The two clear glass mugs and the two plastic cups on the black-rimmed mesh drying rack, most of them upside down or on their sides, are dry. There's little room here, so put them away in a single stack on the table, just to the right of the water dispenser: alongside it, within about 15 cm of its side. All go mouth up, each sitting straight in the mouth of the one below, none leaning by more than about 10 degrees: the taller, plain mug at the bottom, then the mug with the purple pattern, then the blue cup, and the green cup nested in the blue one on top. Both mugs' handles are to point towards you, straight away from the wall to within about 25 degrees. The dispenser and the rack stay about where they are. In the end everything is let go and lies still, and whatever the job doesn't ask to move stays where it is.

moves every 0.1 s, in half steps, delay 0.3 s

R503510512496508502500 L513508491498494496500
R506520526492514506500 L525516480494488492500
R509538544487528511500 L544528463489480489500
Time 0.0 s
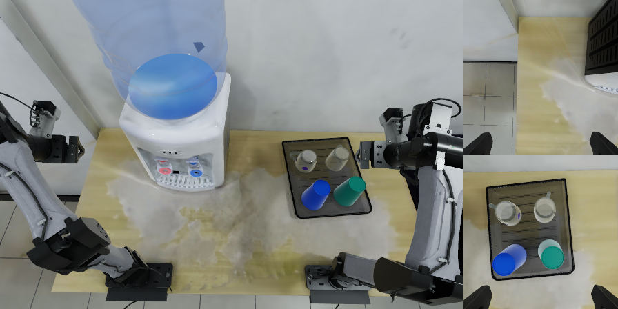C560 R605660341501589546600500499092 L393659344501588548600500497092

R510548560485536513500 L561526450489474489500
R505530548493530508500 L552510459496478494500
R507526548496534506500 L547510457494474494500
R507526550496538506500 L545522453492470493500
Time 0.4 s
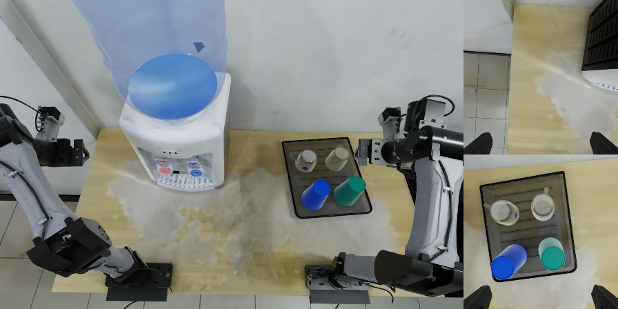C560 R606665345501592539600503492092 L396664342504590542600495502092

R505526548496534506500 L543528455489474491500
R505538552492536506500 L543530449490470493500
R505540552492538504500 L543532447490468493500
R503532548494536504500 L541532447490472495500
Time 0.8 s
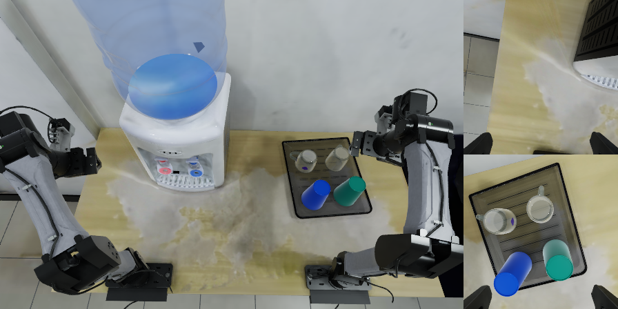C560 R606672351502595533597506477092 L404668335504592538599490514092

R503540548494538502500 L539534445490470495500
R503544548494540500500 L537540444490468497500
R501540544496538500500 L535540446490470497500
R501542542496536500500 L531538446490470499500
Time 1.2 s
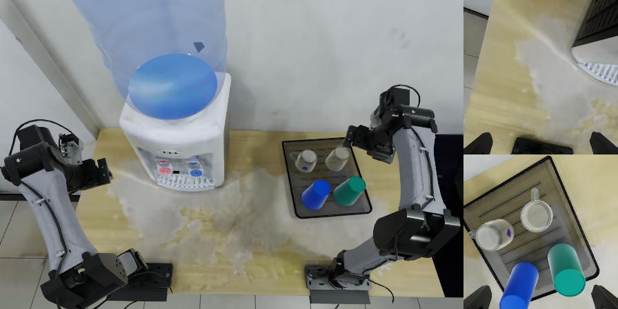C560 R607680358504597525592506462092 L411675327503595532595487527092

R500538538496534498500 L523534452492472501500
R500536534496532498500 L521536455492474501500
R500532532496528498500 L518530461492476501500
R501518522498522498500 L510518473494482500500
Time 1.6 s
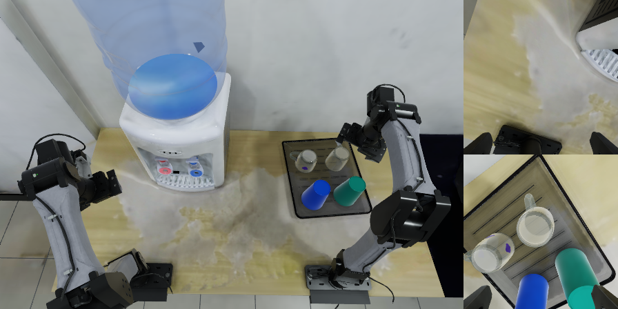C560 R606688363506598519585505448092 L416682319503596527591486540092

R501512518500518496500 L508514475496486502500
R501510516500516496500 L506514476496488502500
R499514516498514496500 L508514473496490502500
R499516514498514498500 L506512476496490502500
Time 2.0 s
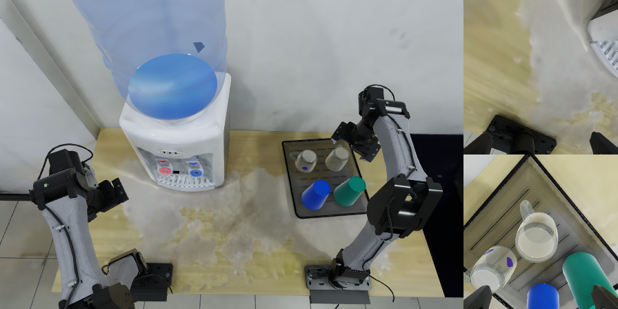C560 R606694367508599515579503438092 L419687314501597524586487549092

R499516514498512498500 L507512478496492502500
R499514512498512496500 L509514477496492502500
R499516512496512496500 L509514477496492502500
R499512510496510496500 L507510482498494502500
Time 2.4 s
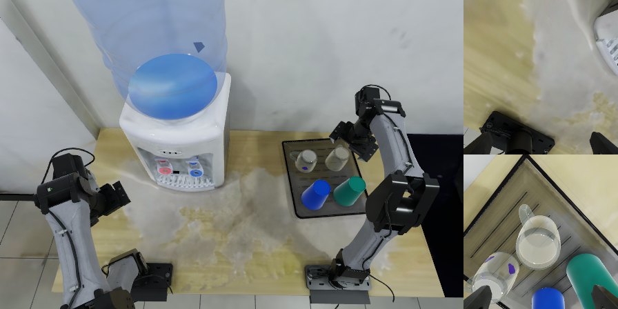C560 R606696368510599514575502434092 L420689312501598522583487554092

R501506508498508498500 L503504486
R502500504500506498500 L501502488
R500498504 L501500490
R500498504 L501500490
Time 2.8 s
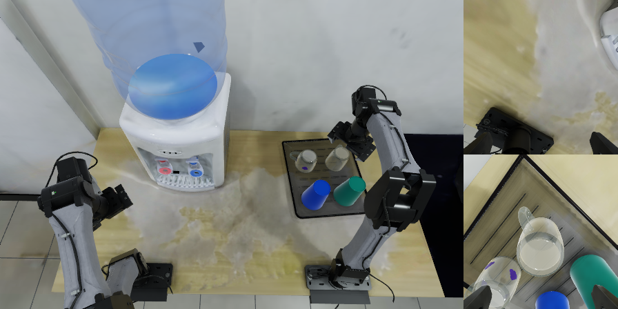C560 R606699369510599512572501431092 L421691310500598521582488556092

R500498502 L501500488
L501502490
L501502492
L502502494
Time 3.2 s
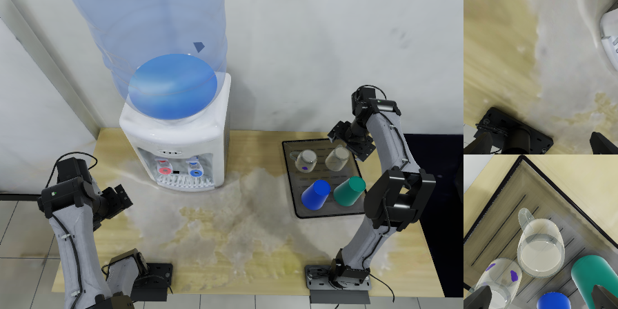C560 R606699370511599513572501430092 L421691310500598521581488557092

L502502496
L502502496
L502502496
hold
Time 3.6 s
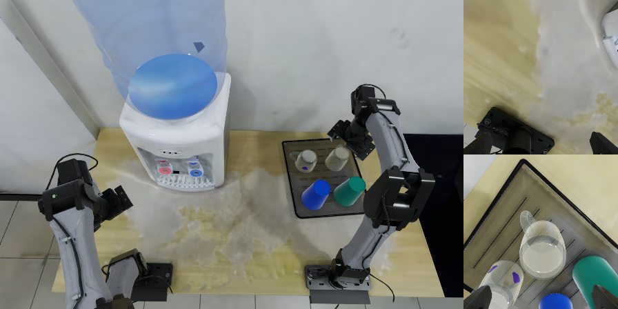C560 R606699371512598513571501429092 L421691309499598522581489557092

R500522498 L518502501504500496500
R500546498 L536504506507498492500
R502572500 L561506510515498485500
R504588502 L577506513519494479500
R509576511 L587508515522490471500
R509566515 L595506516524488464500
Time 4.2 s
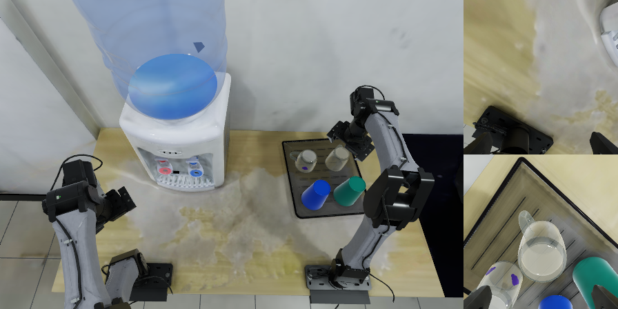C560 R606701370512599512571500429092 L424692309500598522582488556092

R509544513 L571502518520488469500
R509536509 L573500515518488465500
R508534505 L581500515518488463500
R508532501 L569498514514492469500
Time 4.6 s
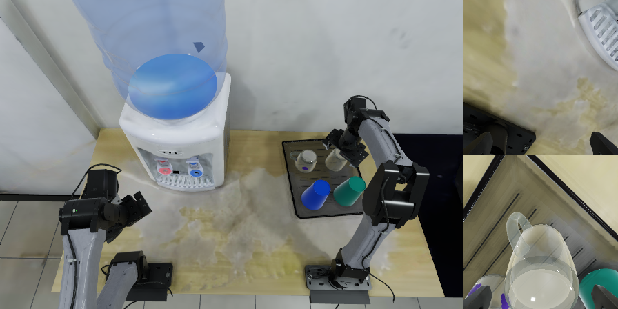C560 R606712370512599511571499429092 L437694308509595529581476553092

R508528498 L571496512512492463500
R508520496 L575492509513490459500
R506518494 L590496502513496455500
R505518492 L596492498513496451500
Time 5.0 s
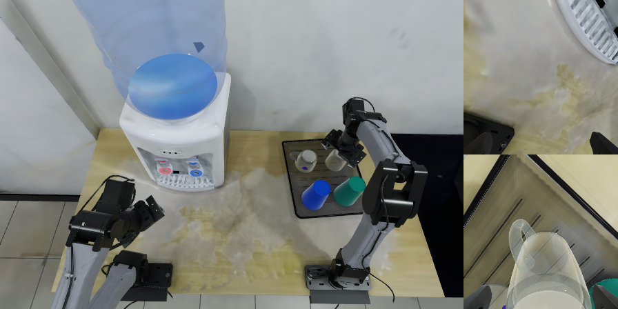C560 R606714372512598513571501429092 L447696307520592534577463552092

R505514492 L590486504513492449500
R506506498 L589482508511490449500
R504502500500500500460 L585474515513488449500
R500500500500500500460 L583466521515486449500
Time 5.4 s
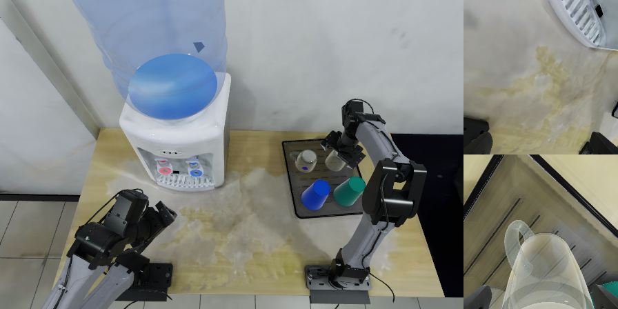C560 R606716372512599512571500429092 L458699304536585537570449549092

R498500500498500500472 L580458533519484449500
R498500500498500500484 L583450543521482451500
R498500498498500500484 L591440550521484449500
R498500500498500500484 L598432554523486448500
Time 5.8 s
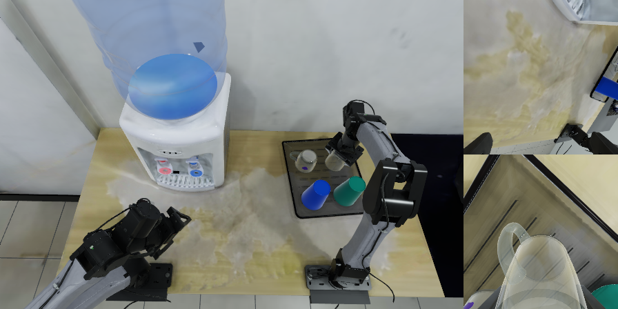C560 R607717371512599512571500429061 L471700301553576538559435547092

R498478500 L602430556523488446500
R498456500 L606430553521490449500
R498456502 L581436543519492457500
R498428502502496500490 L583428539519494455500
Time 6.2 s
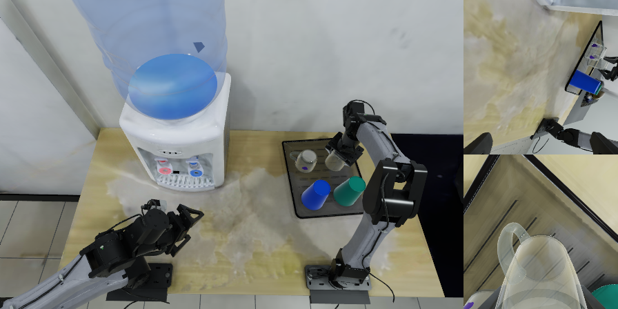C560 R607717372512599512571500429061 L482697304565563544544423545092

R496410500504494500490 L588424537521494453500
R496418498504494500490 L574436529518496461500
R487412491506482502490 L574436529517496459500
R483404479508468503490 L576428529519496453500
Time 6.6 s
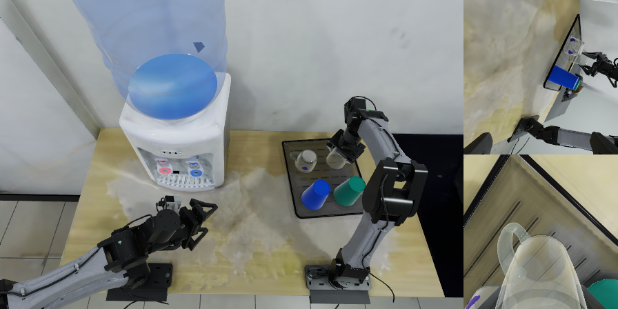C560 R607712372512599511571500430061 L494694309572550548531415542092

R483408481510470503490 L566432524519496457500
R477400483518464503490 L569434520519496455500
R473394484526458502490 L571428520519496449500
R471400482528450502490 L577424517520496443500
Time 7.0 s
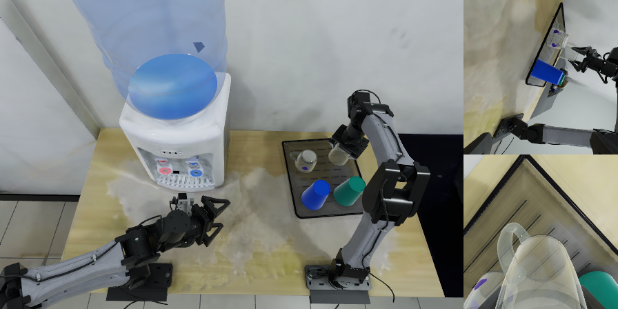C560 R607707372511599511576499436061 L504692311577540550521410539092

R469412478528446502490 L575420515520496441500
R465432478528444502490 L565420508522496436500
R463442484530444500490 L555410507522496432500
R461442492534444500490 L540408503522494431500
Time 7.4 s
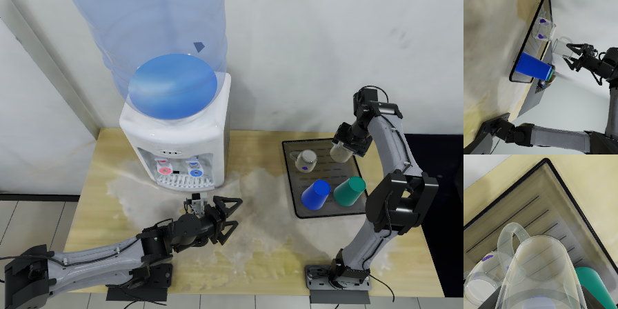C560 R605697370508598519587502451061 L514692312581528551510407535092

R460434501540444499490 L528410500520494433500
R454430501544444499490 L514412497520494437500
R450430499546444499490 L504416498518494441500
R444430498548444499490 L498420500515496451500
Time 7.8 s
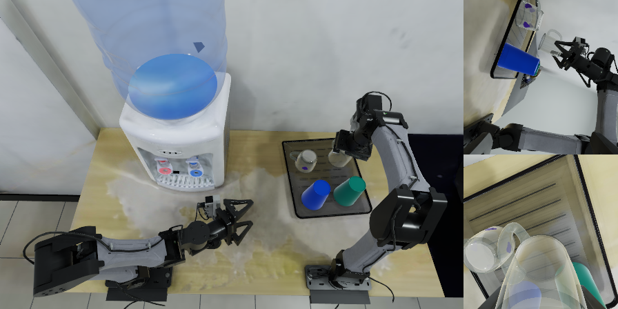C560 R602695364502597523597504475061 L523692312584511553493405530092

R440430498550444501490 L494428500512496461500
R434430498552444503490 L494436500508498469500
R430430496552446503490 L496454500507498480500
R425428493554446505490 L498466500505500484500
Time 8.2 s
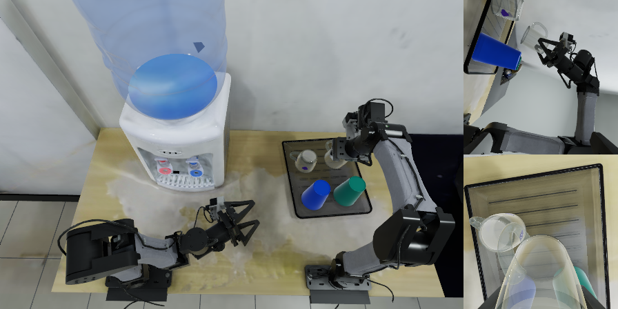C560 R597692360496594534600504500061 L526688312584494554477406525092

R421428489557446506490 L498470500505500486500
R419428487557446508490 L498476500505500488500
R417426487557446508490 L500482500503500492500
R417426487557446508490 L500488500
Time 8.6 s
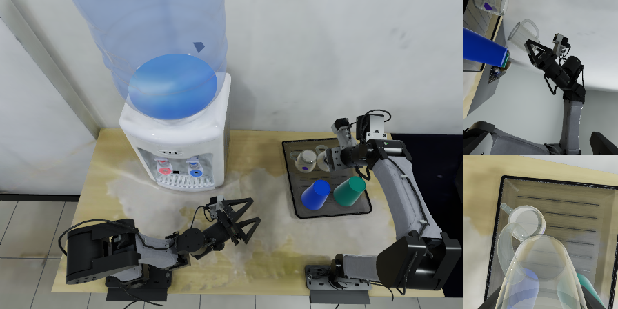C560 R589690355487589543597502524061 L525684312582487555470408523092

R417426487557444508490 L500492500
R419426483557444510490
R419426481557444510490
R418426477557444510490
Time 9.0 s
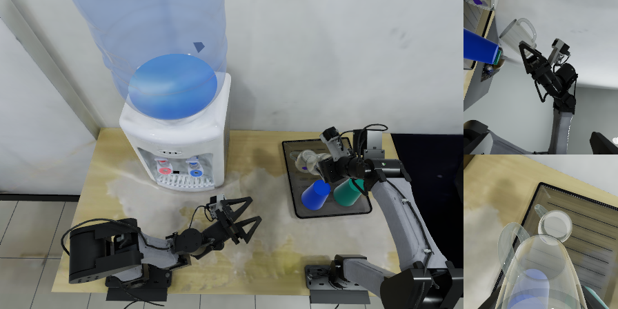C560 R579688350475582551589498546061 L525682312582483555466409522092

R418426475557444510490
R420426473557444510490
R424426469557444512490
R426426465559444512490
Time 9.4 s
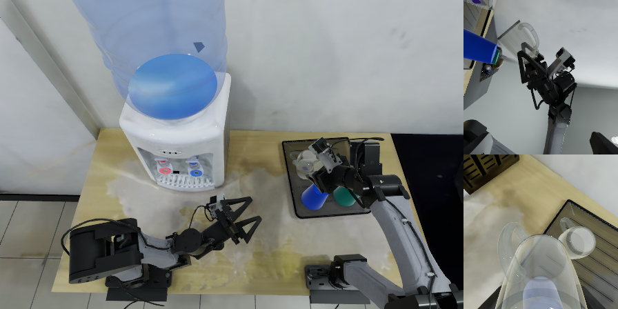C560 R570686344462575554575491565061 L525681312582482555465409522092

R428428462559444512490
R427428458559442512490
R429428456559442514490
R433428454561442514490
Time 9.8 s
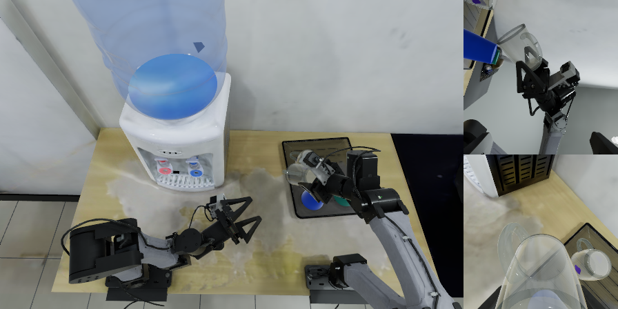C560 R562685338449567553558482579061 L525681312582482555465409522092

R435428450561444514490
R436428446561444516490
R440430446559446516490
R453434459551456517490
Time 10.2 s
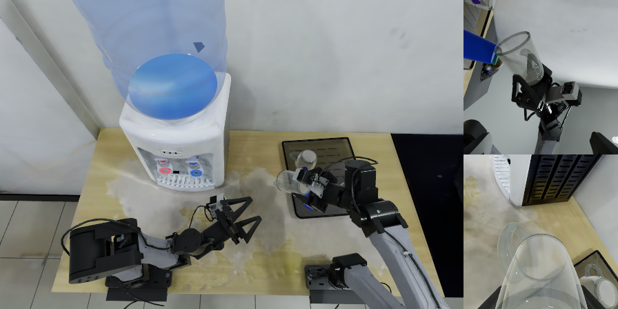C560 R555684331436559550539469587061 L525681312582482555466409522092

R458434463547460517490
R462436466545464517490
R462438464545464517490
R466440464541466517490
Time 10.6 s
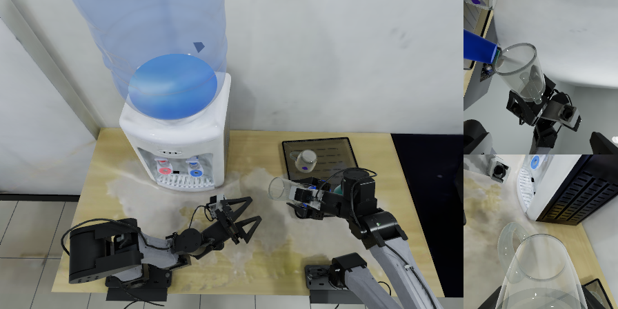C560 R549682324426551544522456587061 L525681312582482555466409522092

R470440474535474516490
R472442474535476516490
R474444474535476516490
R474444472535474518490
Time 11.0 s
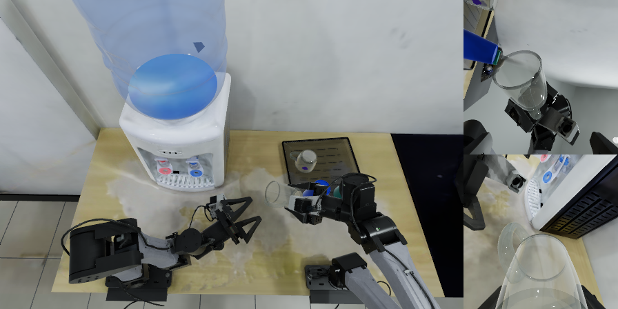C560 R547681321421547540513449585061 L525682312582483555466409522092

R474444470535474518490
R476444471533476518490
R478444475529478516490
R481444481527482516490
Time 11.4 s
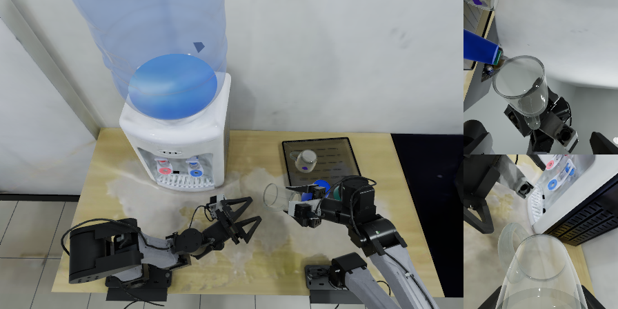C560 R545681319419544538508445583061 L525682312582483555466408522092

R481446485525484516490
R483446485523486517490
R483446485523486515490
R485452487521488513490
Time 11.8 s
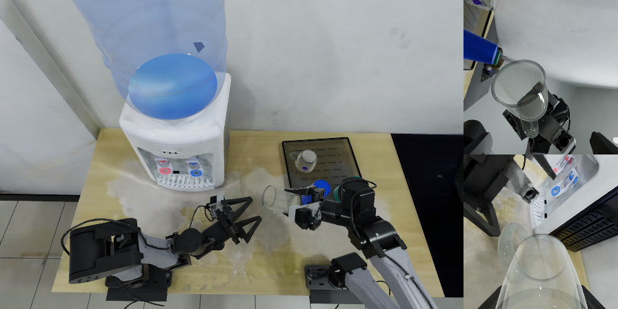C560 R544681317417543536506442581061 L525681312582483555466409522092

R490464493515490511490
R494476498510494507490
R498486502506498504490
R500494502
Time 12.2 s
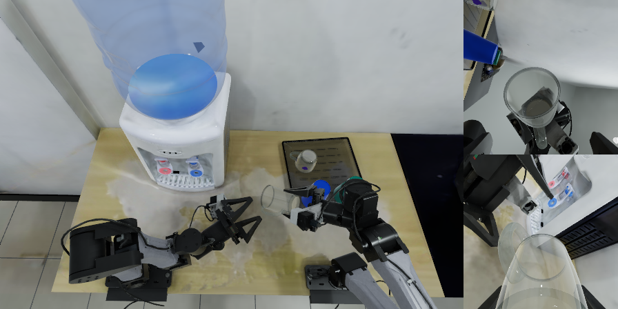C560 R543676316414536535505437577061 L525681312582483555466409522092

R502498504
R502500504
R502502504
hold
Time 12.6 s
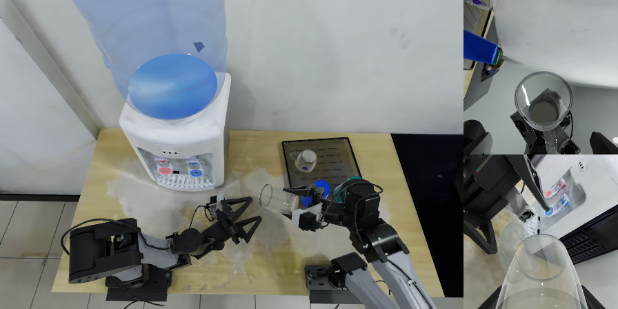C560 R542674315412533534504434575061 L525681312582483555466409522092

L523494517502498500500
L544486531504496500500
L559490540
L559512544501496508500
L548528535499500512500
L540526528499502512500
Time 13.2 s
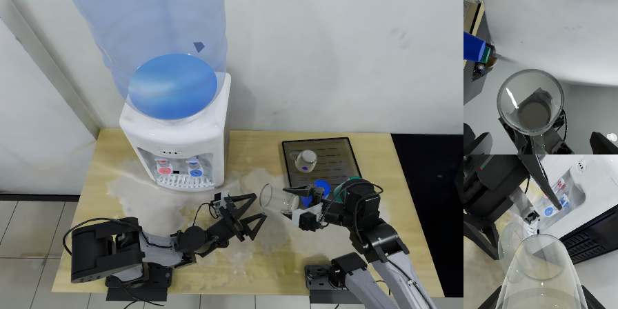C560 R542674315412532534504434575061 L529676314580478555461410520092

L525526516499504510500
L517528509499504510500
L510530505499504510500
L510530505499502508500
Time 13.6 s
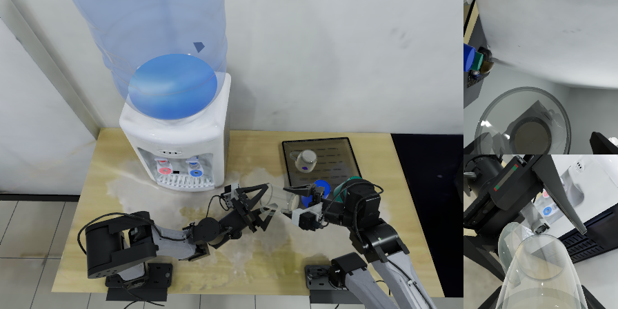C560 R542673316412532534505433574061 L536675319579478557461410519092

L510530503499502508500
L510530503499502508500
L506522502498502506460
L502510502500502504460
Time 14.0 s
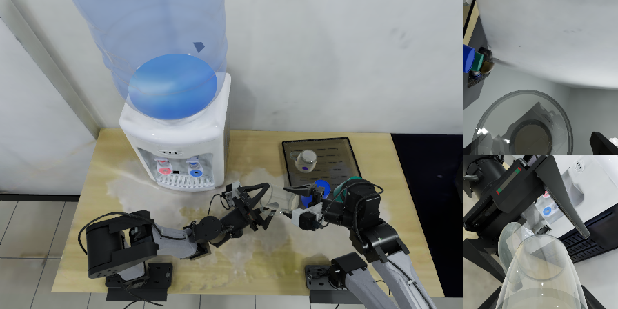C560 R542673316412532535505433574061 L537675320580479557462409519092

L502504500500502502476
L500504500500502502482
L500504500500502502482
L500504500500502502482
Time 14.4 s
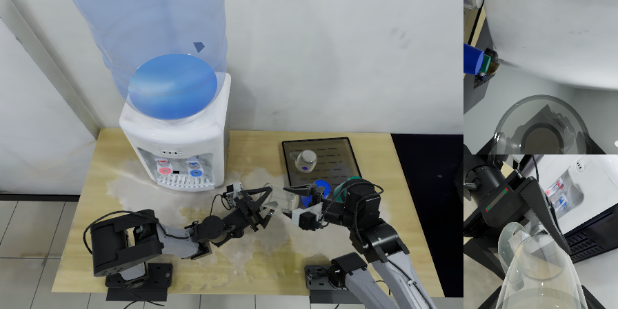C560 R542673316412532535505433574061 L538678320580481556465408520067

R502502498496500498532
R502502496496500498532
R515496491498500500521 L478508507
R531488484 L455502515502498496490
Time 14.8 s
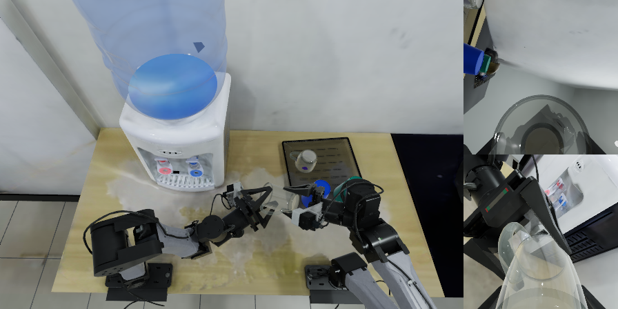C560 R542673316412532535505433574065 L538678320581482556465408520067

R543484479 L451506517508494505490
R544482471498494500500 L459500513515492513490
R540484467496490498500 L482484497523494521490
R536494468492488497500 L493478490528494526490
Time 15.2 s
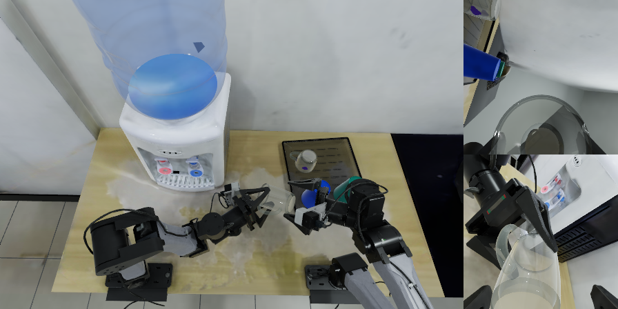C560 R545672316413533538507433574091 L535685323582489556473406521067

R527508484483486489500 L501480490528492532490
R522518501477488483500 L506486494528490536490
R517524517474492476500 L512484495528488536490
R520530527476496469500 L510480501530486534490
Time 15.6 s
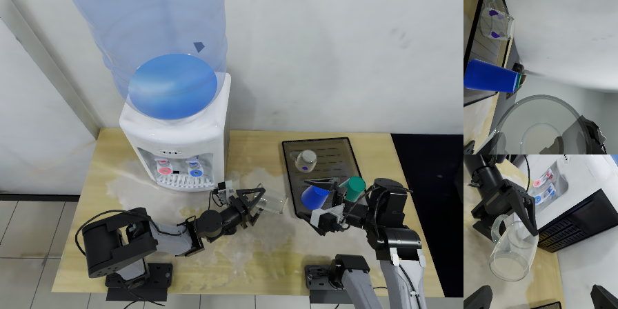C560 R554667315416534542508430571091 L532690324582499557490401514067

R524536537478500463500 L504478506530484534490
R525540543476502461500 L501480510530484534490
R527544548475502459500 L499478512530484534490
R529544550475504457500 L497478514530484534490
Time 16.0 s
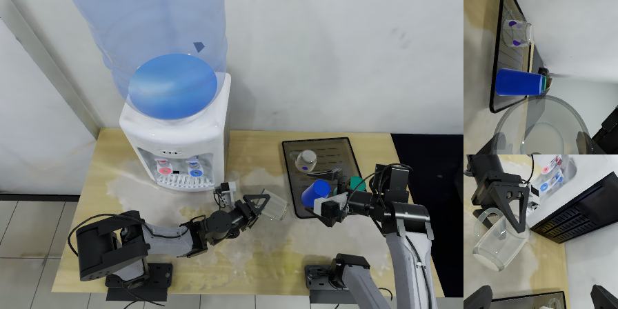C560 R558668320420547537498436577091 L534696323580514558516401503067

R529546552475504457500 L495480516530484534490
R529546552475506455500 L495482516530486536490
R531546552475506455500 L493484518530486536490
R531546554475506455500 L493486522530486538490
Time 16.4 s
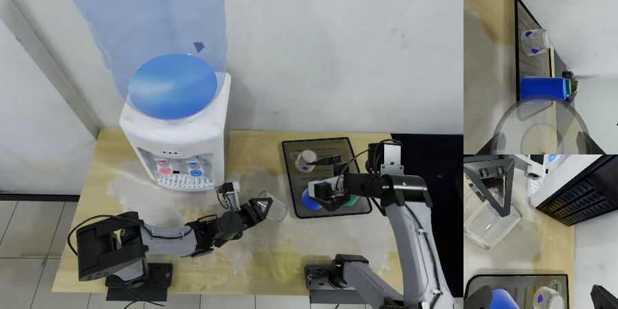C560 R561672330431564533488445582091 L534701323574527562539408493067

R532552556473508458500 L494488526531486540490
R531556554473510458500 L494490530529486544490
R531558550471512458500 L494490534529486546490
R531558548471512456500 L492488539529486546490
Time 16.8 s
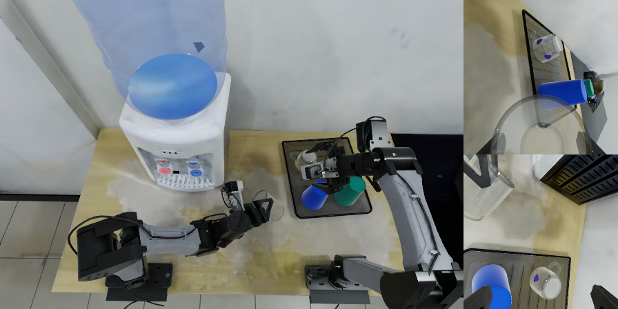C560 R565676342446579529479454586091 L533703325566535566558421484067

R531560546471512456500 L489484547531486546490
R533564542471514456500 L485482553529486548490
R532568538471514456500 L484474561529484550490
R532568536471514454500 L481468573529482550490
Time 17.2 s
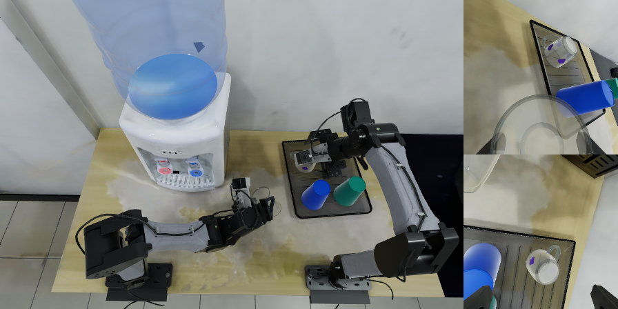C560 R568681353464590524474465590091 L533704329557543570576439477067

R532568534473512454500 L475466582529482550490
R532568530473512454500 L471468582527482552490
R529554510478510463500 L472472560523484541490
R528550504478508465500 L471476554520486539490
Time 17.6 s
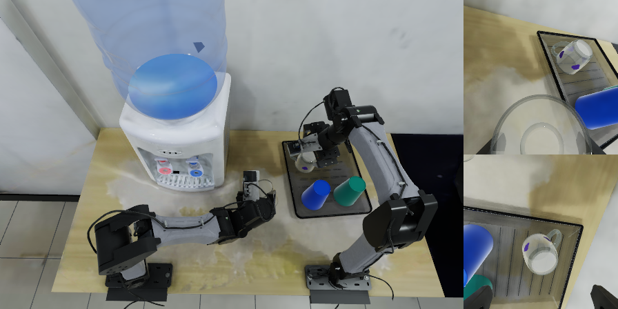C560 R571688363483597518473478594091 L534703337545548575588461472067

R526548500478508467500 L471480548520486537490
R522548507480506467500 L473480552520486535490
R520546495480506475500 L475478542518486525490
R519540487481504477500 L478482533517486517490
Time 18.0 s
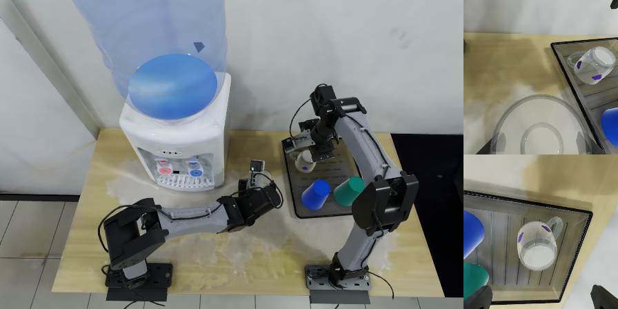C560 R574694369498599514474486595091 L532702345534552579594482472067

R517532485483504481500 L482484527517486513490
R515532487483504483500 L484488527517486511490
R513534487481504483500 L486486527517486509490
R511536487481502483500 L486482527516486507490
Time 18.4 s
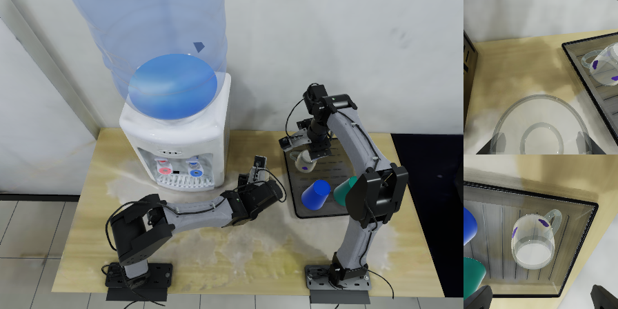C560 R575697372507599512474490596091 L530704349527554580596494471067

R511534487481502483500 L486480527516486505490
R511534483481502483500 L488478527518486503490
R511530481483502485500 L490474525518486501490
R511528477483502487500 L491470523518486499490
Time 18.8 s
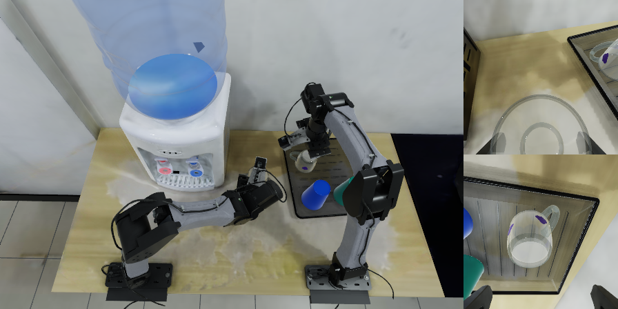C560 R575698373511599511475492596091 L529707350524555580596500471067

R511526477483502489500 L493466522518486497490
R511526477483502489500 L493464522518486497490
R511526477483502491500 L493464522518486497490
R509524479485502491500 L493464522518486495490
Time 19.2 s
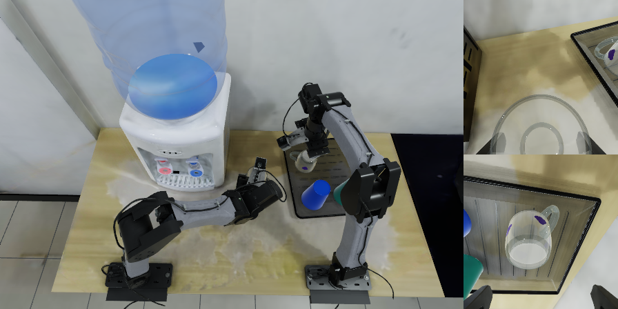C560 R575699374513599511475493596091 L528708351523556580596503471067

R505516486490500495500 L495466520516486495490
R503508490494500496500 L497472516514488495490
R502504494 L497480512510490497490
L494490506506494498490
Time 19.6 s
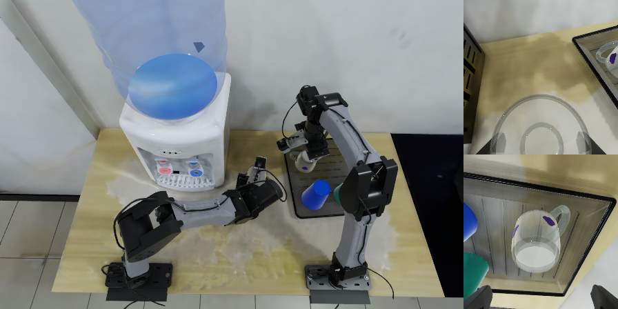C560 R576702372516599505475499597091 L528707352521554582596503473067

L496498500
hold
L498504496
L500506496
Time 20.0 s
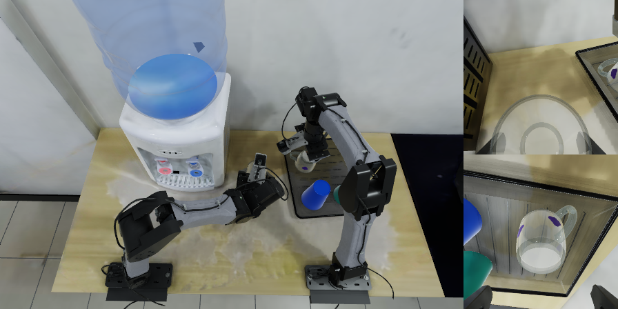C560 R577702371517598503475501597091 L528704354519549585597503477067

L500506496
L498506496
L500506496
L500504496
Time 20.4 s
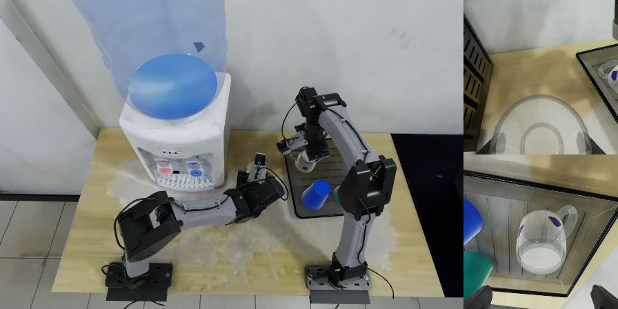C560 R577702371517598503475501597091 L528703354518548586597503477067

L500506496
L498504496
R504524500 L498524494
R510546499 L498542494
R514568503 L498556492498500504490
R515570517508500501500 L498562494
R512556529514498503500 L498552496
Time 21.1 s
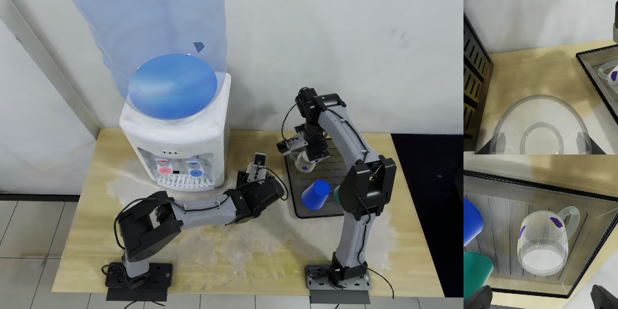C560 R577704370518598501475503597091 L528704354518548586597502478067

R512546533516498505500 L498540496
R510534533514498503500 L500522498
R510528529512498503500 L502512498
R508516528512498503500 L500510496
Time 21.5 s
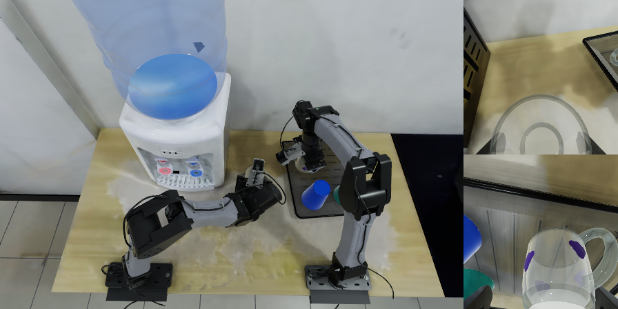C560 R578716367519598497476507597091 L527713353517550585597504478067

R507512522508498501500 L498510496
R507506520508498501500 L496510496
R507502518506498502500 L496512494
R507502516506498502500 L496510494
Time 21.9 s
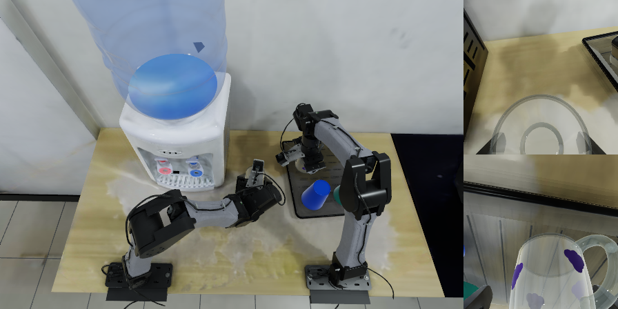C560 R579720369518598500476504597091 L527714354518549585598503478067

R507502516506498502500 L498510496
R507502512504498502460 L498510496500500504525
R504502508502498500460 L498508496500500504525
R500500502502498500478 L498510496498502504519
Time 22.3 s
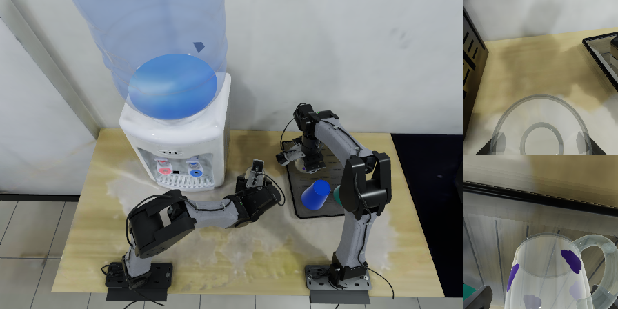C560 R579720370518598501476503597091 L527714354518548586598502478067

R500500500500500500485 L496512494496502504500
R500502500500500500485 L496512496
R500500500500500500485 L498508496
R500478500 L497496478
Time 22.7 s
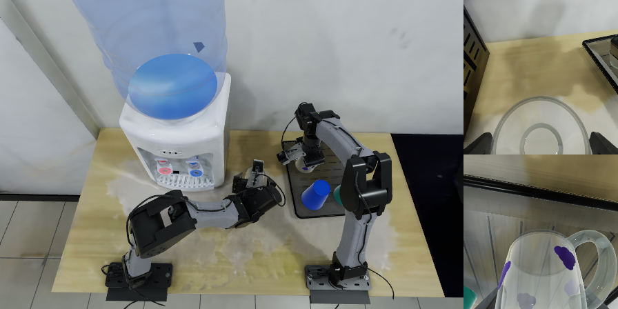C560 R580720371517598503475502597065 L527713354517547586598503479091

R500456500 L493484458
R500426500504498506490 L488472443
R500400500511494509490 L482454437
R501392492519488519490 L482426439499496488500
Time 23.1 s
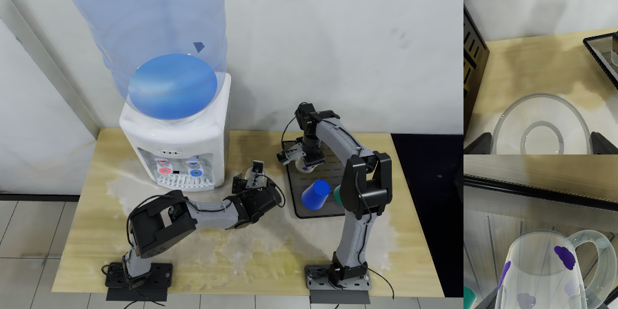C560 R580720371517598503475502597065 L527715352517548586598503478091

R499384484530484528490 L484412441499494478500
R495384480540478532490 L487412447494496466500
R489398485546474533490 L489418453489496459500
R482416495552472533490 L493428460485498453500
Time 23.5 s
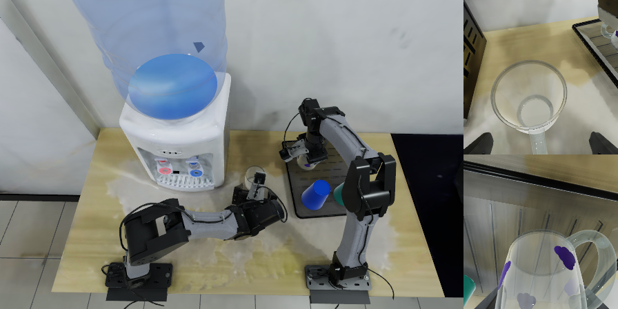C560 R581714371514599506472498596065 L528712342520550584597503475091

R478424503554472533490 L504432462481500449500
R477422509560472532490 L510436461477504447500
R473414516564472532490 L516434461475506447500
R471408516568472530490 L515434459475510445500
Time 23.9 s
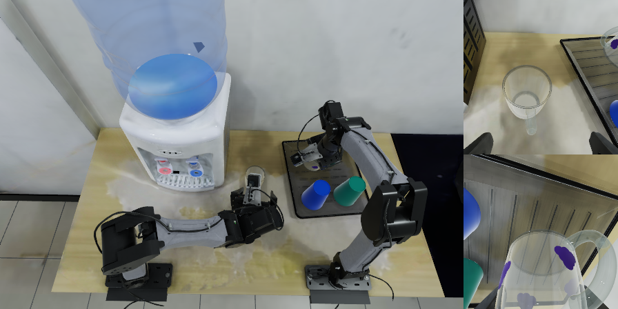C560 R583705365501598521464481591065 L527702335528547583596483477091

R469404518570472530490 L517432459475512445500
R469402514572472528490 L517430457472512444500
R469400512574474527490 L523422458472514442500
R465396510576474525490 L525418458472516440500
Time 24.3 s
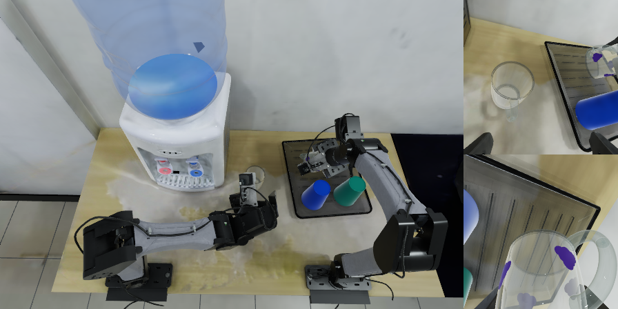C560 R582701361487591539458459581065 L529695330540547578589459479091

R462392508578474525490 L525416456472518440500
R458386507580472525490 L523414456472518440500
R456382503580472525490 L523410458470520440500
R452378497580470523490 L526410464468520442500
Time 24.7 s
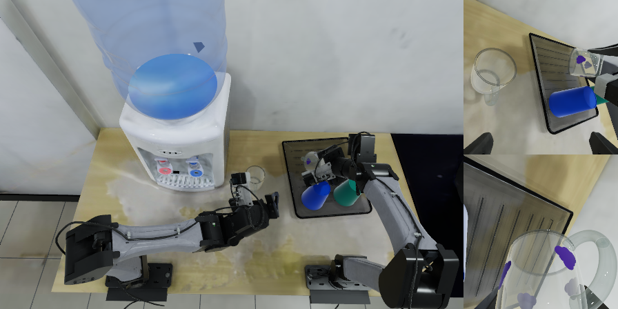C560 R581697357474578557456438566065 L531689325553546571577438482091

R447376491582470523490 L528412472466520444500
R447376481581468521490 L531418488463518446500
R446374473581466521490 L532416506459516448500
R446374465579466519490 L537410520457514449500
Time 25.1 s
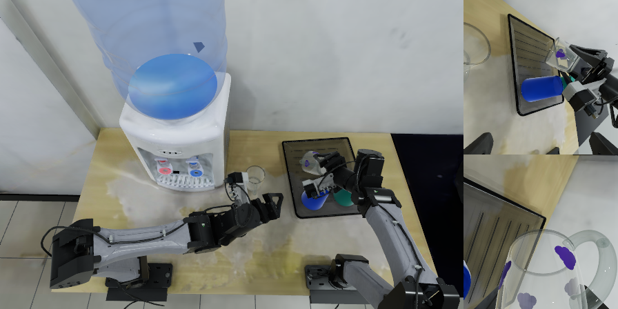C560 R577692354462560571458421544065 L534682320568541561560421488091

R445376457579464519490 L544404525457514449500
R456386469565472516490 L539420516467514460500
R460394466559472514490 L535440516470514468500
R466398466555476513490 L531444514472512470500
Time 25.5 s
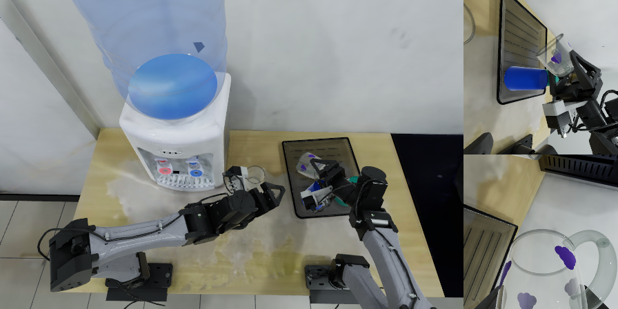C560 R571687348450537578460410518065 L537678322576540552545411504091

R465408460553476513490 L529442522474510472500
R470412462549478511490 L525440520478510473500
R472414466543480509490 L523440517482510475500
R476418469541482507490 L519442513487510477500
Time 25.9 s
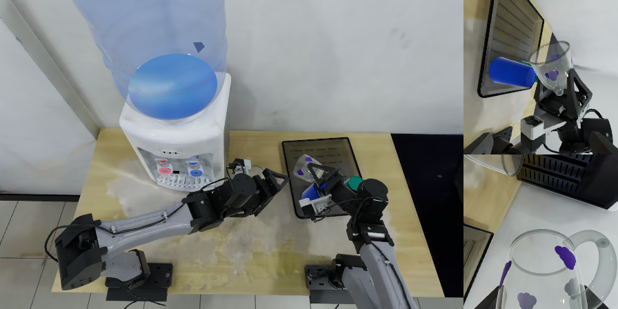C560 R567682343441521578464407498065 L540676326580540544535408519091

R478422469539482508490 L515446513489508479500
R480430469535484508490 L515446513491508481500
R480432469535484508490 L515444515491508481500
R482432469534486506490 L515442515493508480500
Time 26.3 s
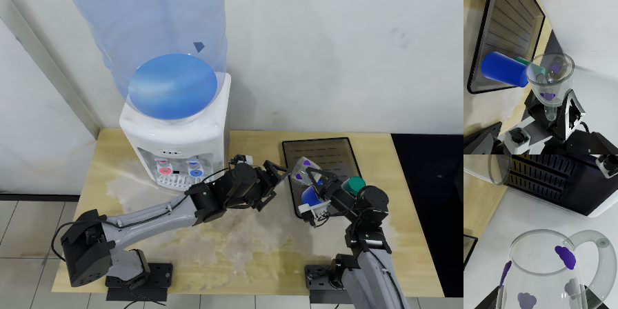C560 R564680340436512576466407487065 L542676329582540540531409528091

R484432475530488506490 L513444509495508482500
R487434481528490504490 L510448505499508484500
R489436485524492504490 L510448501501508486500
R491440485524492504490 L508448501503506486500
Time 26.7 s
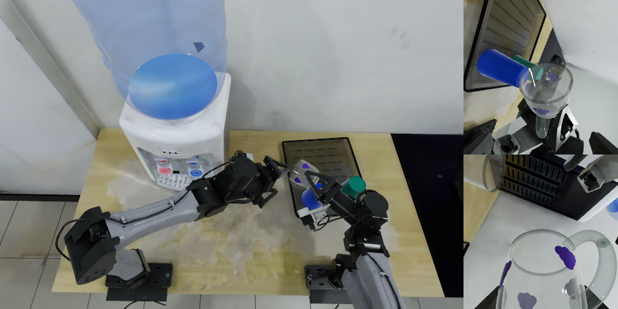C560 R563679337433508574468407481065 L543675332583540538528410534091

R491440485522492505490 L508448503503506486500
R491440485522492505490 L508448503503506486500
R493448488520494503490 L506452504503506488500
R496458492516496503490 L504466502503504492500
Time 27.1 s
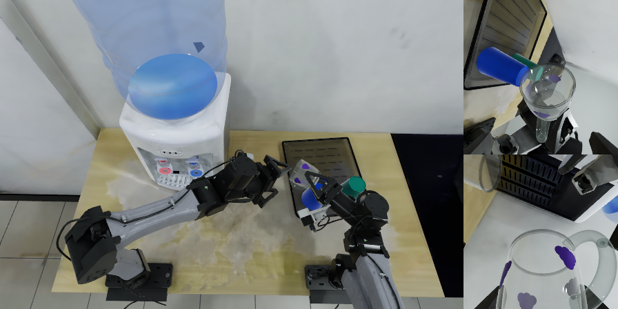C560 R562678337432506573469407478065 L544675331584540537528410535091

R498468498512498501490 L502480498502502494500
R500478500508500499490 L500488498
R502484502 L500490498
R502488502 L498492500
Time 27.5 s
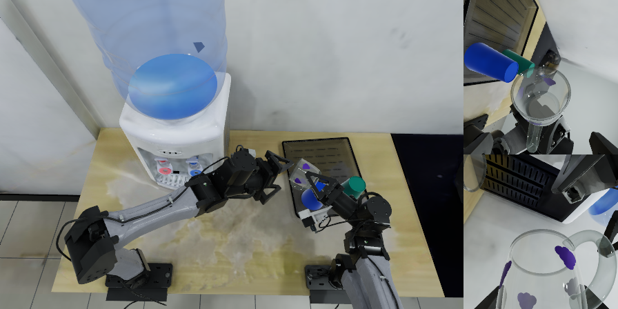C560 R561673335429500571472408471065 L545670332586536535524409534091

R502492502 L498494500
L498494500
L498496500
L498496498
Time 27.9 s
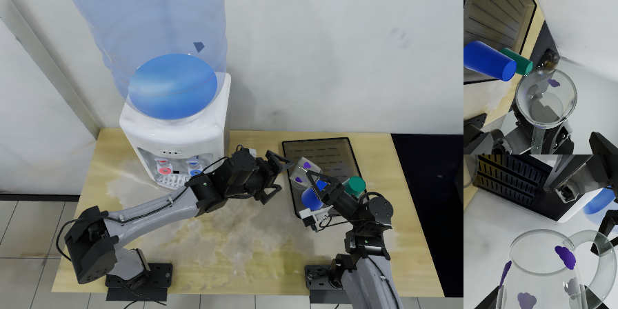C560 R561671335429498571472409469065 L545670332587535535524409533091

L498496498
L498496500
R500504502 L498496500
R500504502 L498496498
R500504502
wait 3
L500504500
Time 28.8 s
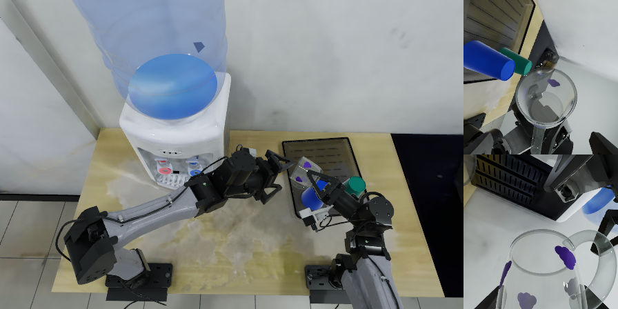C560 R561670335429497571472410468065 L545669332587534535523408533091

L500504500
L500504500
L500504500
L500504500
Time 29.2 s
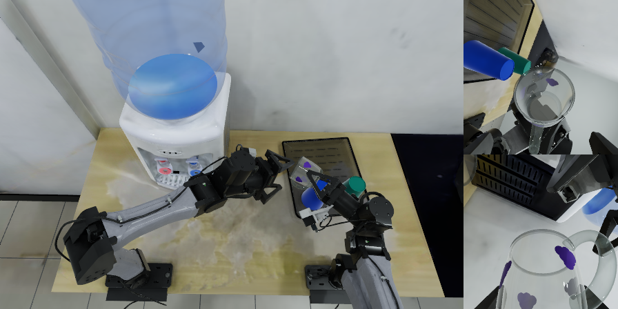C560 R561670335429497571471410468065 L545669332587534535523408533091

L500504500
L525514512500498502500
L548524527502494500500
L566532536
L577542539
L566536530
L556522523
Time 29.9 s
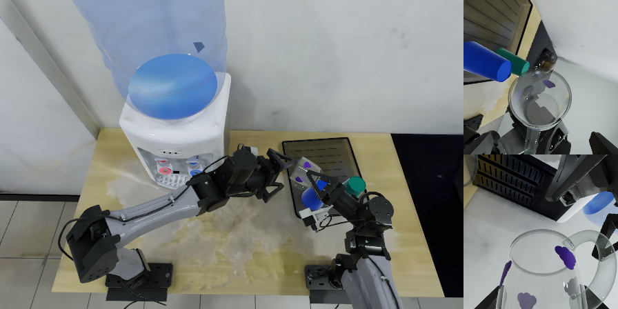C560 R561671335429498571471410468065 L547669334587533536522408533091

L537512516
L525512510
L518516507
L516520505
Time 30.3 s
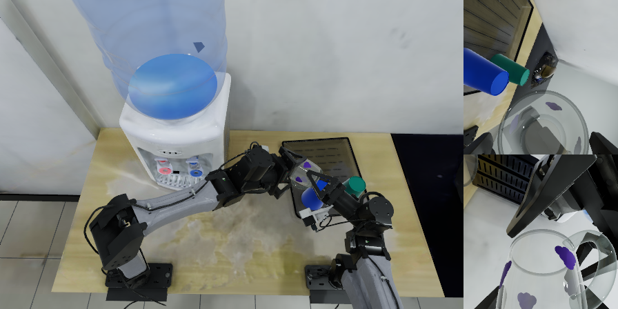C560 R561670335429498571471410468065 L555673338587534537522408533091

L516520505
L516520505
L512518505498500504462
L506512504500500502462
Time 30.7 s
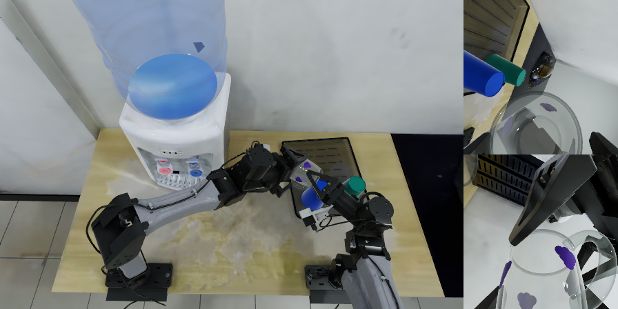C560 R561670335429498571471410468065 L556672338587533537521408533091

L502502502500500502480
L502504502500500502481
L502504502500500502481
L502504500500500502481
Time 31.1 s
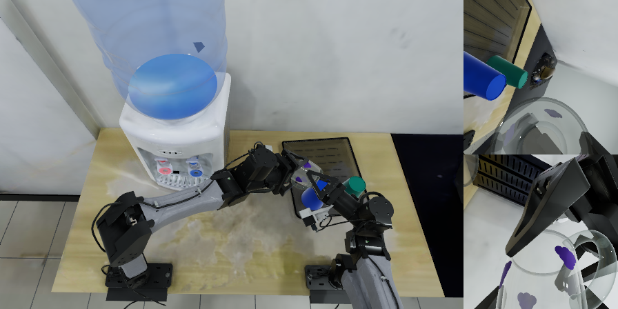C560 R561671335429498571471409469065 L558674339586534538521408533073

R500498498500500500528 L500504500
R500498498500500500527
R515502483500500500518 L487502513
R532512468 L475488522
R543514453 L468492538504498508490
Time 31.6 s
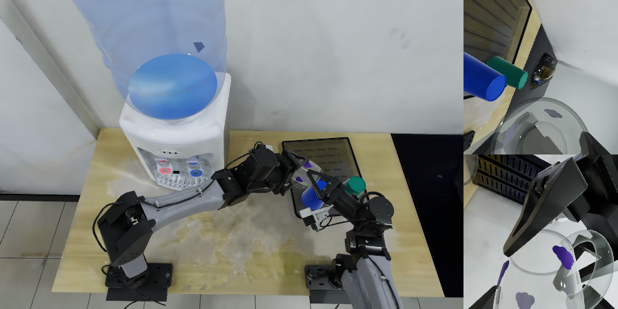C560 R561670335430497571471410468081 L558675339586535538522408533073

R537524446490492505500 L465500548505494516490
R515536459475486516500 L464508558508488528490
R503548480458486529500 L469518554508488534490
R498554496444488540500 L475522544510490537490
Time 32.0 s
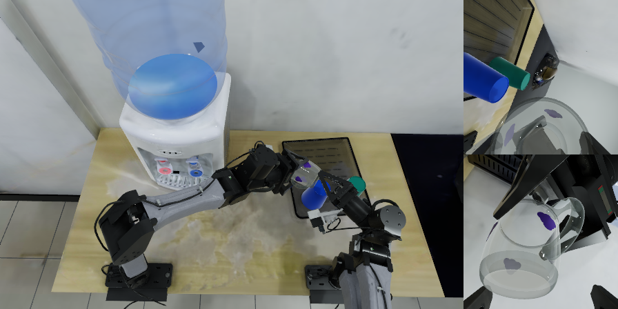C560 R569665332436493576466414463091 L558676341586536537524409533073

R506550506441496544500 L472524540510490539490
R511546513439502546500 L466524536511488541490
R515540517437508548500 L464522534511488543490
R517538519437510548500 L462522528511490543490
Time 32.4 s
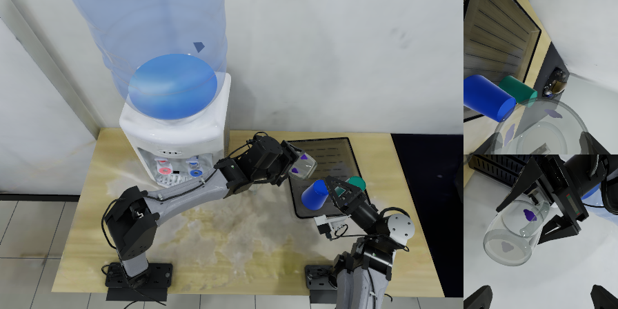C560 R571665328434494575472409469091 L555677348577546543535412531073

R519542521435512550500 L463520524511492545490
R521546523435516550500 L459520519509494546490
R519548523435516550500 L457520517509494548490
R519548521435518548500 L454520509509496548490
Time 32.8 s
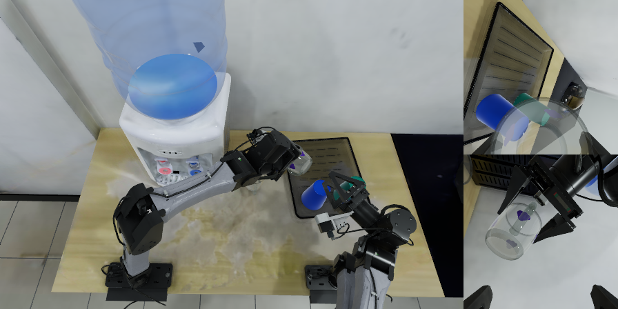C560 R573666330437499577488402488091 L553680353565557550550418529073

R517550519437518548500 L454520505509496548490
R515552515437518548500 L454518501509498550490
R515556513437518548500 L454516499509500550490
R513556511437518546500 L450514499509500550490
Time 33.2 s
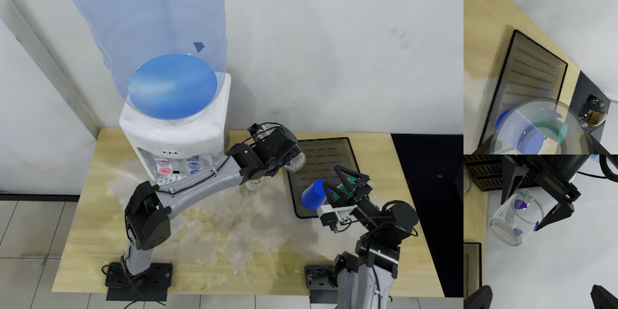C560 R576668333443505582506401510091 L549681356552566554564428527073

R513556509437520546500 L446514497509500552490
R510558505437520544500 L442512498509500552490
R510560503437522544500 L440510496509502552490
R510560499439522542500 L437510494507502554490
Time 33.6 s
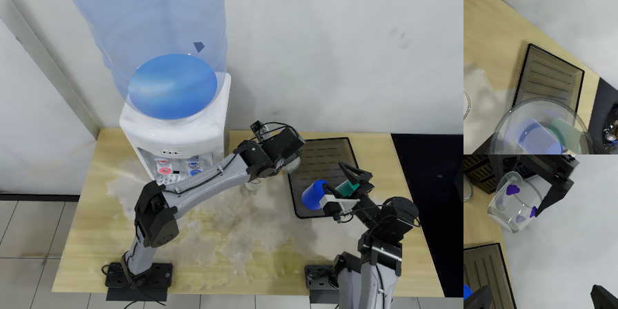C560 R578671335449513585525408529091 L546681357538572558576440524073

R510562497439524542500 L437508494507502554490
R510562493438524540500 L437506494507504554490
R507562492438524540500 L433508492508504556490
R507562488438526538500 L431506492508504556490
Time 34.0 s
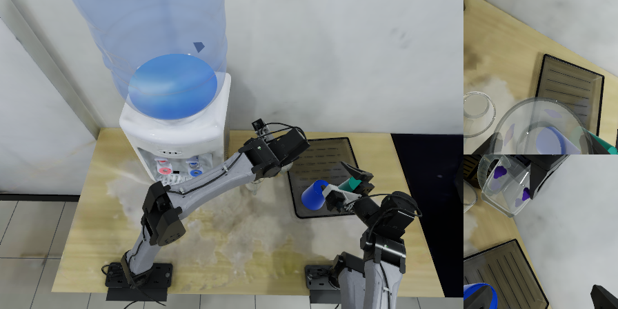C560 R580675336454523586543421544091 L541681357525575561587455521073

R505564484438526538500 L431506492508504558490
R505562480438528536500 L431508492508504558490
R507562478438528534500 L431508492508506556490
R506562474440530532500 L435520492507504550490
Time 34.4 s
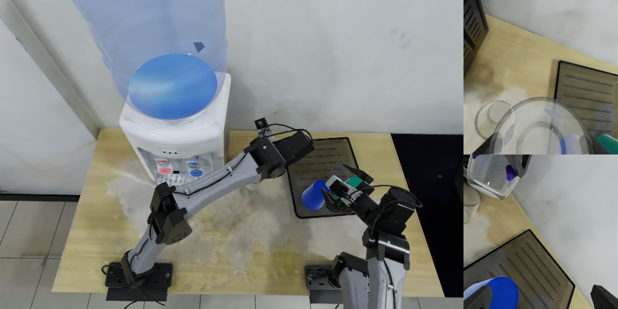C560 R582679336460536584559439553091 L536681356512576564594472517073

R506562470440530532500 L439528494505504544490
R504562464440532530500 L447530493504502536490
R504560462440532528500 L456518495502500528490
R502552466453524523500 L466500496503500520490
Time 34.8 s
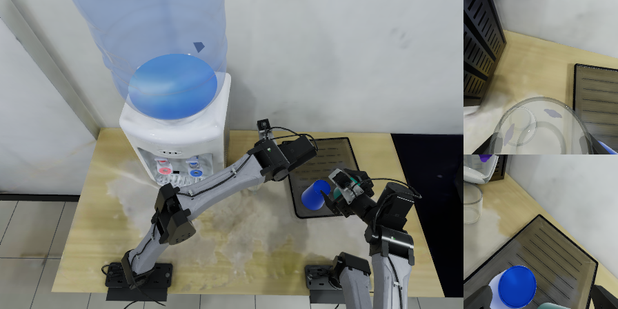C560 R584684334466549580573460556091 L532681356501575566598488513073

R502548466457522519500 L468492498505500516490
R502544468459520517500 L470492498503500516490
R500540468461520516500 L470494498503498514490
R498538470465518514500 L472494496503498512490
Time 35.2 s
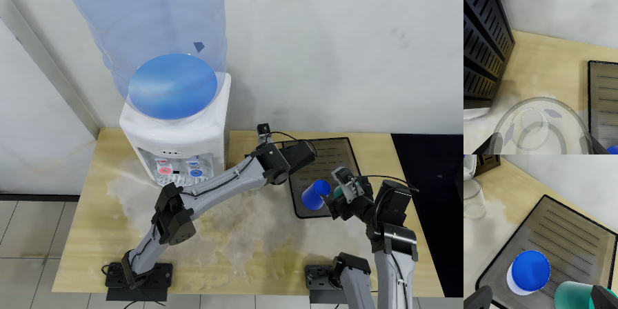C560 R585688331471561574583478551091 L530685355495575566599496512073

R498538468465516514500 L476496496501498510490
R498536468465516512500 L480496493501500508490
R498532470467516512500 L488490495
R496530472473512510500 L492488497
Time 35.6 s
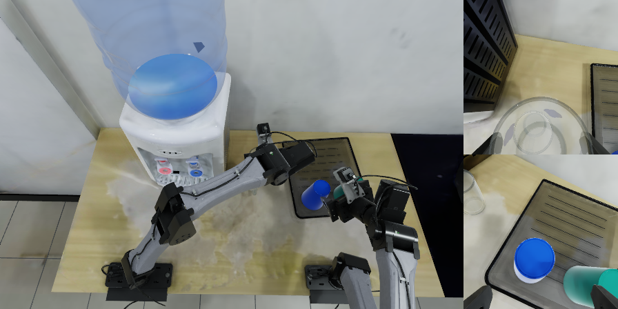C560 R586691329474568569588487546091 L528685356493574567599499512073

R495528476479508509500 L496484496
R493526480483504509500 L498484498
R493524482484502507500 L500490498
R491522485484502507500
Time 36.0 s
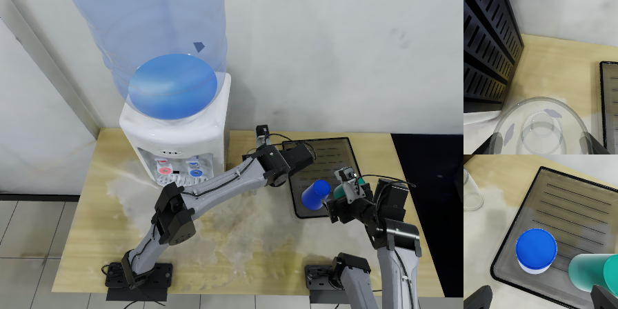C560 R587692327477573565591493541091 L526686356490573567599503512073

R491522485484500507500 L502504500
R493520486486500507500 L502504502
R495514490490500505500 L502506502
R496508494 L502504502
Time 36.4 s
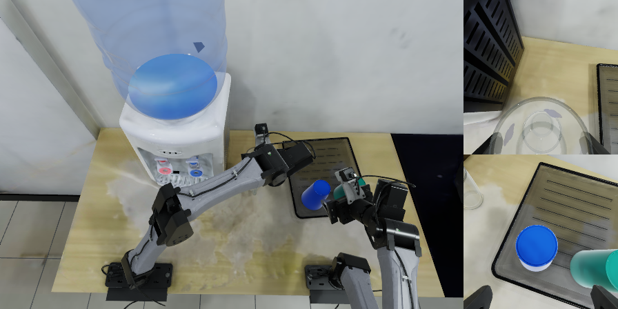C560 R587693326477574563592495540091 L526684355491573568599501512073

R496504496 L502504502
L502504502
L502504502
L502504502
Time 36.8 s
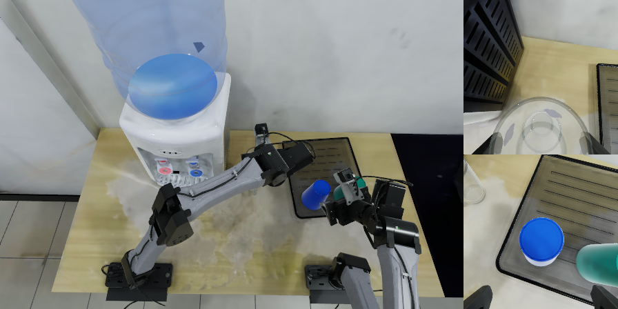C560 R586695324476577559592498539091 L526684355491573568599501512073

L502504502
R498506504 L502518504
R497512508 L502530506502500500490
R497518512 L500546504
R495522516 L502546506
R497526522 L509532509505500492490
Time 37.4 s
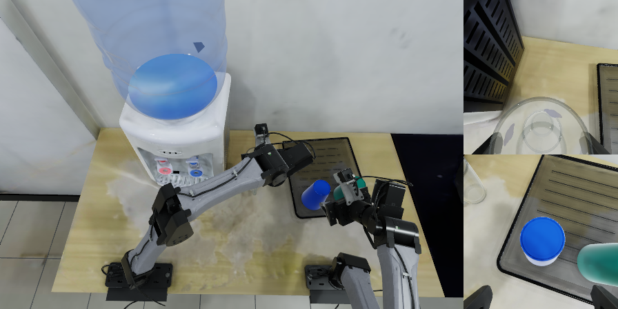C560 R586695324476577559592499540091 L526685355490573567599502512073

R498524526506500498500 L513522511507500488490
R498526530508502498500 L513502509507500488490
R498526534508502496500 L510494507505500488490
R500526536510504495500 L508494505503500492490
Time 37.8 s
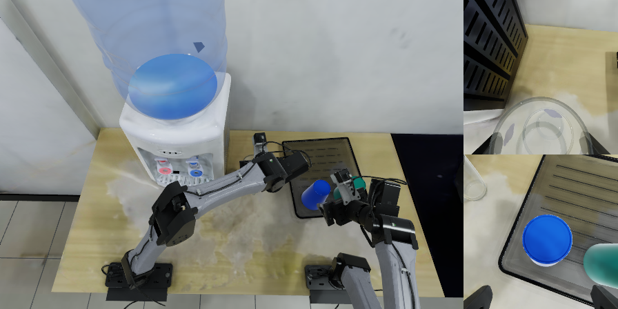C560 R585699325474578556591502541091 L524695355486574566599508512073

R504524538510504493500 L506494504503500492490
R504522538510506493500 L504494508503500492490
R504520538510506493500 L503494514503498492490
R504518536510504493500 L503494518502498494490
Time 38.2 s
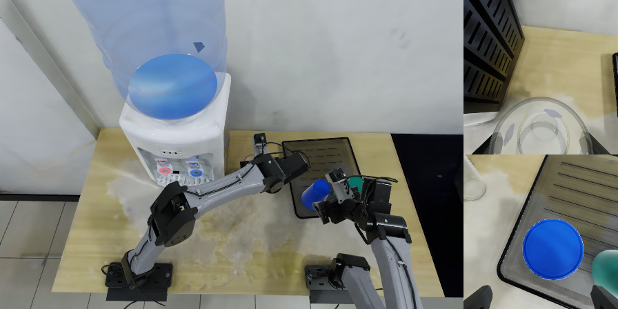C560 R583703327472578555591503542091 L525696355488573567599505512073

R506516534510504493500 L503494520502500494490
R506514532510504495500 L505494518508500496490
R504514530510504495500 L505496516512500495490
R504514528510504493500 L505496512518498497490
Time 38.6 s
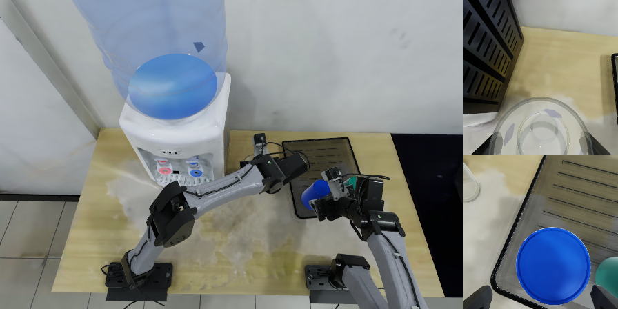C560 R582707330472579555591503541091 L525696355489573568599505511073

R504512526510504493500 L504494506524498496490
R506510526510504493500 L502490502526498496490
R507510524510504495500 L506490498528498498490
R505508522510504495500 L506492498530498498490
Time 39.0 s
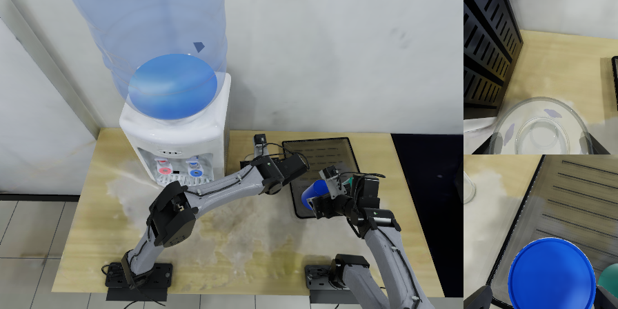C560 R581710333472579555591503541091 L525697357488570571599505511073

R505508520510504493500 L506496498530498498490
R505508520508504494500 L506500496526498498490
R505508520508504494500 L506504498522498499490
R507508518508504496500 L506508498518498499490
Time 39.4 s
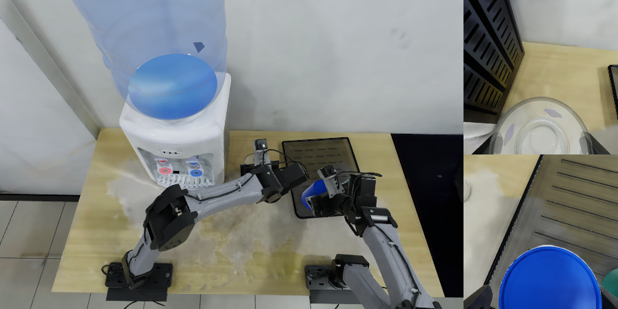C560 R581712334472579555591503541091 L525696356488560579599505511073

R507508518508504496500 L506506496516498499490
R507506516508502496500 L504506498512498497490
R507504514508502496500 L504504500508498496490
R507502512508502494500 L504504500
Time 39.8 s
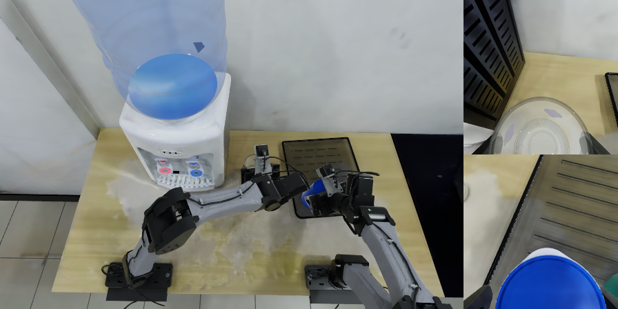C560 R580713335473578556591503541091 L525696355487551585599505512073

R507502510508502494500 L504504500
R507502510508502494500 L504504500
R507502510508502496500 L504504500
R507500510506502496460 L504504500500500496520
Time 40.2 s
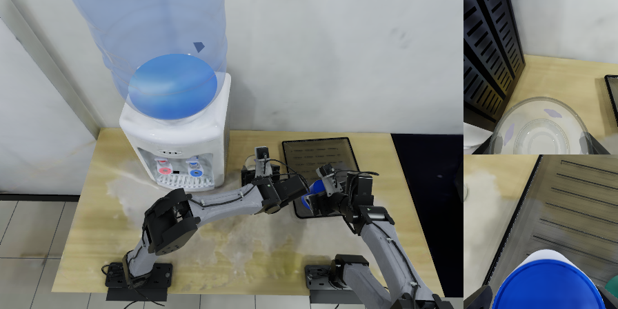C560 R580713336473578556591503541091 L525696355487548587599505512073

R504496508506502496460 L504504500500500498520
R504496506504502498478 L502504500498500498516
R502498502502500500483 L500504498
R500498502502500500483 L498504498
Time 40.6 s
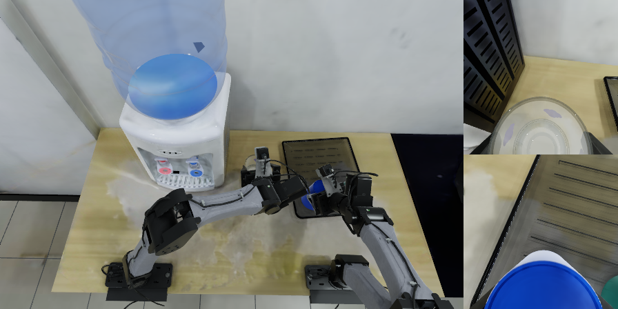C560 R581714337474578557592501540068 L526696355487547587599504513083

R500498500500500500483 L498504498
R500476500 L501494480
R500454500 L506484462
R498424502500502502490 L509472447
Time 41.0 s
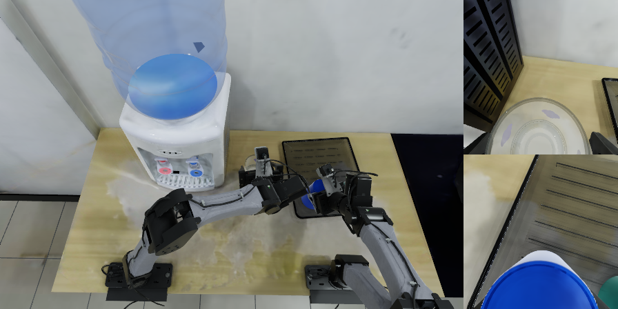C560 R581714337475577558592500540066 L526696355487547588599502513091

R496400506502502504490 L508460441
R496424498 L500462462
R488432493495508514490 L496460464502496498500
R477434487492514525490 L494458462506494496500
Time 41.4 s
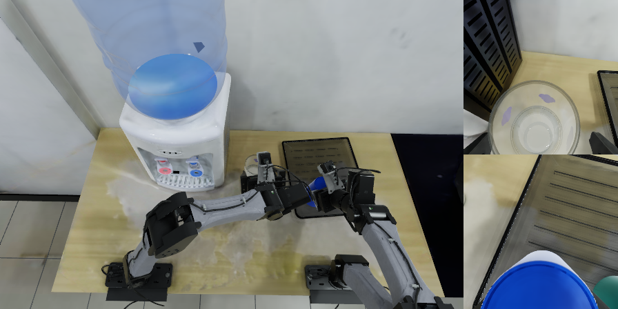C560 R581707339475576560592499539066 L528695349489548587599502511091

R477436491494514526490 L496454466506496494500
R470438496498518534490 L502444466511496481500
R466452496499520542490 L502438468514496471500
R458456499497522550490 L502432472518494461500
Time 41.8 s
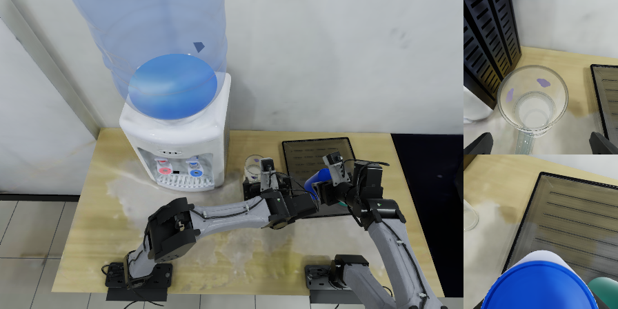C560 R580697340474574562594503535066 L530693342490549587599499511091

R456456505499522554490 L502438472517494457500
R455454511504522556490 L503450478517494455500
R455454515506522558490 L505456484517494453500
R457456517506520558490 L505456486517496451500
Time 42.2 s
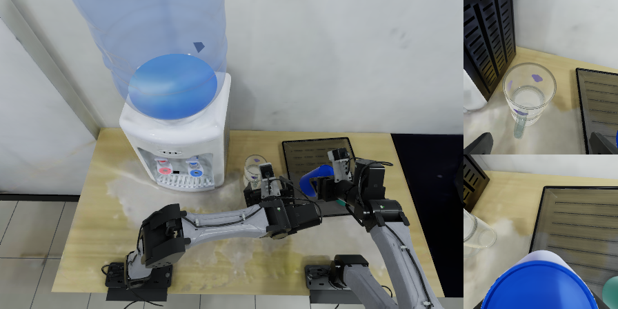C560 R576692340469570565595519524066 L531686336497546589598485512091

R459456517506518560490 L507452486517496447500
R459452519506516560490 L507448486515496445500
R459448517508514560490 L507448486514496443500
R461442516510512560490 L505452488515496445500
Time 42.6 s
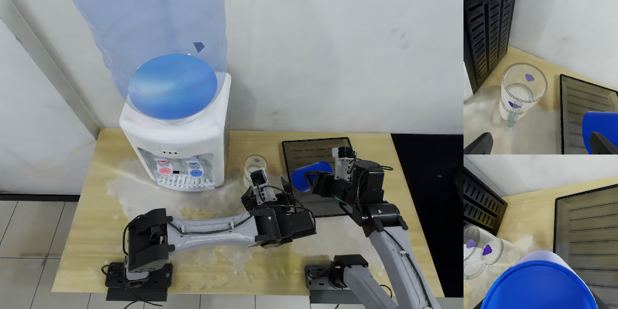C560 R571687342462560570590542513066 L531682332505540591592463511091

R463440514510510562490 L505454488515496445500
R463440512508508562490 L505456488513496445500
R462438508506506562490 L505456486512496443500
R462440502506502562490 L503456488512496443500
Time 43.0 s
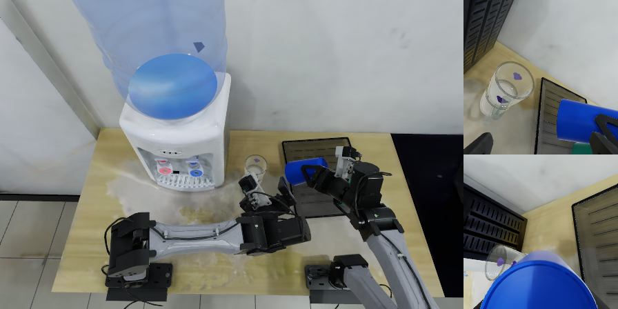C560 R566683344454548575576564505066 L532677329514533593580441509091

R464440498504500562490 L503456488512498441500
R463444492502496562490 L501460490514498441500
R463444490500494560490 L501460490514498441500
R463446484500492560490 L503462490516498441500
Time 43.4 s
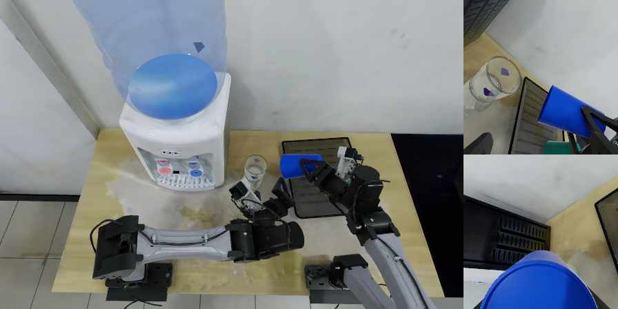C560 R562679345448534578556583501066 L532674326520524595563423506091

R465448482498490558490 L505462492519500445500
R473454484501490544490 L504466496515500459500
R475456484500490538490 L508464499516500463500
R477458483502488534490 L512464499514500465500
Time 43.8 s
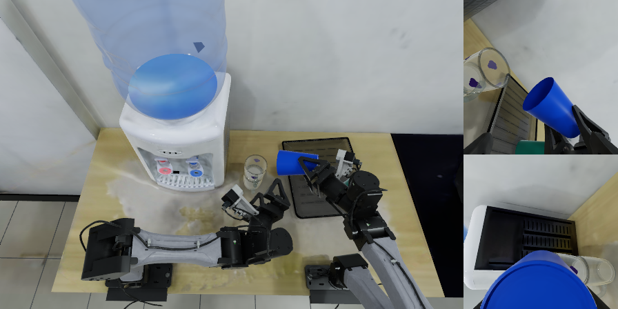C560 R558675344440521577531595497066 L532673325525513596541409502091

R477464481500488532490 L512478499514500469500
R481468483502488528490 L514492499513500479500
R481470481500488526490 L520506499513500485500
R481470479500488526490 L522510501513500487500
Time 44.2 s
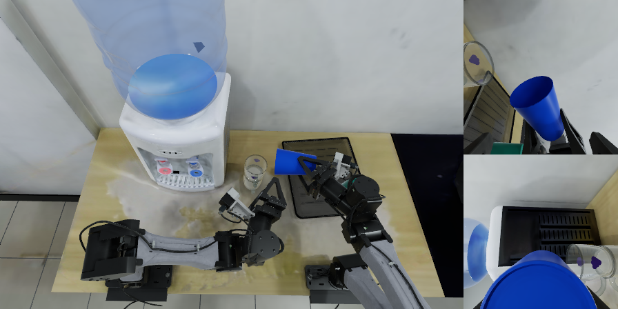C560 R555672342436512576512599495066 L532668325525501597522402496091

R483470479502488524490 L522510501513502487500
R485474485503490518490 L516508499510502493500
R489476489505492512490 L512504499508502498500
R491478491506494506490 L510504499506502502500
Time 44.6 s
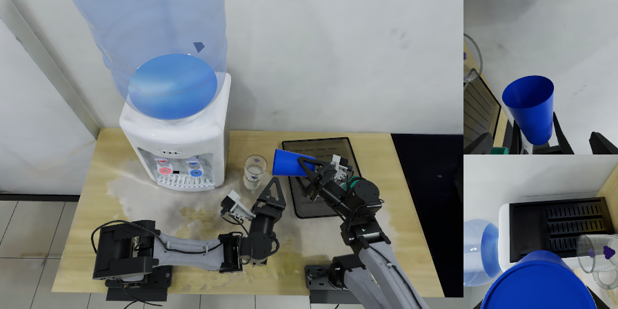C560 R553670341433507574500600491066 L533668325523493597510401491091

R492482493506494504490 L512510499504504508500
R494484492506494502490 L514518499503504510500
R494484492506494502490 L516520499503504512500
R494486494506496502490 L516518499503504512500
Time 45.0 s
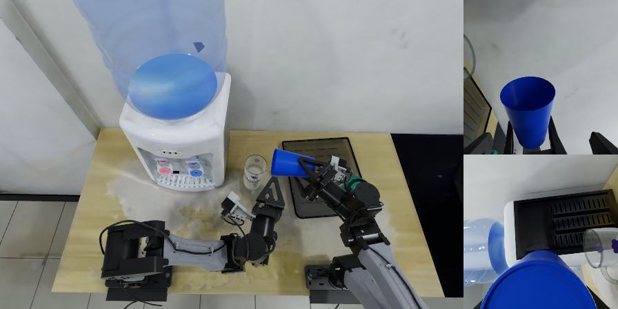C560 R552669340431504573495599490066 L533667325521489597504401488091

R496488496 L512512499502504508500
R498492498 L508502499502504504500
R500496498 L506498498
L506500500
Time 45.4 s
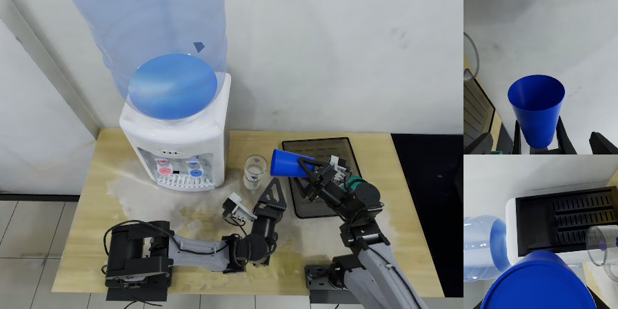C560 R552668339430502571494600492066 L534669325521490597508401488091

L504500500
hold
hold
hold
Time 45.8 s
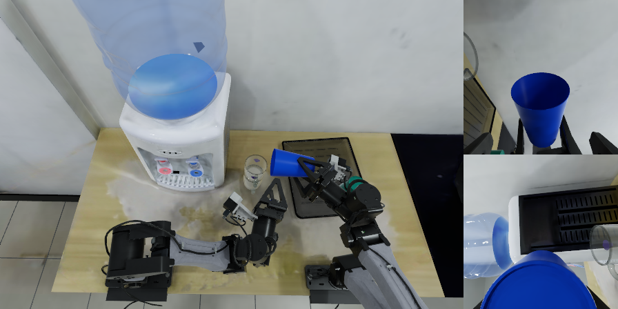C560 R551667339429500571494600493066 L534669325523489597509401487091

hold
L509500521500504498500
L519500545500508496500
L528498564500508496500
L531492582
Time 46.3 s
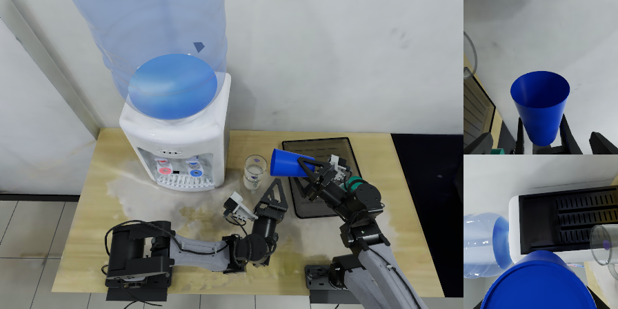C560 R551667339429500571494600493066 L535669325524489596509401486091

L535484572498504496500
L532478558498504494500
L525482545498504496500
L520486539
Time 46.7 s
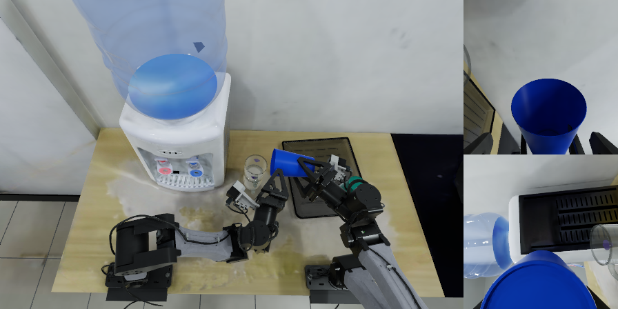C560 R551667339429500571494600493066 L537670334526488596509401486091

L514488527
L511486517
L507484512500500494500
L505484512500498494500
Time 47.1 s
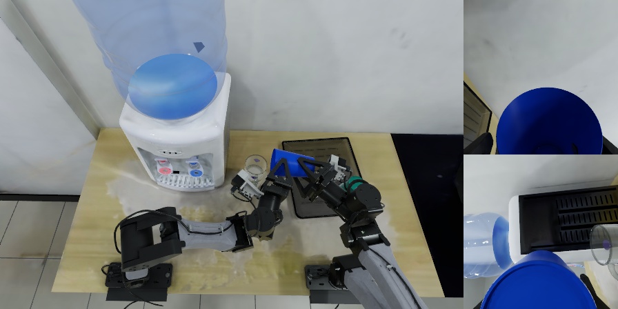C560 R551667339429500571494600493066 L540669340528489595509401486091

L505484512499498492500
L503482512499498492500
L501486510500498494469
L498490506500498496469
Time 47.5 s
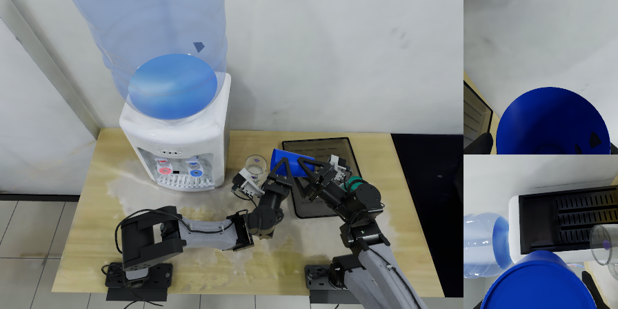C560 R551667339429500571494600493066 L541670341529489595510401486091

L498496502498498498484
L498496502498498498486
L498496502500498498486
L498496500500498498486
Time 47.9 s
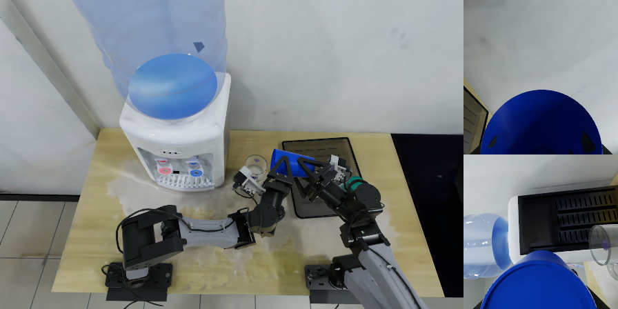C560 R551667339430501571494600493066 L542668342528488595507401486076

R500498500502498500526 L498496500
R500498500502498500526 L498496500
R509498489502498500519 L485494517500498504490
R521498479 L472496534501498512490
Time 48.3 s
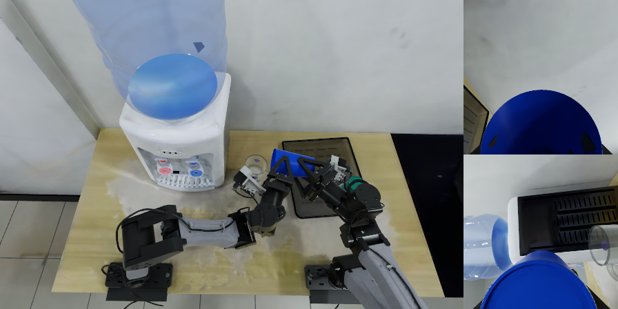C560 R552667339430501571494600492069 L542668342528489595507401486076

R528500470 L470492540502496526490
R532510466 L478484535503500540490
R528524466488496499500 L489472521505502548490
R528532464484494497500 L495460514505504552490
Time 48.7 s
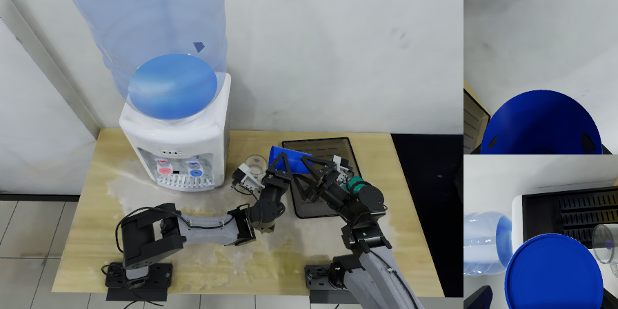C560 R553665337430498571493600497090 L540669346525490596510401487076

R526536464484494499500 L497454510507504554490
R526536462484492499500 L495458508506504558490
R505544460484486495500 L493460508506502560490
R489552459483480491500 L490460507506502560490
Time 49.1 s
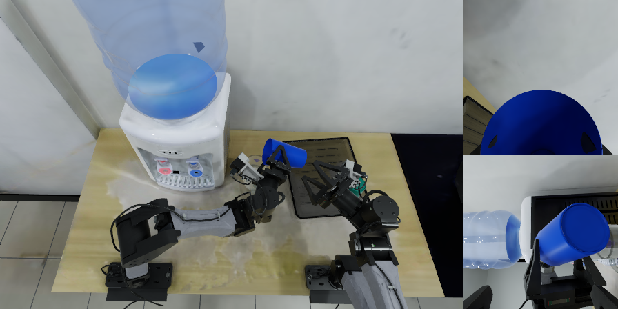C560 R560662332431495573494600500090 L538669352525496597532406488076

R467562460485474487500 L488460505506504560490
R458566463487472483500 L486460503504504560490
R458564471489476483500 L482458503504504560490
R460558474491480483500 L480456501504504560490
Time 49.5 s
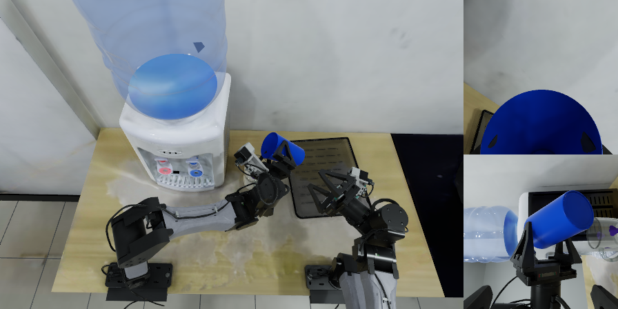C560 R562665327429498570497600500090 L538666354525502597557418488076

R479546485491490487500 L476458500504506560490
R494536496491498491500 L474458498504506560490
R504528504492504495500 L472458496504506558490
R506524506494504496500 L470458496504506558490
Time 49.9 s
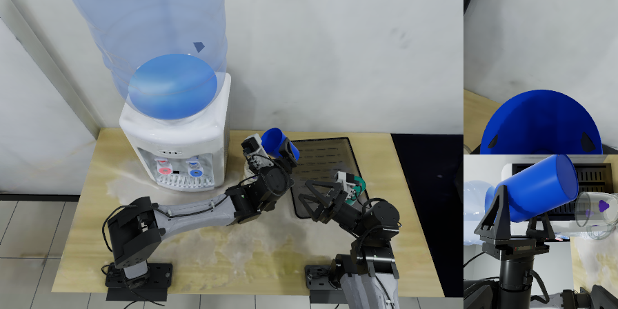C560 R554670321419504559504600498090 L537663356524509597577438487076

R504522506492504497500 L466460496504506558490
R504522504492504497500 L464462494502506558490
R504518504494504498500 L461466492502508558490
R504514504494502498500 L459468493502508556490
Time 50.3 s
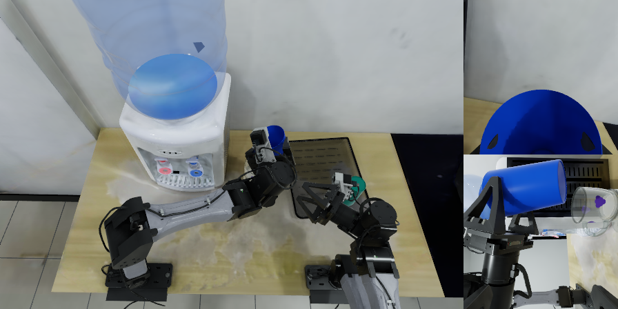C560 R554672321419506558506600498090 L535661357522516596591462485076

R502508502 L465470492503508540490
L471476492504506528490
L477480491503506518490
L479482491505504514490
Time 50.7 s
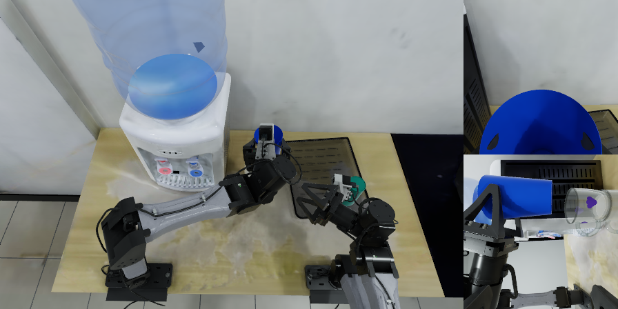C560 R554674321420509559507600495090 L532660357519524595598489483076

L479486491505504512490
L478490493505502512490
L478490493502502508490
R500496500 L480490493502502506490
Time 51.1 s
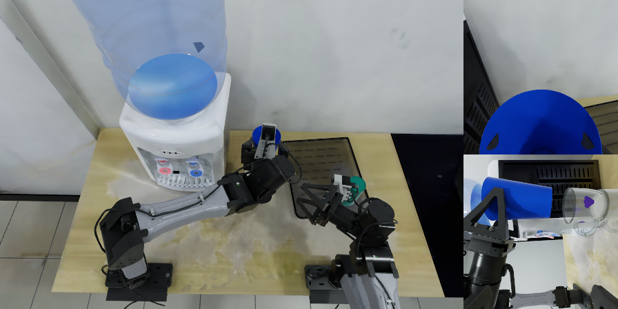C560 R554675321420510559508600494090 L530660357519526595598499481076

R500496498 L480488493
R498494498 L481488491
R498494498 L481486491
R498494498 L481486491
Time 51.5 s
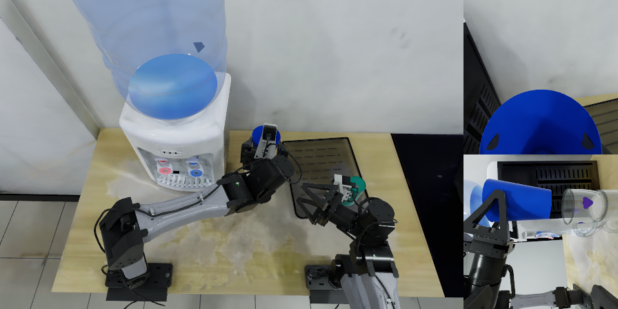C560 R554675321420510559508599493090 L530661357518526595598503480076

R498494498 L486486493
R498494498 L492490497
R498494498
R498494498
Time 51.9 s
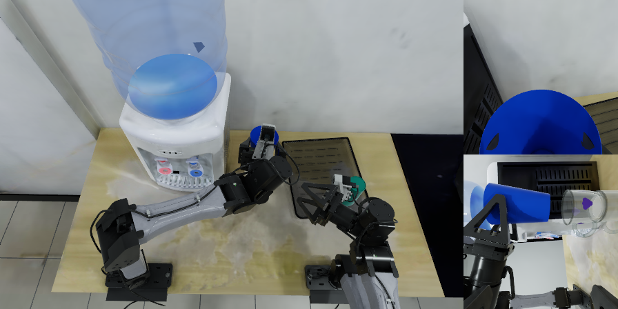C560 R555675322420510559508599493090 L528660356519526595598504480076

R498496498
R500496498
R500496500 L504498502
R500496500
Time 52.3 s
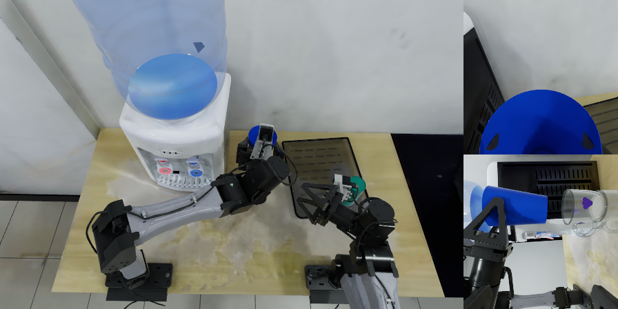C560 R555675321420510559508599493090 L527659356519526595598505479076

R498496500
R500496500
hold
hold
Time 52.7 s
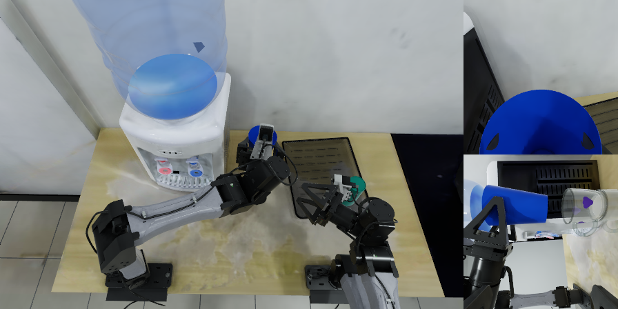C560 R554675321420510559508600494090 L527659356519526595598505479076

hold
hold
R506504504503506492500 L500518504492500502490
R510508505505510484500 L499534508482500505490
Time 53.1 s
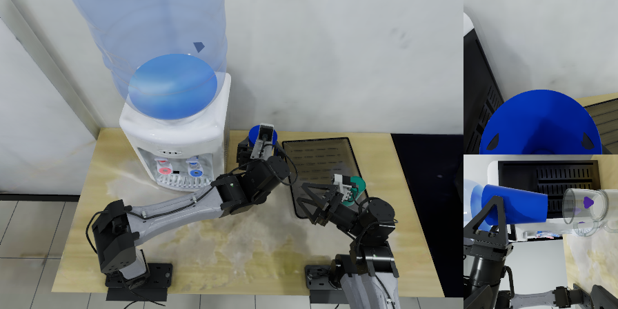C560 R554675321420510559508600494090 L527659356519525595598504479076

R523518509506516470500 L499552510478500505490
R531534510503522460500 L501566512476500507490
R539548508499524452500 L506576506480500507490
R544562505497524448500 L508578501486502507490
R548568503494524444500 L506562500490502505490
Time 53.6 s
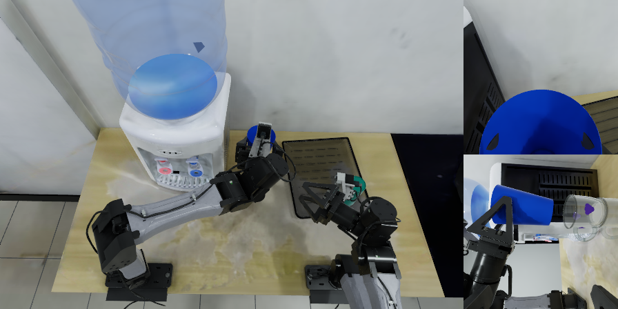C560 R556673322423512562515599499091 L526661357519530594598503479076

R554570501494524442500 L502550500492500504490
R558568500492522440500 L504530502
R564566500492522440500 L506524502
R568564500490522440500 L506526508
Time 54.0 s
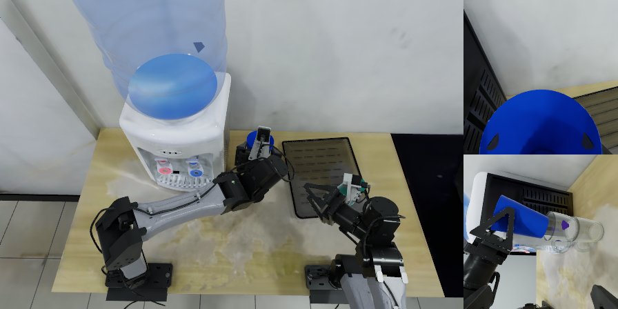C560 R561678323434527570537593499091 L527668358519535592598504478076

R574566501490524440500 L507526512
R576564501490524438500 L507522516
R580560503490524438500 L507516518
R582552503490522438500 L506514508506500500490
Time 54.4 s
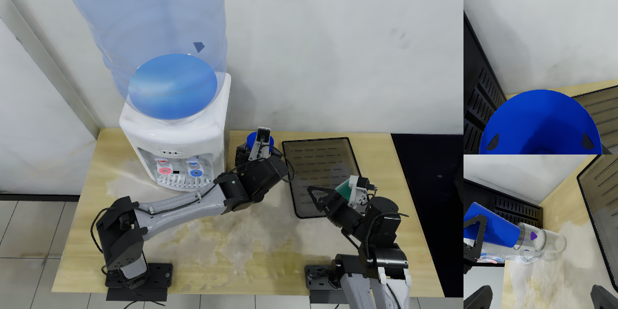C560 R569684324450542576559580495091 L527670358519535592598504479076

R584548503490522438500 L506512498514500497490
R588542502490522438500 L503518488520500497490
R588540500488520439500 L499516482526500498490
R590538500486520439500 L496512474530498498490
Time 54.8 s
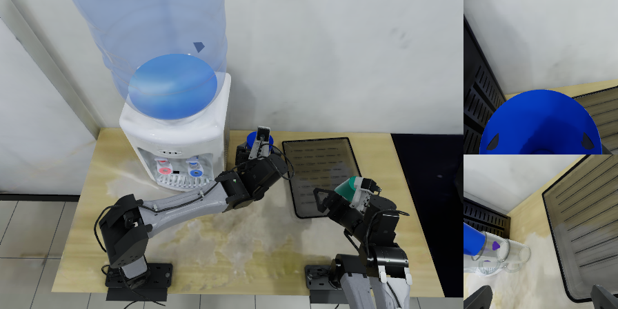C560 R579690325471554579578561487091 L527672360519535592598503479076

R590536498486520441500 L494514468530500500490
R592532496486520439500 L496510474520500503490
R592528494486520439500 L497508484512500503490
R584528495485518445500 L498508492504500504490
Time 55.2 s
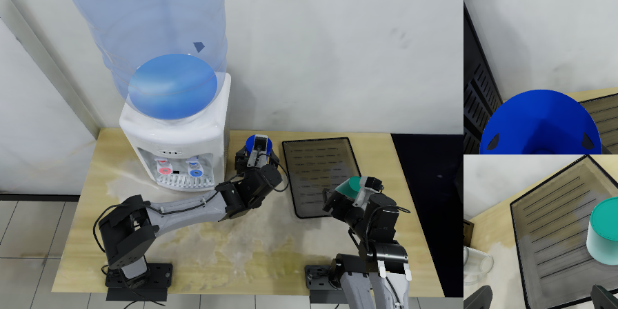C560 R590694327492561579590538480091 L526675358519523595598502480076

R578526495485516451500 L498508492
R558524496488512465500 L498508492
R538522496493510476500 L498508492
R524522495493506486500 L498508492500498504517
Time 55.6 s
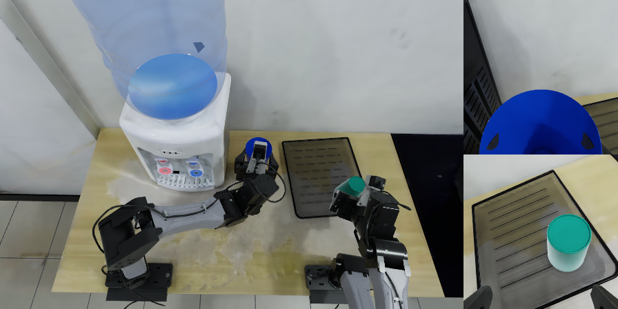C560 R601696327514563576595513472091 L526676357520516597598503479076

R518522495495506490500 L498508494500498506517
R514524495496506494500 L494502474498498506513
R514524495496506494500 L493492456
R510518493496506496500 L490486440
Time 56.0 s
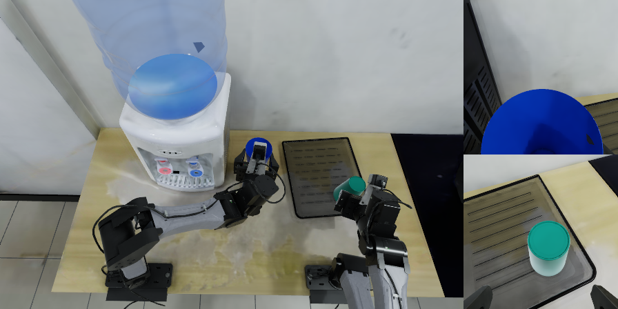C560 R605695327522563574595503469091 L526676356519516597598503480084

R508508498 L482474435
R504502500 L474464436
R502502500 L470466442500496496500
L471474450
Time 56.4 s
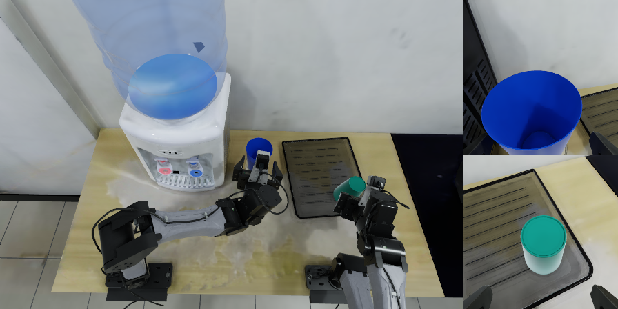C560 R606698326525564572595500468091 L527677349520517596597507478091

L474484472500494500500
L476486475498494500500
L479488477
L480484473
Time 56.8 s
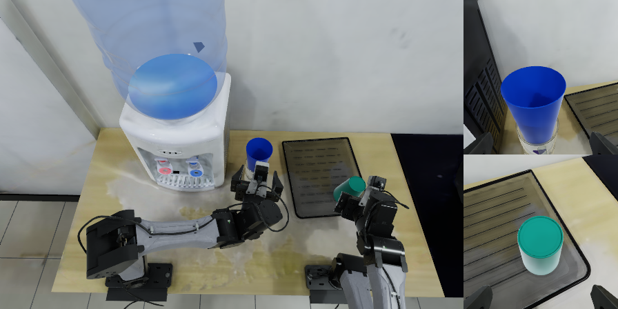C560 R607698326526564572594499467091 L526673340521516596597505478091

L481480477
L481480481
L481480483
L483480481
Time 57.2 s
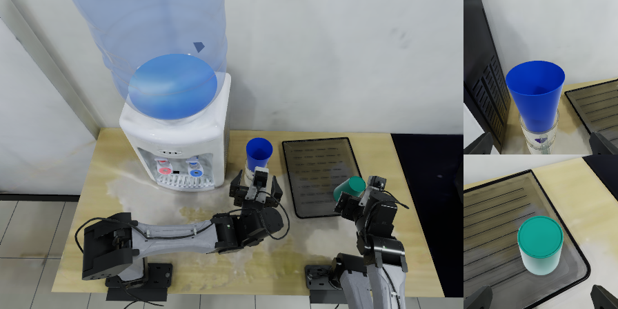C560 R607698326526564572594499467091 L525673336520517596597506478091

L485478481
L485478487
L486478495
L486476499502496496500
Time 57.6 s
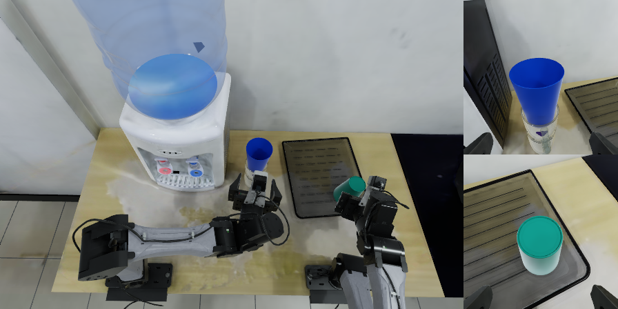C560 R607698326526564572594499467091 L524673333520517596597507479091

L488476499502496496500
L488476499502496494500
L490476499
L492478499
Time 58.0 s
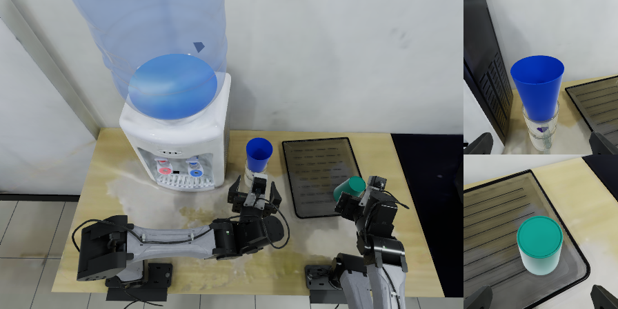C560 R607698326526564572594499466091 L524673332520517597597507479091

L496484500
L500490500
L504494500
L504494500
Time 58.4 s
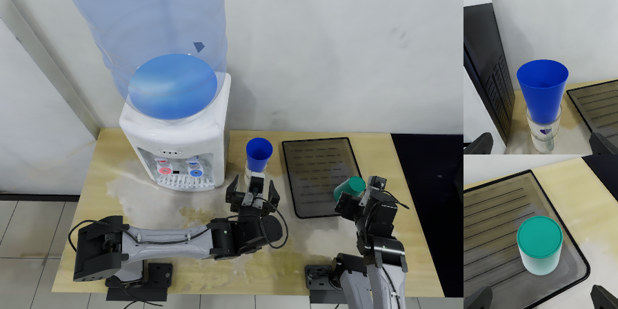C560 R607698326526564572594499466091 L522671332518516597598506480091

L504494500
hold
hold
hold
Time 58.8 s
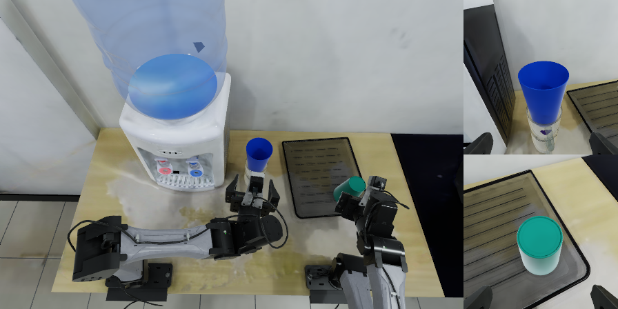C560 R607698326526564572594499466091 L522670332518516597598505481091

hold
R505516518
R510532535
R517548555
R518552569
R514526559506496500500
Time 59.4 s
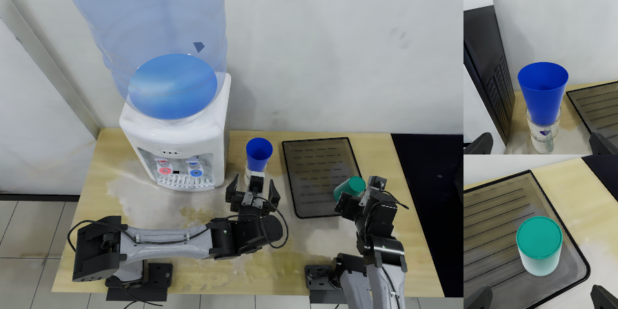C560 R608700327527564572594499466091 L522670332518516597598505481091

R510508558512494497500
R510500556514494497500
R509506550512494497500
R509512542508496499500
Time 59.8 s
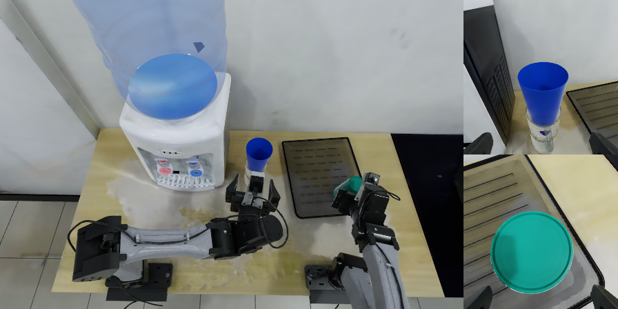C560 R611711333527569567593498464091 L522670332518516597598505481091

R504504530506496500500
R499496522506496498500
R497490516506496498500
R497494510
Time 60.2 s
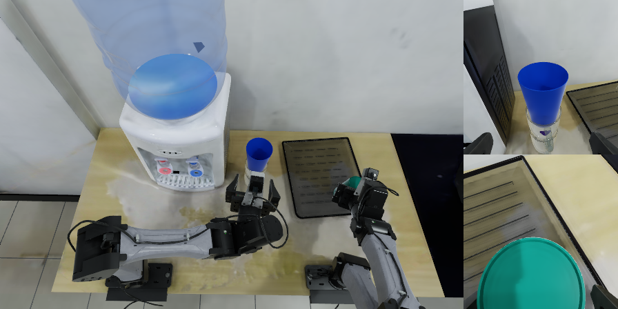C560 R612713338527567569594499465091 L522670332518516597598505481091

R497498508
R496500506
R496500506500496500460
R498498504502496500460
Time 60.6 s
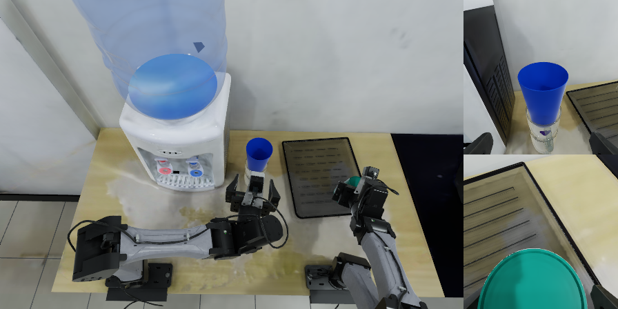C560 R613712340527565571594499465091 L522670332518516597598505481091

R498498504502498500478
R498498502502498500484
R498500502500500500484
R500500500500500500484
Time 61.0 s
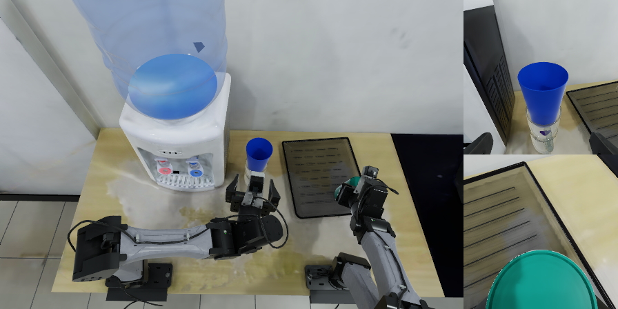C560 R613713340527565571594499466065 L522670332518516597598505481091

R500478500 L506500500500502494500
R500454500 L510498499499502488500
R498424502500500504490 L518496499499502478500
R496400506502502506490 L524496496498502470500
R494420500500502506490 L524498496498502474500
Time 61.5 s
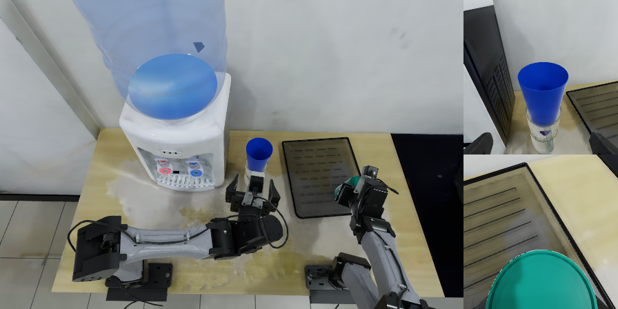C560 R613712341526565571594499466065 L522670332518516597598504481091

R479438491499504522490 L530500496498502470500
R465446486496508538490 L534502496498502466500
R455448489499510552490 L538502494497504460500
R451454493502512558490 L540500493497504456500
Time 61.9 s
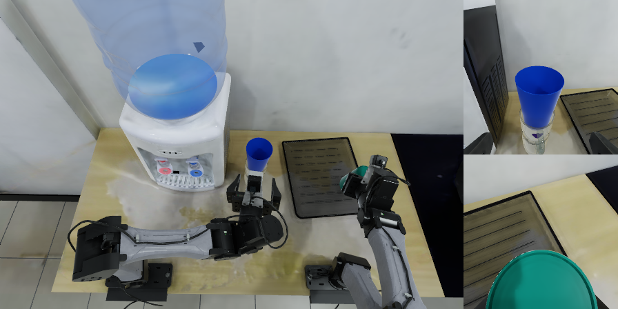C560 R613699344526562574594500466065 L523668331520514597598494481091

R447480489498514560490 L540498493497504454500
R445496489494514563490 L540500493497504454500
R445494493494514565490 L540498492495504454500
R448486497496516564490 L540496492495506454500
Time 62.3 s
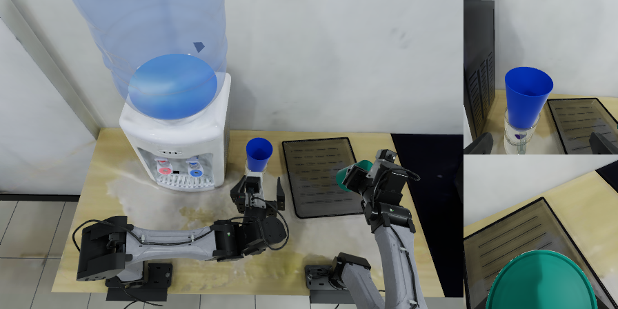C560 R608690345516564575591520464065 L527667331522511597596478481091

R450478501498516564490 L540494492495506454500
R450472503498516562490 L540498492497506454500
R450468505498516562490 L540498492497506454500
R450464507498516562490 L540498492497506454500
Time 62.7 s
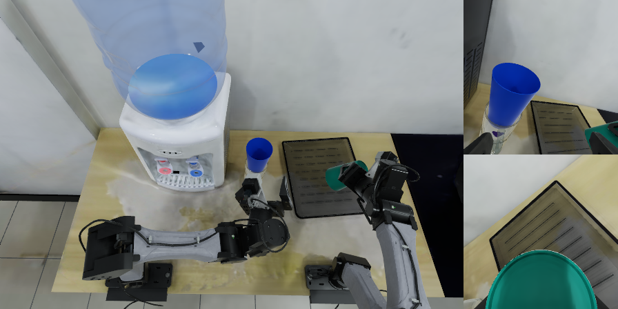C560 R601690345502567575580544458065 L531666330524507597589458481091

R450458509500516562490 L537496490497506454500
R453454511500516562490 L535496490497506452500
R451448511500514564490 L535496490497506452500
R451442513500512564490 L536496492497506454500
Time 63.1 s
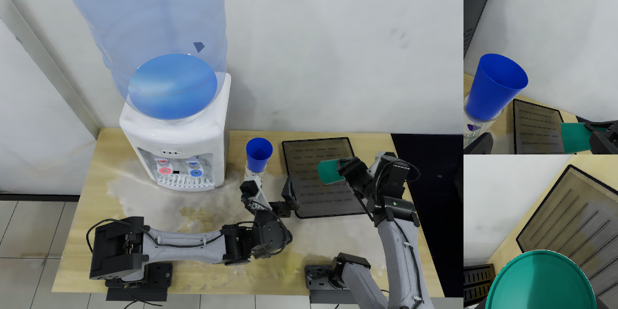C560 R595686347490564576562564454065 L535666329526503597578441481091

R446440507498510564490 L534496492497506454500
R442438502498506562490 L534496492497506454500
R437438492494502563490 L532498492497506454500
R435438486492498563490 L532500492497506454500
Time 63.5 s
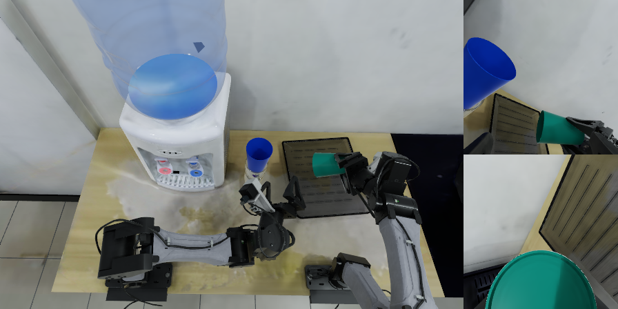C560 R589681349478560577538578450065 L539665327527498596563425480091

R432438476488496561490 L530500494497506456500
R432444466486492559490 L530500494499506456500
R448456467487494545490 L524502495500504468500
R453460461485494541490 L520504495500504472500
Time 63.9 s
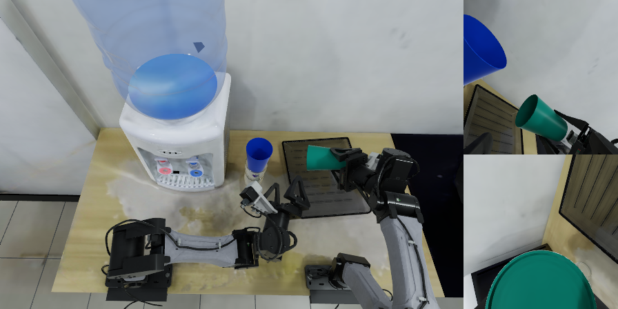C560 R581675349463553577515584448065 L543664326528493596546413481091

R457462461484492535490 L518504495498504476500
R457462459484492533490 L518506495499506478500
R459464460486492531490 L518508495499506482500
R470472466489494523490 L516512495501506488500
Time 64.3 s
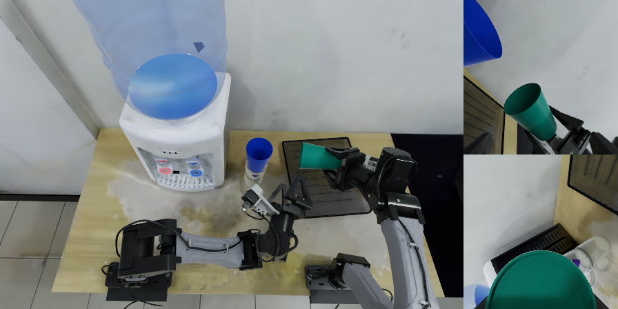C560 R574671346451548573498583444065 L545663326526489596531407481091

R474474468489494519490 L518514495501506490500
R476476469489494517490 L518516497501506492500
R476476467489494517490 L518516497500506494500
R476474467489494519490 L518514495500506494500
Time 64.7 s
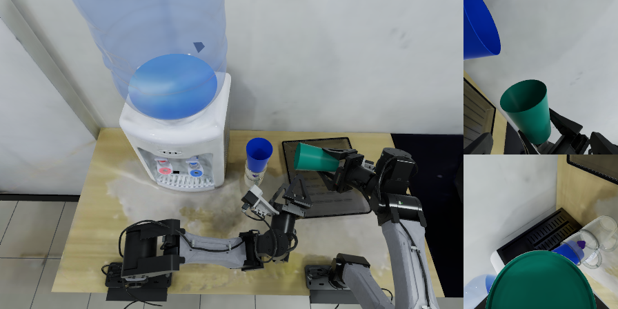C560 R570668344444545570491580441065 L546662326525488596522404482091

R474474468489494519490 L518514495502506494500
R476474469491494517490 L518516495502506494500
R480476473493494512490 L516518497502506498500
R487478477495496508490 L514516497
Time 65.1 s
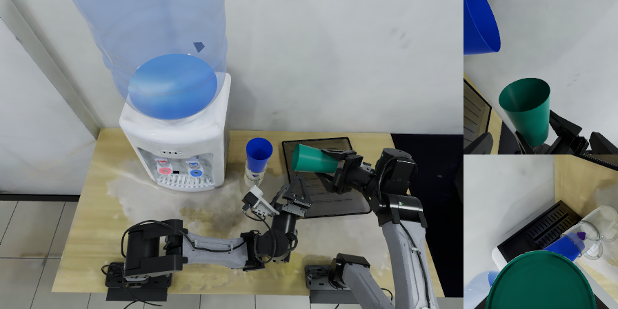C560 R568667342441544567487578438065 L546662326524487596517403482091

R489480479494498506490 L514516497
R489482479494498506490 L514516497500506502500
R489482479494498506490 L514516497500506504500
R491484483496498504490 L512510497500506504500
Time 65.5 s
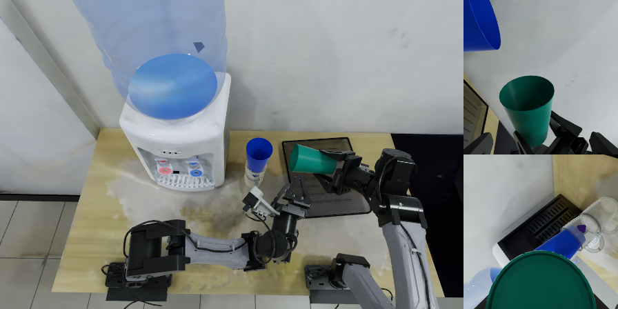C560 R567666341438543566485576437065 L547662326524486596515403482091

R495492488 L510508495502506504500
R498500494 L510506497502504504500
R500504498 L508506498
L504502498
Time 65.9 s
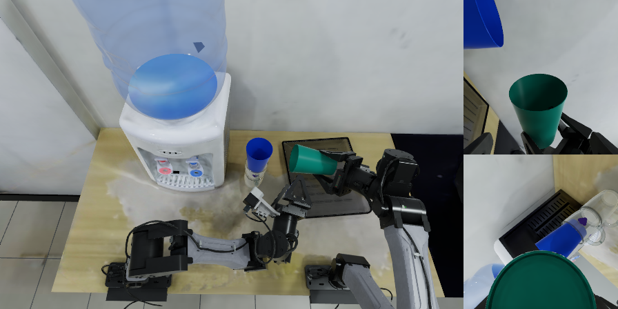C560 R566663339437542565484575436065 L547663326525486596514403482091

hold
L498496500
L498496500
L498496500
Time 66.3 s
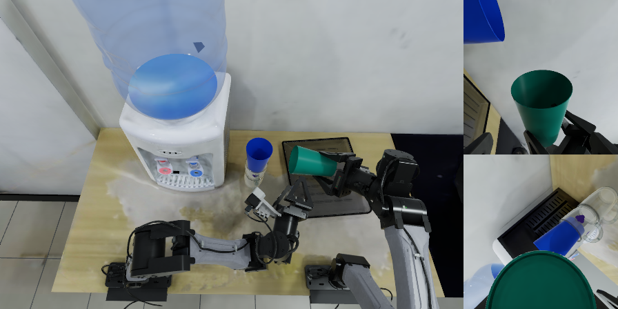C560 R566664338437543564484574435065 L549665325526486595515403481091

hold
hold
L505496522498504498500
L511494543498506498500
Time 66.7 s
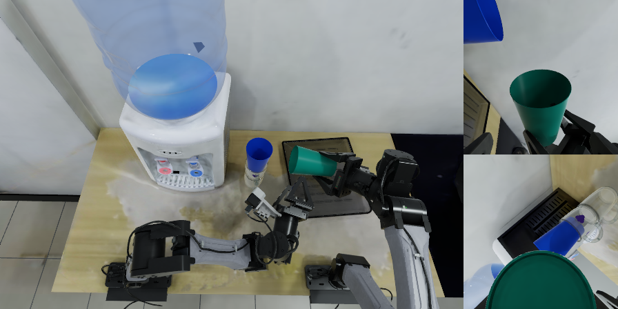C560 R566664338437543564484574435065 L549664325527486595516403481091

L518492565498506498500
L521488583
L523492579
L526506564496504502500
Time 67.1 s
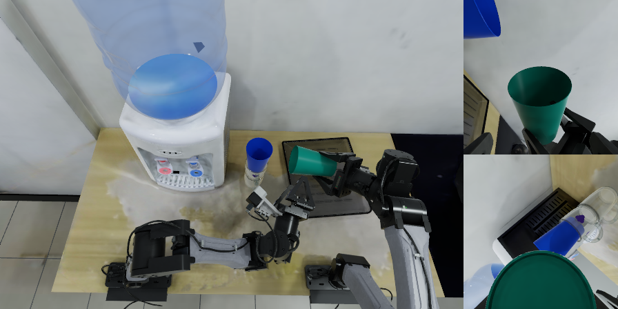C560 R566664338437543564484574435065 L550664327529485595515403480091

L523518549494504506500
L517512543496502504500
L508510532
L505512524
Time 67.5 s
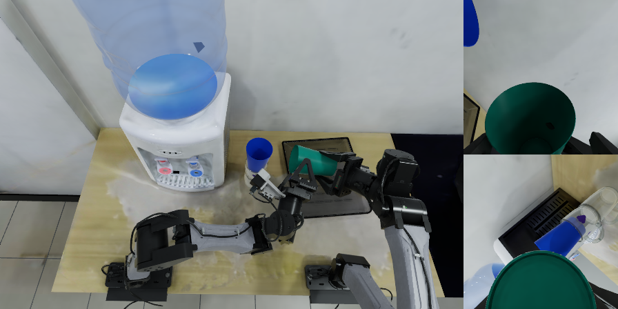C560 R566663338437543565484574435065 L553661337529484594513403480091

L501510518
L499510518
L499510518
L499510518
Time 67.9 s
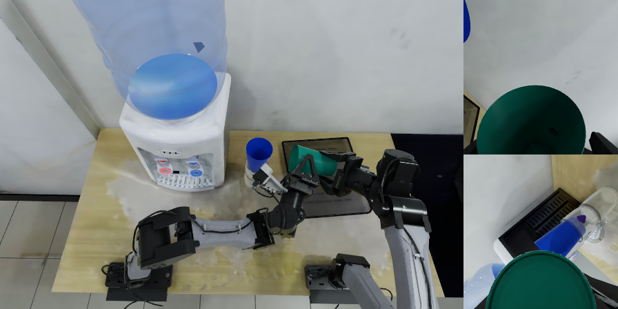C560 R566663338437543565484574435065 L555661340531485594514403480091

L497510516496498500469
L499508510496498500469
R500504498 L500502504498500498484
R500504498 L498500502500500498486
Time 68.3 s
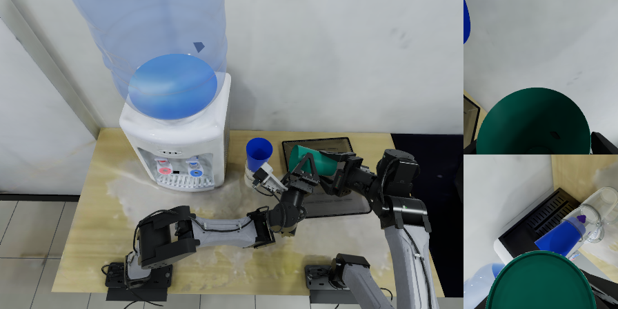C560 R566663338437542565484575435065 L555662341531486594514403481084

L498498500500500498486
L498498500500500498486
R500502498500500500527
R500502498500500500527
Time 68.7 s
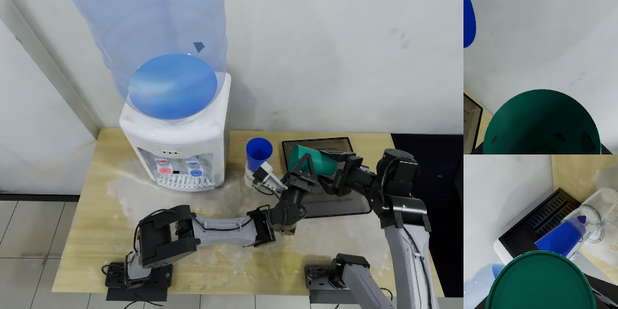C560 R566663339437543565484574435065 L555663342531487594515403482076

R513494483500500500519 L492486502503500510490
R526486470 L486476501503500520490
R538476460 L474456504506502534490
R537464452 L462432504511502543490
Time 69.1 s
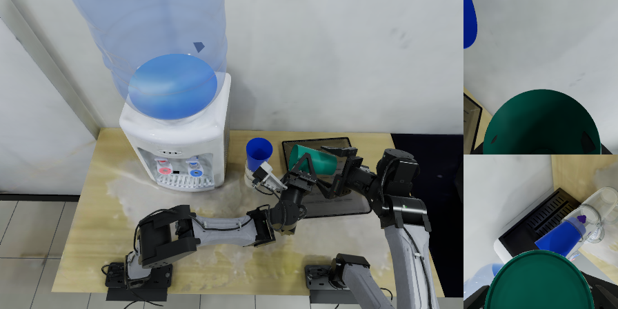C560 R566663338437543564484574435090 L555663342530487594514403482076

R531460446502492500500 L450408509513504547490
R526468442500490502500 L447404511515504551490
R509482455498490502500 L453416513515504555490
R494496468496488504500 L459428515514504559490
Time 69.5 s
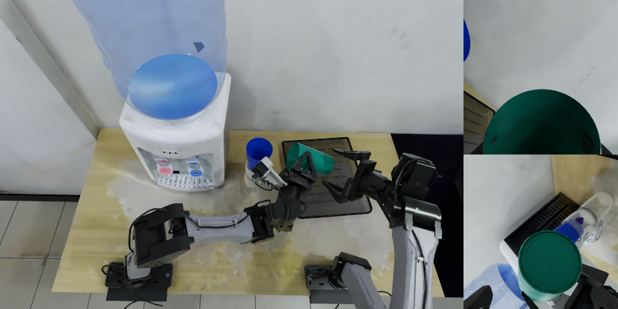C560 R573660334439543567482575436090 L553661344533491594529406481076

R485504479494488504500 L463430516514506561490
R489500489496494504500 L459426517514506561490
R494498494 L457426517516506559490
R496496496 L455428515516506557490
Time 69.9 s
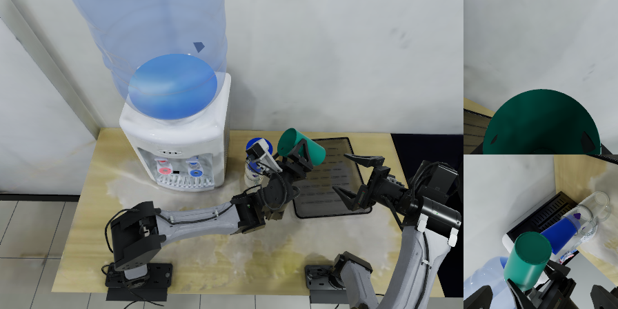C560 R577657329439542567484576437090 L547651348536495593551417476076

R498496498 L457434513516506557490
L457438513516506557490
L455442511516506557490
L454444507518506557490
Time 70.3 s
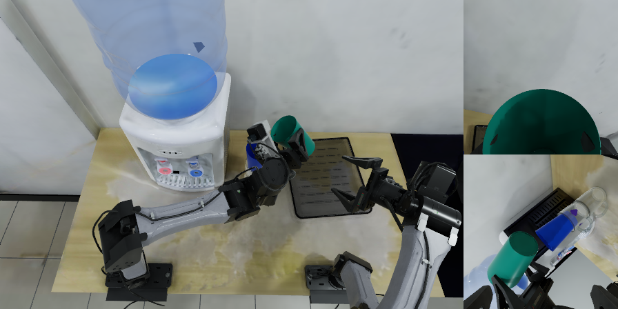C560 R576657328437542565484575436090 L542644353538502592572436471076

L452450503518506557490
L452452499517508553490
L460454495514506537490
L461456492516504533490
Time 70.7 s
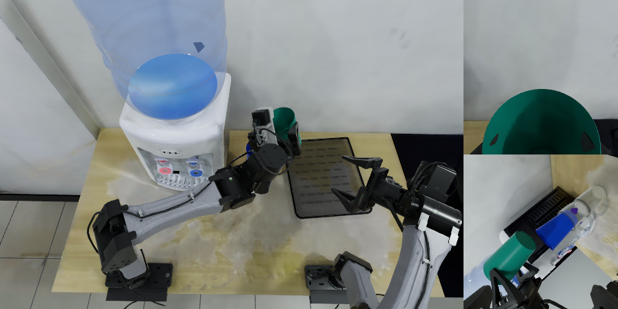C560 R575656328437542565484575436090 L538641358539510591586461467076

L465454488516504529490
L463454490516504527490
L463450490515502519490
L463448490517500515490
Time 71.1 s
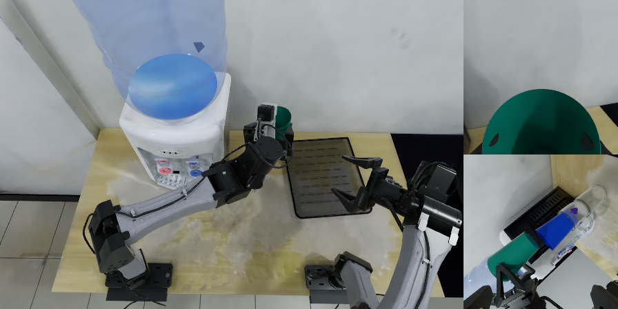C560 R575656328437542565484575436090 L535642359539516590591483463076

L465450488517500515490
L465454486515500515490
L467458488513500509490
L471458488512500505490
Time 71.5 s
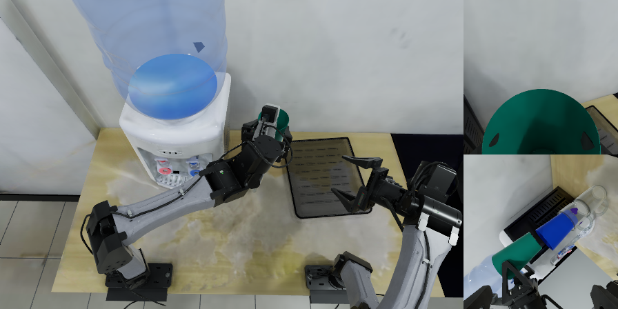C560 R575656328437542565484575436090 L533643359539520590592497461076

L473458490510500499490
L475460490510498497490
L475462492510498497490
L475462492510498497490
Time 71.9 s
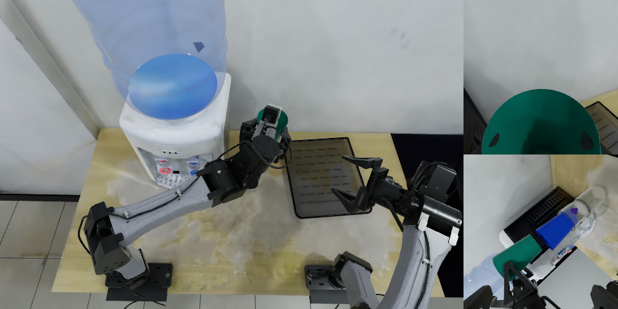C560 R575656328437542565484575436090 L532642358539520590591503460076

L479466491508498496490
L488480495506498496490
L496496500
L502506504
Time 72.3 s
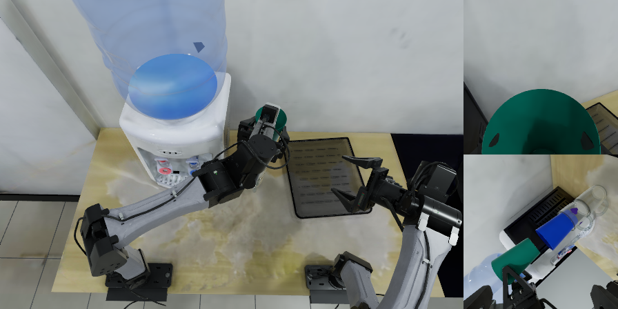C560 R575656328437542565484575436090 L530639357539518590591504459076

L502502504
L502498504
L502500504
L502502502
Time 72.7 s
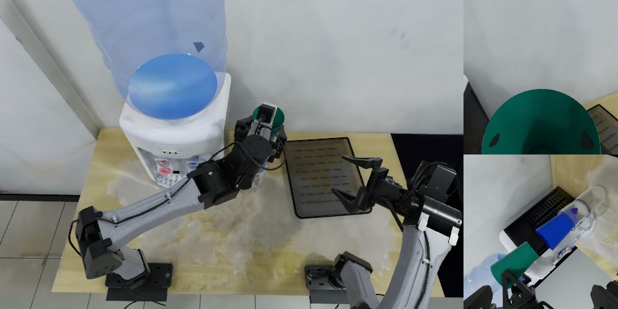C560 R575656328437542565484575436090 L529637357540517590591504459076

L502504502
L504506502
L504508502
L504508500
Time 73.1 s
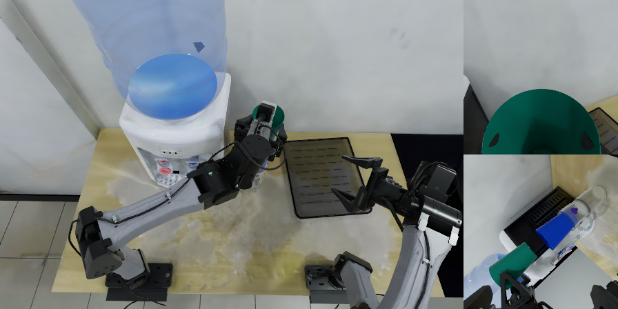C560 R575656328437542565484575436090 L528636357539515591592504460076

L504520500
L502532498
L500548496496500502490
L498550494
L496550492
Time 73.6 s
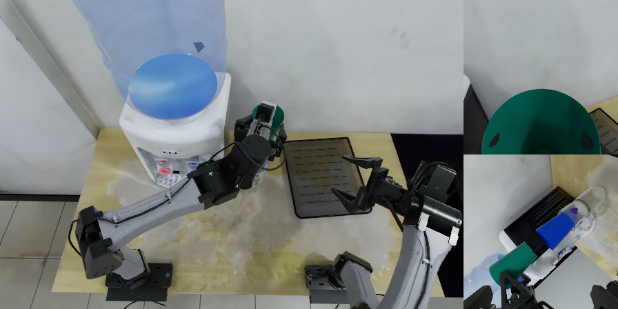C560 R575656328437542565484575436090 L528637357539515591592504460076

L496546492
L496522494501500492490
L496506496503500488490
L498500496503500486490
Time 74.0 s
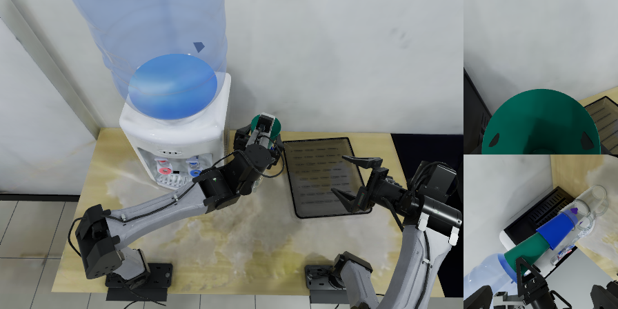C560 R575656328437542565484575436090 L528650357537520591592508460076

L496508494501500490490
L498508494501500490490
L498502496501500490490
L498504494501500490490
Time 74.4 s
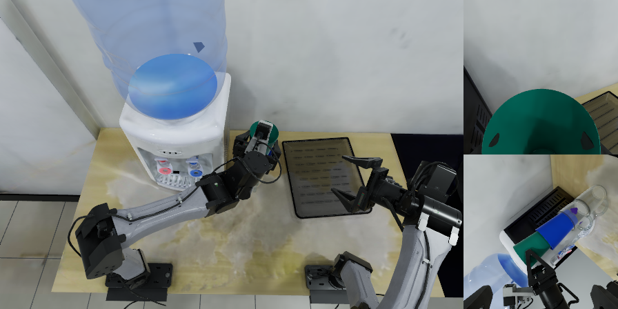C560 R575656328437542565484575436090 L528656357537520591592508461076

L498502496501500492490
L498504496502500494490
L500506496
L500508496
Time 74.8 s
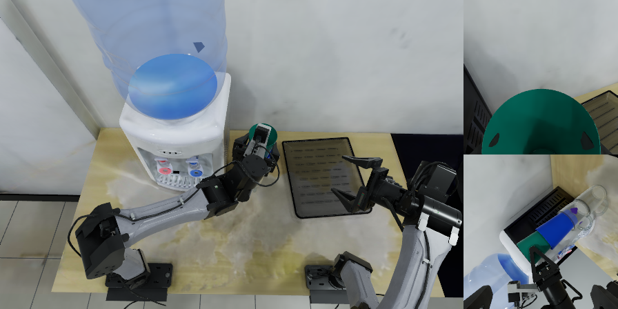C560 R575656328437542565484575436090 L528659357537519591592506461076

L500506496
L500504496
L500504496
L500504494
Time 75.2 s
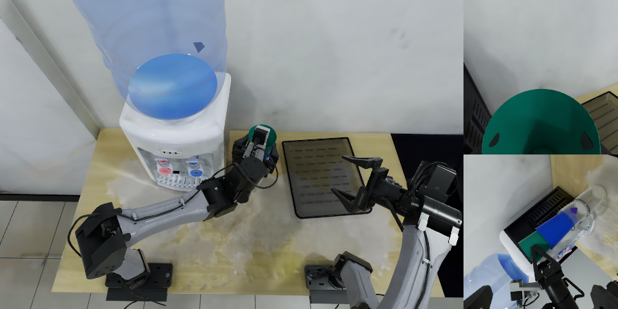C560 R575656328437542565484575436090 L527660357538517591592505461076

L500504494
L500504494
L500504494
L502504494
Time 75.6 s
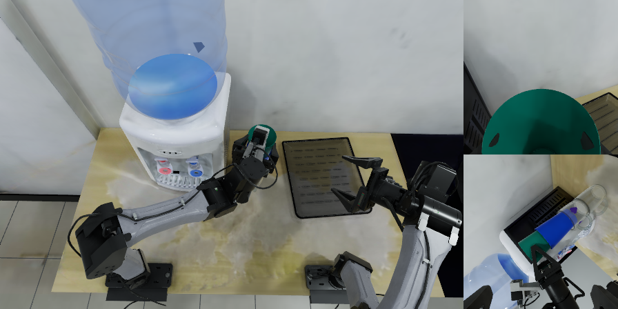C560 R575656328437542565484575436090 L527660357537517591592505461076

L502504496
L500502496
L500502496
L500502496
L500502496
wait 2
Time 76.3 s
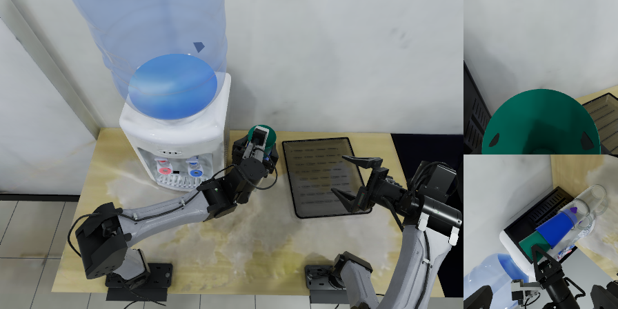C560 R575656328437542565484575436090 L527660357537517591592504462076

hold
L500500498498502500517
L500500498498502500517
L493496480498502500513
L488486461
L481478447
L475474445
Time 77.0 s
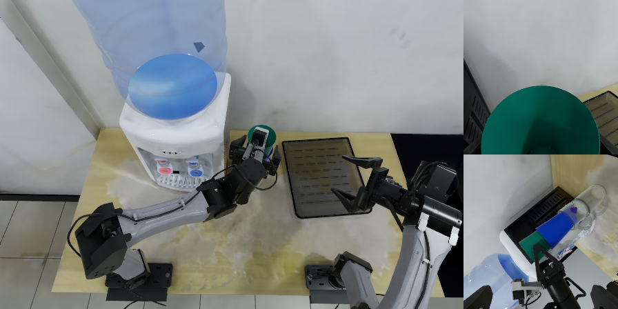C560 R575656328437542565484575436090 L527661357537518591592504461091

L469476452502494498500
L467482458502492500500
L470484468502490502500
L468476464502490502500
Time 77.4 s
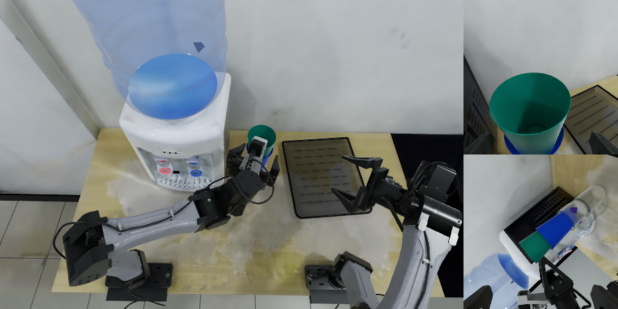C560 R575656328437542565484575436090 L526659347542518589590503457091

L465464460502490502500
L470470472502490502500
L477478491502490502500
L485488509502490502500
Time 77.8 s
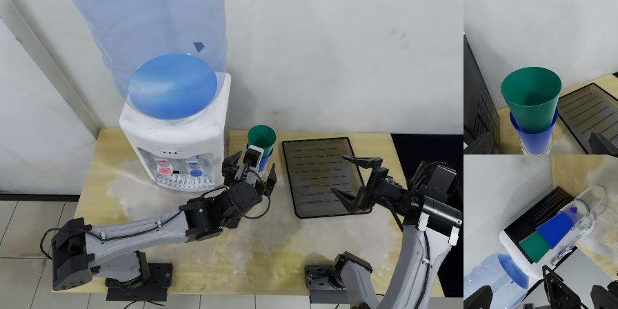C560 R575656328437542565484575436090 L523656339542518589590503457091

L491490511502492500500
L495486510502492498500
L495484510502492498500
L497484508502494498500
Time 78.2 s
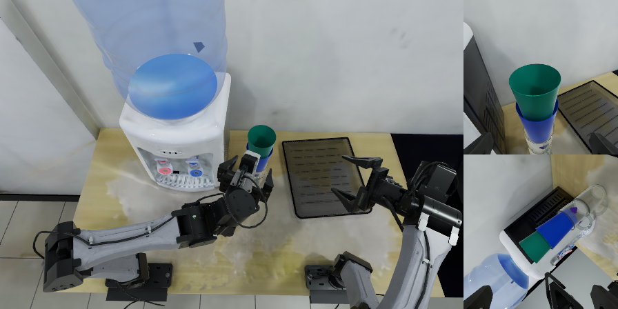C560 R575656328437542565484575436090 L520654335541519589590504457091

L499484508502496498500
L500490506
L502498504
L504502502
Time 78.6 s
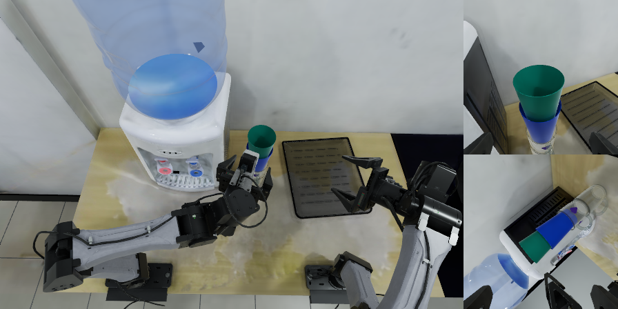C560 R575656328437542565484575436090 L519653336539518590591504459091

L504502502
L504504502
L504504502
L502506502
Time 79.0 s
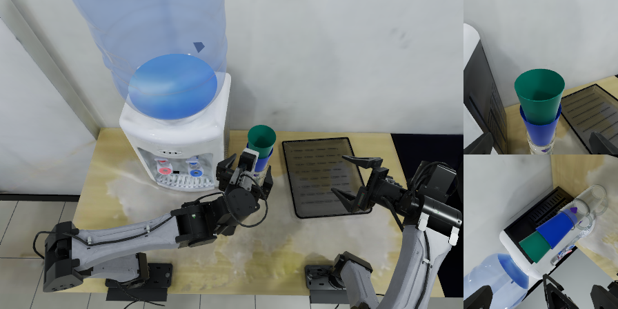C560 R575656328437542565484575436090 L519652336539517590592503460091

hold
hold
hold
hold
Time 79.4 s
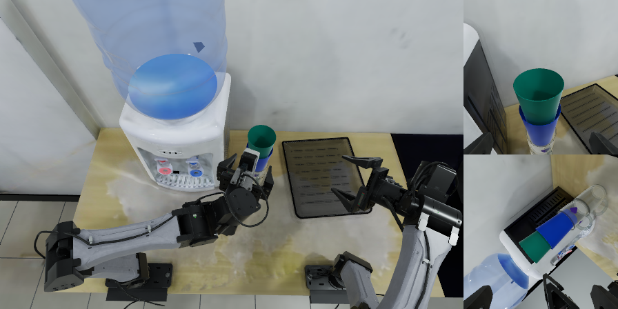C560 R575656328437542565484575436090 L520652336539518590592504460091

hold
hold
hold
hold
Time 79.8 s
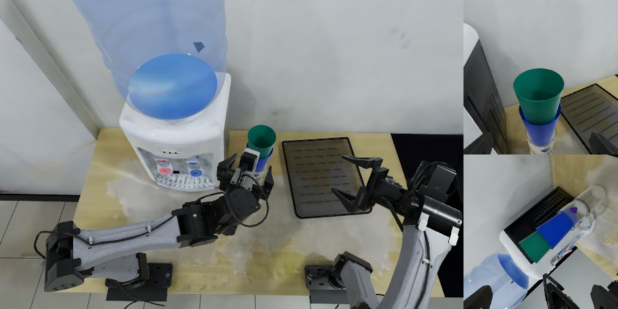C560 R575656328437542565484575436090 L520652336539518590592504460091

hold
hold
hold
hold
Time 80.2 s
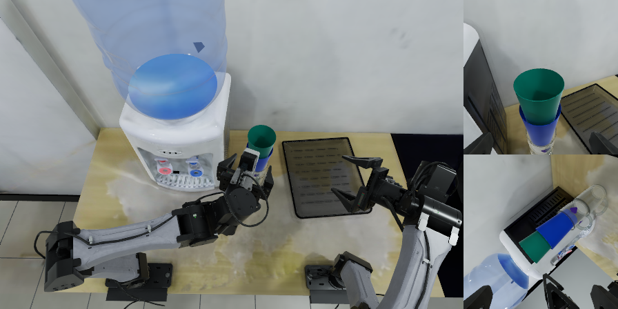C560 R575656328437542565484575436090 L520652336539518590592504460091

hold
hold
hold
hold
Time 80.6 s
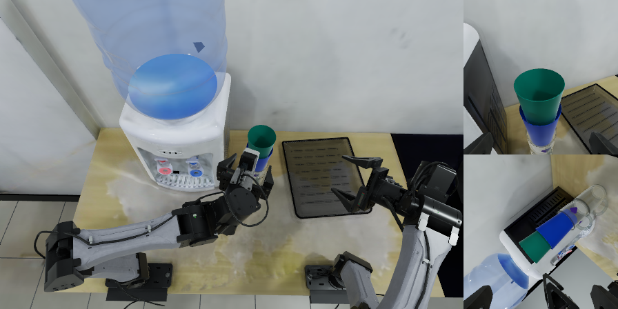C560 R575656328437542565484575436090 L520652336539518591592504460091

done
